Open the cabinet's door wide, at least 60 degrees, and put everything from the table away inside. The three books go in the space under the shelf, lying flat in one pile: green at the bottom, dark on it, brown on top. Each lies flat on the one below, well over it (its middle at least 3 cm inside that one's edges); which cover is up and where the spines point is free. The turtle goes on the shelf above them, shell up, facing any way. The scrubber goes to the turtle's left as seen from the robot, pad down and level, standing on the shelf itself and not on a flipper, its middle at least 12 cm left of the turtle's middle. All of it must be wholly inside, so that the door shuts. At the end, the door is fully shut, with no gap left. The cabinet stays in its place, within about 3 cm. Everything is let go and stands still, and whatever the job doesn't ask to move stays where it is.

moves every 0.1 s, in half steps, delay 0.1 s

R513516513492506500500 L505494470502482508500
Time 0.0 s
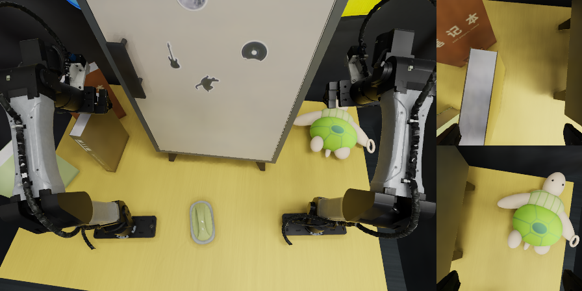C562 R580639358496587549600500507093 L406642355502589546600499499093

R527532523482514499500 L513490441505462516500
R544552544474520501500 L534494406511452515500
R553560559470524503500 L543494384520446509500
R559558567474526503500 L551514390522450493500
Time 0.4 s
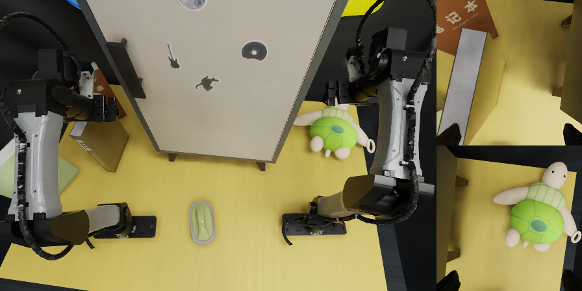C562 R584648364498593537600502500093 L415642343492586550600505508093

R557556569478526503500 L556532409521456481500
R557556567482524501500 L563544433515462471500
R557556567484524501500 L571544447514466465500
R559558569486524499500 L576544456510476464500
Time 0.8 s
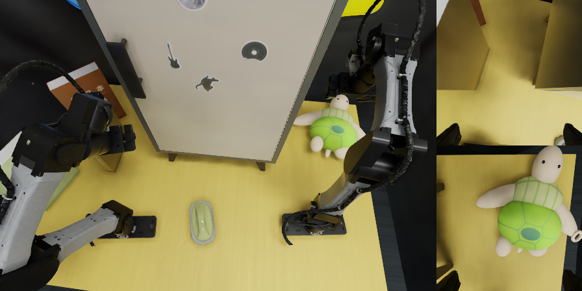C562 R593659375500597524599503488093 L430648328499582557599492513093

R561560571488524499500 L578542454508482464500
R561562571492522498500 L588544456509496478500
R561564569494522498500 L602546459510506490500
R563566569496522498500 L614554457520514503500
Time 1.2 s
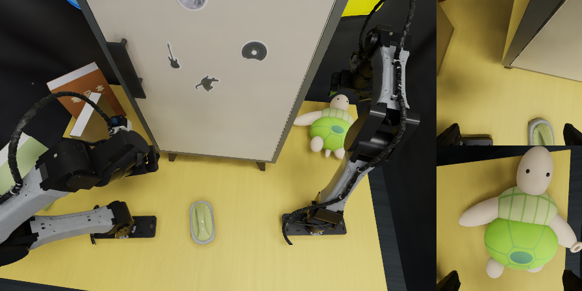C562 R601671385501599516597502478093 L446657317514582555598482503093

R563568571498522496500 L620558454530518509500
R559566567498520496500 L619556443542522506500
R553564561498518498500 L615548435552522498500
R542550546498514498500 L610546423559526485500
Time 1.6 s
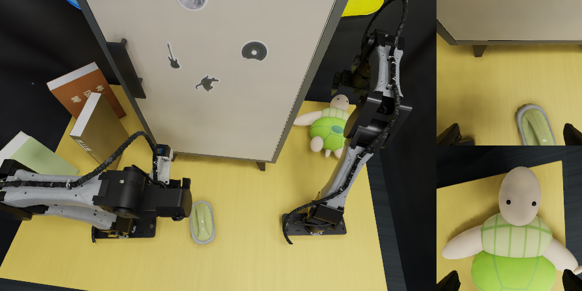C562 R610683396503599512595501469093 L467670304517577562598495479093

R534542534498512500500 L606544413561530475500
R523522517500508500500 L580564424553528474500
R514508509 L561580435545524476500
R508500502 L527578469533514486500
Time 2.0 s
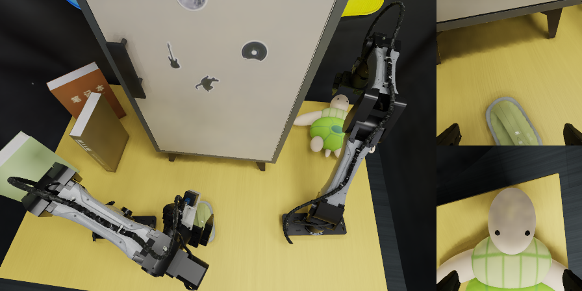C562 R613689399503599511594501465093 L480684288534558574591500458093

R506500502 L508568492522506493500
R506500502 L502532506512502495500
R506500500 L502508506508500494500
R504500500 L504492506508500494500
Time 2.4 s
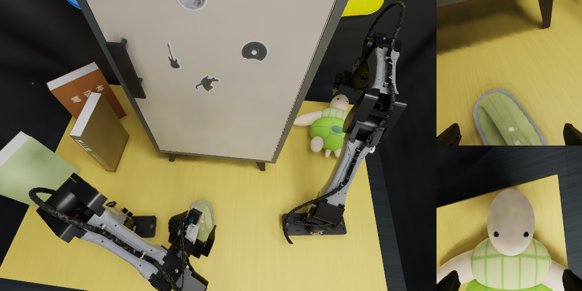C562 R613689400503599512594501465093 L481694286537554576590500456093

R504500500 L500490510510500496500
L498490510512500499500
L498490510512502501500
L496492510510502502500
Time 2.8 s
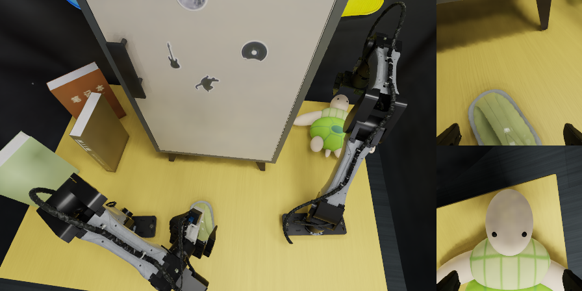C562 R614689400504599512593501464093 L482693286538552576590498457093

L496494508508502504500
L494496506506500504500
L494498504
L496500502
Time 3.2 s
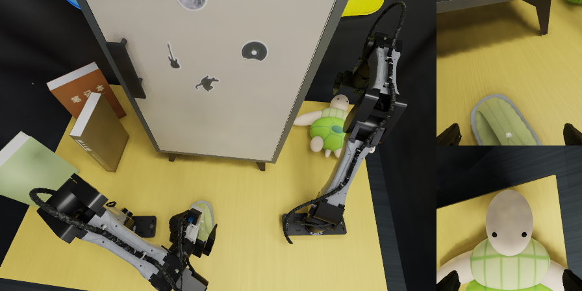C562 R614688400504599512593501464093 L482692287538550578590500456093

hold
hold
hold
R507516516504500498500 L510518496496500494500
R512530533508502494500 L520534493492502490500
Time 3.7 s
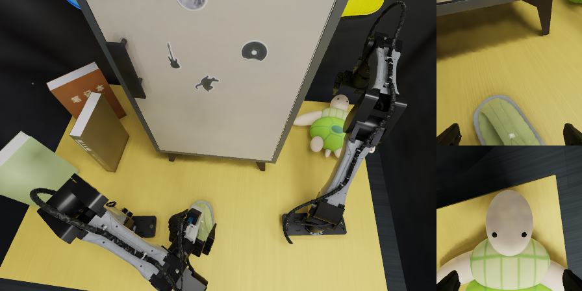C562 R614688400504599512593501464093 L481693288537550578590501456093

R516554537508502494500 L518550499494500492500
R514574533506502496500 L516556503496500496500
R507586516500500500500 L510548506500500500500
R502588506498500502500 L505538512500500502500
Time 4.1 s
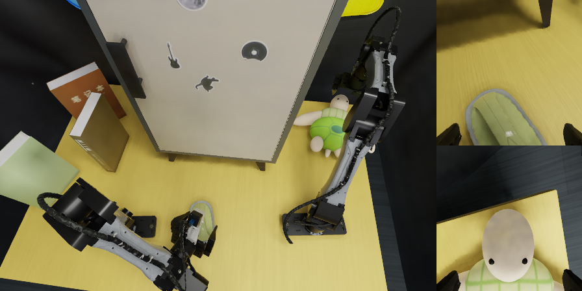C562 R616697404506599515593500463093 L482701288538550578590501456093

R498572498496500502500 L506522508
R496558492494500504500 L508510504
R498534496 L508504502
R498522494 L506502502
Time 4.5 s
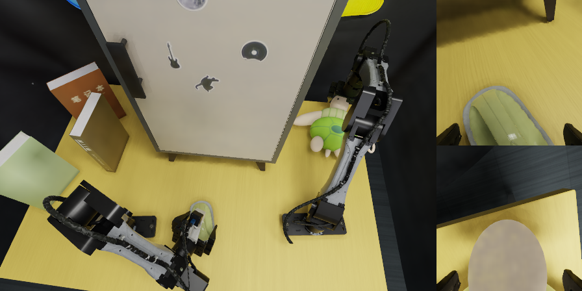C562 R616706404505599513593500463093 L482703289538550578590502456093

R496514492498500502460 L506502502500498500460
R496512492498500502460 L504502504500498500460
R494510492498500502460 L504502502500498500460
R494508492498500502460 L506498500500500498460
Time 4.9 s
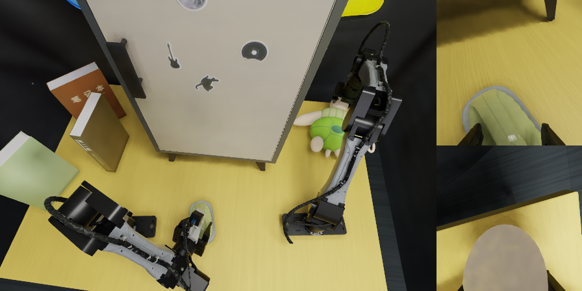C562 R616707404505599513593500463051 L482704289537550578590502456045

R494508492498498502460 L504498498500500498460
R494506492498500502460 L504500498498500500475
R494506492496500502460 L502500500498500500481
R494506492496500502460 L502500500500500500481
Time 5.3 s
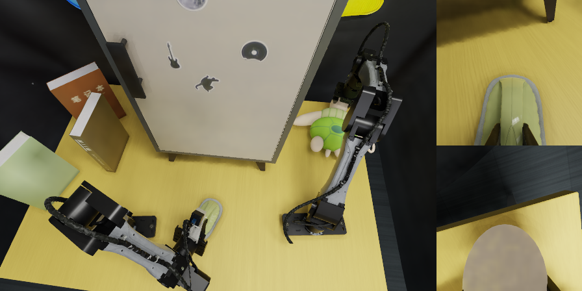C562 R616707404505599513593500463050 L482704289537550578590502456020

R494504492 L502500498498500500481
R491496484492498504490 L494486502502500504490
R487486473488498505490 L488474505504500508490
R489472479490500504490 L492462504504500506490
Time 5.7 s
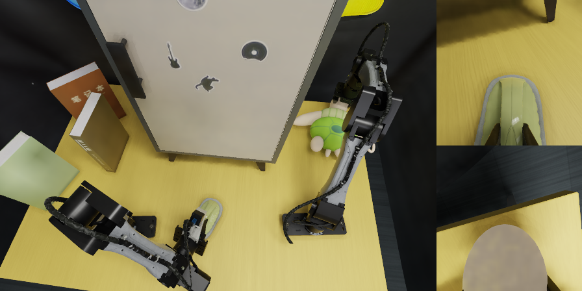C562 R616707404505599513593500463050 L482703289536550579590504456020

R491458484492500504490 L496454502500500500490
R498452500500498500490 L502456498496500496490
R501450512506498498490 L504462496496500494490
R500466508 L502474496
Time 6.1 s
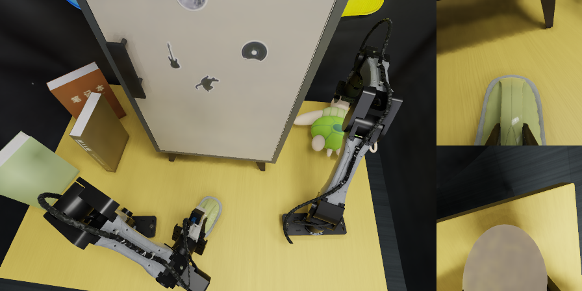C562 R616703403504599511593500463050 L482698289537550578590502456020

R498474504 L500482498
R498478502 L498488500
R498478502 L498488500
R498478504 L500488498
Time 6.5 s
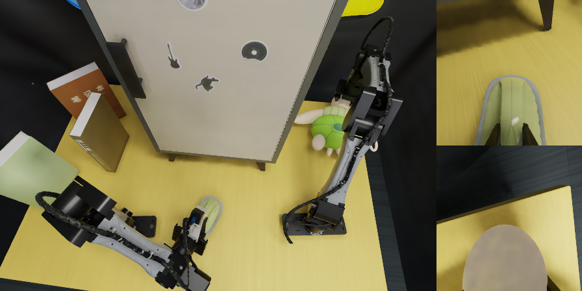C562 R616703403504599511593500463050 L482697289537550578590503456020

R498478504 L500488498
R500480504 L500490498
R498488502 L500494498
R498492500
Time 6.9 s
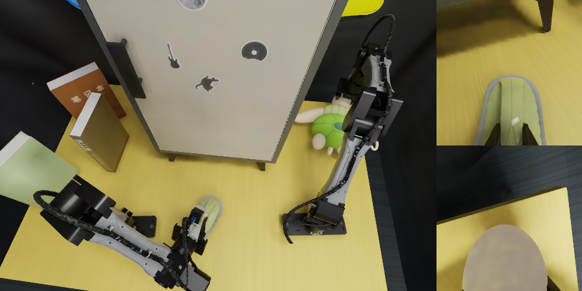C562 R616701404505599512593500463050 L482696289537550578590502456020

R498496500
R500496502
R500496502
R500496502
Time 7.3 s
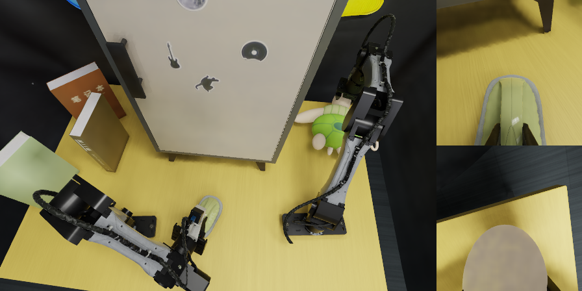C562 R616701403504599511593500463050 L482696289537550578590502456020

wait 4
R487470477494492492490 L481482523497496516490
R474444453489484483490 L462462548495494532490
R455406430489474475490 L444434573486490535490
R436370419493466472490 L434418587482490537490
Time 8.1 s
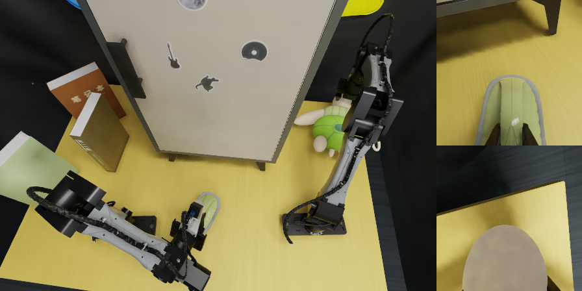C562 R614698400507599509594496467050 L480691293533553578591503460020

R430354417499462470490 L424414583478494535490
R432356417503464470490 L420416574476498533490
R438372411505466470490 L409422560472506533490
R442384409507468470490 L404426550467512530490
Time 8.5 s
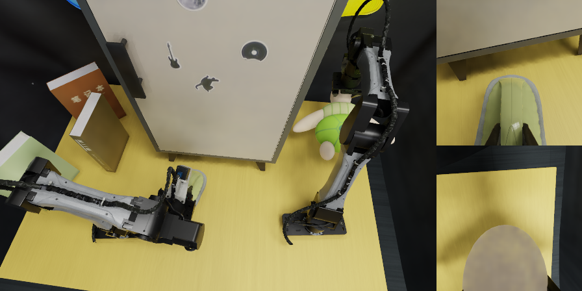C562 R601675389518597515598484485050 L470674308522563574595504469020

R442390405511470472490 L390432531463520528490
R444388409517472473490 L385436515461524528490
R444388407525474475490 L384438503471524523490
R446392407529476479490 L386436497479520519490
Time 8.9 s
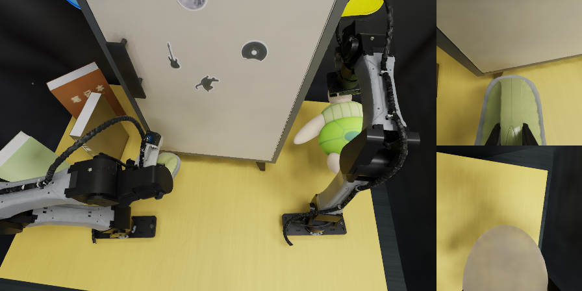C562 R589655375525593529597474501050 L450658317516575564596504471020

R446398405535476486490 L404422507506506502490
R446400405538478492490 L425404525529494489490
R443406401542478502490 L451416524533492486490
R441410401544478510490 L465426520533490486490
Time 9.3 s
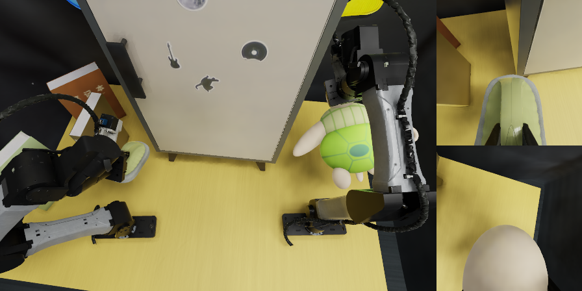C562 R576633356521581555594468511050 L429643320512570571598503480019

R437418397545478526490 L493452516523500489490
R431426393542478540490 L509470516514504493490
R419446390530466553490 L517478517510504494490
R405462389515454561490 L525482515508508492490
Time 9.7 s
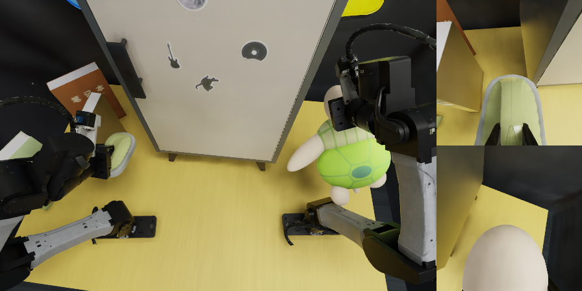C562 R567621337502568573595477519050 L425639320510565575599503484019

R401474401503442556490 L527482513506508492490
R394478409496432552490 L527482513506508490490
R391486427488430541490 L524486511506506492490
R385484441486430535490 L520488511504504492490
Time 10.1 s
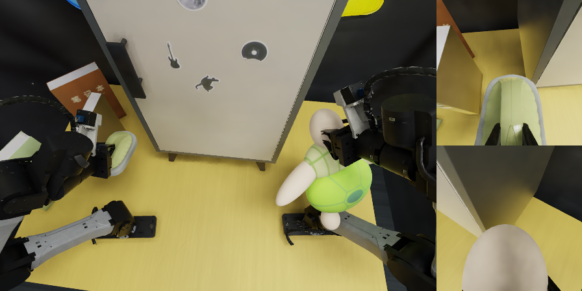C562 R553618318458561567585501553050 L427638321513563576598502482019

R366498450481426523490 L514492509
R354510457475426515490 L508496504
R342526463470430505490 L504500502
R335538464468434499490
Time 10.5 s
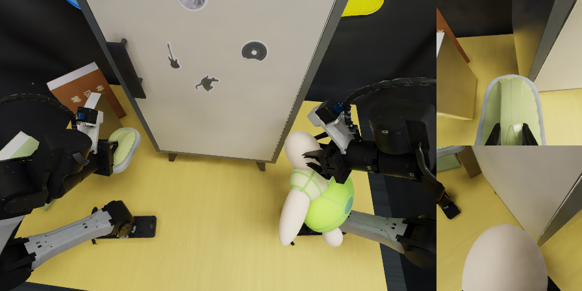C562 R536621307434567535556513582050 L428636322515562577598500481019

R336552452470432493490
R341562438472430491490
R353572431479432487490
R361580427483432485490
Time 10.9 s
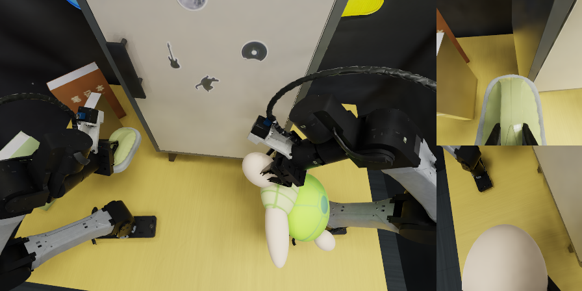C562 R515634299439579499527522594050 L428636322515562577598500481019

R371592426493432486490
R379602428501430486490
R393610431511426486490
R401618435519422489490
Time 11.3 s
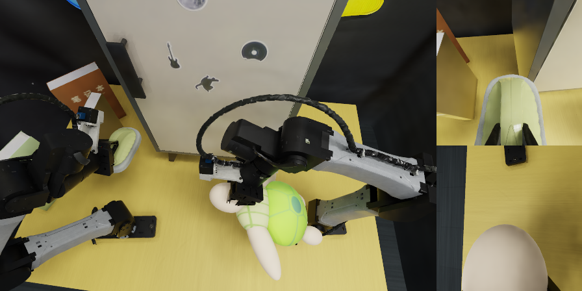C562 R500649289455587479500523597050 L428636322515562577598500481019

R413630442525420489490
R426636448529420489490
R437648471537422488490
R444658491545422488490
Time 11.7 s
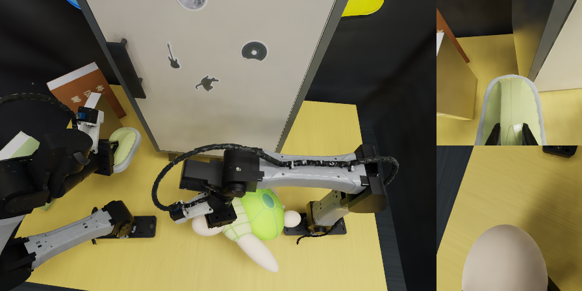C562 R487672279478594475458515590050 L428636322515562577598500481020

R448660534551440488490
R451654568554458493490
R469624557536480498490
R487598531516494499490
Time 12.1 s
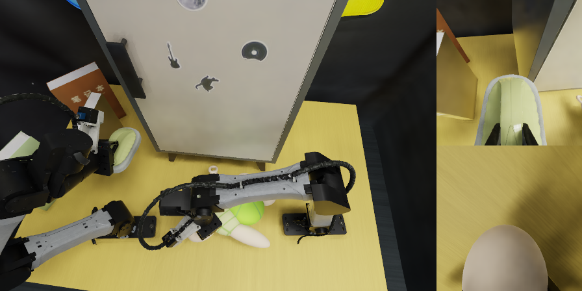C562 R481696283490599492436500577050 L428637322515562577598500481020

R503576512504500498490
R514570505500502492490
R512556505500502492540
R508540504500502494540
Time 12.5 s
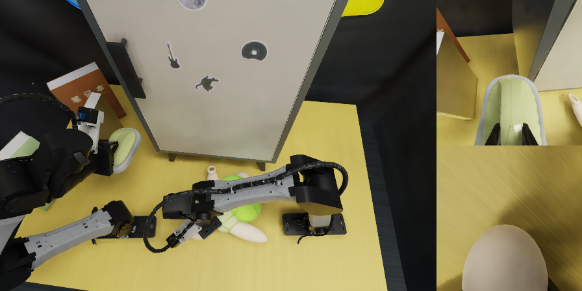C562 R482704284492599493436500577055 L428637322515562577598500481020

R506528502500502496537
R506526504500502496507
R508526504
R508526504
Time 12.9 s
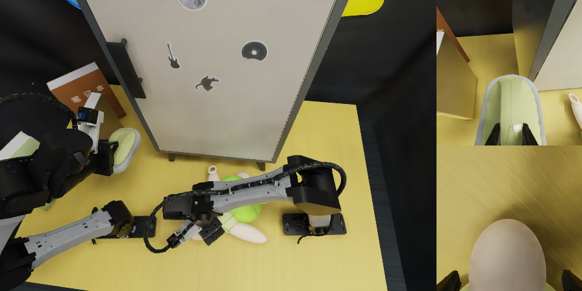C562 R482705284491599493436500577092 L428637322515562577598500481020

R508522502500502494500
R504516502
R502508500
hold
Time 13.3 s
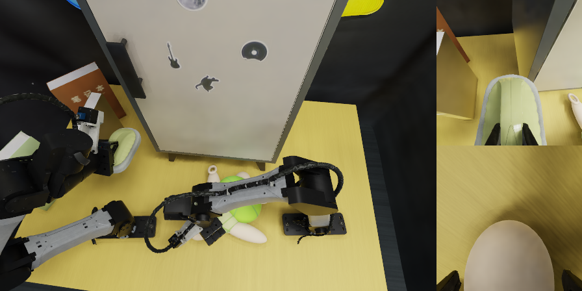C562 R483707284494600493436501577092 L428637322515562577598500481020

hold
hold
R522468503500500490500
R544438506501498482500
R537386514503498486500
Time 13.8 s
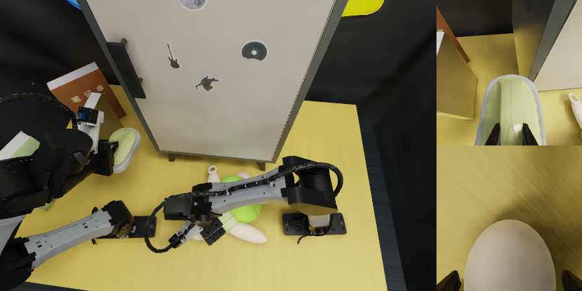C562 R485707284498600493436504577092 L428637322515562577598500481020

R523344521506500496500
R462316532522494539500
R418310540539488574500
R406328540548486586500
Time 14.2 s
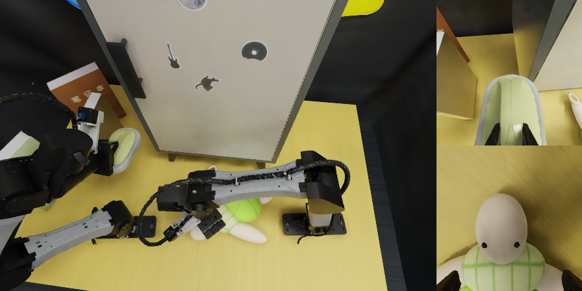C562 R481685289486599501437490577092 L428637322515562577598500481020

R400342539552490591500
R400348533554496589500
R408350536552502589500
R416342538550512588500
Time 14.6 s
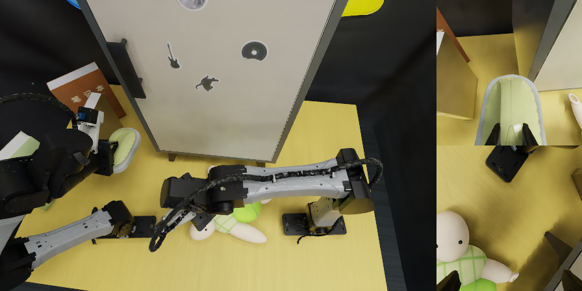C562 R470668293453586519443453568092 L428637322515562577598500481020

R422332538548518592500
R432320537544526596461
R444314535539530598461
R460310536531536600479
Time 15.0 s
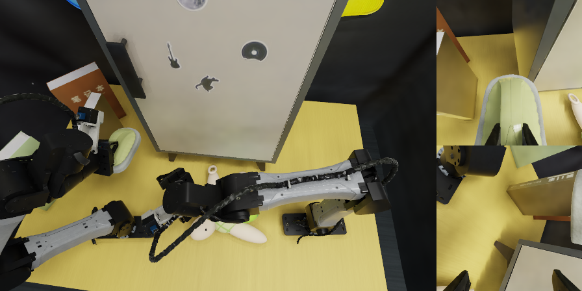C562 R459651298426553542473420554054 L428637322515562577598500481020

R474306537525540601500
R490308536515544603500
R506310532509544607500
R519326531499544606500
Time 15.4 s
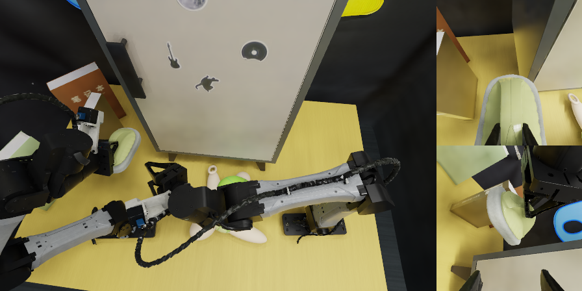C562 R454631303421515560517412544054 L428637322515562577598500481020

R527346529493542604500
R535366528485538599500
R543376526481534599500
R549382526479528603500
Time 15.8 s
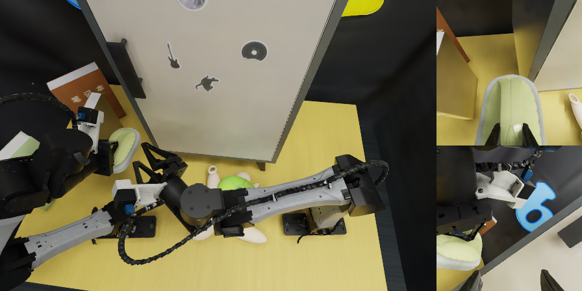C562 R454617307434486573558428538054 L428637322515562577598500481020

R551384526477524607500
R551386528479516609500
R553392530483512609500
R540402542489506598500
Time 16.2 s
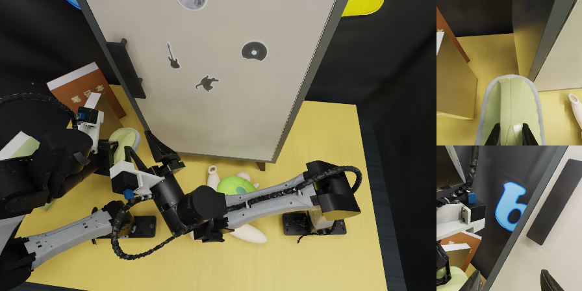C562 R455606309452467581586463536054 L428637322515562577598500481020

R527412559494506586500
R515426569497504558500
R505432566500502538500
R502448536503498520500
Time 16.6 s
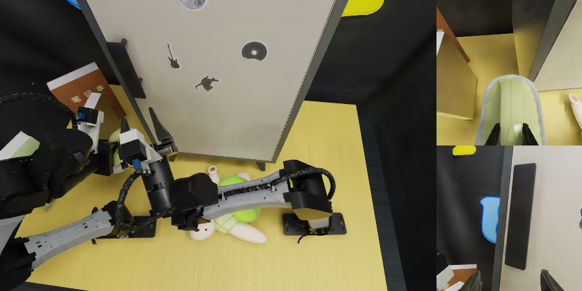C562 R456599320468458585595491531054 L428637322515562577598500481020

R498460510503494512500
R492476494506492506500
R493480488506492504500
R495478488506494504500
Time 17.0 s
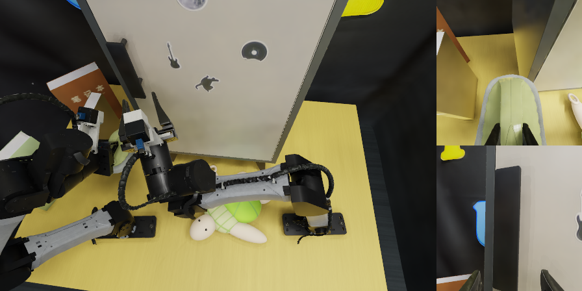C562 R457596325472458586596496529054 L428637322515562577598500481020

R497478488506494504500
R498480490504494506500
R498486492502496504500
R500492494
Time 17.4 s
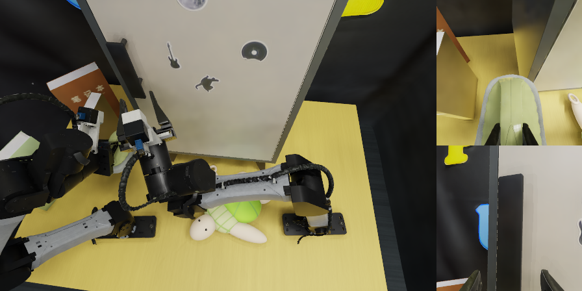C562 R456594324470455584595497531054 L428637322515562577598500481020

R502494498
hold
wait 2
R499492514
R497484524
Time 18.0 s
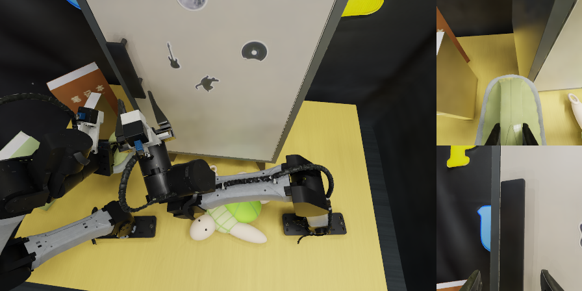C562 R455593323470455584595497532054 L428637322515562577598500481020

R492476538
R490472550
R488480549
R484488541
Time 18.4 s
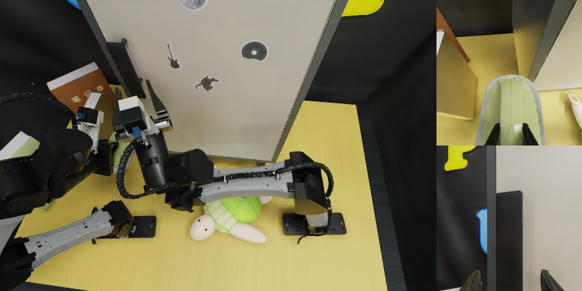C562 R455588328471455584595499532054 L428637322515562577598500481020

R481502523
R483508511
R488512507500500496494
R492510506500500496494
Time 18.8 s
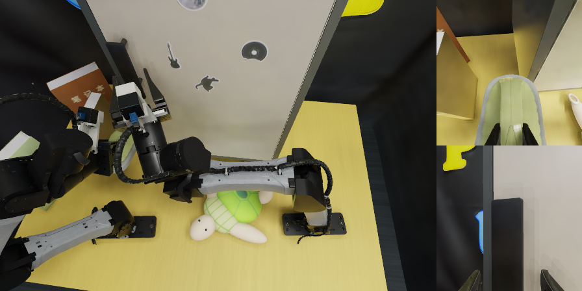C562 R454587331470455584595498533052 L428637322515562577598500481020

R496508508500500498488
R496508508500502498488
R498506506500502498488
R498506506500502500488
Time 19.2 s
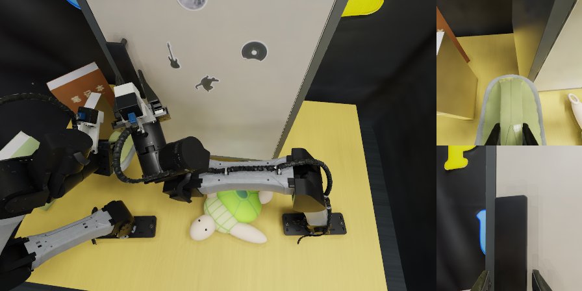C562 R453587332470455584594497533036 L428637322515562577598500481020

R500502502500502500488
R502500502500500500488
R500500500500500500488
R500500502500500500494
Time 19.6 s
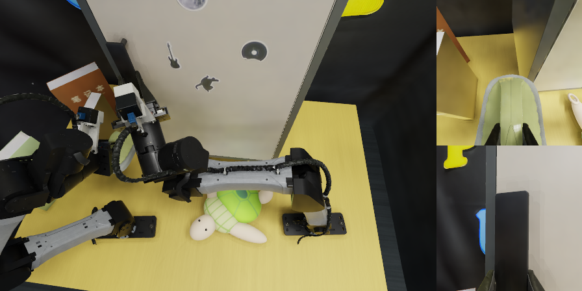C562 R453588332470455584595497533030 L428637322515562577598500481020

R500500500500500500494
R501500478500492500494
R502500454500484500504
R506500408500468500500
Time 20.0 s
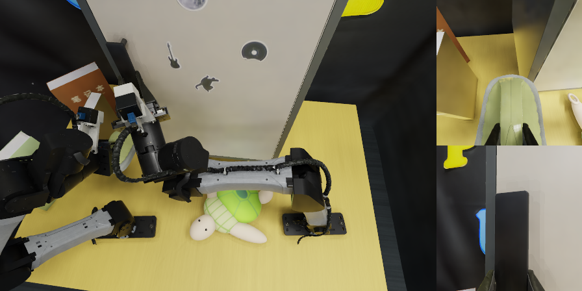C562 R453588332469455584594497533030 L428637322515562577598500481020

R514502369500454500500
R530500339498444498500
R540500330496440498500
R556500332498440498500
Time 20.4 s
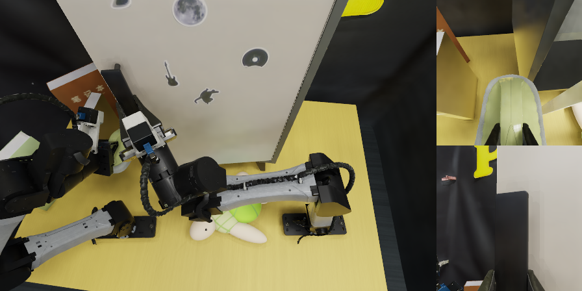C562 R456588310448454572582498557030 L428637322515562577598500481020

R566500339498440498500
R579500346502438498500
R587500350502438498500
R601498359502438498500
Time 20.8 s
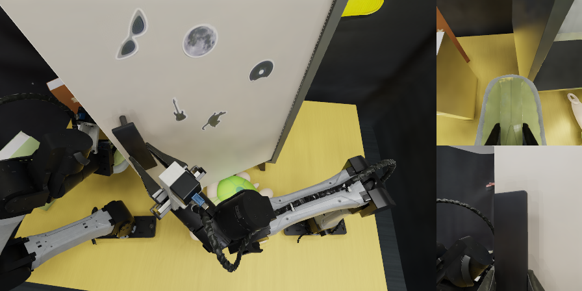C562 R468588285428456553560499580030 L428637322515562577598500481020

R610498365502438500500
R622498374504436500500
R630496382504434500500
R639496392504434502500
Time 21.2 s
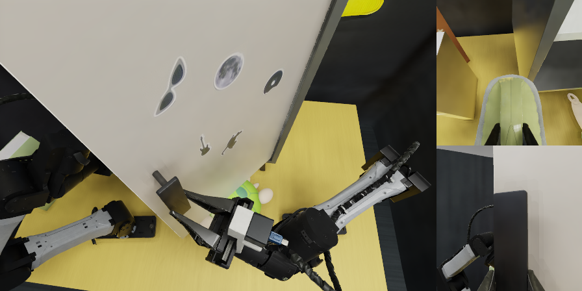C562 R484588269416456532536500593030 L428637322515562577598500481020

R645496403504434502500
R648496415504434504500
R650496425504434504500
R637494442504442504500
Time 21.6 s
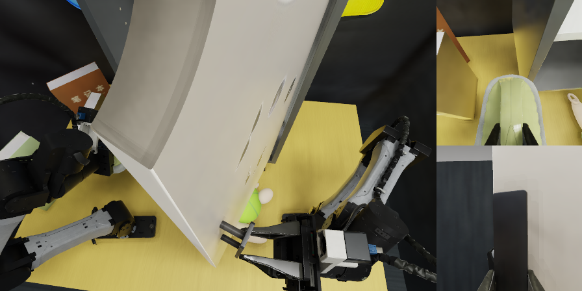C562 R511588255410457499500500600030 L428637322515562577598500481020

R626490456502448506500
R598490467502458508500
R575490471502466510500
R547490476502478510500
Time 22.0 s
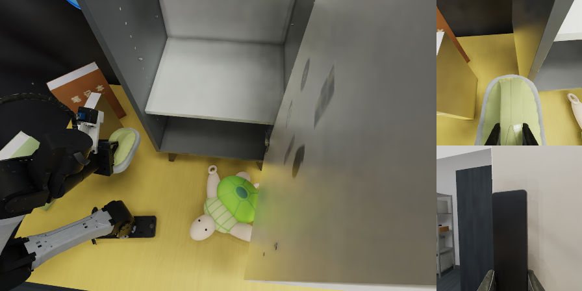C562 R526588252410459483481500598030 L428637322515562577598500481020

R529490477501484512500
R519490479501486512500
R517490479501486512500
R517490477501486512500
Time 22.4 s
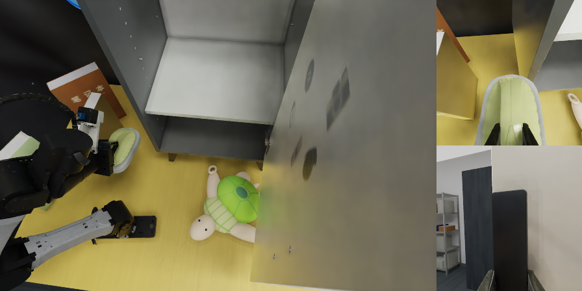C562 R529588252411459480478500597030 L428637322515562577598500481020

R517490477501486512500
R517490479501488512500
R517490479501488512500
R515490479501488512500
R515490479502488510500
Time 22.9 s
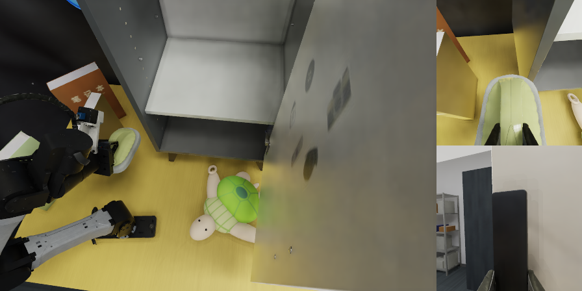C562 R529588252411459480477500597030 L428637322515562577598500481020

R515490479502488510500
R513490479502488510500 L525504487490518504490
R513490479502488510500 L549506476480536507490
R513490479502488510500 L593486474478556507490
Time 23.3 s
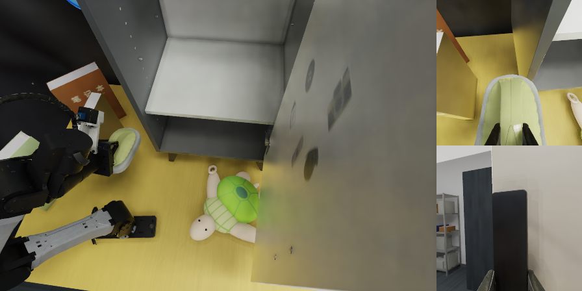C562 R529588252411459480477500597030 L431636321519564575597500475020

R513490479502488510500 L623470476480566507490
R513490479502488510500 L626430494498558500490
R513490479502488510500 L612398513514540493490
R513490479502488510500 L584380538525514487490
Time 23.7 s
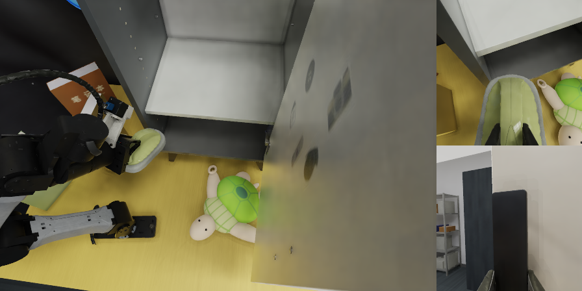C562 R529588252411459480477500597030 L449626320538567564586500449020

R513490479502488510500 L569374559531494483490
R513490479502488510500 L560408595524472495490
R513490479502488510500 L556440623518456505490
R513490479502488510500 L551472645512446511490
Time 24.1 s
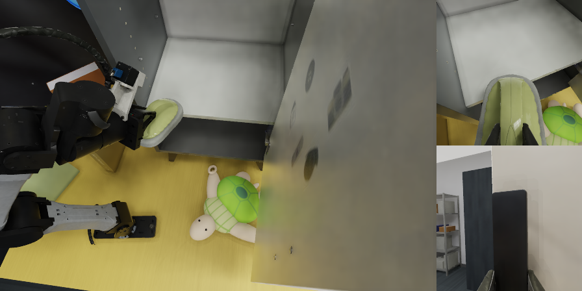C562 R529588252411459480477500597030 L461609332537557574589500455020

R513490479502488510500 L543486652510442508490
R513490479502488510500 L525490653512442501490
R513490479502488510500 L507482650514442493490
R513490479502488510500 L491480652517444485490
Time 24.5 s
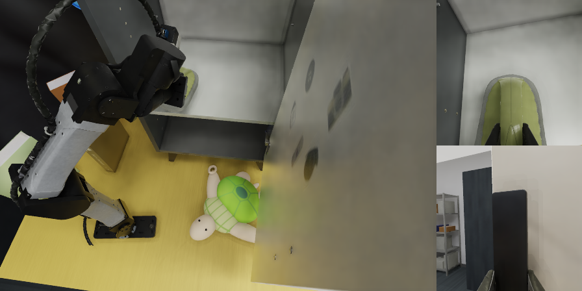C562 R529588252411459480477500597030 L470611354513558580597508478020

R513490479502488510500 L489490658517448481490
R513490479502488510500 L485516647513460485490
R513490479502488510500 L484532635509472488490
R513490479502488510500 L490534592504486494490
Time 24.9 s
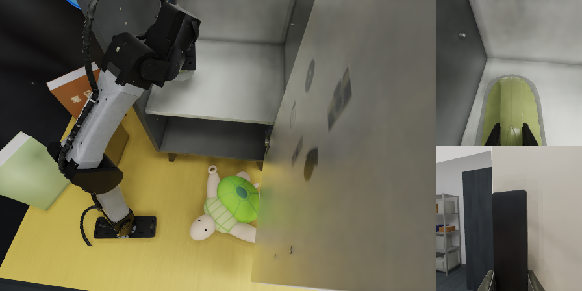C562 R529588252411459480477500597030 L468612379495553585600502504020

R513490479502488510500 L501536558
R513490479502488510500 L507546526498502502490
R513490479502488510500 L503552512494504504490
R513490479502488510500 L496522502
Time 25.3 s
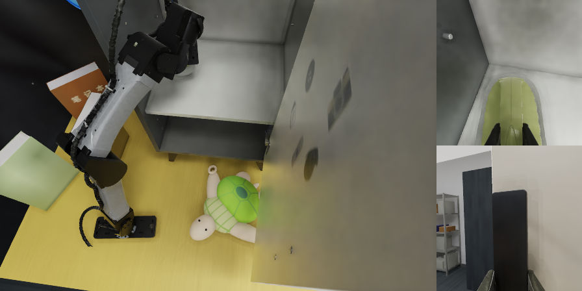C562 R529588252411459480477500597030 L467620388490553584599502510020

R513490479502488510500 L492506496
R513490479502488510500 L492506496498502502539
R513490479502488510500 L494506496498502502539
R513490479502488510500 L494504496498502502530
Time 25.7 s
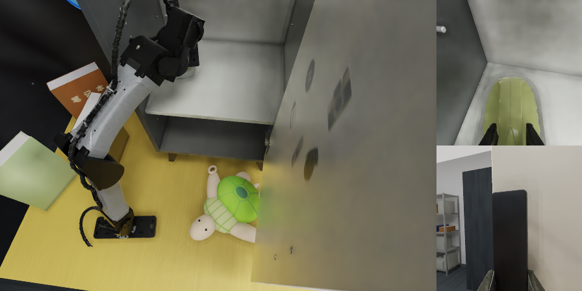C562 R529588252411459480477500597030 L467622388490554584599503510056

R513490479502488510500 L494498498
R513490479502488510500 L494494498
R513490479502488510500 L496496498
R513490479502488510500
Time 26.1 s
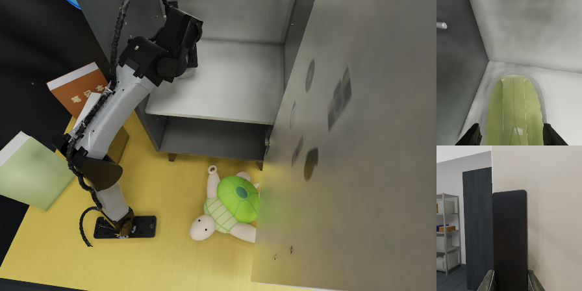C562 R529588252411459480477500597030 L466621388491554584600503509057

R513490479502488510500
R513490479502488510500 L502504500
R513490479502488510500 L502504500
R513490479502488510500
R513490479502488510500
R513490479502488510500
R513490479502488510500
R513490479502488510500
R506496490500494504500 L493490484496498506500
R500502502500500500500 L484480467492494510500
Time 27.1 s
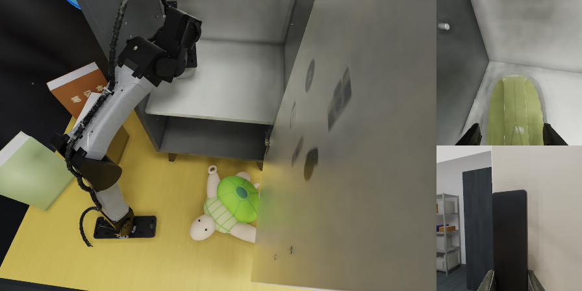C562 R529588252411459480477500597030 L466622388491554584600503509057

L480462449494492510500
L483462441496490508500
L498480406496492508500
L510492376496494506500
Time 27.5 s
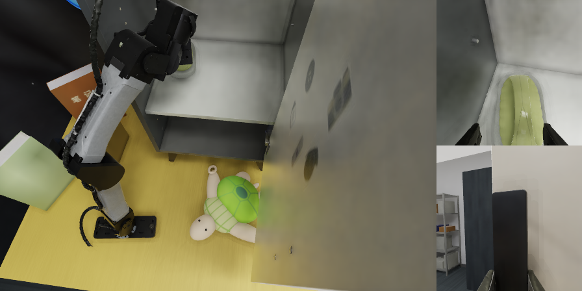C562 R529588252411459480477500597030 L465612379490553584599502510057

L527516355494500500500
L527526349496504492500
L517544355497504488500
L516556367499506486500
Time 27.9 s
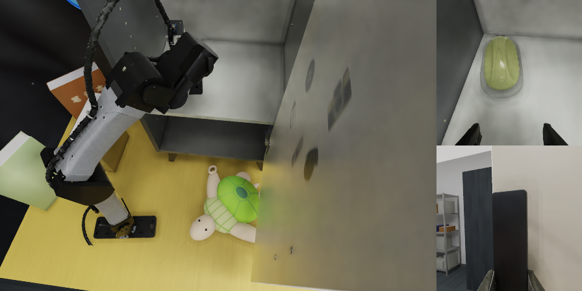C562 R529588252411459480477500597030 L474616354499557582600501500057

L514572375496508490500
L514580381496510494500
L511586386498512496500
L509590390500514498500
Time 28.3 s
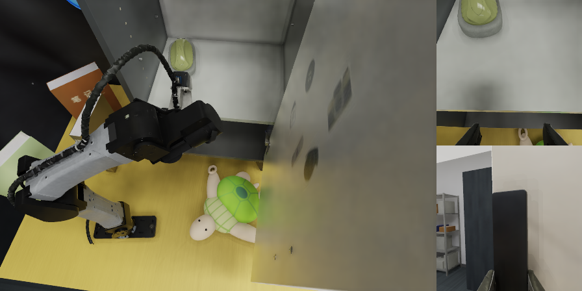C562 R529588252411458479477500597030 L478631331511561578599499487057

L503594394500516498536
L503592396502516498536
L499594398504518496519
L497596398504520496500
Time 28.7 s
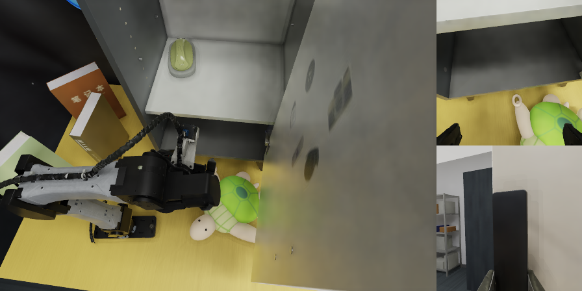C562 R529588252412458479477500597030 L479646314520564575596501473092

L489600399504524494500
L487598399504526490500
L483598399505530486500
L483596397503532482500
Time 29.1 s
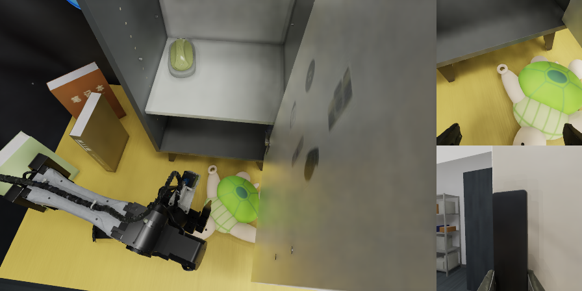C562 R529588252412458479477500597030 L478668292536565567588502452092

L483600393501542480500
L483604389499548476500
L496598424503546480500
L510588456505540486500
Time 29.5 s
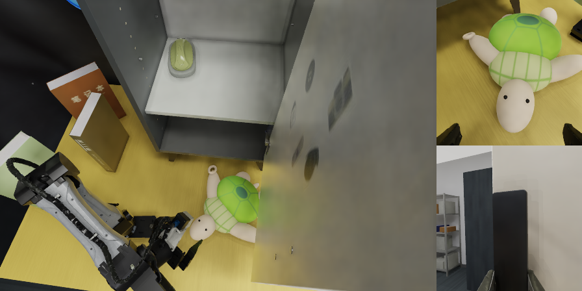C562 R529588252412458479477500597030 L473685276554563555572498431092

L520558501510522492500
L523534521514512499500
L521508521512506499500
L513496519512504499500
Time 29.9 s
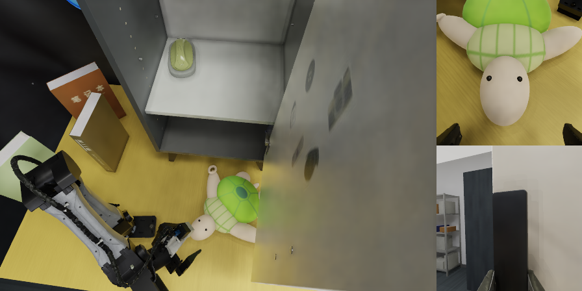C562 R529588252412458479477500597030 L474697274561562549564497423093

L506492510512504499500
L499492512514502501500
L497494516514500501500
L495494518514500503500
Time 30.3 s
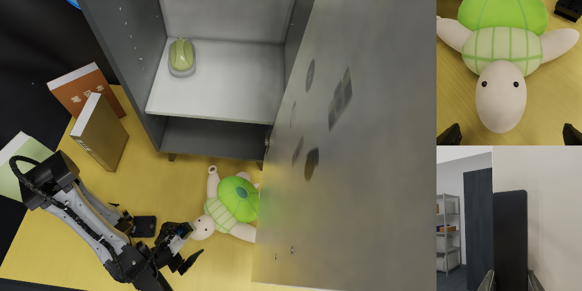C562 R529588252412458479477500597030 L475697274563562548563496422093

L495496516514500503500
L495498512510500502500
L496500510508498502500
L496502506
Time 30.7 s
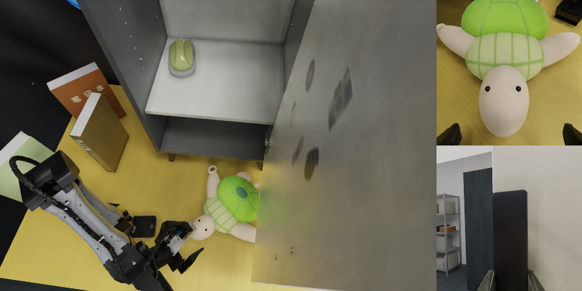C562 R529588252412458479477500597030 L475696276563559550562500422093

L498502504
hold
hold
hold
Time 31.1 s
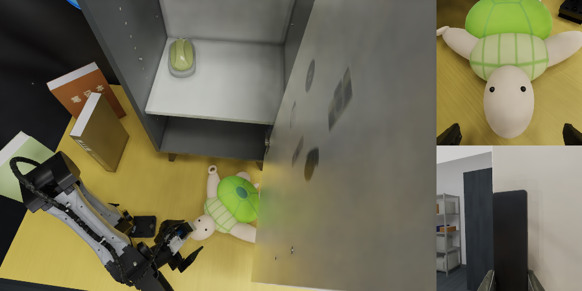C562 R529588252412458479477500597030 L475697276562559552562503422093

L520506493492502494500
L539514488486506491500
L550526498486506489500
L558534505488510491500
L552540510492510496500
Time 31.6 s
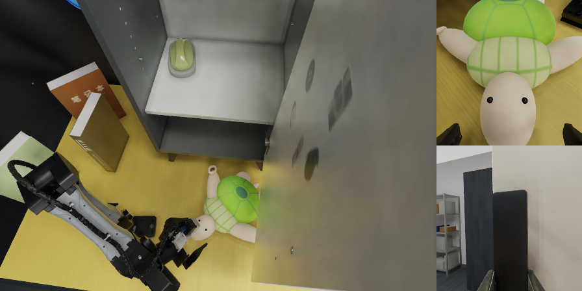C562 R529588252412458479477500597030 L478699279563558552564500423093

L545542512496510500500
L534534508498508504500
L524528507498506504500
L518516497496508502500
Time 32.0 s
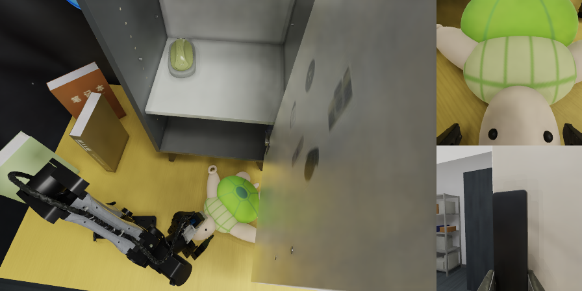C562 R529588252412458479477500597030 L482706285560558555566503425093

L512512491494508500500
L513506485494508500460
L511506484492508500460
L509506484492506500460
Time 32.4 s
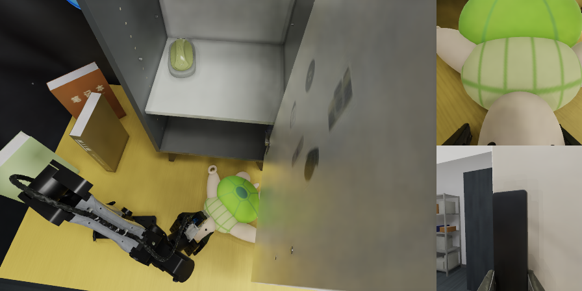C562 R529588252412458479477500597030 L483707286561558555565504424055

L507506486494506500460
L507506486494506500460
L507506488494506500460
L505504488494504500460
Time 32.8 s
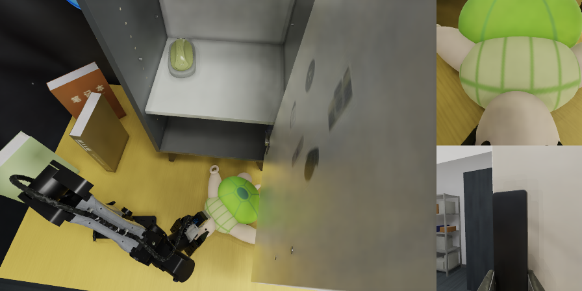C562 R529588252412458479477500597030 L484707286562558554564504423050

L488498495498502506490
L474490503502498510490
L472476501502498508490
L476464497
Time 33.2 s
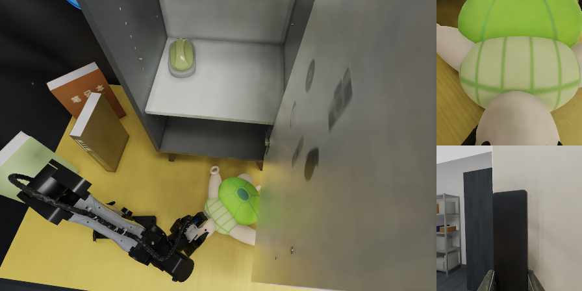C562 R529588252412458479477500597030 L482706285561559553563504422050

L486460493498498500490
L496456492498498494490
L502460496498496490490
L506464500501494488490
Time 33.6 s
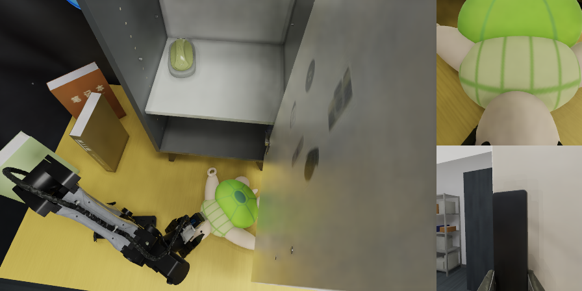C562 R529588252412458479477500597030 L480704283560563550561505421050

L510466502503494488490
L510468504503494488490
L510468504503494488490
L510468504503494488490
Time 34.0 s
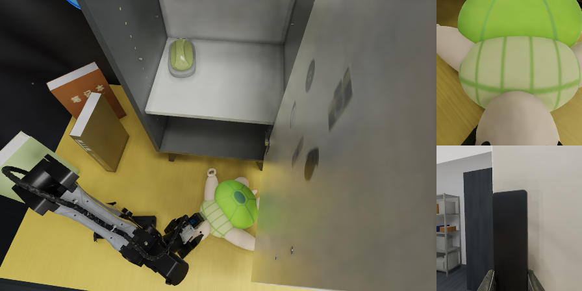C562 R529588252412458479477500597030 L480704283559563549561504421050

L510470502503494488490
L510476504504496490490
L506482506506496492490
L504488510506496494490
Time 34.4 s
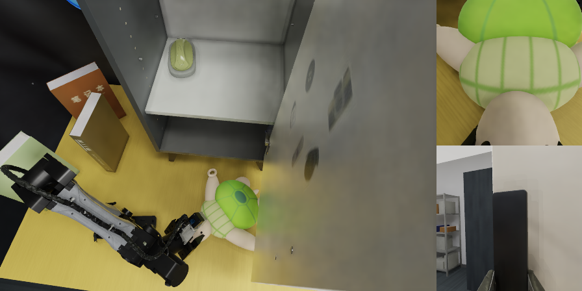C562 R529588252412458479477500597030 L481701283561562550562502422050

L502492508504496496490
L502494504
hold
hold
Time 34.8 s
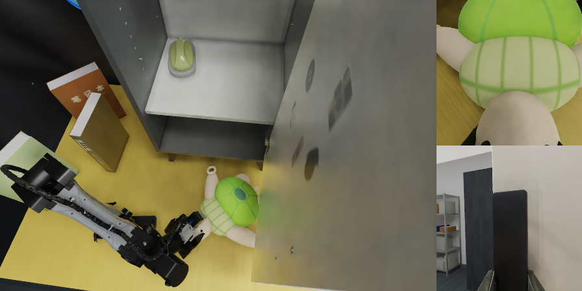C562 R529588252412458479477500597030 L481700284561560552563502423050

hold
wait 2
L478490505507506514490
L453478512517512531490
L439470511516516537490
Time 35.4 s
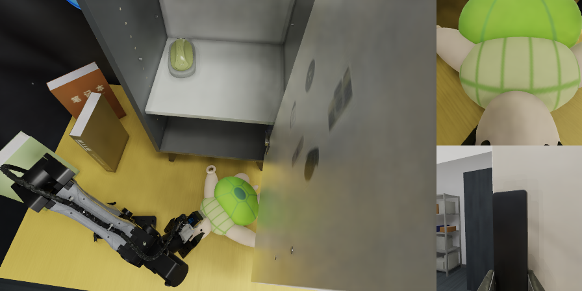C562 R529588252412458479477500597030 L479698284560560552563505422050

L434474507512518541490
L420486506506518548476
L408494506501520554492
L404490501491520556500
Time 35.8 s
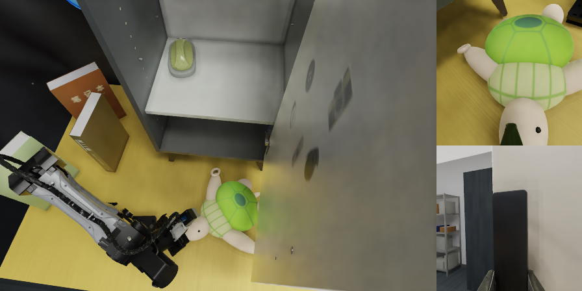C562 R529588252412458479477500597030 L474689284559562551558511419000

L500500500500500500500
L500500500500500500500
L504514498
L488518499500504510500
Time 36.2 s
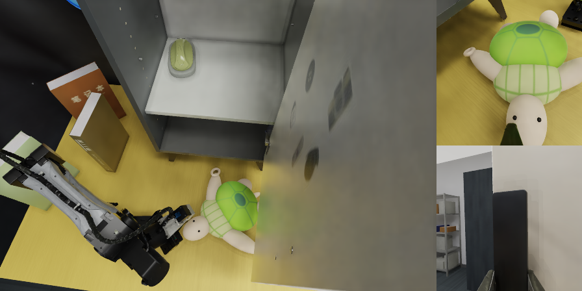C562 R529588252412458479477500597030 L473683285560563549556511418000

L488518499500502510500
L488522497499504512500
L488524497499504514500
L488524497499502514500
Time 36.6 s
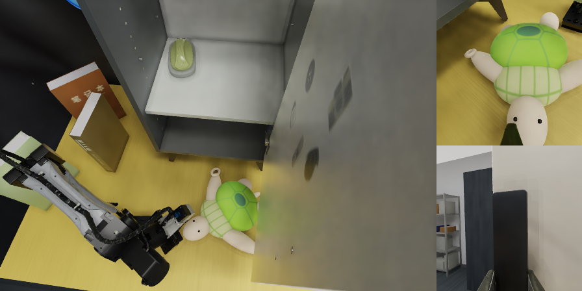C562 R529588252412458479477500597030 L473682285561562549557509418000

L470534493493498514540
L455540486485492511540
L454538462474492501540
L458536446466490492540
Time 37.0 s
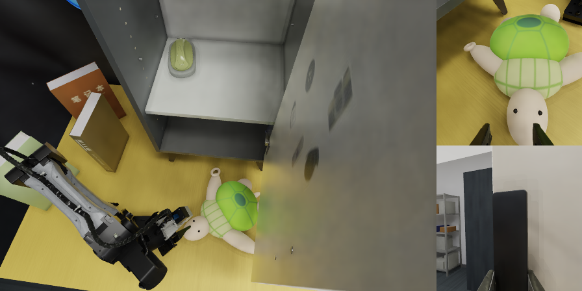C562 R529588252412458479477500597030 L469685282560565547556507418046

L476558449478506495540
L492580462492522500527
L500578496502516506511
L508558508504510508500
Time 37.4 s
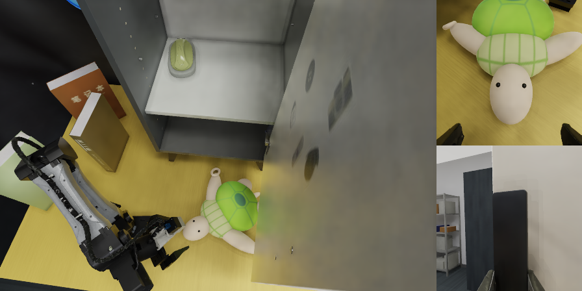C562 R529588252412458479477500597030 L466693276564566540552501415091

L512526503500506504500
L506516498498506504500
L500512494498506504500
L498514498498504506500
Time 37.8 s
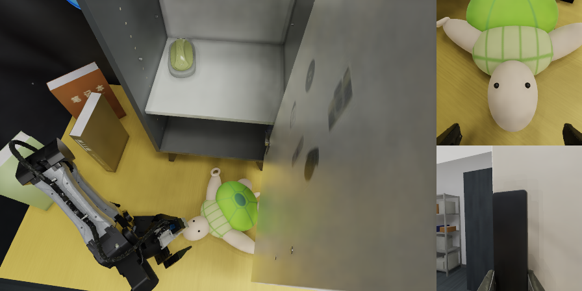C562 R529588252412458479477500597030 L468696277564566539550503413092

L496514500500502506500
L494514502500502506500
L494512502
L496510502
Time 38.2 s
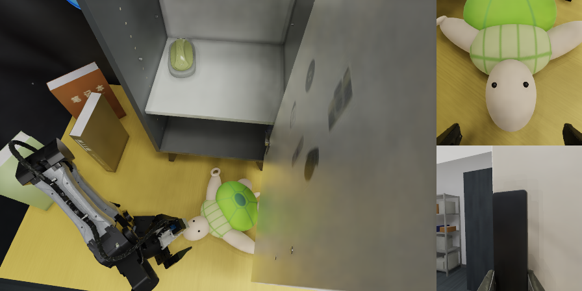C562 R529588252412458479477500597030 L468697277564567538549503413092

L498504500
hold
hold
hold
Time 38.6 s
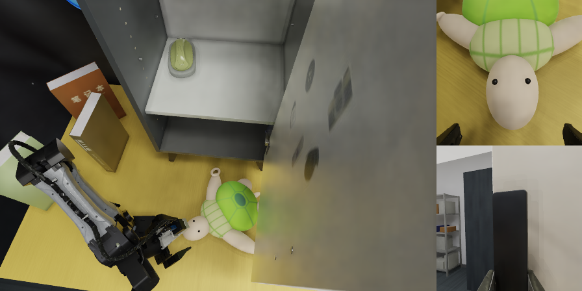C562 R529588252412458479477500597030 L467698277563568538549504413092

L522502491494504494500
L545506482488506489500
L560516493489506485500
L568520499493508484500
L562526509499506488500
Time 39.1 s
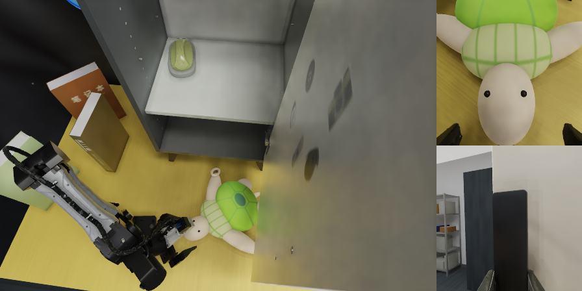C562 R529588252412458479477500597030 L473701279565566537550499414092

L556526511502506492500
L541522512502504496500
L529520513504502498500
L520508505
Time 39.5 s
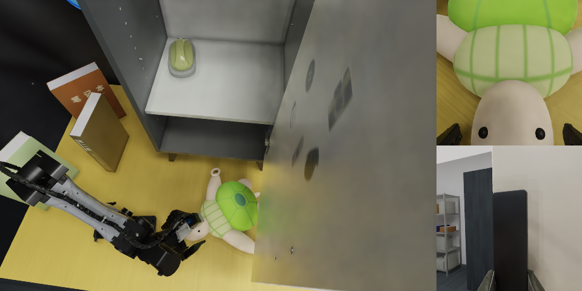C562 R529588252412458479477500597030 L477707283564566539551502414092

L516500497
L512496495498504496460
L508496494498502496460
L506498496498500498460
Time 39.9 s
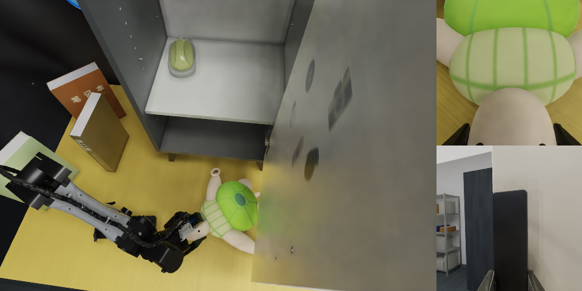C562 R529588252412458479477500597030 L479708284565565539550502413065

L506498496498500498460
L506498496498500498460
L504498496498500498460
L504498498498500498460
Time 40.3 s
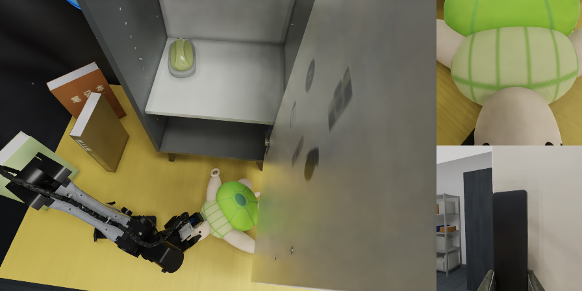C562 R529588252412458479477500597030 L479708283565565539550502413050

L490492504504498502490
L475488511508496508490
L474472505506498506490
L478458501504498502490
L490452496500498496490
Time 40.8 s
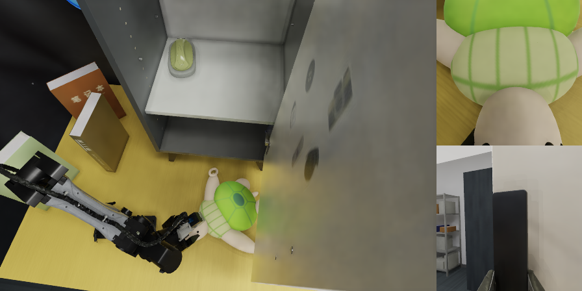C562 R529588252412458479477500597030 L476706283563567539549505413050

L502450490496498490490
L508458492498496490490
L508466496498496490490
L508472500500496492490
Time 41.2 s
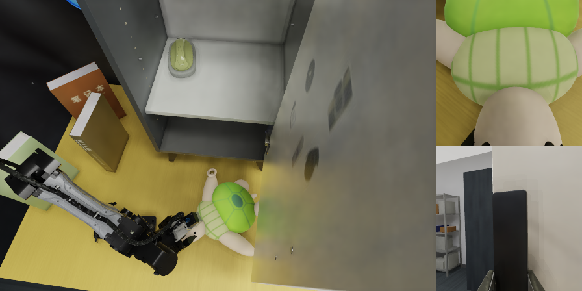C562 R529588252412458479477500597030 L475703282563568538548503412050

L508474500500496490490
L510472498500496490490
L512472499500496490490
L512474501500496490490
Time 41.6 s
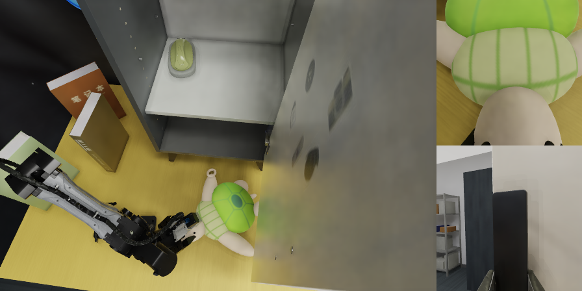C562 R529588252412458479477500597030 L475702282563568537548503412050

L508480504502496492490
L504488506502496494490
L502494506
L502496504
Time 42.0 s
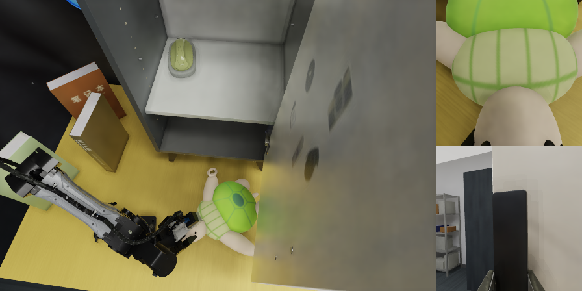C562 R529588252412458479477500597030 L476700282565566538550501413050

hold
hold
hold
hold
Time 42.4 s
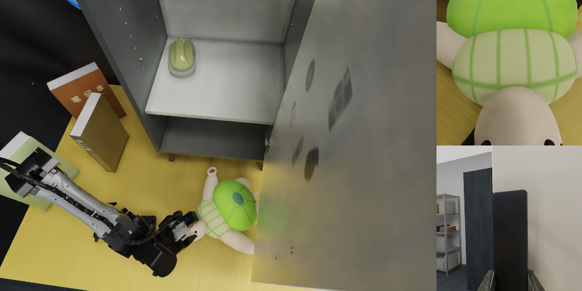C562 R529588252412458479477500597030 L476700282565565539550501413050

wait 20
L476492507507504514490
L451482516517508527490
L437476517516512533490
L429482519514514537490
L421488518508514540490
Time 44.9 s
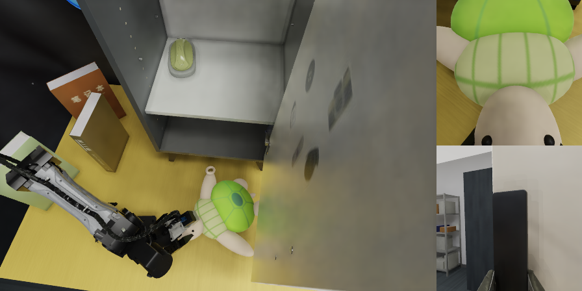C562 R529588252412458479477500597030 L472693283563567538547507412050

L415488514504514544490
L416480508498514542490
L418476506496514540490
L415462510494514538490
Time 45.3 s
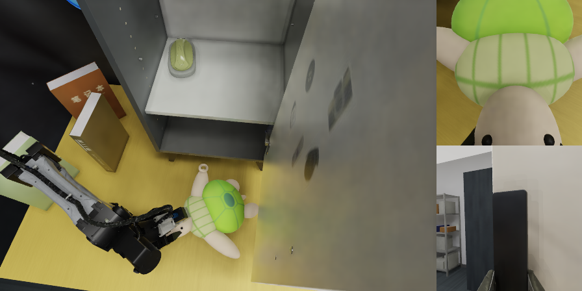C562 R529588252412458479477500597030 L464686283557575533540509409050

L415448514492514538490
L427410519495518528490
L441384521497524520490
L457366526506530510490
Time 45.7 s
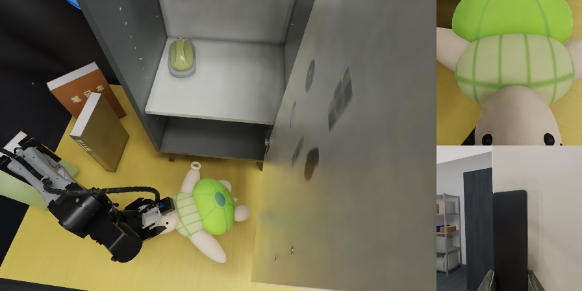C562 R529588252412458479477500597030 L458672284556579524534504406050

L469366525512538503490
L481364519524544497490
L493360514530548491490
L509374514535536490490
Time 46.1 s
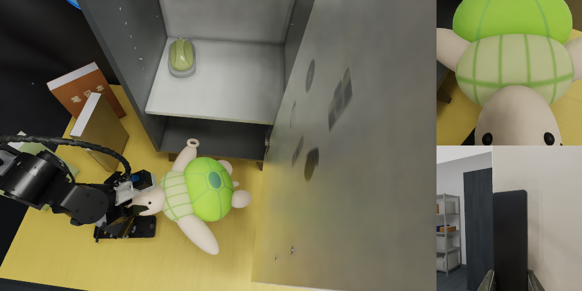C562 R529588252412458479477500597030 L454640290568570520523506403050

L519388521533522486490
L531408531519496487490
L540414544503472484490
L567416567489452483490
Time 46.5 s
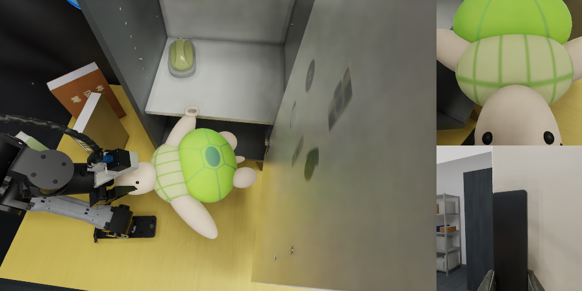C562 R529588252412458479477500597030 L454624297573561531527516405050

L588420582479446481490
L599430607483450487490
L599440617486462491490
L590448626494480494490
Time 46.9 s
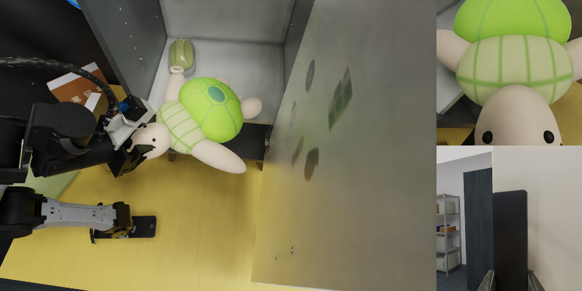C562 R529588252412458479477500597030 L465610317557561555563510423050

L582454632500492494490
L584470638500504490490
L590476638499512484490
L602502633495520480490
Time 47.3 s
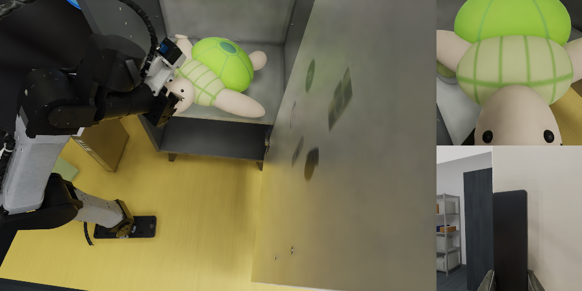C562 R529588252412458479477500597030 L474607343547563561573510433050

L612524627493524476490
L592540582495524480490
L568538545499522482490
L541532512503518486490
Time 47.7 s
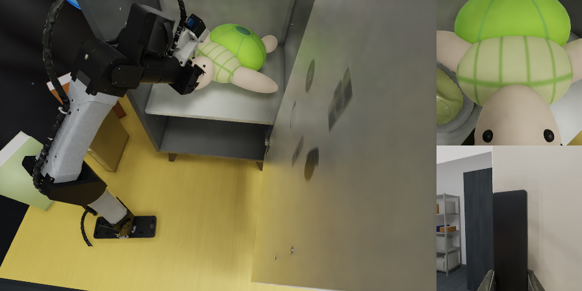C562 R529588252412458479477500597030 L485617360550566556572504431050

L522522499505512486490
L509534484498510492490
L505550482494510496490
L509546484492510498531
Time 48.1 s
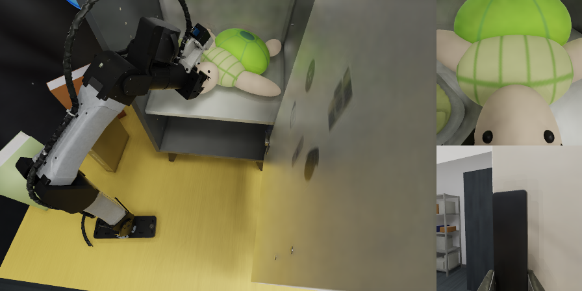C562 R529588252412458479477500597030 L485620360553562558571505430050

L509540486490510500531
L511534488488510501526
L513526489490510500500
L513526489490510500500
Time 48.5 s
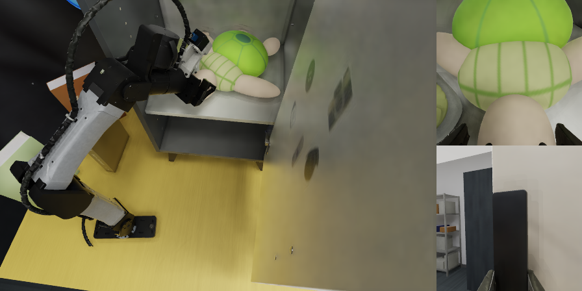C562 R529588252412458479477500597030 L485622360553562558571505430079

L513526489490510500500
L510522490490510500500
L508512492494508500500
L504508494496504500500
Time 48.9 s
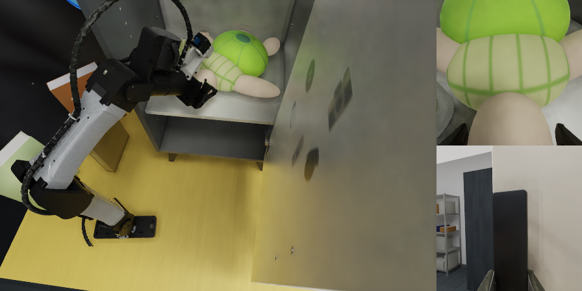C562 R529588252412458479477500597030 L486624359555563555569502428079

L502508498
L500506500
hold
hold
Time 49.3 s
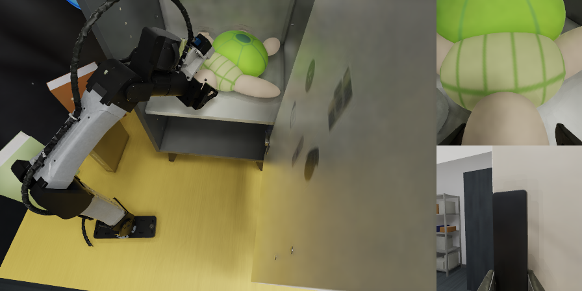C562 R529588252412458479477500597030 L486624358556564553568501427079

hold
L479496479492500506500
L460492456485502511500
L439458443488500509500
L429430439492498506500
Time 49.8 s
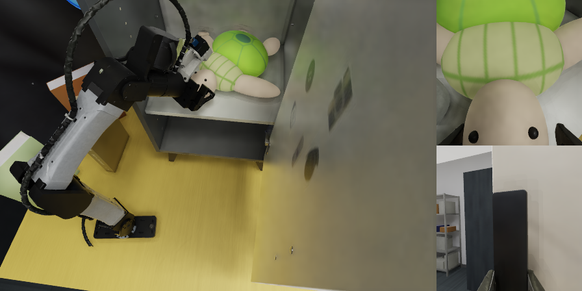C562 R529588252412458479477500597030 L483623356554567551568501427079

L458426416492508498514
L493440394490518494514
L488470371484516489507
L467480358481508483500
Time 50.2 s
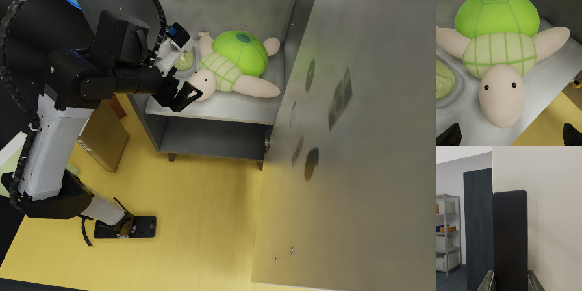C562 R529588252412458479477500597030 L479610342559565547564498423092

L401480383483476475500
L354476409487452469500
L344488459491430472500
L352502499491418476500
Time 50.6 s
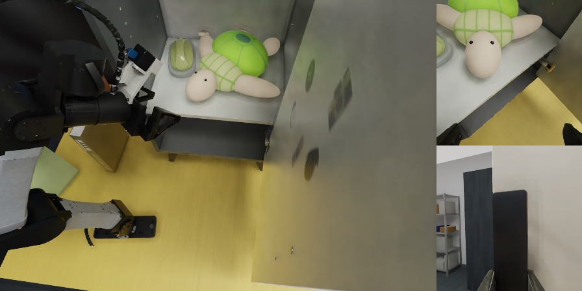C562 R529588252412458479477500597030 L460605325561558554573485433092

L376518530487414481500
L390528547485414485500
L396532545485416487500
L392528537489416487500
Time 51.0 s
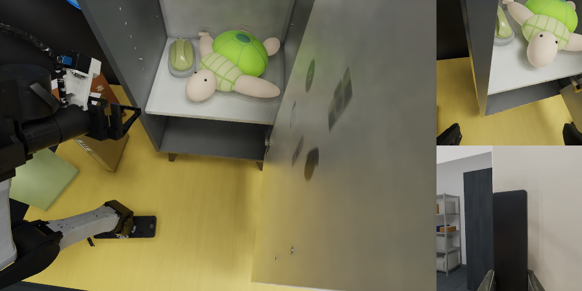C562 R529588252412458479477500597030 L441608329538557573593476471092

L391522529493414486500
L391522525493414486500
L391522523493414486500
L389522521495412486500
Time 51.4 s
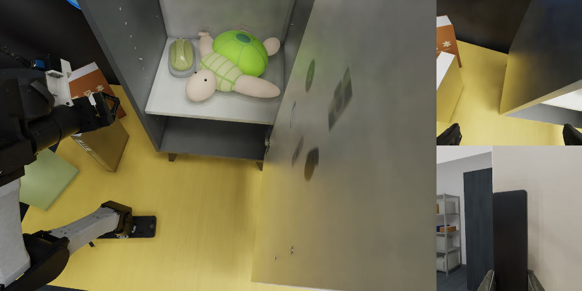C562 R529588252412458479477500597030 L425612333509560579594470513092

L389524517495414486500
L389526515495414486500
L389526511495414486500
L392528507497414486500
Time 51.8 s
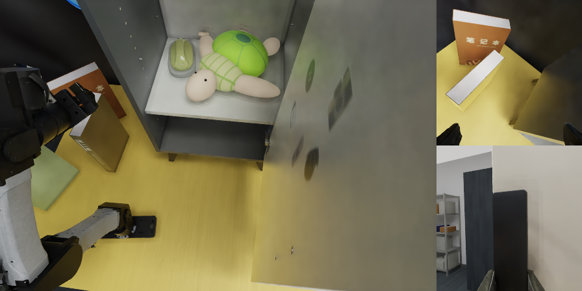C562 R529588252412458479477500597030 L411616335483564575581465547092

L390532501497414486500
L388532495497412488500
L388530489499412488500
L391530483498412490500
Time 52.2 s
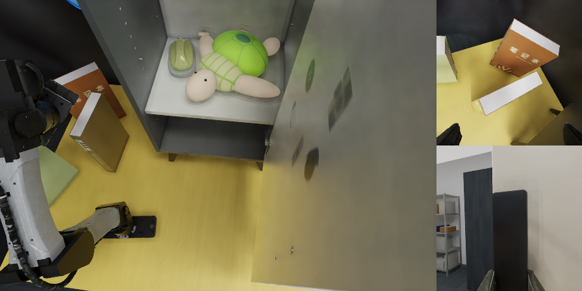C562 R529588252412458479477500597030 L392622335457570557546463580092

L391534475496412490500
L391536467496412490500
L394540457494412492500
L396542451492414492500
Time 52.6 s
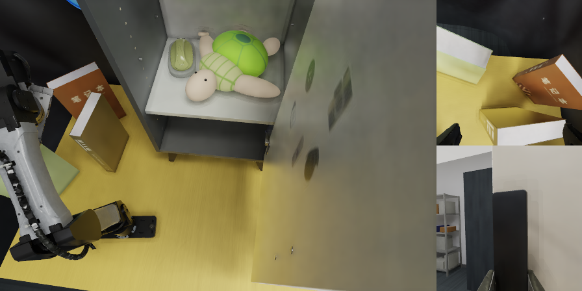C562 R529588252412458479477500597030 L375629333444576532505465593092

L401544441488414491500
L403546433486412491500
L409546436484418491500
L417540440486424493500
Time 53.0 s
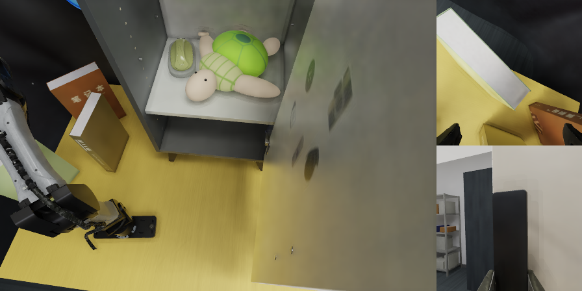C562 R529588252412458479477500597030 L361637327442582505468471590092

L432528449488438497500
L446520457490450500500
L469506469492468502500
L485496475494480504500
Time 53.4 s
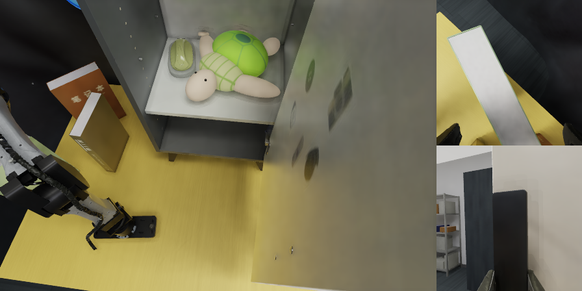C562 R529588252412458479477500597030 L349645322449585485440477577092

L497488480494488506500
L499488480494492506500
L501488480492492504500
L501490480492494504500
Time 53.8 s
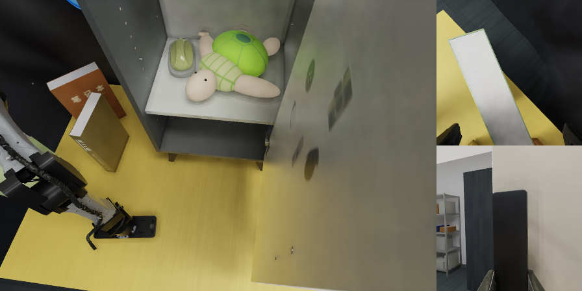C562 R529588252412458479477500597030 L349644322449584484439477575092

L501490482492494504500
L501498488494496502500
L500500492
hold
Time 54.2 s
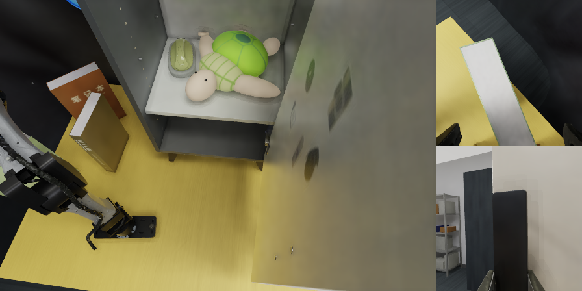C562 R529588252412458479477500597030 L349643320448583480437478574092

hold
hold
hold
L482514509506498504500
L465528516510496508500
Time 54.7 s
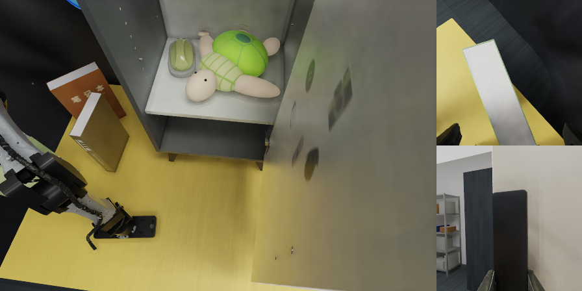C562 R529588252412458479477500597030 L348643320447583480437478574092

L465556512508496506500
L472572505504496504500
L486564497502498500500
L494546492502500500500
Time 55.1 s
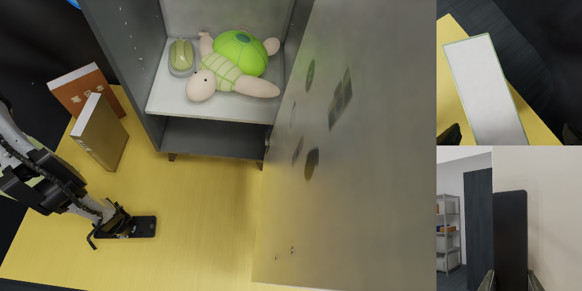C562 R529588252412458479477500597030 L345655319450583476434481572092

L498518496
L500504498504502504500
L508498492504504504500
L519498483504504502500
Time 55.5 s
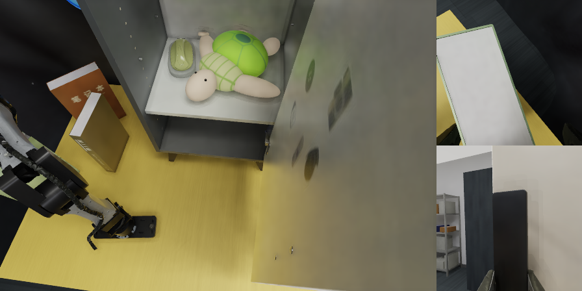C562 R529588252412458479477500597030 L344658318450583476433480571092

L531498469502504502460
L536496464502504502460
L540500462502504500460
L542508458500504498460
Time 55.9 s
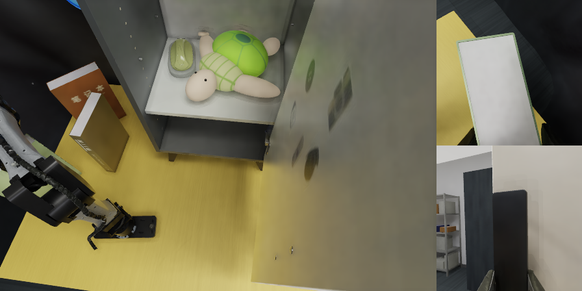C562 R529588252412458479477500597030 L348657314448582478433477571050

L540512462498506496460
L535514470500504496460
L525512479498504494460
L519514485496504492460
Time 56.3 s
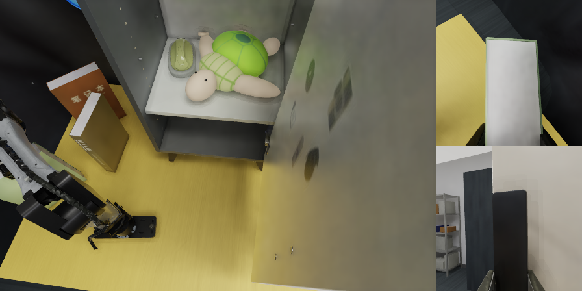C562 R529588252412458479477500597030 L353656309445581479434473570043

L519500487494506490490
L523484485493506486490
L519472489494506490490
L508460498498506496490
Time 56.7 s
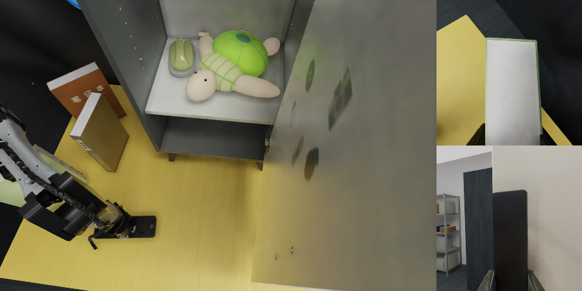C562 R529588252412458479477500597030 L355655306449583476433479571043

L500470508
L500482508
L500492506
L500494506
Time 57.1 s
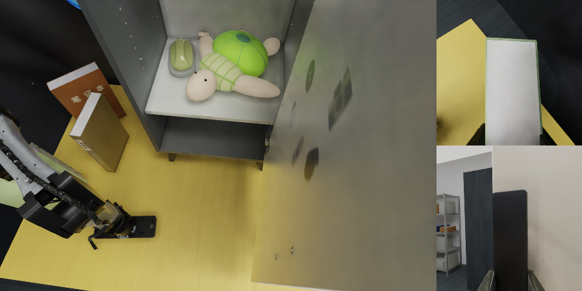C562 R529588252412458479477500597030 L355652307449583476433479571043

L500494508
L498492508
L498492508
L498494508
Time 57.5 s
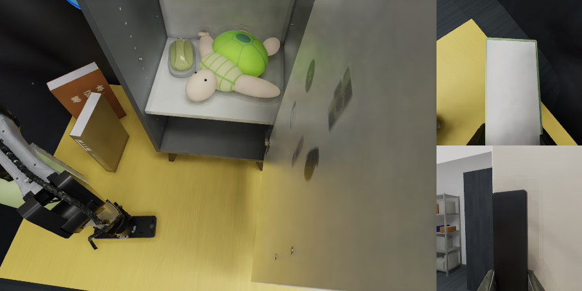C562 R529588252412458479477500597030 L355651307449583477434480572043

L500496506
L500498504
L500498504
hold
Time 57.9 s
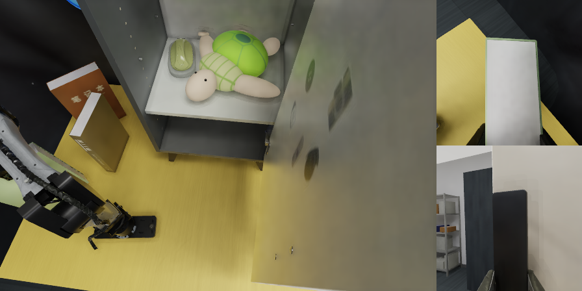C562 R529588252412458479477500597030 L355651307449583477434479573043

hold
hold
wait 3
L494464508509504520490
L489430518516510541490
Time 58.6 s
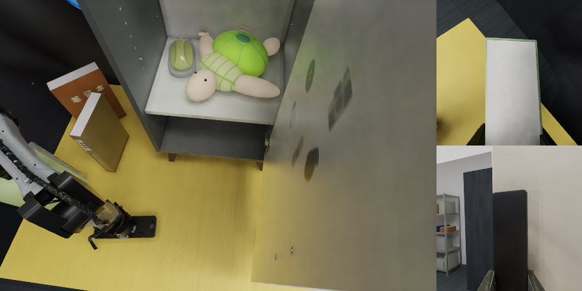C562 R529588252412458479477500597030 L355651307448583479435478573043

L497390522527516561490
L505366520533516574490
L509360516538512578490
L509366518542510576490
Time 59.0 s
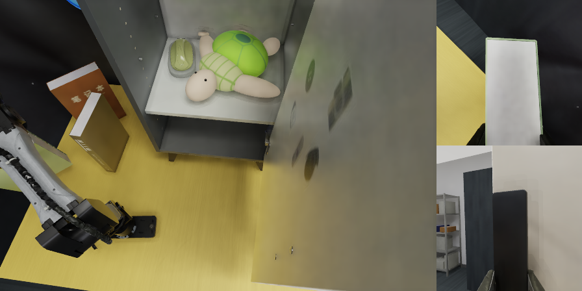C562 R529588252412458479477500597030 L358632311422563501456445571043

L507374520549506570490
L507372524557502567490
L511372523567500561490
L515370519575500558490
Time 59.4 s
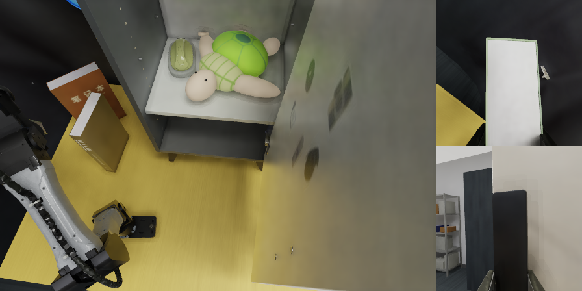C562 R529588252412458479477500597030 L363615314408533521483419556043

L522374509582502550490
L528376503588504544490
L536382498590512534490
L542390494593518528490
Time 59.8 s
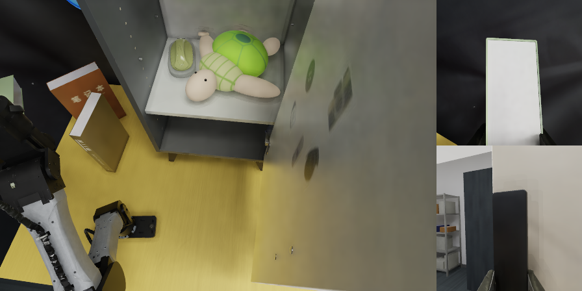C562 R529588252412458479477500597030 L369600314406503533505403524043

L551394482591530524490
L557398473591538522490
L562402459585548520490
L566406451581556522490
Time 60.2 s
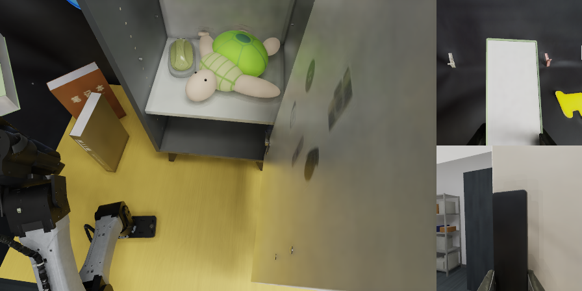C562 R529588252412458479477500597030 L376590310412482544515402489043

L568412451575562524490
L570420457571570525490
L570424465563574529490
L566426457559566531490
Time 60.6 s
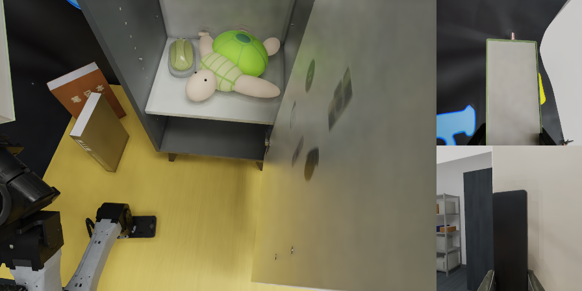C562 R529588252412458479477500597030 L385581302430458558512413452043

L570428457556568539490
L580432466552572546490
L593440480543570558490
L603446485539560566490
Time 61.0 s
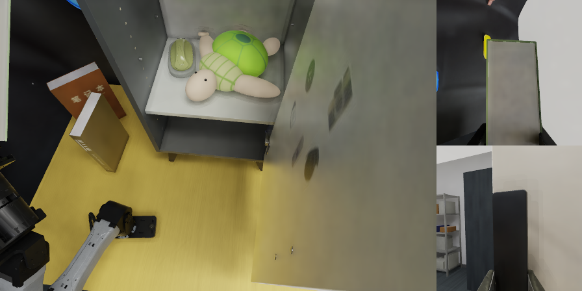C562 R529588252412458479477500597030 L393572295461434564500431428043

L618464494530552580490
L630478502526546589490
L638498504523538597490
L642512505523530599490
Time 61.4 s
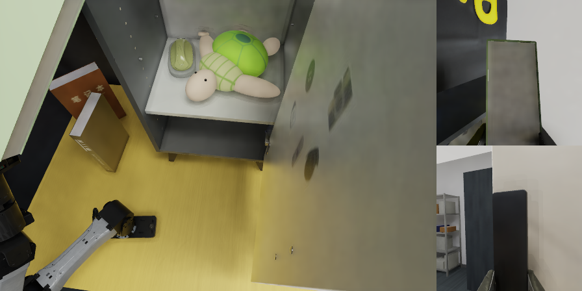C562 R529588252412458479477500597030 L406568296504421561501439421043

L642536507523518601490
L644552511523512605490
L649576521521506611490
L639588519523500609490
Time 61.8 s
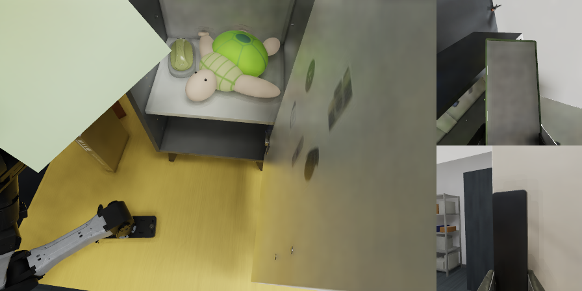C562 R529588252412458479477500597030 L419572297539425554515448416043

L614588509531494602490
L594586500538494594490
L580586496544496588490
L570588493548496584490
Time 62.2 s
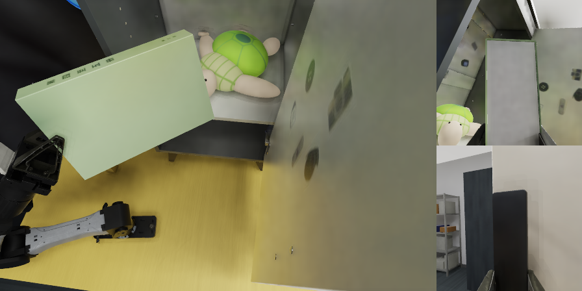C562 R529588252412458479477500597030 L436587299575451544535473410043

L564588493552496581490
L558588493556496577490
L558586495559498571490
L558584495561500569490
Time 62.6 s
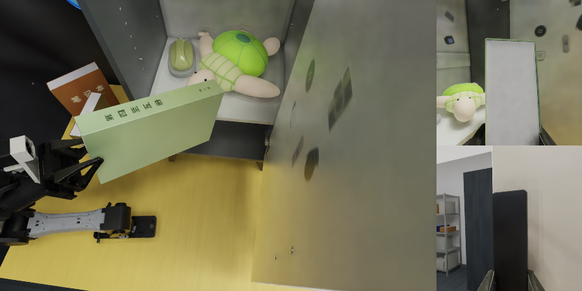C562 R529588252412458479477500597030 L443601298589473536539506408043

L560580497563500565490
L566580499563498563490
L574576503565496561490
L580576506565494559490
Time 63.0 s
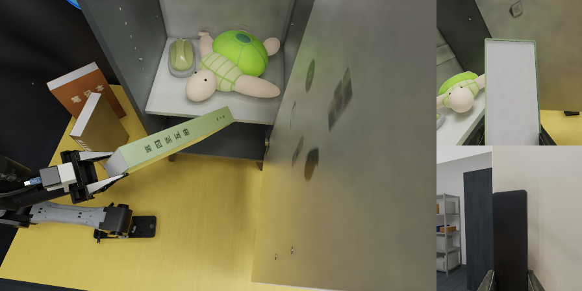C562 R529588252412458479477500597030 L450614297596496529527543414043

L581566514566488553490
L581558524566482547490
L579550534566476539490
L578542538566476535490
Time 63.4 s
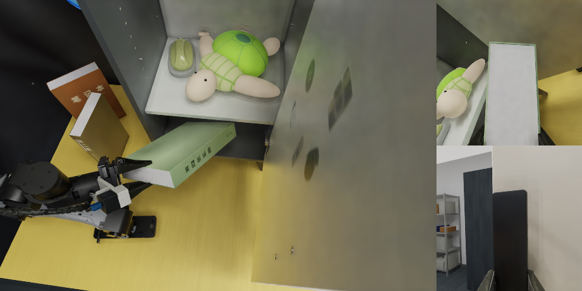C562 R529588252412458479477500597030 L463629300591519537510576436041

L586536544567470527490
L592528550567462521490
L595528557564454511490
L593524560560450503490
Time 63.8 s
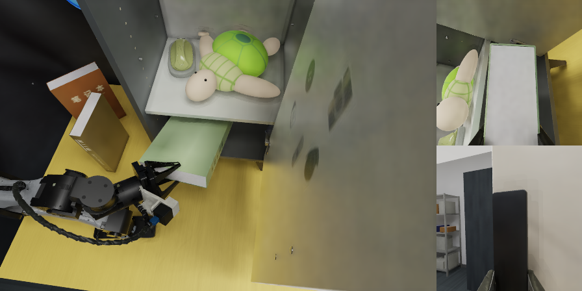C562 R529588252412458479477500597030 L474640305581525553498592461040

L575510560551454490490
L559496557541458480490
L542482554533462470490
L532476550528466465490
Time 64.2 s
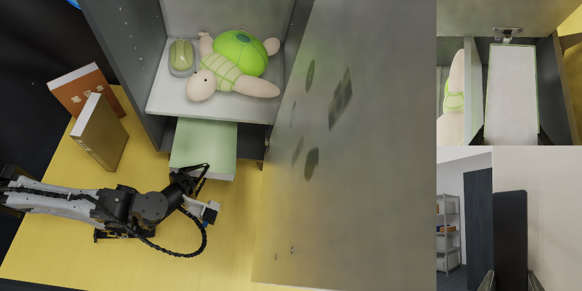C562 R529588252412458479477500597030 L489653312566515573492599487040

L528480541524474465490
L526484535522482465490
L532506534519490469490
L539524532517496471490
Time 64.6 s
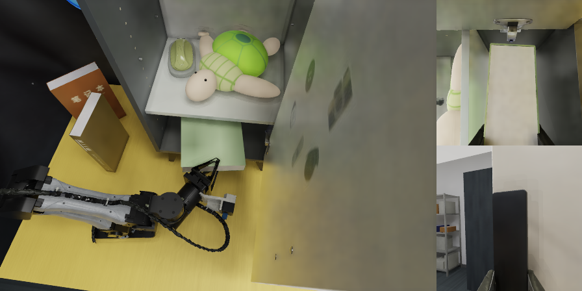C562 R529588252412458479477500597030 L495656317559504580498600497040

L555558529509508482490
L567578521500518490490
L546552534498516490490
L524524549501510488490
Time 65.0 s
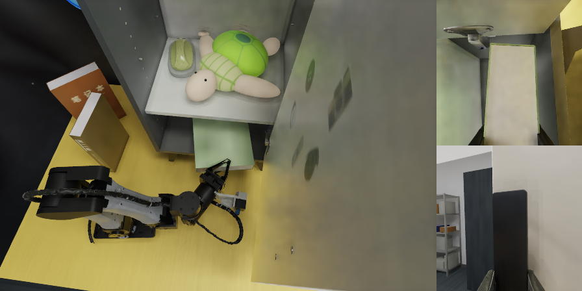C562 R529588252412458479477500597030 L503672323558504581494600500040

L506506544501504486490
L500512532503500488490
L506510510502504490534
L506502500502506490534
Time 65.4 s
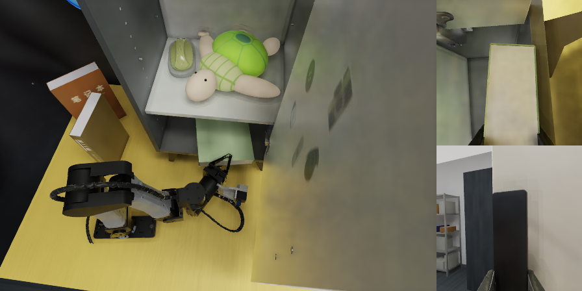C562 R529588252412458479477500597030 L503678331556505583493600499043

L504494498502506492529
L502500498500506494500
L502506498
L502508498
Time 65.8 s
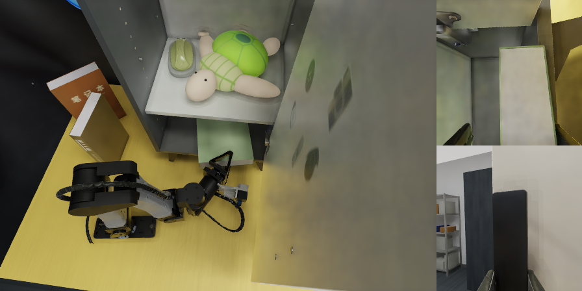C562 R529588252412458479477500597030 L504676331557501582497600500072

L500510498
L495512484498506502500
L487510469498506502500
L484504451498512502500
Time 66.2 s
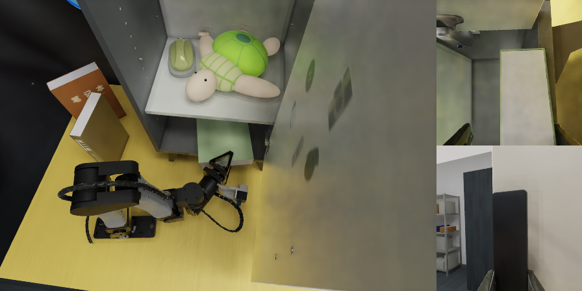C562 R529588252412458479477500597030 L504677330559502581497600500072

L485492437500514498500
L487482441500514494500
L488484451500512494500
L489488473498504496460
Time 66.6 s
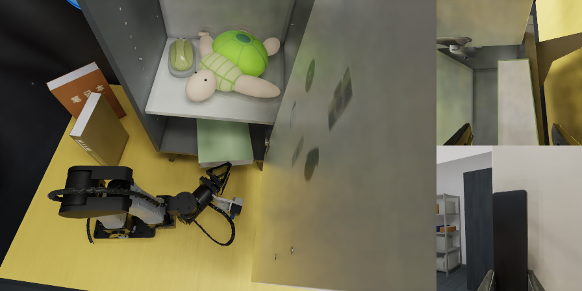C562 R529588252412458479477500597030 L502678320567502574496600501072

L491490488498500496460
L492490498498498498460
L492496500498496500467
L492498500498496500476
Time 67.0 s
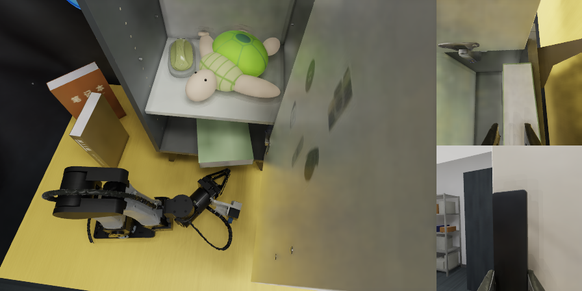C562 R529588252412458479477500597030 L502676319568501573497600501003

L494500498
L494500498
L496500498
hold
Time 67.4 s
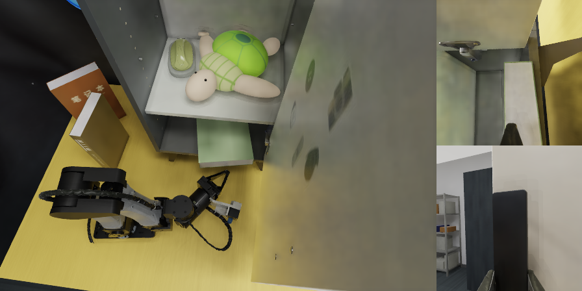C562 R529588252412458479477500597030 L501676319567502574498600500000

hold
hold
hold
hold
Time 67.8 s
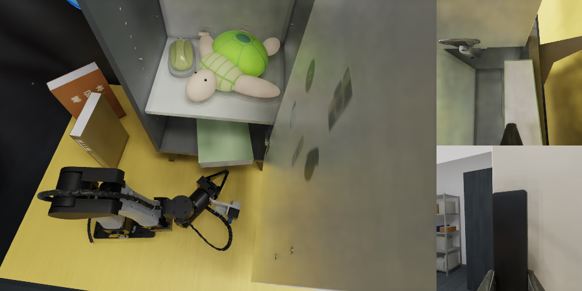C562 R529588252412458479477500597030 L501676319567502574497600500000

L492498500502504496500
L484494501502508494500
L464496502502510492500
L454492504502510492500
L459492520502510492500
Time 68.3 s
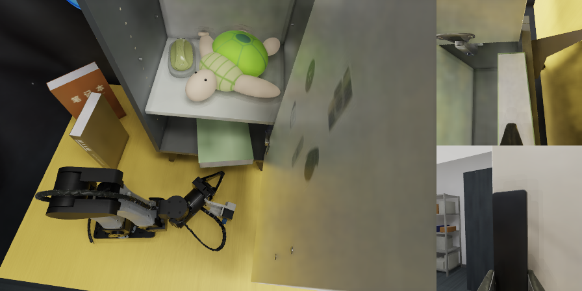C562 R529588252412458479477500597030 L495679319568503573496600500000

L472492533502510494500
L498492550502510496500
L515492557502512498500
L523492561502512498500
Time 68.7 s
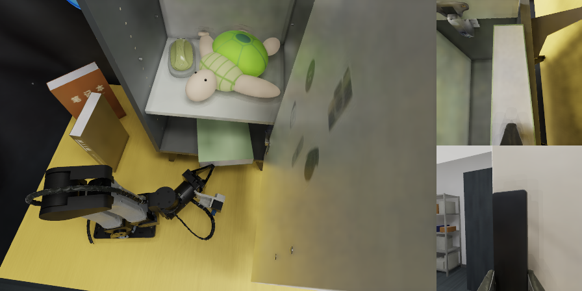C562 R529588252412458479477500597030 L490679327568503573497600499000

L527494567502508498500
L525494559502506498500
L522492551502504498500
L516490543502502496500
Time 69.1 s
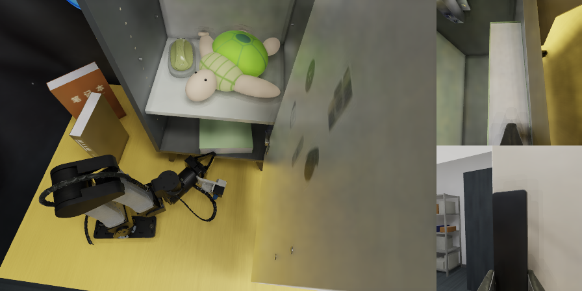C562 R529588252412458479477500597030 L491680338567504574497600498000

L510490543502500498500
L509494530
L507492522
L505492524
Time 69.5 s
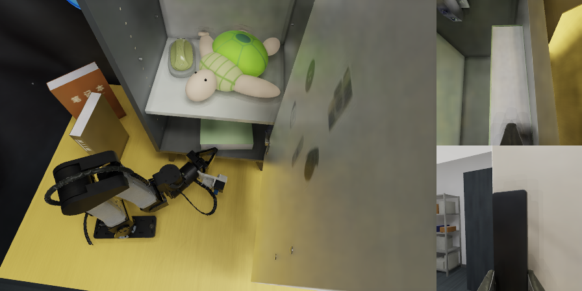C562 R529588252412458479477500597030 L492679340569504572497600498000

L503492524502494498500
L503492524502494498500
L503492524502494498500
L501492524502494498500
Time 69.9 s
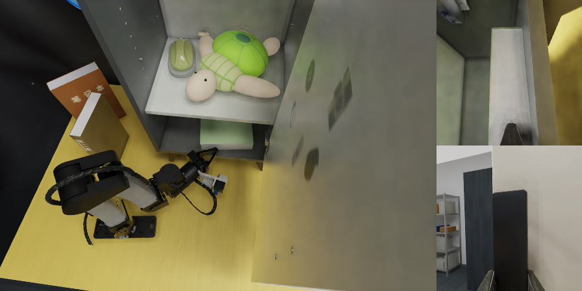C562 R529588252412458479477500597030 L493680340570504571497600498000

L499492524504492498500
L497490524504492498500
L497490524502492498500
L495490524502490498500
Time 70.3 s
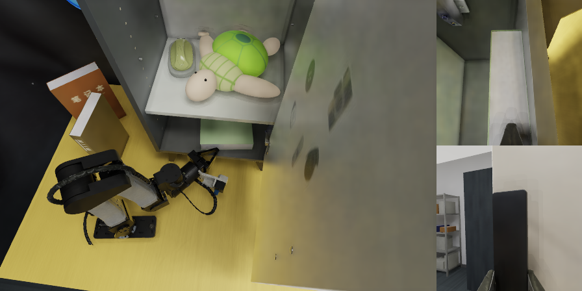C562 R529588252412458479477500597030 L493680340571504570497600498000

L495490524502490498500
L497490524502490498500
L499490522502490498500
L499490524502490498500
L499490524504490498500
L499490524504490498500
L499490524502490498500
L497490524502490498500
L497490524502490498500
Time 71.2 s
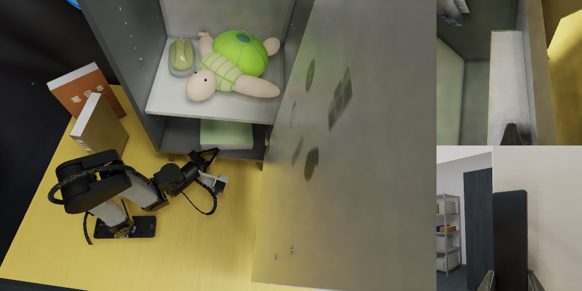C562 R529588252412458479477500597030 L494680340571504570497600498000

L497490524502490498500
L497490522502490498500
L497490522502490498500
L497490524502490498500
L497490524502490498500
L497490524502490498500
L497490522502490498500
L497490522502490498500
L497490524502490498500
L497490524502490498500
L497490524502490498500
L497490524502490498500
L495490522502492498500
L495490520504494498500
L487490521504494498500
L481490521502494498500
L473490523502494498500
L465490524502492498500
L461490526504490498500
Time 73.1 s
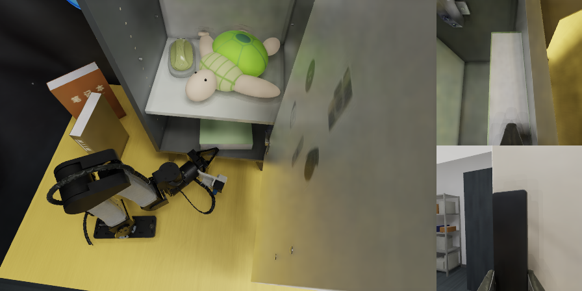C562 R529588252412458479477500597030 L492680341572504569497600498000

L463490524504488498500
L467490522504488498500
L469490523504488498500
L475490519504490498500
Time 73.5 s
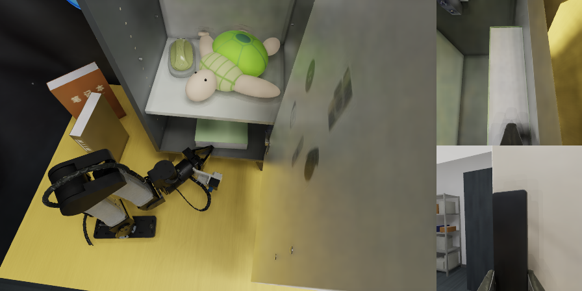C562 R529588252412458479477500597030 L488680342571504571497600497000

L481490515504490498500
L485490513504492498500
L485490513504492498500
L485490513504492498500
L485490513504492498500
L487490511504492498500
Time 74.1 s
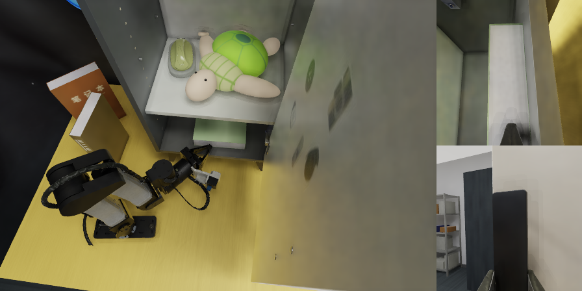C562 R529588252412458479477500597030 L488680343570504571497600497000

L489490512504492498500
L489490512504492498500
L480496495500488502500
L471504479498482508500
L468506456498484510500
L475514439497490512500
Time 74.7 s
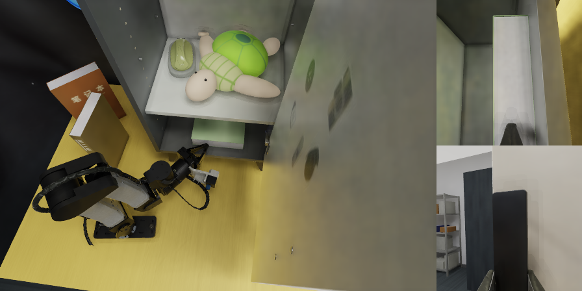C562 R529588252412458479477500597030 L484677341565502576498600499000

L497530430489500518500
L519536427483508521500
L535530434475518523500
L543526444469522525500
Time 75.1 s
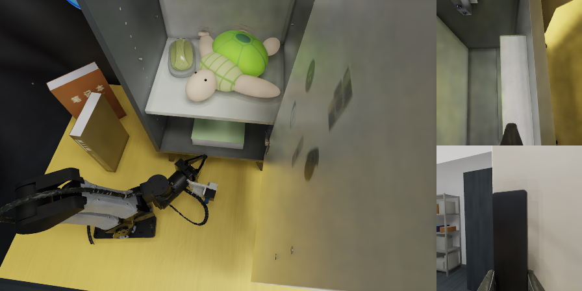C562 R529588252412458479477500597030 L485677330567508574494600495000

L532516461463522524500
L515518471459522526500
L491524472453524528500
L475528473447522528500
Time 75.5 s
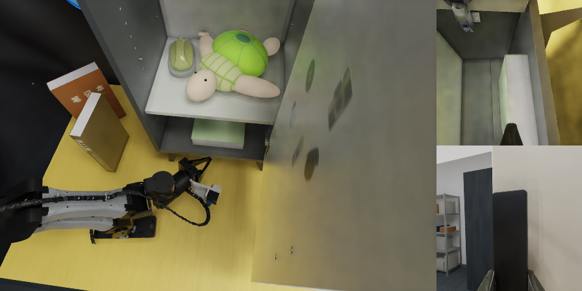C562 R529588252412458479477500597030 L488672328570518569490598484000

L459526468441522525500
L450524460435520523500
L434518447429516519540
L423514436423512514540
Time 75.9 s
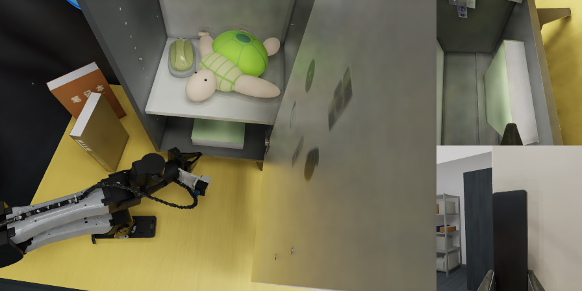C562 R529588252412458479477500597030 L480668330569536563486592463007

L409508426418502508540
L400504417414494504540
L396494415414480498540
L394488417414470492527
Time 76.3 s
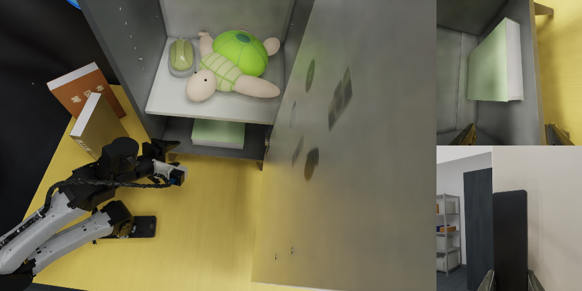C562 R529588252412458479477500597030 L461659326563554556495575434082

L403486429425458486511
L415484444435452483500
L434488463443450481500
L443486483449446482500
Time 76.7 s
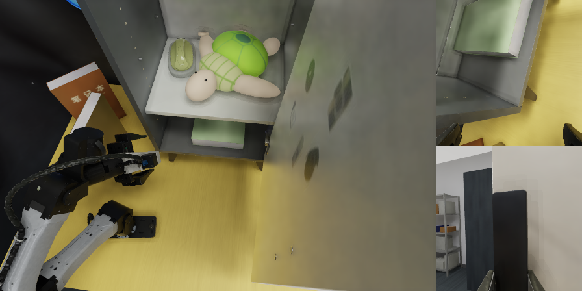C562 R529588252412458479477500597030 L442653323547564561526556421092

L450484504451446480500
L449482516455444478500
L443476523459440472500
L443472525465442468500
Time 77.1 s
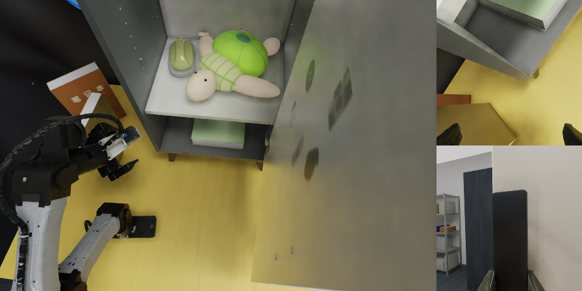C562 R529588252412458479477500597030 L429648328528573562559539429092

L439466529470442465500
L436462533474442461500
L422452548482442457500
L409446560492440454500
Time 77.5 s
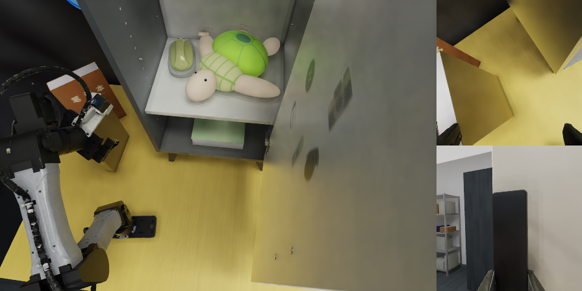C562 R529588252412458479477500597030 L414642335513577562584525451092

L402462574498446456500
L406484582504454460500
L453520568501474468500
L491538554501490476500
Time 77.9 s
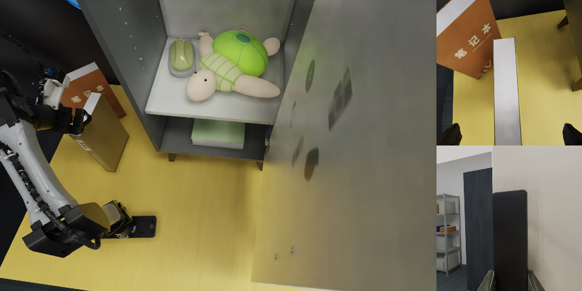C562 R529588252412458479477500597030 L394640346505579561598508482092

L519526531505502484500
L525516519503506488500
L523502513504508490500
L524500511504508492500
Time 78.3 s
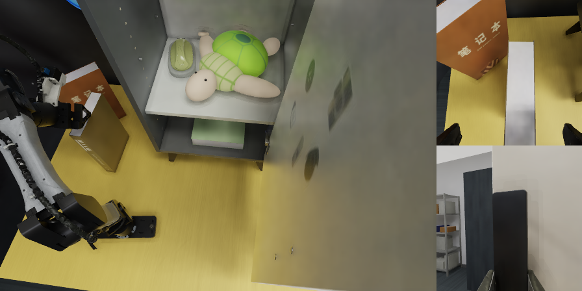C562 R529588252412458479477500597030 L391644350505579561599503488092

L524500509502508492500
L526502507502508490500
L524502505502508492500
L518502503500506492500
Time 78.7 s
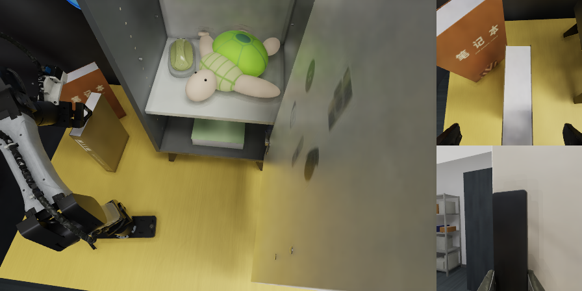C562 R529588252412458479477500597030 L393644351507578562599502487092

L512500501500504496500
L506500500
hold
hold
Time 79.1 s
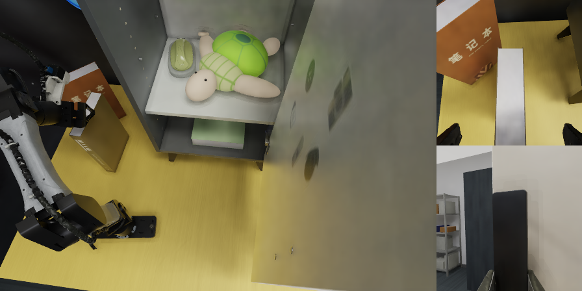C562 R529588252412458479477500597030 L394644351510578562599500485092

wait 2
L491508514504498504500
L485514529508494506500
L486532543508494508500
L488540549508494508500
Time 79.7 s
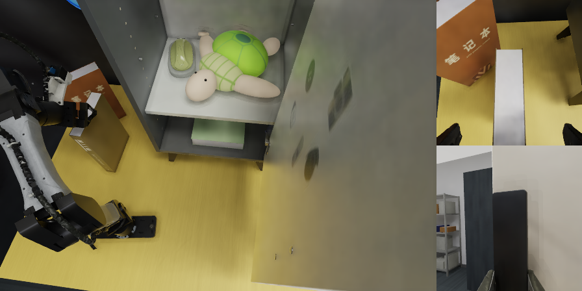C562 R529588252412458479477500597030 L395646353511577562599499484092

L490544546506494508500
L490544540504494506500
L493538530502496504500
L495534522500498504500
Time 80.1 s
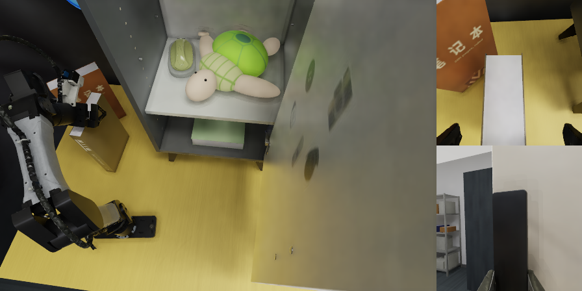C562 R529588252412458479477500597030 L397656359512577562599498483092

L491522516
L487512513500496504500
L484506509500494506460
L484504509500494506460
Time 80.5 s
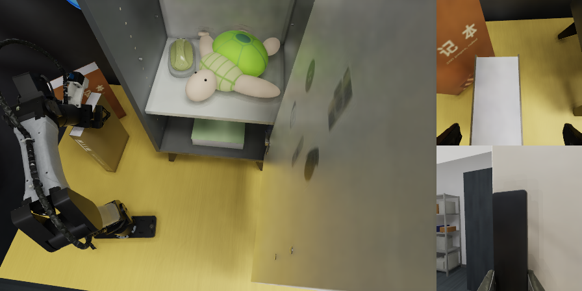C562 R529588252412458479477500597030 L398658360513577562598497483083

L484504507500496506460
L486506505500496506460
L488506505500498504460
L490504504500498504466
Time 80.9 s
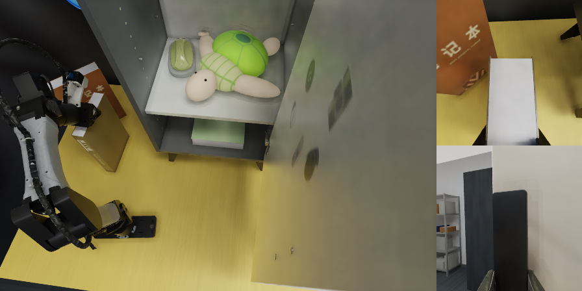C562 R529588252412458479477500597030 L397658360512577562599498484035

L490504504500498504466
L492504502498498502466
L498492496496498500490
L502480490492500498490
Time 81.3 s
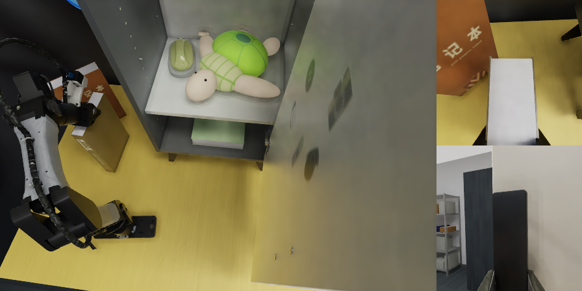C562 R529588252412458479477500597030 L397658361511577563599498484035

L500464494496500500490
L498450498500500502490
L502452496
L506456498508502502490
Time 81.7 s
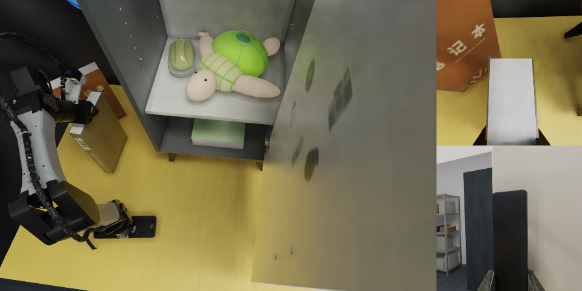C562 R529588252412458479477500597030 L395656361510580560599499486035

L508466496506502500490
L508470496506502498490
L508468498508502498490
L508466500508504498490
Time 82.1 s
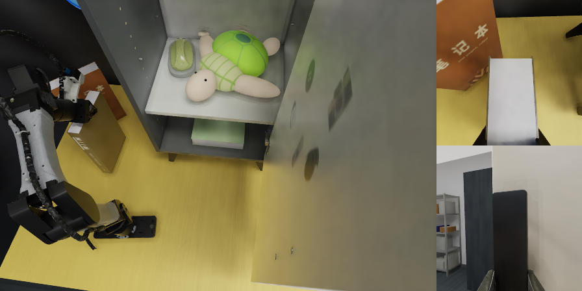C562 R529588252412458479477500597030 L395655361509580559599499486035

L510470502508504500490
L510478500508504498490
L510490498504504498490
L508494498
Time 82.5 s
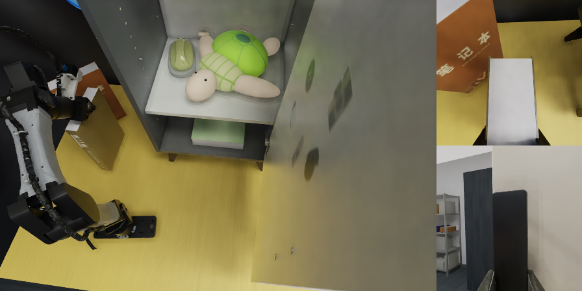C562 R529588252412458479477500597030 L395652361509579561599500486035

L506494498
L502494498
L502496498
hold
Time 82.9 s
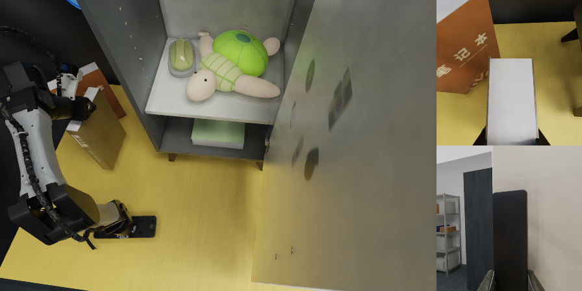C562 R529588252412458479477500597030 L396651361510578562599499485035

hold
hold
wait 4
L507488470498496510490
L517474441493492520490
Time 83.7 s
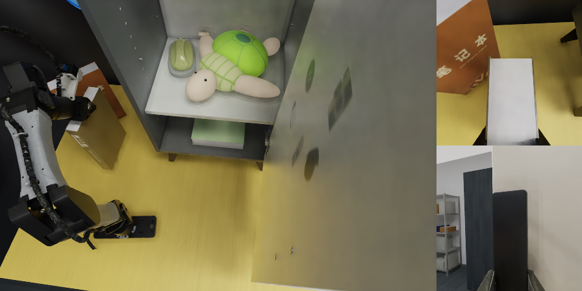C562 R529588252412458479477500597030 L397651360510578562599500485035

L533452401497494532490
L542440378500494540490
L547456360498502544490
L551478352494508544490
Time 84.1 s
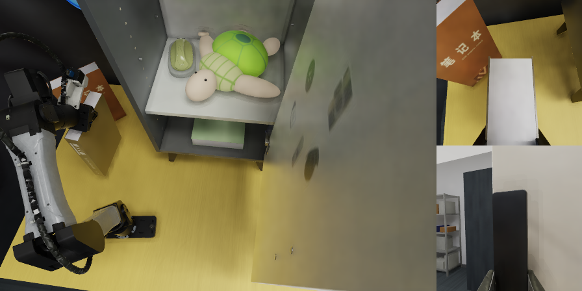C562 R529588252412458479477500597030 L405642347501576565597515481035

L555516362486528539490
L558542375478546535490
L557556405473556529490
L557564433469564527490
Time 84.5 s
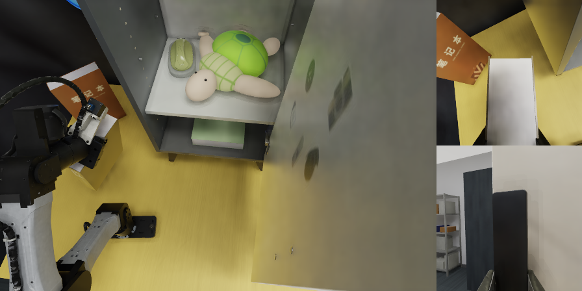C562 R529588252412458479477500597030 L420638324506574567586531458035

L554556450471564523490
L556546457475566521490
L560532461483566517490
L566526465485568515490
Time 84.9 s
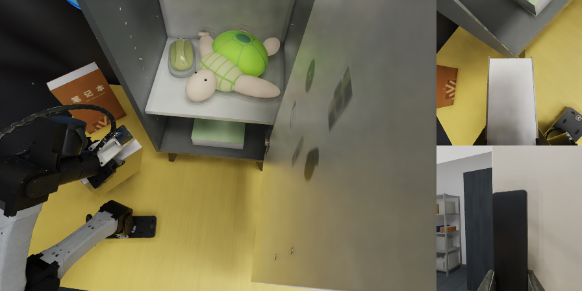C562 R529588252412458479477500597030 L433645313527582550554530421035

L577512476494566510490
L591500482500564504490
L617472477508560490490
L639444476515556477490
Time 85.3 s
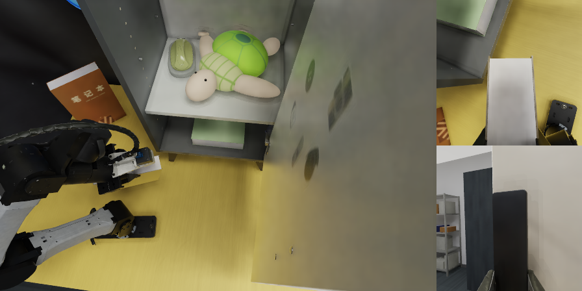C562 R529588252412458479477500597030 L447646306543585531515527405035

L640404469522542459490
L630380470525528445490
L603360471531520435490
L585346474537516428490
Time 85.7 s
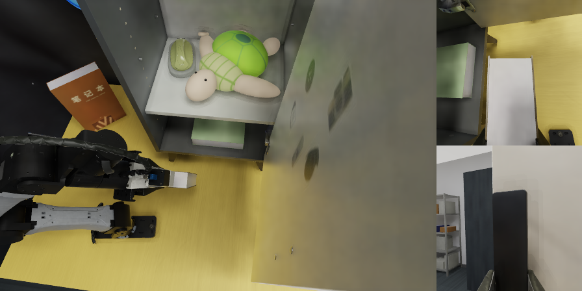C562 R529588252412458479477500597030 L467632295569570519489535407035

L569364487551512434490
L560384501565510441490
L555420521576498454490
L557454533586490466490
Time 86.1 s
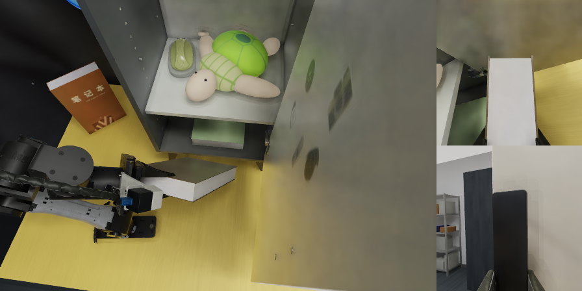C562 R529588252412458479477500597030 L474617288588544517486559421035

L566500545587474478490
L570526551585462482490
L577552566577454486490
L579562574571450485490
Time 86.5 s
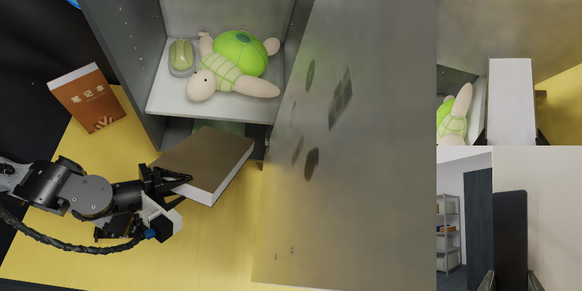C562 R529588252412458479477500597030 L484628291588531536489586451035

L576546578559458481490
L572528579551464478490
L562502587543472472490
L550490590542476468490
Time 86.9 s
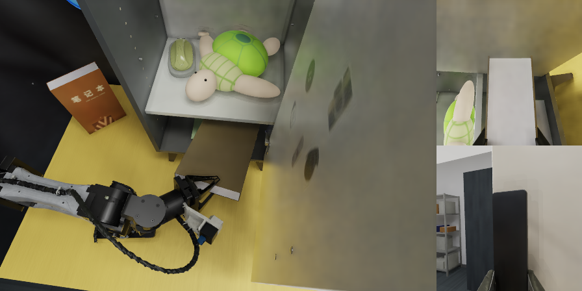C562 R529588252412458479477500597030 L497645301581522555491597476035

L536476594544482466490
L528470589548486466490
L520480593546492468490
L513490597544496468490
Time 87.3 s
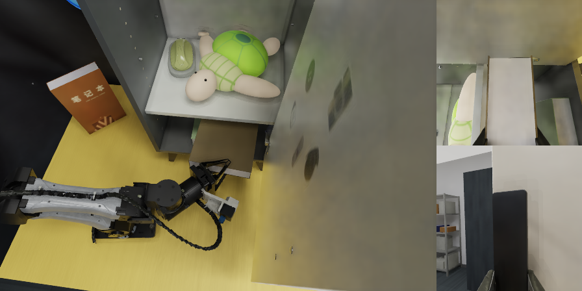C562 R529588252412458479477500597030 L502650317576506564498600494035

L508534588523500481490
L509568574506504492490
L505550560500502492490
L505524558502500490490
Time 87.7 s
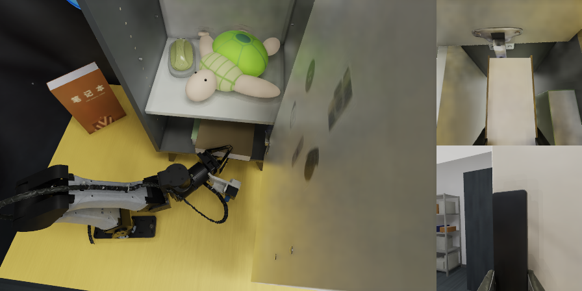C562 R529588252412458479477500597030 L504665332575506566493600498035

L498510546505496488490
L494510536505492488490
L495500520505494488536
L491494512505494488536
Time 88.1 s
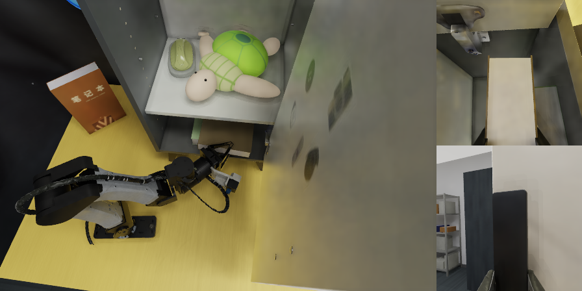C562 R529588252412458479477500597030 L505670337575506566493600498039

L490492510502494492530
L488504509500494496500
L488514509498494500500
L488516509498494500500
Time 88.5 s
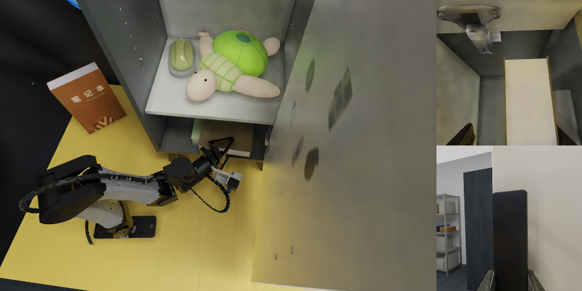C562 R529588252412458479477500597030 L505666338575501566498600501069

L490520510496494502500
L476522499496486504500
L463522488496476506500
L460512464496478504500
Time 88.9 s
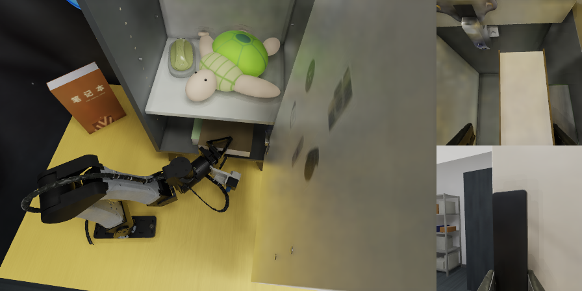C562 R529588252412458479477500597030 L503669338573502569497600500069

L465494444498482500500
L472484447500488496500
L478490455498492496500
L483502479498492500460
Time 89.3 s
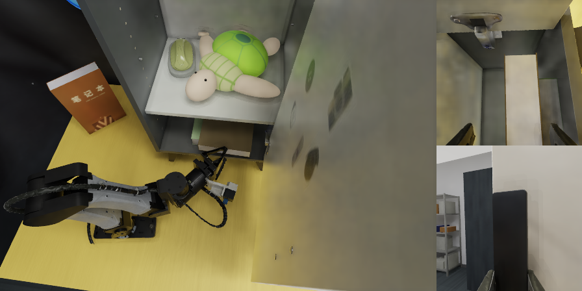C562 R529588252412458479477500597030 L499667328570500572498600501069

L488506491498492502460
L492506500498494502460
L494506498498496502470
L496506498498498502480
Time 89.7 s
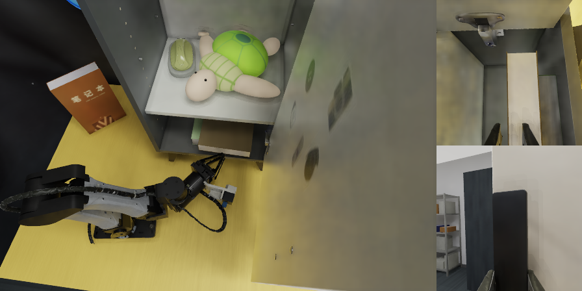C562 R529588252412458479477500597030 L498667328568500573499600501001

L496506496
L496506496
L498504498
hold
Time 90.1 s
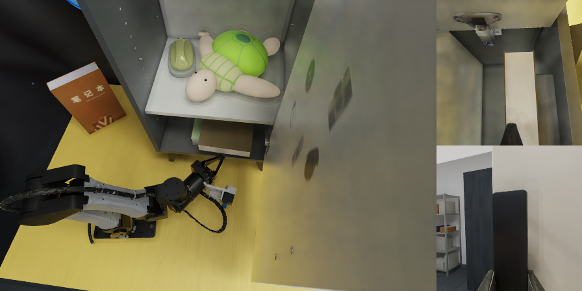C562 R529588252412458479477500597030 L498667327567501574497600501000

hold
hold
hold
hold
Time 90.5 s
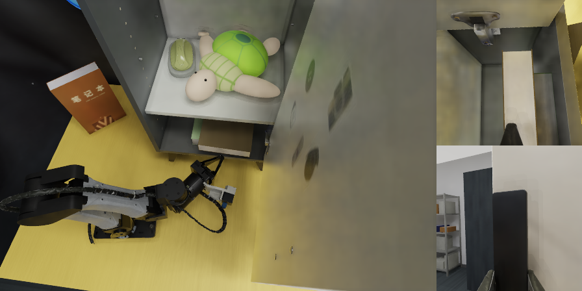C562 R529588252412458479477500597030 L497668327567502574497600500000

L514492501500502496500
L528486503502502492500
L552494504502506492500
L576498506502508494500
L563494529500508494500
L542488554500508494500
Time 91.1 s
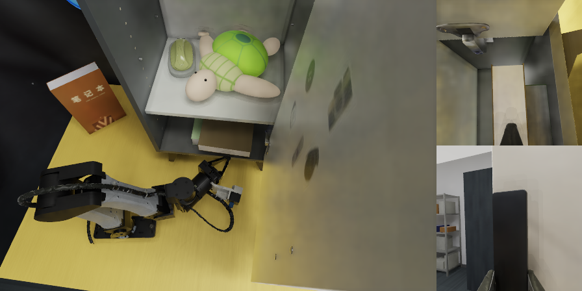C562 R529588252412458479477500597030 L505671329568504573495600499000

L521484561502504494500
L515490559
L516494545502502498500
L512492543502500496500
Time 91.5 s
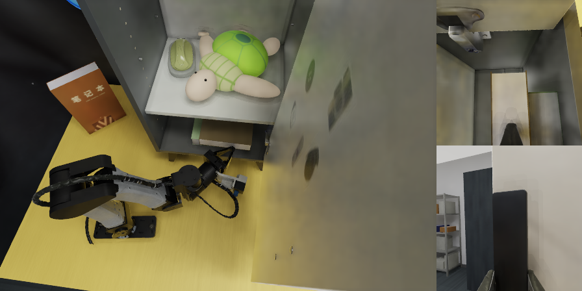C562 R529588252412458479477500597030 L506670337568503574496600499000

L511492531
L509494520
L509492512
L510492510
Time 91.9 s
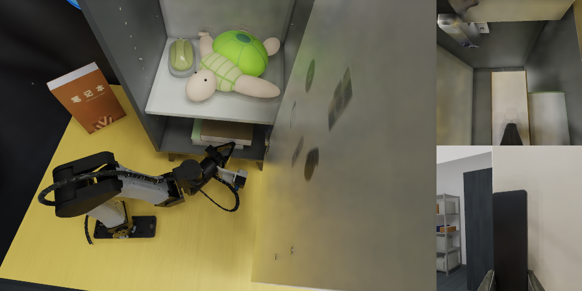C562 R529588252412458479477500597030 L506670340567503574497600499000

L510492510
L508492508
L504494506
L502494502
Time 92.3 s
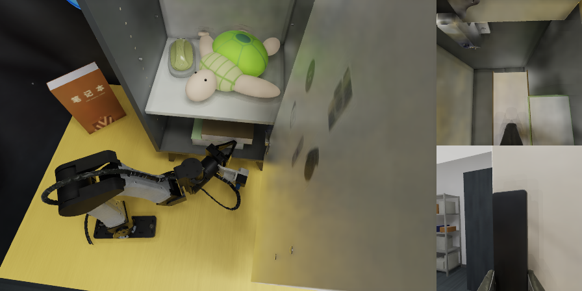C562 R529588252412458479477500597030 L507670341568502574498600499000

L500496502
hold
hold
hold
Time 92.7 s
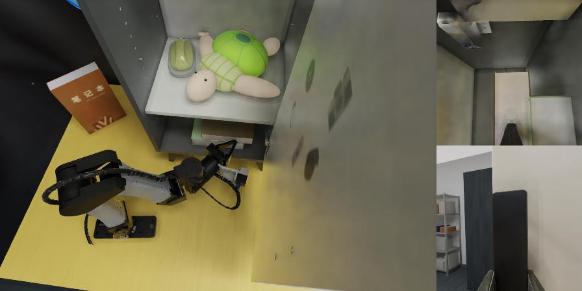C562 R529588252412458479477500597030 L507670342568502574498600499000

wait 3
L481506483500494506500
L462510466498490508500
L447522437497492512500
L440536417495496518500
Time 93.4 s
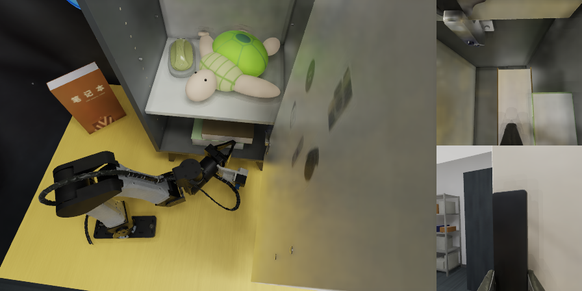C562 R529588252412458479477500597030 L505669339567501575498600500000

L442534421495508532500
L445526433494516542500
L442514465492518548500
L445526487489518556500
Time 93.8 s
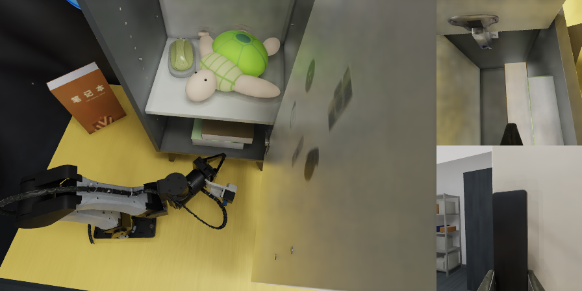C562 R529588252412458479477500597030 L496663327570505571493600500000

L446542497485518563540
L444540501481518563540
L430532489477520559540
L421528482471522555540
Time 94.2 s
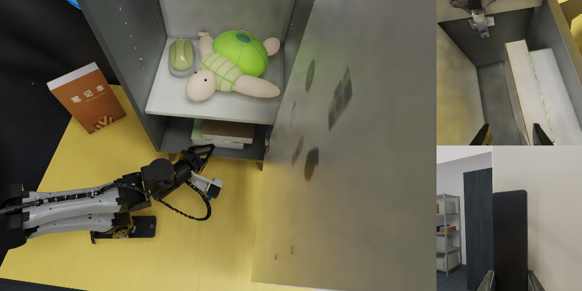C562 R529588252412458479477500597030 L489660331570520569476597497043

L405526470466520552540
L398524461462518550527
L384522445456512546511
L375518434450508540500
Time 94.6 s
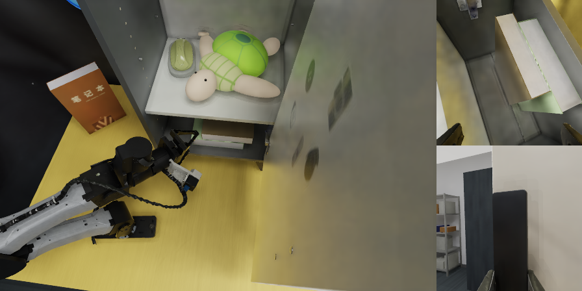C562 R529588252412458479477500597030 L474653332566537565461591488091

L363510428444494531500
L356502421443482525500
L363498430443464517500
L371496438443450509500
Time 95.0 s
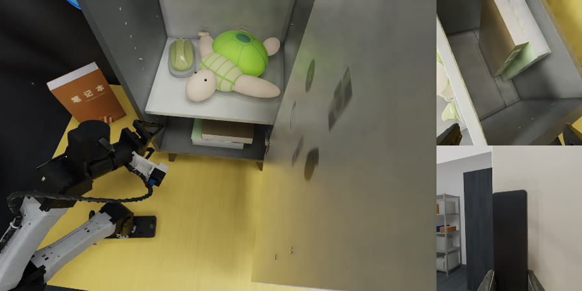C562 R529588252412458479477500597030 L451643329553552567457585469092

L392502465446444501500
L408508494446442495500
L423512520447444485500
L428506537449444476500
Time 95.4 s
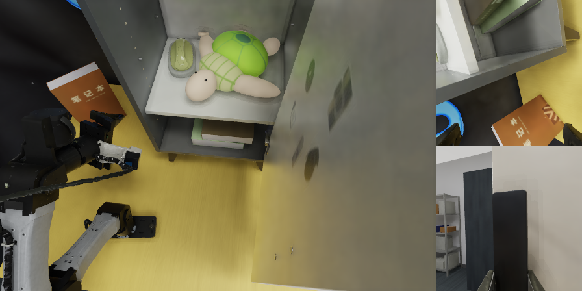C562 R529588252412458479477500597030 L428635331524565572478576439092

L421496554456444462500
L417488566462444452500
L416486574471450445500
L424484581479458437500
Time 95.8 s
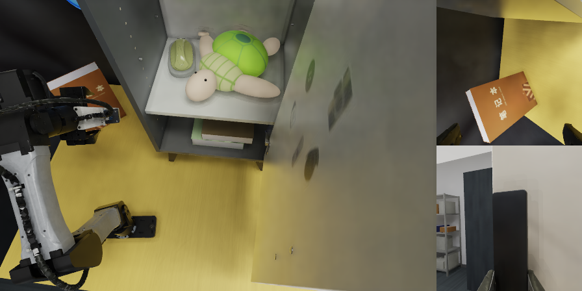C562 R529588252412458479477500597030 L411632344511573567509566426092

L426484581487464431500
L428484583493468428500
L432480579502474424500
L434482581506480420500
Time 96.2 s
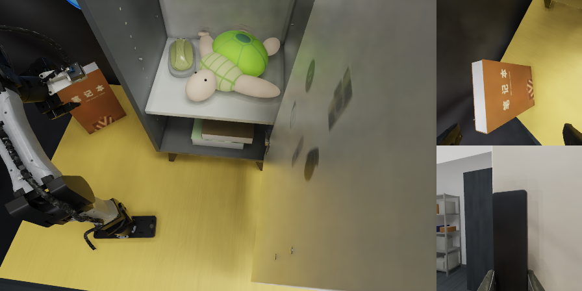C562 R529588252412458479477500597030 L389629364516572567548554431092

L428490579508484412500
L424494579510486406500
L431506563507488400500
L444514549505490398500
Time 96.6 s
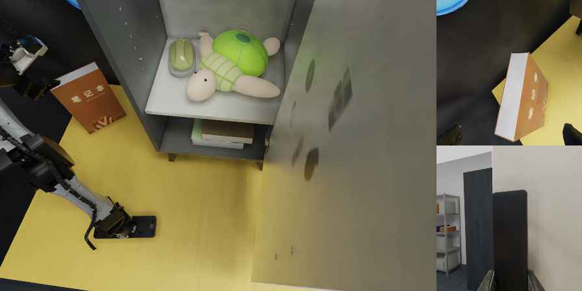C562 R529588252412458479477500597030 L368629379530559575572538442092

L469538531498494408500
L489558518492496420500
L516560505489498441500
L530558499488500459500
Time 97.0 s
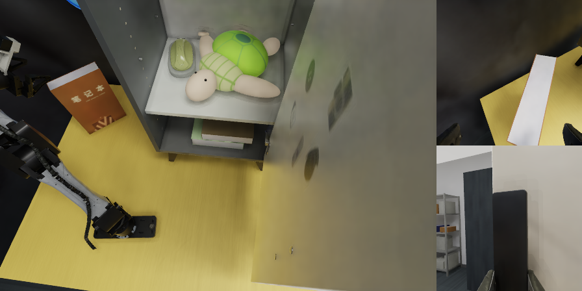C562 R529588252412458479477500597030 L359639384544547577584510446092

L530536497491502474500
L530498493499502486500
L532472494504504490500
L534474492502504490500
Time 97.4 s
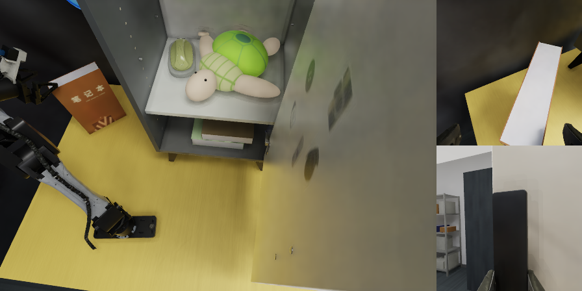C562 R529588252412458479477500597030 L358647385546548575585502447092

L537476490501504488500
L537478490501504488500
L533480490501504488500
L524488491498502490500
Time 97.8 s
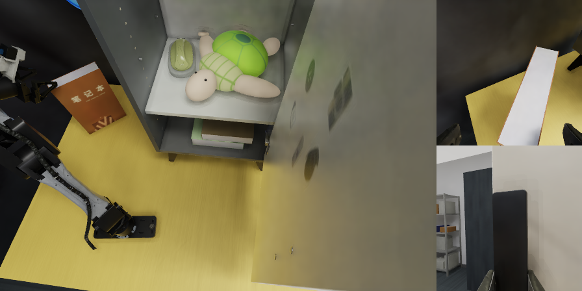C562 R529588252412458479477500597030 L361644384547546576585502447092

L516498497498502492500
L508506500496502494500
L502506502
L498504502
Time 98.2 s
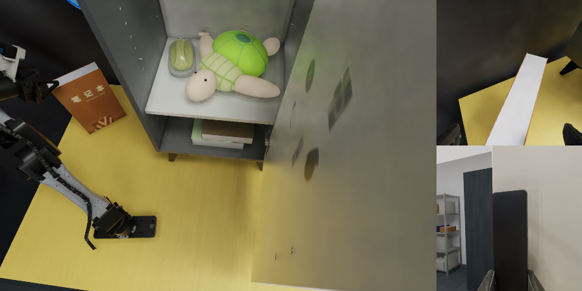C562 R529588252412458479477500597030 L363643383549544575584497446092

L494504504
L494504504
L494506504
L494508504
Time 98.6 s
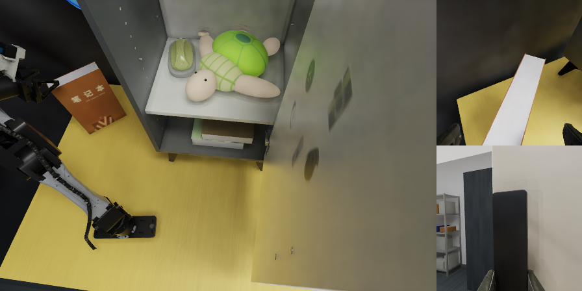C562 R529588252412458479477500597030 L363642383549544575584497446092

L494508504
L494508504
L496508502
L496504502
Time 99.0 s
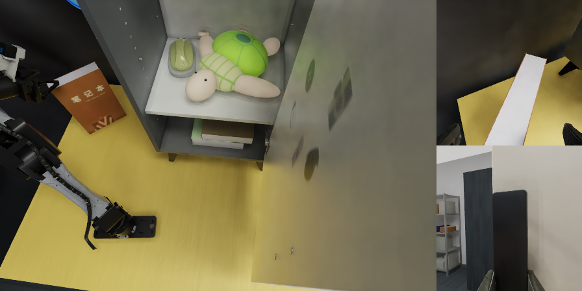C562 R529588252412458479477500597030 L363643383550544575584497446092

hold
hold
hold
hold
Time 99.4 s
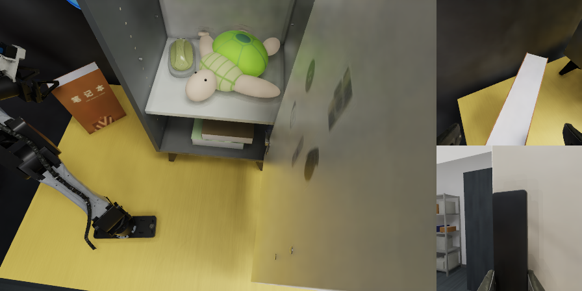C562 R529588252412458479477500597030 L363643383549544575584498446092

L494514506504498506500
L485526513508498510500
L489548516508498510500
L495548512508498510500
L508544508506498508500
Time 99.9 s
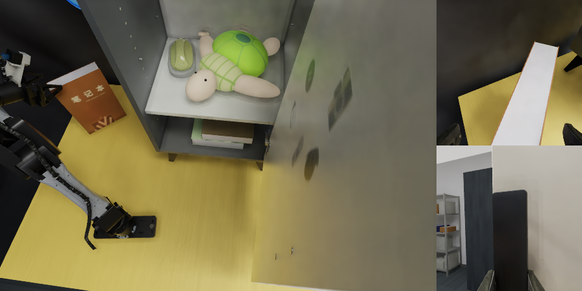C562 R529588252412458479477500597030 L361654385549544575584498446092

L514536507504498506500
L516522503502498504500
L518516499500498502500
L512500497
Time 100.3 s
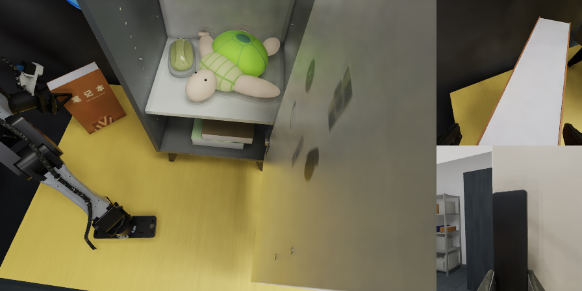C562 R529588252412458479477500597030 L363663386550544574584496445092

L510490494
L506480494502498506460
L508478492502498504460
L508480492502498504460
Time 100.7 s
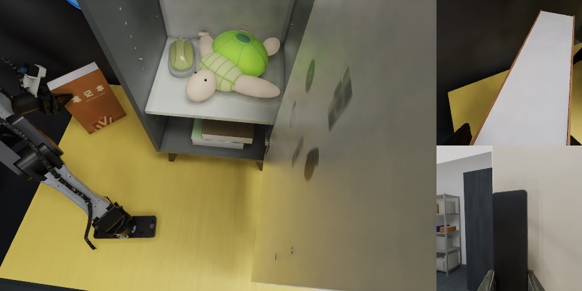C562 R529588252412458479477500597030 L363664386550544574584496445064

L508480492500498504460
L506482494500498504460
L500488498502498506460
L498492500502500502460
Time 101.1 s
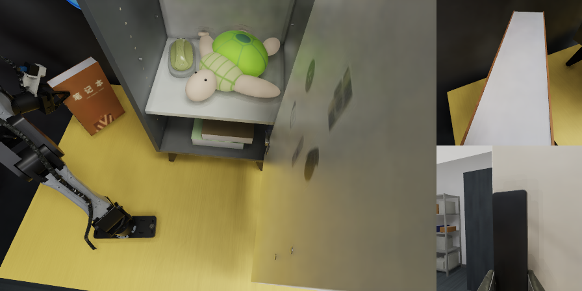C562 R529588252412458479477500597030 L364662385549545574584497446044

L500494500502500502460
L502480498500500498490
L506466494498500496490
L502454498500500498490
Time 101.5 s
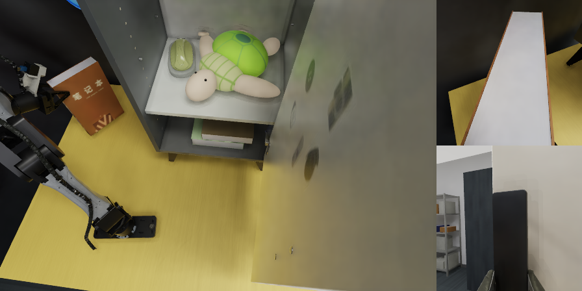C562 R529588252412458479477500597030 L364662385549546574584497446043

L498444502504500500490
L498458504504500500461
L502476502502502496461
L504490500500502494461
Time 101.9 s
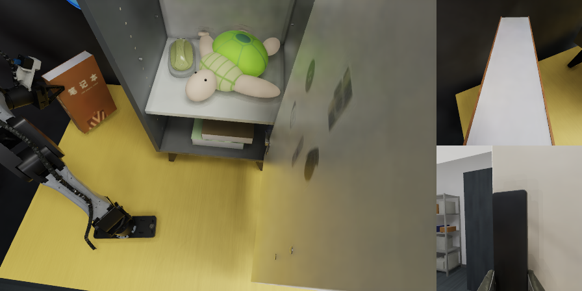C562 R529588252412458479477500597030 L363655386547546575584500446040

L504494500500502494490
L502494502
L500494502
L500496504
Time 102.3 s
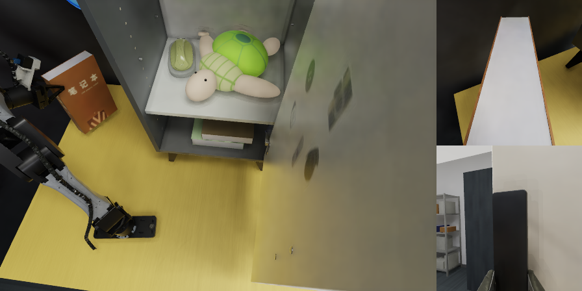C562 R529588252412458479477500597030 L364654385548547575584499446040

hold
L500506504
L500506502
L500504502
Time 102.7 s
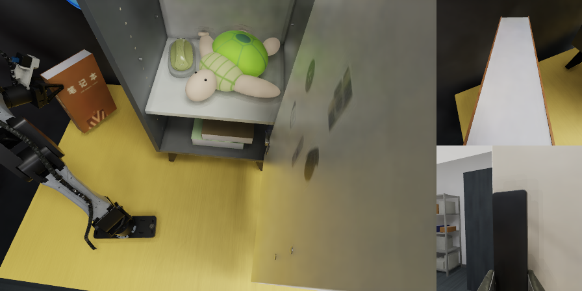C562 R529588252412458479477500597030 L364654385548547574584498446040

hold
L504496502
L504494502
hold
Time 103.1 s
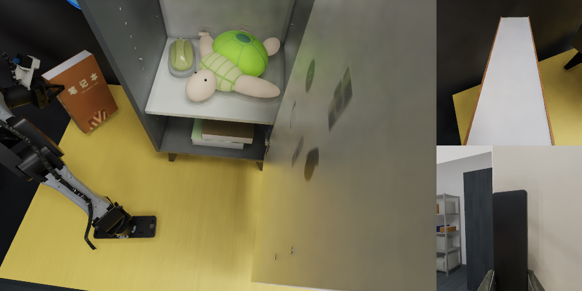C562 R529588252412458479477500597030 L364654386549545574584497446040

hold
hold
hold
L515482483486490503490
L530466465470480505490
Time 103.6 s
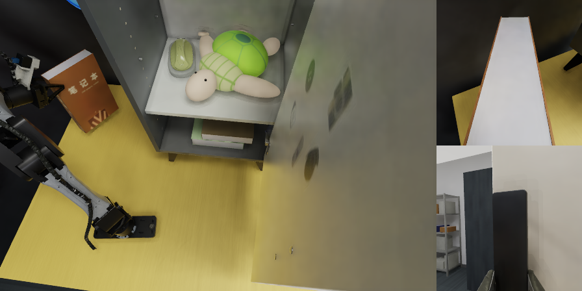C562 R529588252412458479477500597030 L364654386549545574584497446040

L555434441459466512490
L576404419455458520490
L591394400459448524490
L591408390459440524490
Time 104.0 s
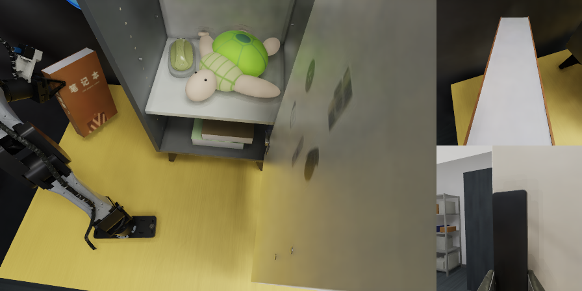C562 R529588252412458479477500597030 L376639378536558573590498457040

L582438382461434520490
L568460379465430516490
L554474372473430513490
L546474366483430513490
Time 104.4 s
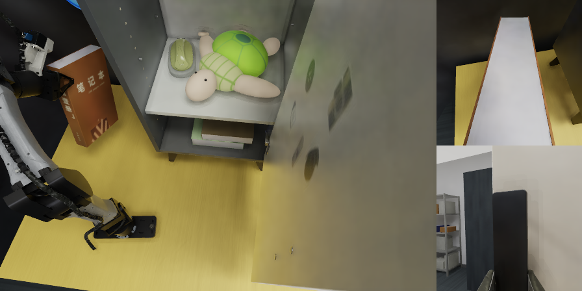C562 R529588252412458479477500597030 L393626363518567572597503474040

L539472362495438512490
L535468359506444510490
L529470361514452507490
L526472363520460505490
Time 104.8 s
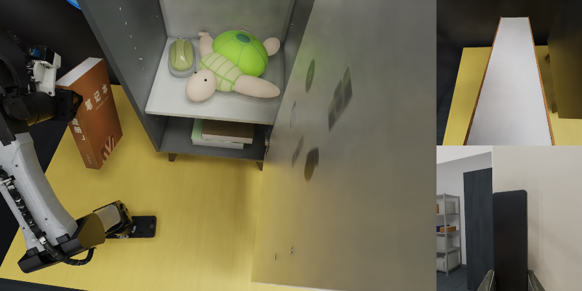C562 R529588252412458479477500597030 L408618340502566575600506492040

L526476365528472499490
L526476365534482496490
L535478359541500490490
L545478360545520486490
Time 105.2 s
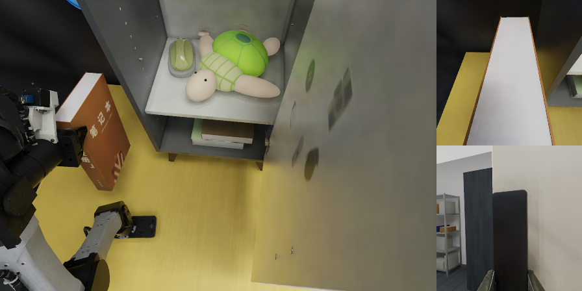C562 R529588252412458479477500597030 L422612311506549587600504491040

L547478392539536486490
L554474426533554488490
L563478487516564491490
L571480525506568494490
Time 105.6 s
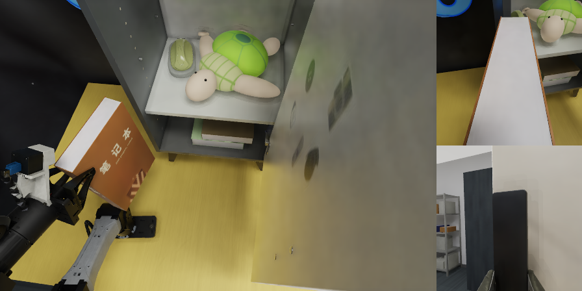C562 R529588252412458479477500597030 L433612293539536585591498459040

L577486560500566496490
L584484584496566498490
L595494607494570498490
L605500617494570496490
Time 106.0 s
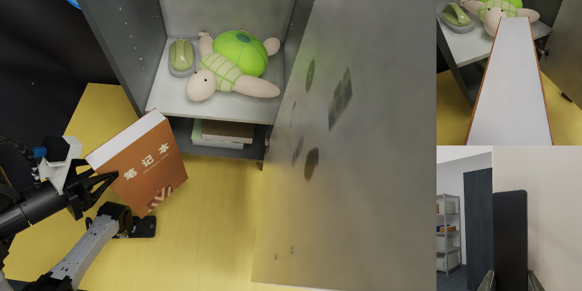C562 R529588252412458479477500597030 L446614299570543557567488427040

L605508605506572490490
L604510587519574483490
L588508544541576478490
L574502507557574471490
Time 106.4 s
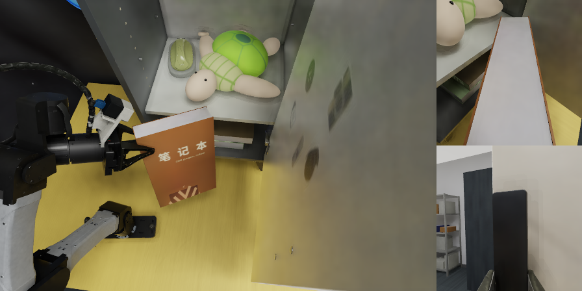C562 R529588252412458479477500597030 L462621313588542523534477409040

L549492478574564467490
L532492465582556466490
L514488451590548466490
L507490444592542466490
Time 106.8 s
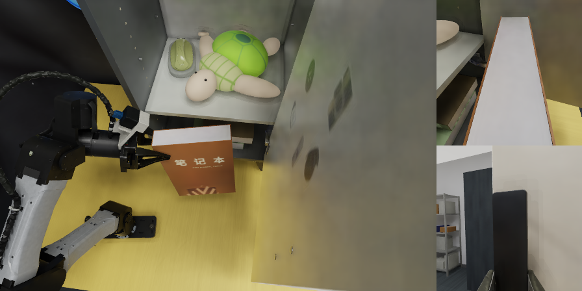C562 R529588252412458479477500597030 L468624309597525503503501400040

L499496444594536468490
L495502444593530470490
L490508449593522472490
L488514449595518474490
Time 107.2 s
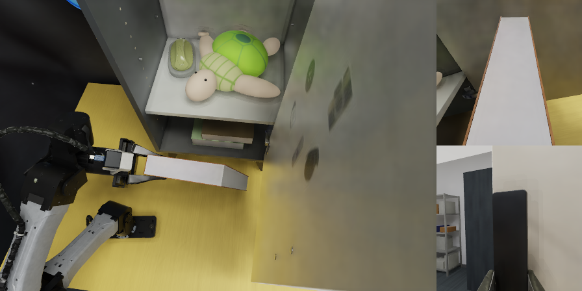C562 R529588252412458479477500597030 L467625297599510491488541410040

L486518455597510475490
L486520463599506475490
L489526475601498477490
L491528484601494477490
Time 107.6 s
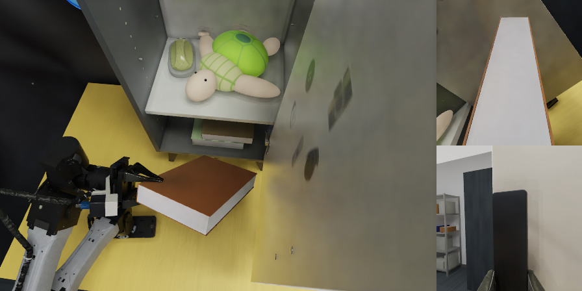C562 R529588252412458479477500597030 L465629287599502483488577438040

L498540510605484477490
L502548536607476475490
L512550581591464478490
L521548615577456480490
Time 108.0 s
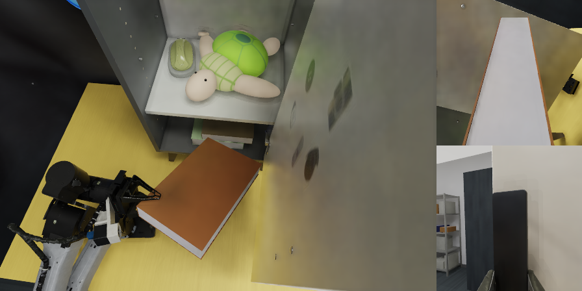C562 R529588252412458479477500597030 L464638285598499482497597477040

L526532633559448481490
L527522645547444482490
L529508650537440484490
L527500649533438484490
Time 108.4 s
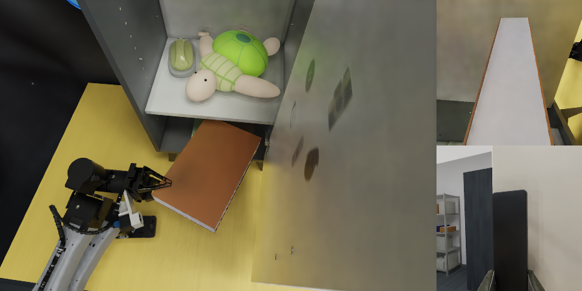C562 R529588252412458479477500597030 L468646298600497491502600493040

L529490646529438483490
L529482642527440483490
L539476644527444485490
L549472646527446485490
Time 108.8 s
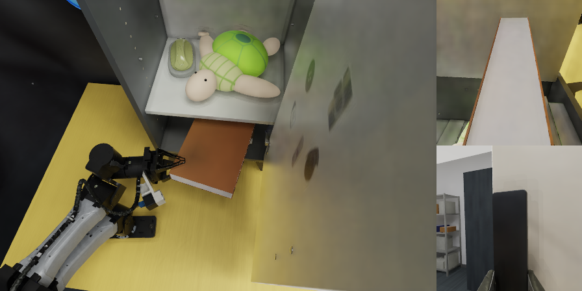C562 R529588252412458479477500597030 L476651317600497508504600496040

L548476628523458487490
L541468608523470487490
L518470591521476487490
L502480580519478489490
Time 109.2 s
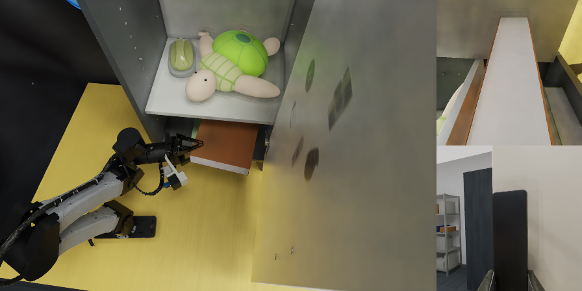C562 R529588252412458479477500597030 L485657331599500513501600495040

L493496568512478493490
L489512562506476494490
L488506547504476494536
L488502541502476494536
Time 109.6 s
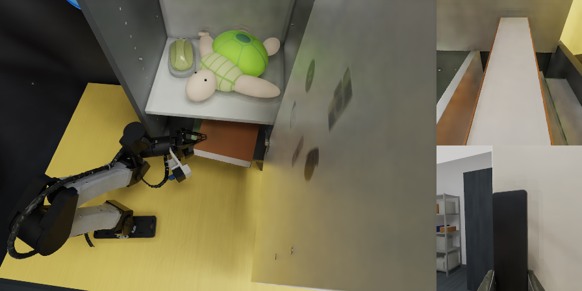C562 R529588252412458479477500597030 L486659336599498513502600498043

L486498535500476496531
L486500533498476496500
L486504533494476498500
L486504533494476498500
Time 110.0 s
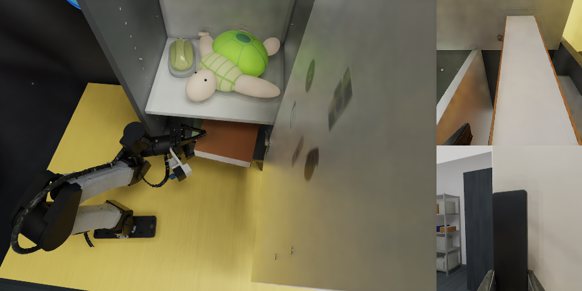C562 R529588252412458479477500597030 L486658337599497514503600501074

L489506531494478498500
L491506526494482500500
L493506520496486500500
L495504514496490500500
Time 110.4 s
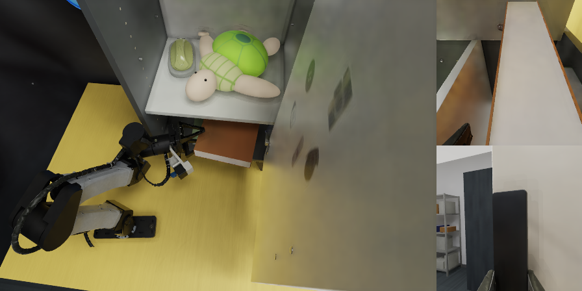C562 R529588252412458479477500597030 L485658340598496521504600499074

L498504508498494500500
L498502502
hold
hold
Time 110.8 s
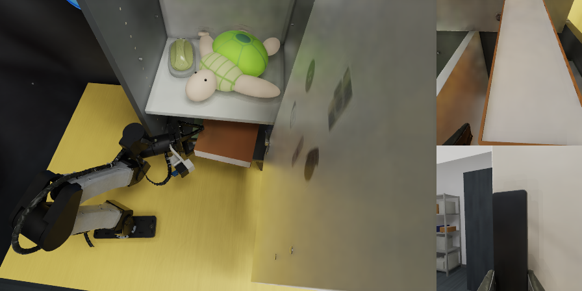C562 R529588252412458479477500597030 L484659341597497524504600498074

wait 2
L502508502498490504500
L502516506494478506500
L504518498494470508500
L508516490496468510500
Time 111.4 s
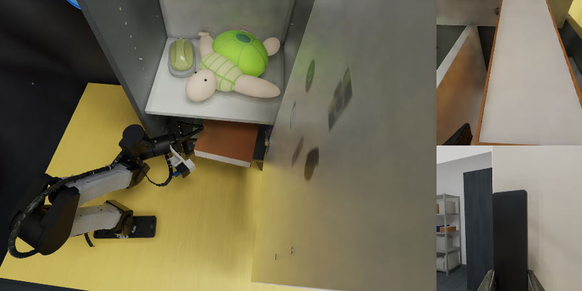C562 R529588252412458479477500597030 L484659341595498531503600497074

L511514486498468510500
L509512488500468510500
L508516492500468510500
L506516494500468510500
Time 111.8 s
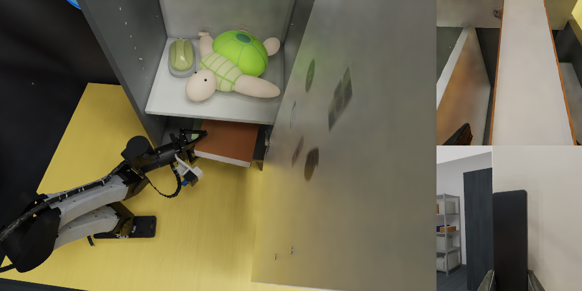C562 R529588252412458479477500597030 L487659336591500542502600497074

L504512492502470508500
L502506492502470508500
L502502492504470506500
L502498492504470504500
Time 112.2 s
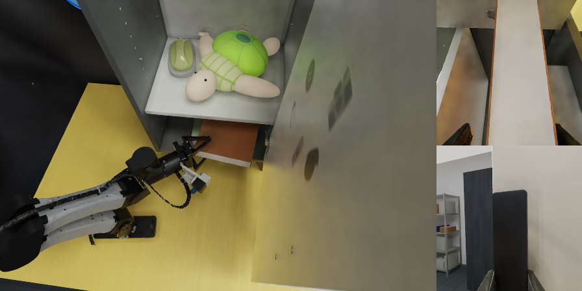C562 R529588252412458479477500597030 L489660332586502551500600497074

L504494492506470502500
L502488492506470500500
L502482490506470498500
L502478492506468496500
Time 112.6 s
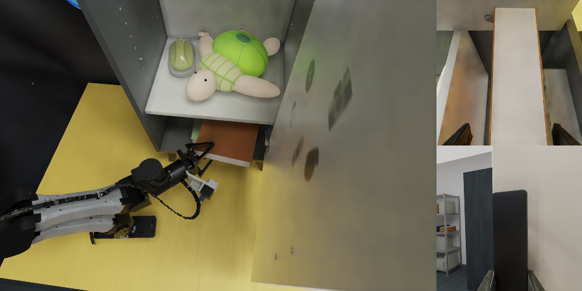C562 R529588252412458479477500597030 L491660328580502560499600498074

L504476492506468496500
L508470492506468494500
L514464491506472492500
L519460489506474492500
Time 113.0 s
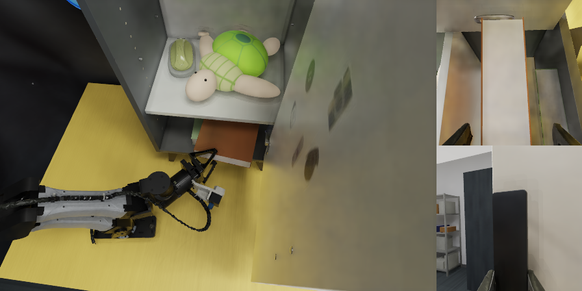C562 R529588252412458479477500597030 L493662325574505567496600498074

L521466489504482494500
L521470487504488494500
L514472493504492494460
L512472495504496494460
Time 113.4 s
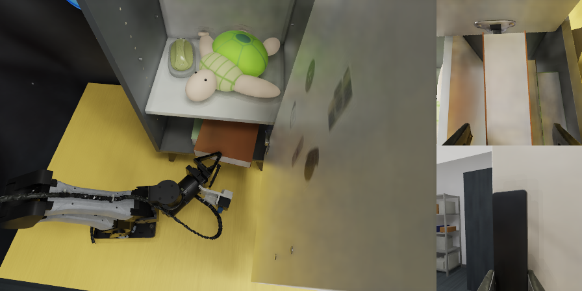C562 R529588252412458479477500597030 L496662322568505573495600498065

L510470498504498492460
L508470498504498492461
L508470498504498492462
L508470498504498494462
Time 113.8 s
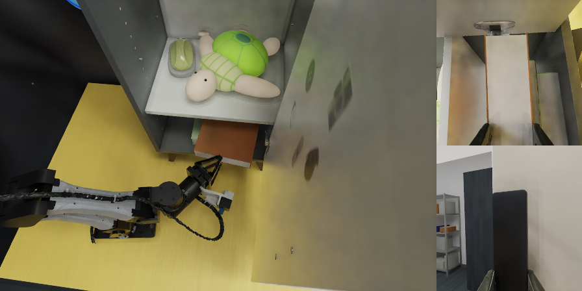C562 R529588252412458479477500597030 L496662322568505574495600498039

L508472498504498494490
L506472498502500492490
L506476498502502492490
L504480498502502494490
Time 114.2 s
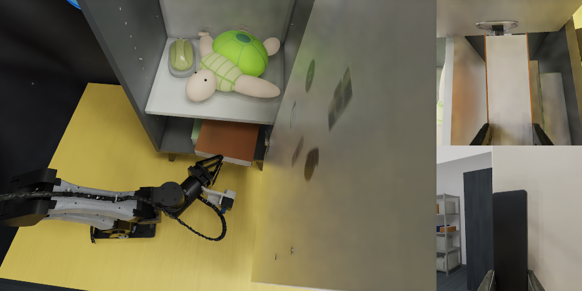C562 R529588252412458479477500597030 L497660322567504575495600499039

L502484498502502494490
L502488498500502494490
L502490498
L502494498
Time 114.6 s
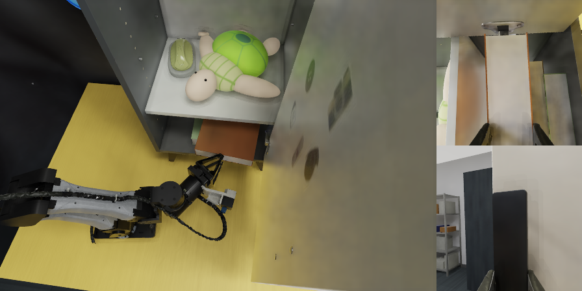C562 R529588252412458479477500597030 L497659322567502575496600500039

L500496498
hold
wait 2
L494494490500498496490
L491488482500494494490
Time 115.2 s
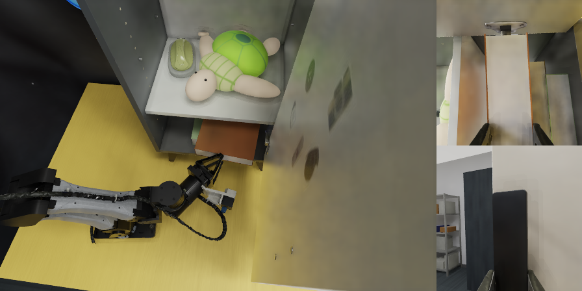C562 R529588252412458479477500597030 L497658322567502574497600500039

L515488477500496492490
L537492484500498494490
L562500491500500498490
L581508490500506502490
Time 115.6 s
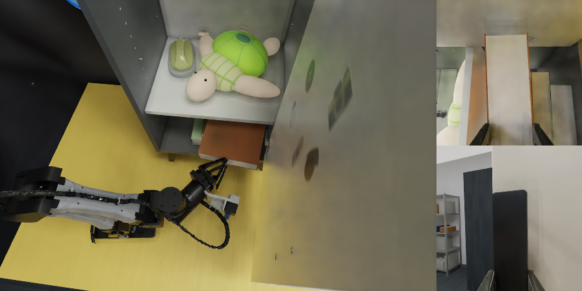C562 R529588252412458479477500597030 L502656317568499573501600500039

L559510517500506504490
L542512538500512506490
L538510550500518506490
L540512552500520506490
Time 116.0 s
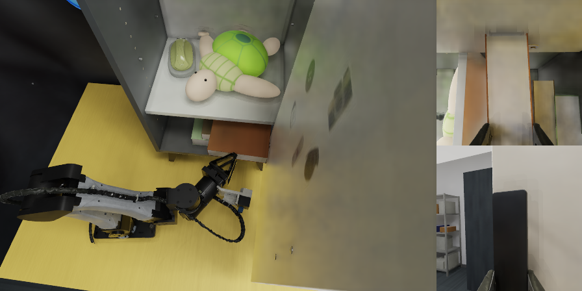C562 R529588252412458479477500597030 L506656325564499577501600501039

L540518552500518506490
L538520552498518506490
L534520546498516506490
L530518537498514506490
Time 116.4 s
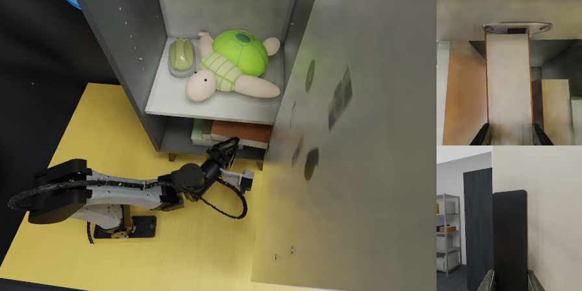C562 R529588252412458479477500597030 L509656336564500577500600501039

L525516529498510506490
L519516527498508504490
L517516515498508504490
L514516507498508504490
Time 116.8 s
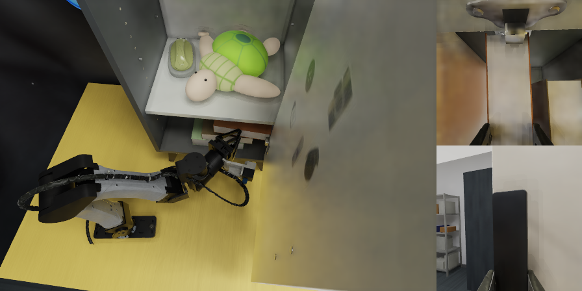C562 R529588252412458479477500597030 L510657341565500576499600500039

L514516499498508504490
L514514499498508504490
L512514499498508504490
L512514499498508504490
L512514497498508504490
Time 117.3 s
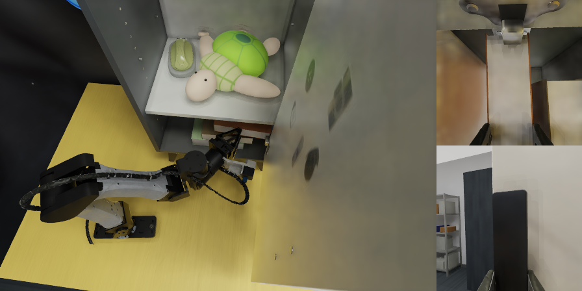C562 R529588252412458479477500597030 L510657342565501576499600500039

L510512496498506502490
L508510496
L504508496
L502504496
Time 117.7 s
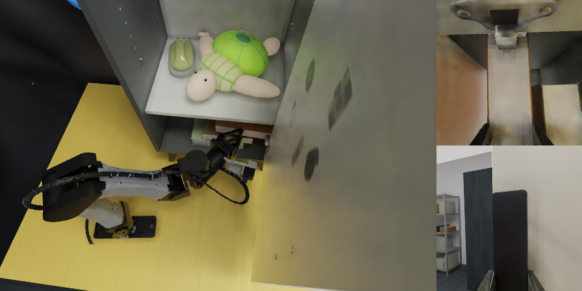C562 R529588252412458479477500597030 L511658342566502575498600500039

L502502496
hold
hold
hold
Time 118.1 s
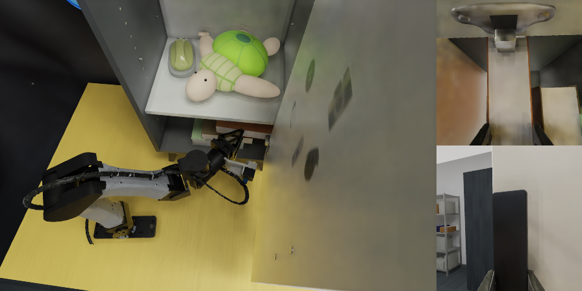C562 R529588252412458479477500597030 L512658342567502574498600499039

hold
hold
L498502502
L496502502
L496502502
L498502502
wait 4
L484504501500494502490
L472508501500492504490
L456508498498490504490
L442504495500486502490
L436492493502486498490
L434486493502486496490
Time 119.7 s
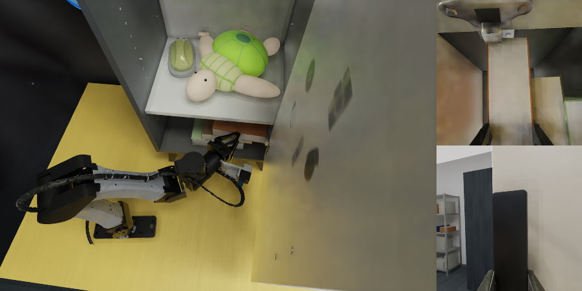C562 R529588252412458479477500597030 L507661340567505574495600498039

L444488493502488494490
L454490494502490494490
L464500496502492496490
L468506497502492498490
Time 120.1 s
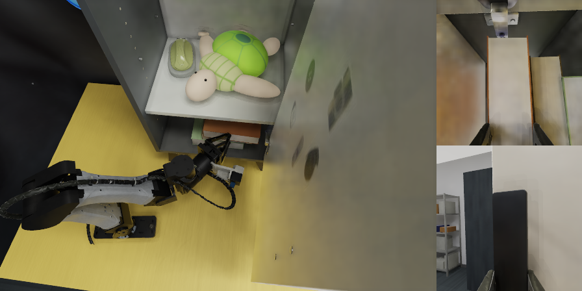C562 R529588252412458479477500597030 L502660338566504575496600499039

L472502499502492496530
L476494501502492496530
L480494503502492496527
L482508503500492502500
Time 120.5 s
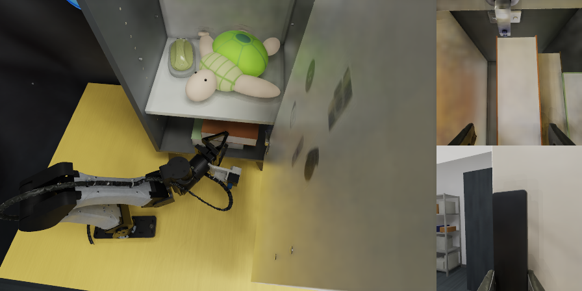C562 R529588252412458479477500597030 L500658338566500575500600500067

L484518503498492506500
L484520505498492508500
L484520503498492506500
L484522491498496508500
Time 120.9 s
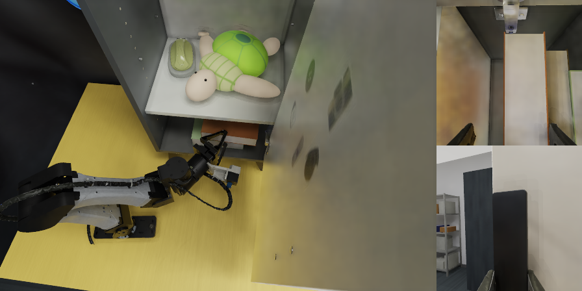C562 R529588252412458479477500597030 L499658338565500576500600500068

L487520477498498510500
L494508468500502506500
L498500466500506502500
L497504480
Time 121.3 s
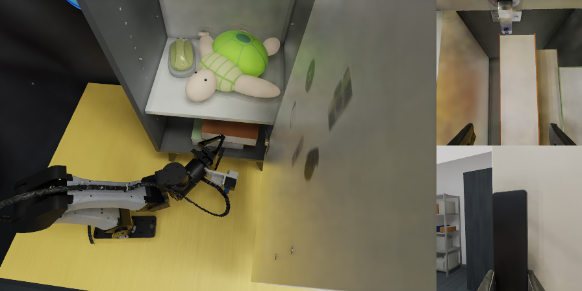C562 R529588252412458479477500597030 L498658333566500576500600500068

L498508492
L498510500
L500512500
L500512500
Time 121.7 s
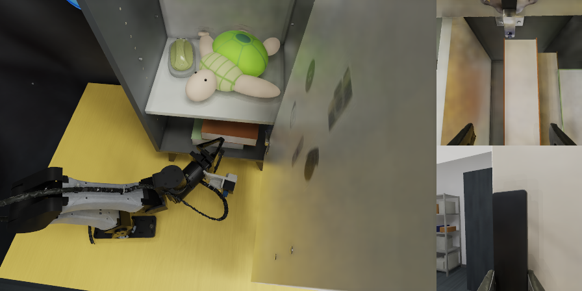C562 R529588252412458479477500597030 L497658332566500575500600500068

L500510500
L500508500
L502506500
hold
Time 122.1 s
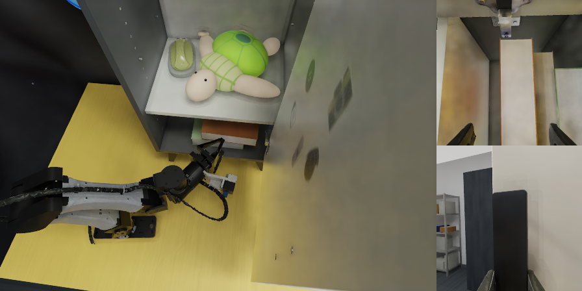C562 R529588252412458479477500597030 L497659332566502575498600500068

hold
hold
hold
L512500501500500500460
L522500501500500500460
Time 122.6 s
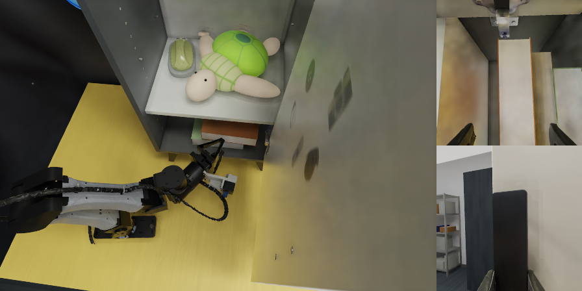C562 R529588252412458479477500597030 L497659332566502575498600500049

L530498501500500500460
L534488504502500496471
L526474503502498492481
L516472503502498490500
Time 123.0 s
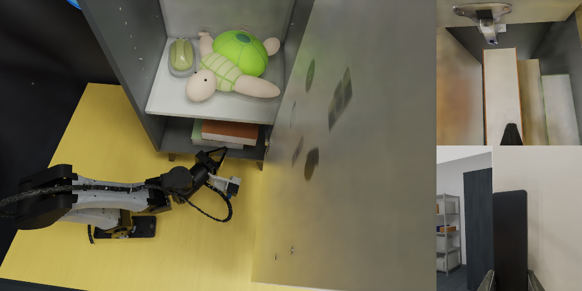C562 R529588252412458479477500597030 L501663332566506575493600498000

L510472502502498490500
L508474504502498490500
L514472511502504490500
L521470519503508488500
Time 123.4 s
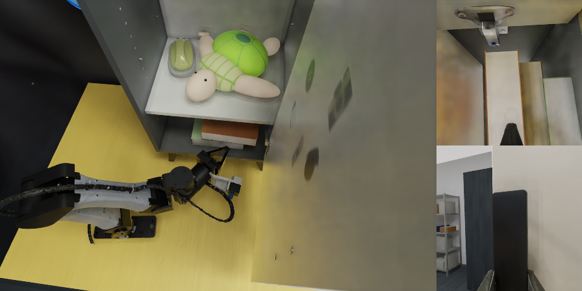C562 R529588252412458479477500597030 L502662332566505575495600499000

L520476533502506490500
L516484547502504494500
L512488547502502496500
L508488540502500496500
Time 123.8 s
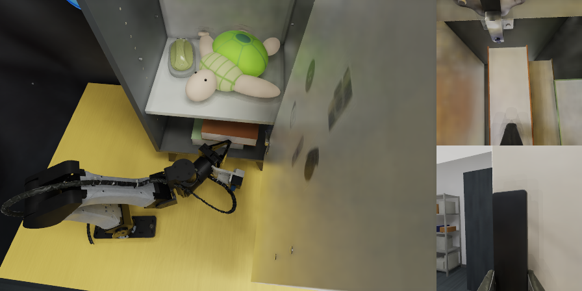C562 R529588252412458479477500597030 L503661339566503575496600499000

L507488526
L505490516
L504490510
L504490508
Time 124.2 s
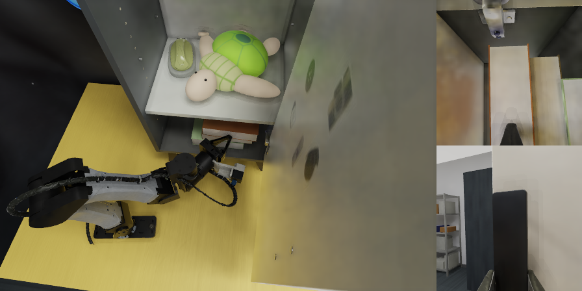C562 R529588252412458479477500597030 L503661341566503575496600499000

L504490508
L504490508
L504490508
L502492506
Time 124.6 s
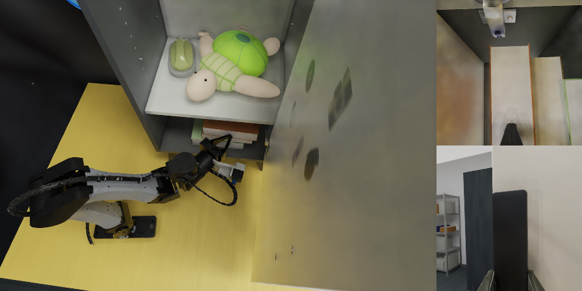C562 R529588252412458479477500597030 L503661341566503575497600499000

L502492502
L500494500
L500494500
hold
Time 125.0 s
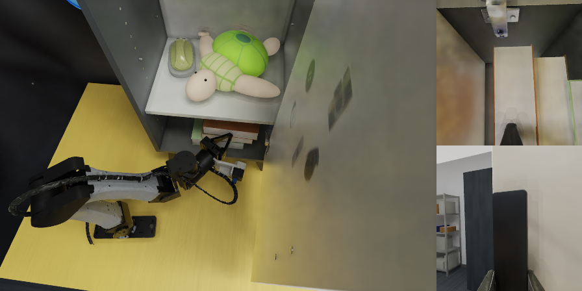C562 R529588252412458479477500597030 L504660342566502575498600500000

hold
hold
L475514477496494508500
L448530454491488514500
L420538416485492515500
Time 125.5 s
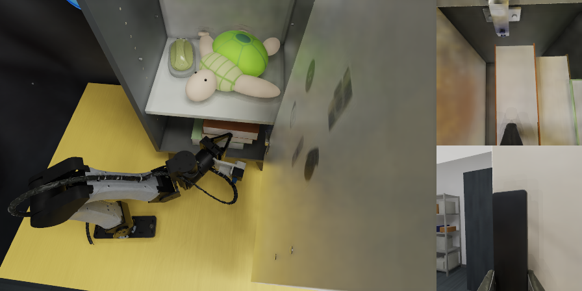C562 R529588252412458479477500597030 L503659341565502576498600500000

L401550391477498517500
L407558424455500510500
L422568462436500507500
L424580496422492506500
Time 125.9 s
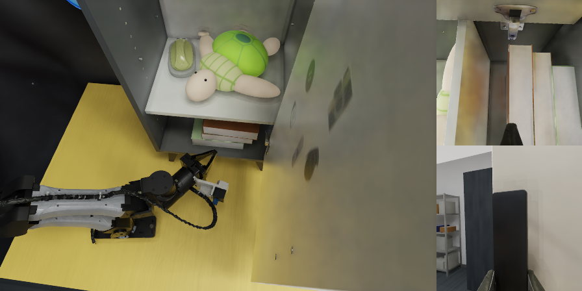C562 R529588252412458479477500597030 L489656326568508573502599487000

L424580500412490504500
L412564490406484496500
L403556481404478490500
L397554473405472486540
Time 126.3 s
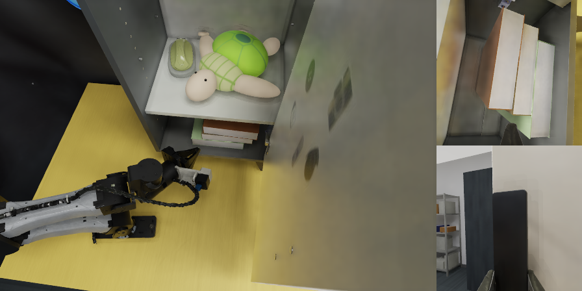C562 R529588252412458479477500597030 L477657329563530572513587453000

L393554469407466484540
R488494489500500504500 L391546467413458480540
R477488479502500508500 L389538467419452476540
R441488485502512508500 L385528477433442473540
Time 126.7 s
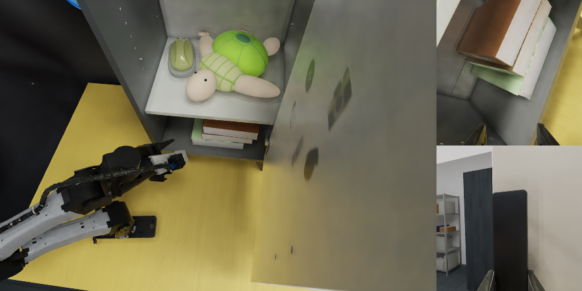C562 R528588252411458481479500598030 L460656328554546571538561431066

R412488492502522508500 L381518484445434471527
R381488508502534506500 L382510494459428470511
R363488520502540506500 L384502503469424471500
R356490539502544504500 L392494503479428469500
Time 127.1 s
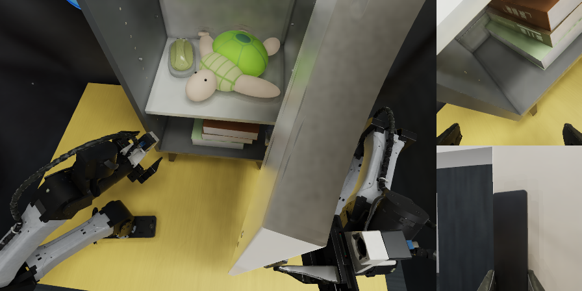C562 R509588255410457503503500600030 L442653330534551579572540443092

R355490553504546504500 L400486499489432469500
R365490568504548504500 L424486492495448474500
R370490580504548504500 L446488489499462478500
R379490594504550504500 L469500489497478486500
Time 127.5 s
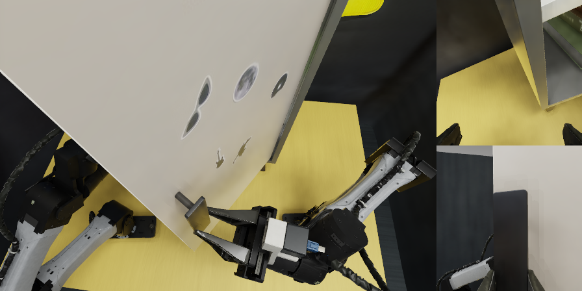C562 R484588268415457532535499594030 L428648331515548587591527469092

R383494603506552502500 L482508489496488492500
R394496615506552502500 L492512490494494496500
R404496626506554500500 L496514490494498498500
R418496636506556500500 L496514490494498500500
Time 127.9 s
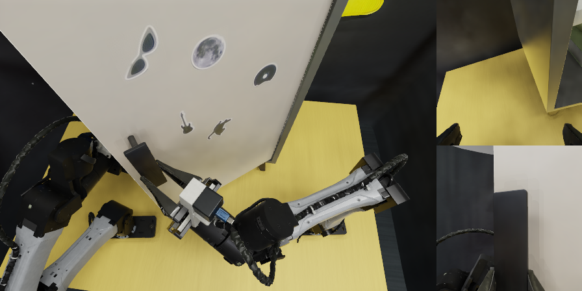C562 R466588289430457557563499577030 L426647331513547588594524474092

R429498645506558498500 L496514490
R445498648506558498500 L496512492
R459498650506556498500 L496508494
R474498627504548496500 L496504498
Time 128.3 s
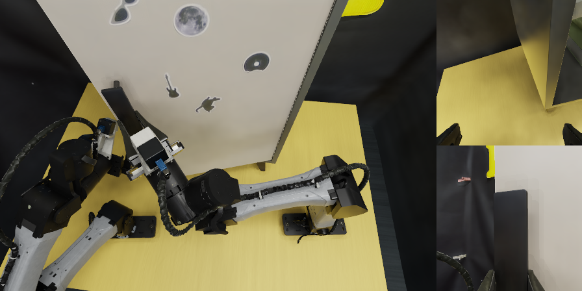C562 R455588314452456576585499553030 L426649330512549587594523474092

R485500603504540496500
R495500572504530496500
R499500556504524496500
R502500546502518496500
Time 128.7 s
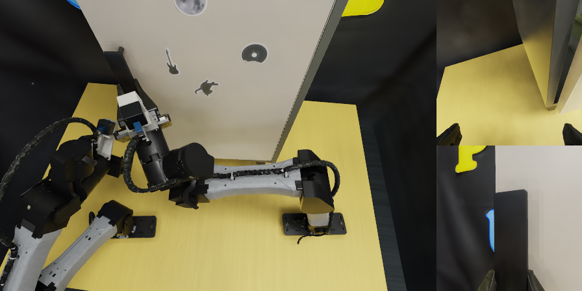C562 R453588328466455582592499538029 L426649330511549586594523474092

R502500544502514496500
R502500532502510494500
R503500524502508494500
R503500518500508494500
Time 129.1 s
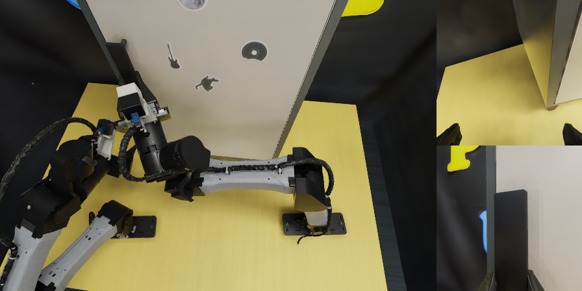C562 R453588332468455583593499536029 L426649330511549586594523474092

R503500516500508494500
R503500516500508494500
R503500516500508494500
R501500516500508494500
R501498514500506494500
R501498512502508494525
R501496512502510494525
R502494508502510494516
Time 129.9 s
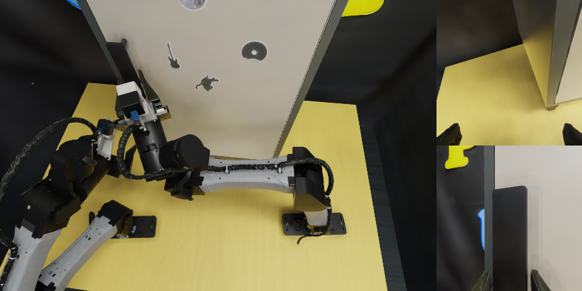C562 R453589335470456585595497532052 L426649330511549586594523474092

R502486492504506496500
R512492467
R519502447
R528516425504498504500
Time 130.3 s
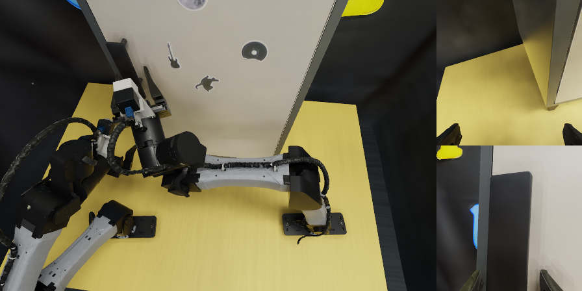C562 R453590335472457586596494528053 L426649330511549586594523474092

R532524405504496504500
R540510414504496508540
R549494430503498514540
R550478460503500516522
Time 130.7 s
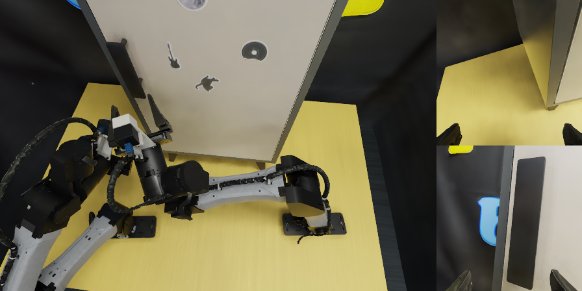C562 R453599322468459585595490530092 L426649330511549586594523474092

R543472476503500514500
R535470486503500512500
R529472487504498510500
R525472487506498508500
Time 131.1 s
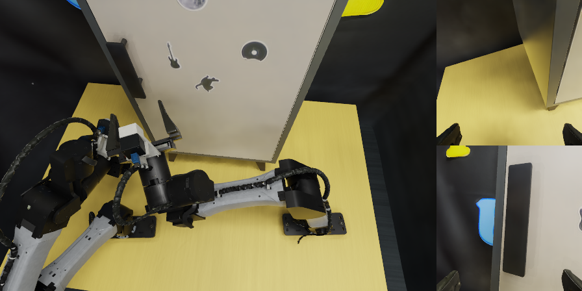C562 R455599320471458586596493529092 L426649330511549586594523474092

R523472487506498508500
R521474489504498506500
R516476491504498506500
R508484490504496504500
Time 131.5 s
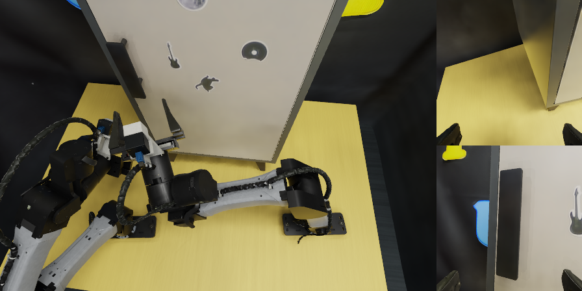C562 R458596320473457586596495528092 L426649330511549587594523474092

R500494492
R492502496
R492504498
R492502498
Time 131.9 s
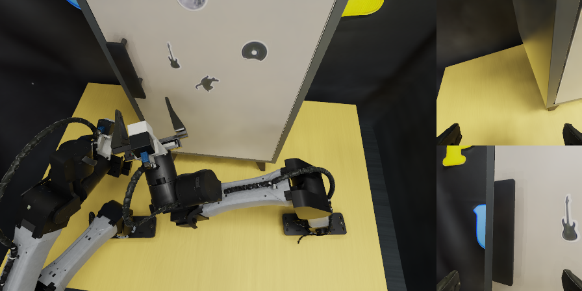C562 R459595320473455585596496529092 L426649330511549587594523474092

R494504500
R494504500
R494504500
R496504500
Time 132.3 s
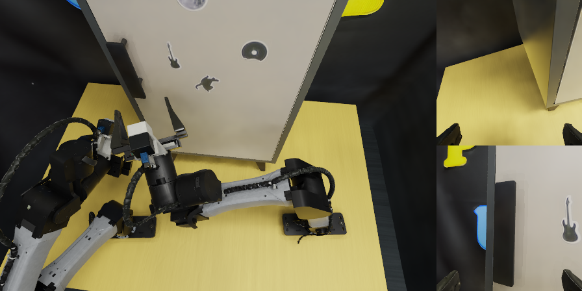C562 R459595319472455585596496529092 L426649330511549587594523474092

R496504500
R496504500
R498504500
R498504500
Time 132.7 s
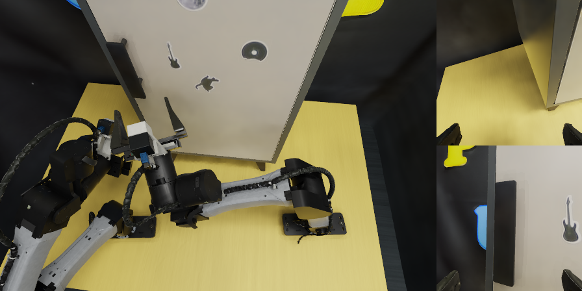C562 R459595319472455585596496529092 L426649330511549587594523474092

hold
hold
hold
hold
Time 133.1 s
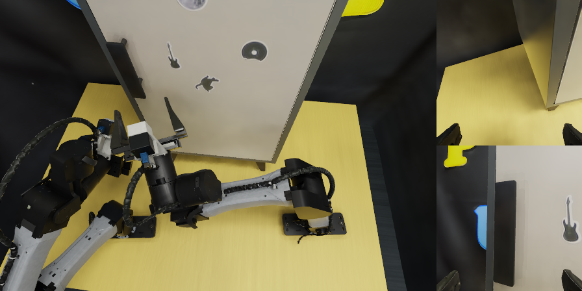C562 R459595319472455585596496529092 L426649330511549587594523474092

hold
hold
hold
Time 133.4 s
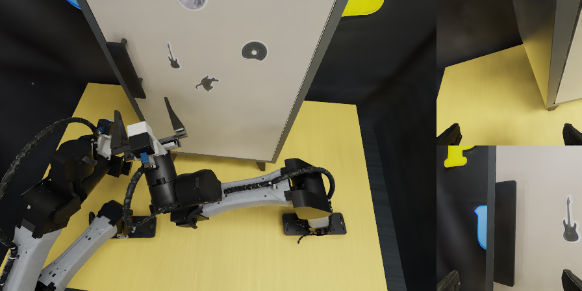C562 R459595319472455585596496529092 L426649330511549587594523474092

hold
hold
R498502500
done
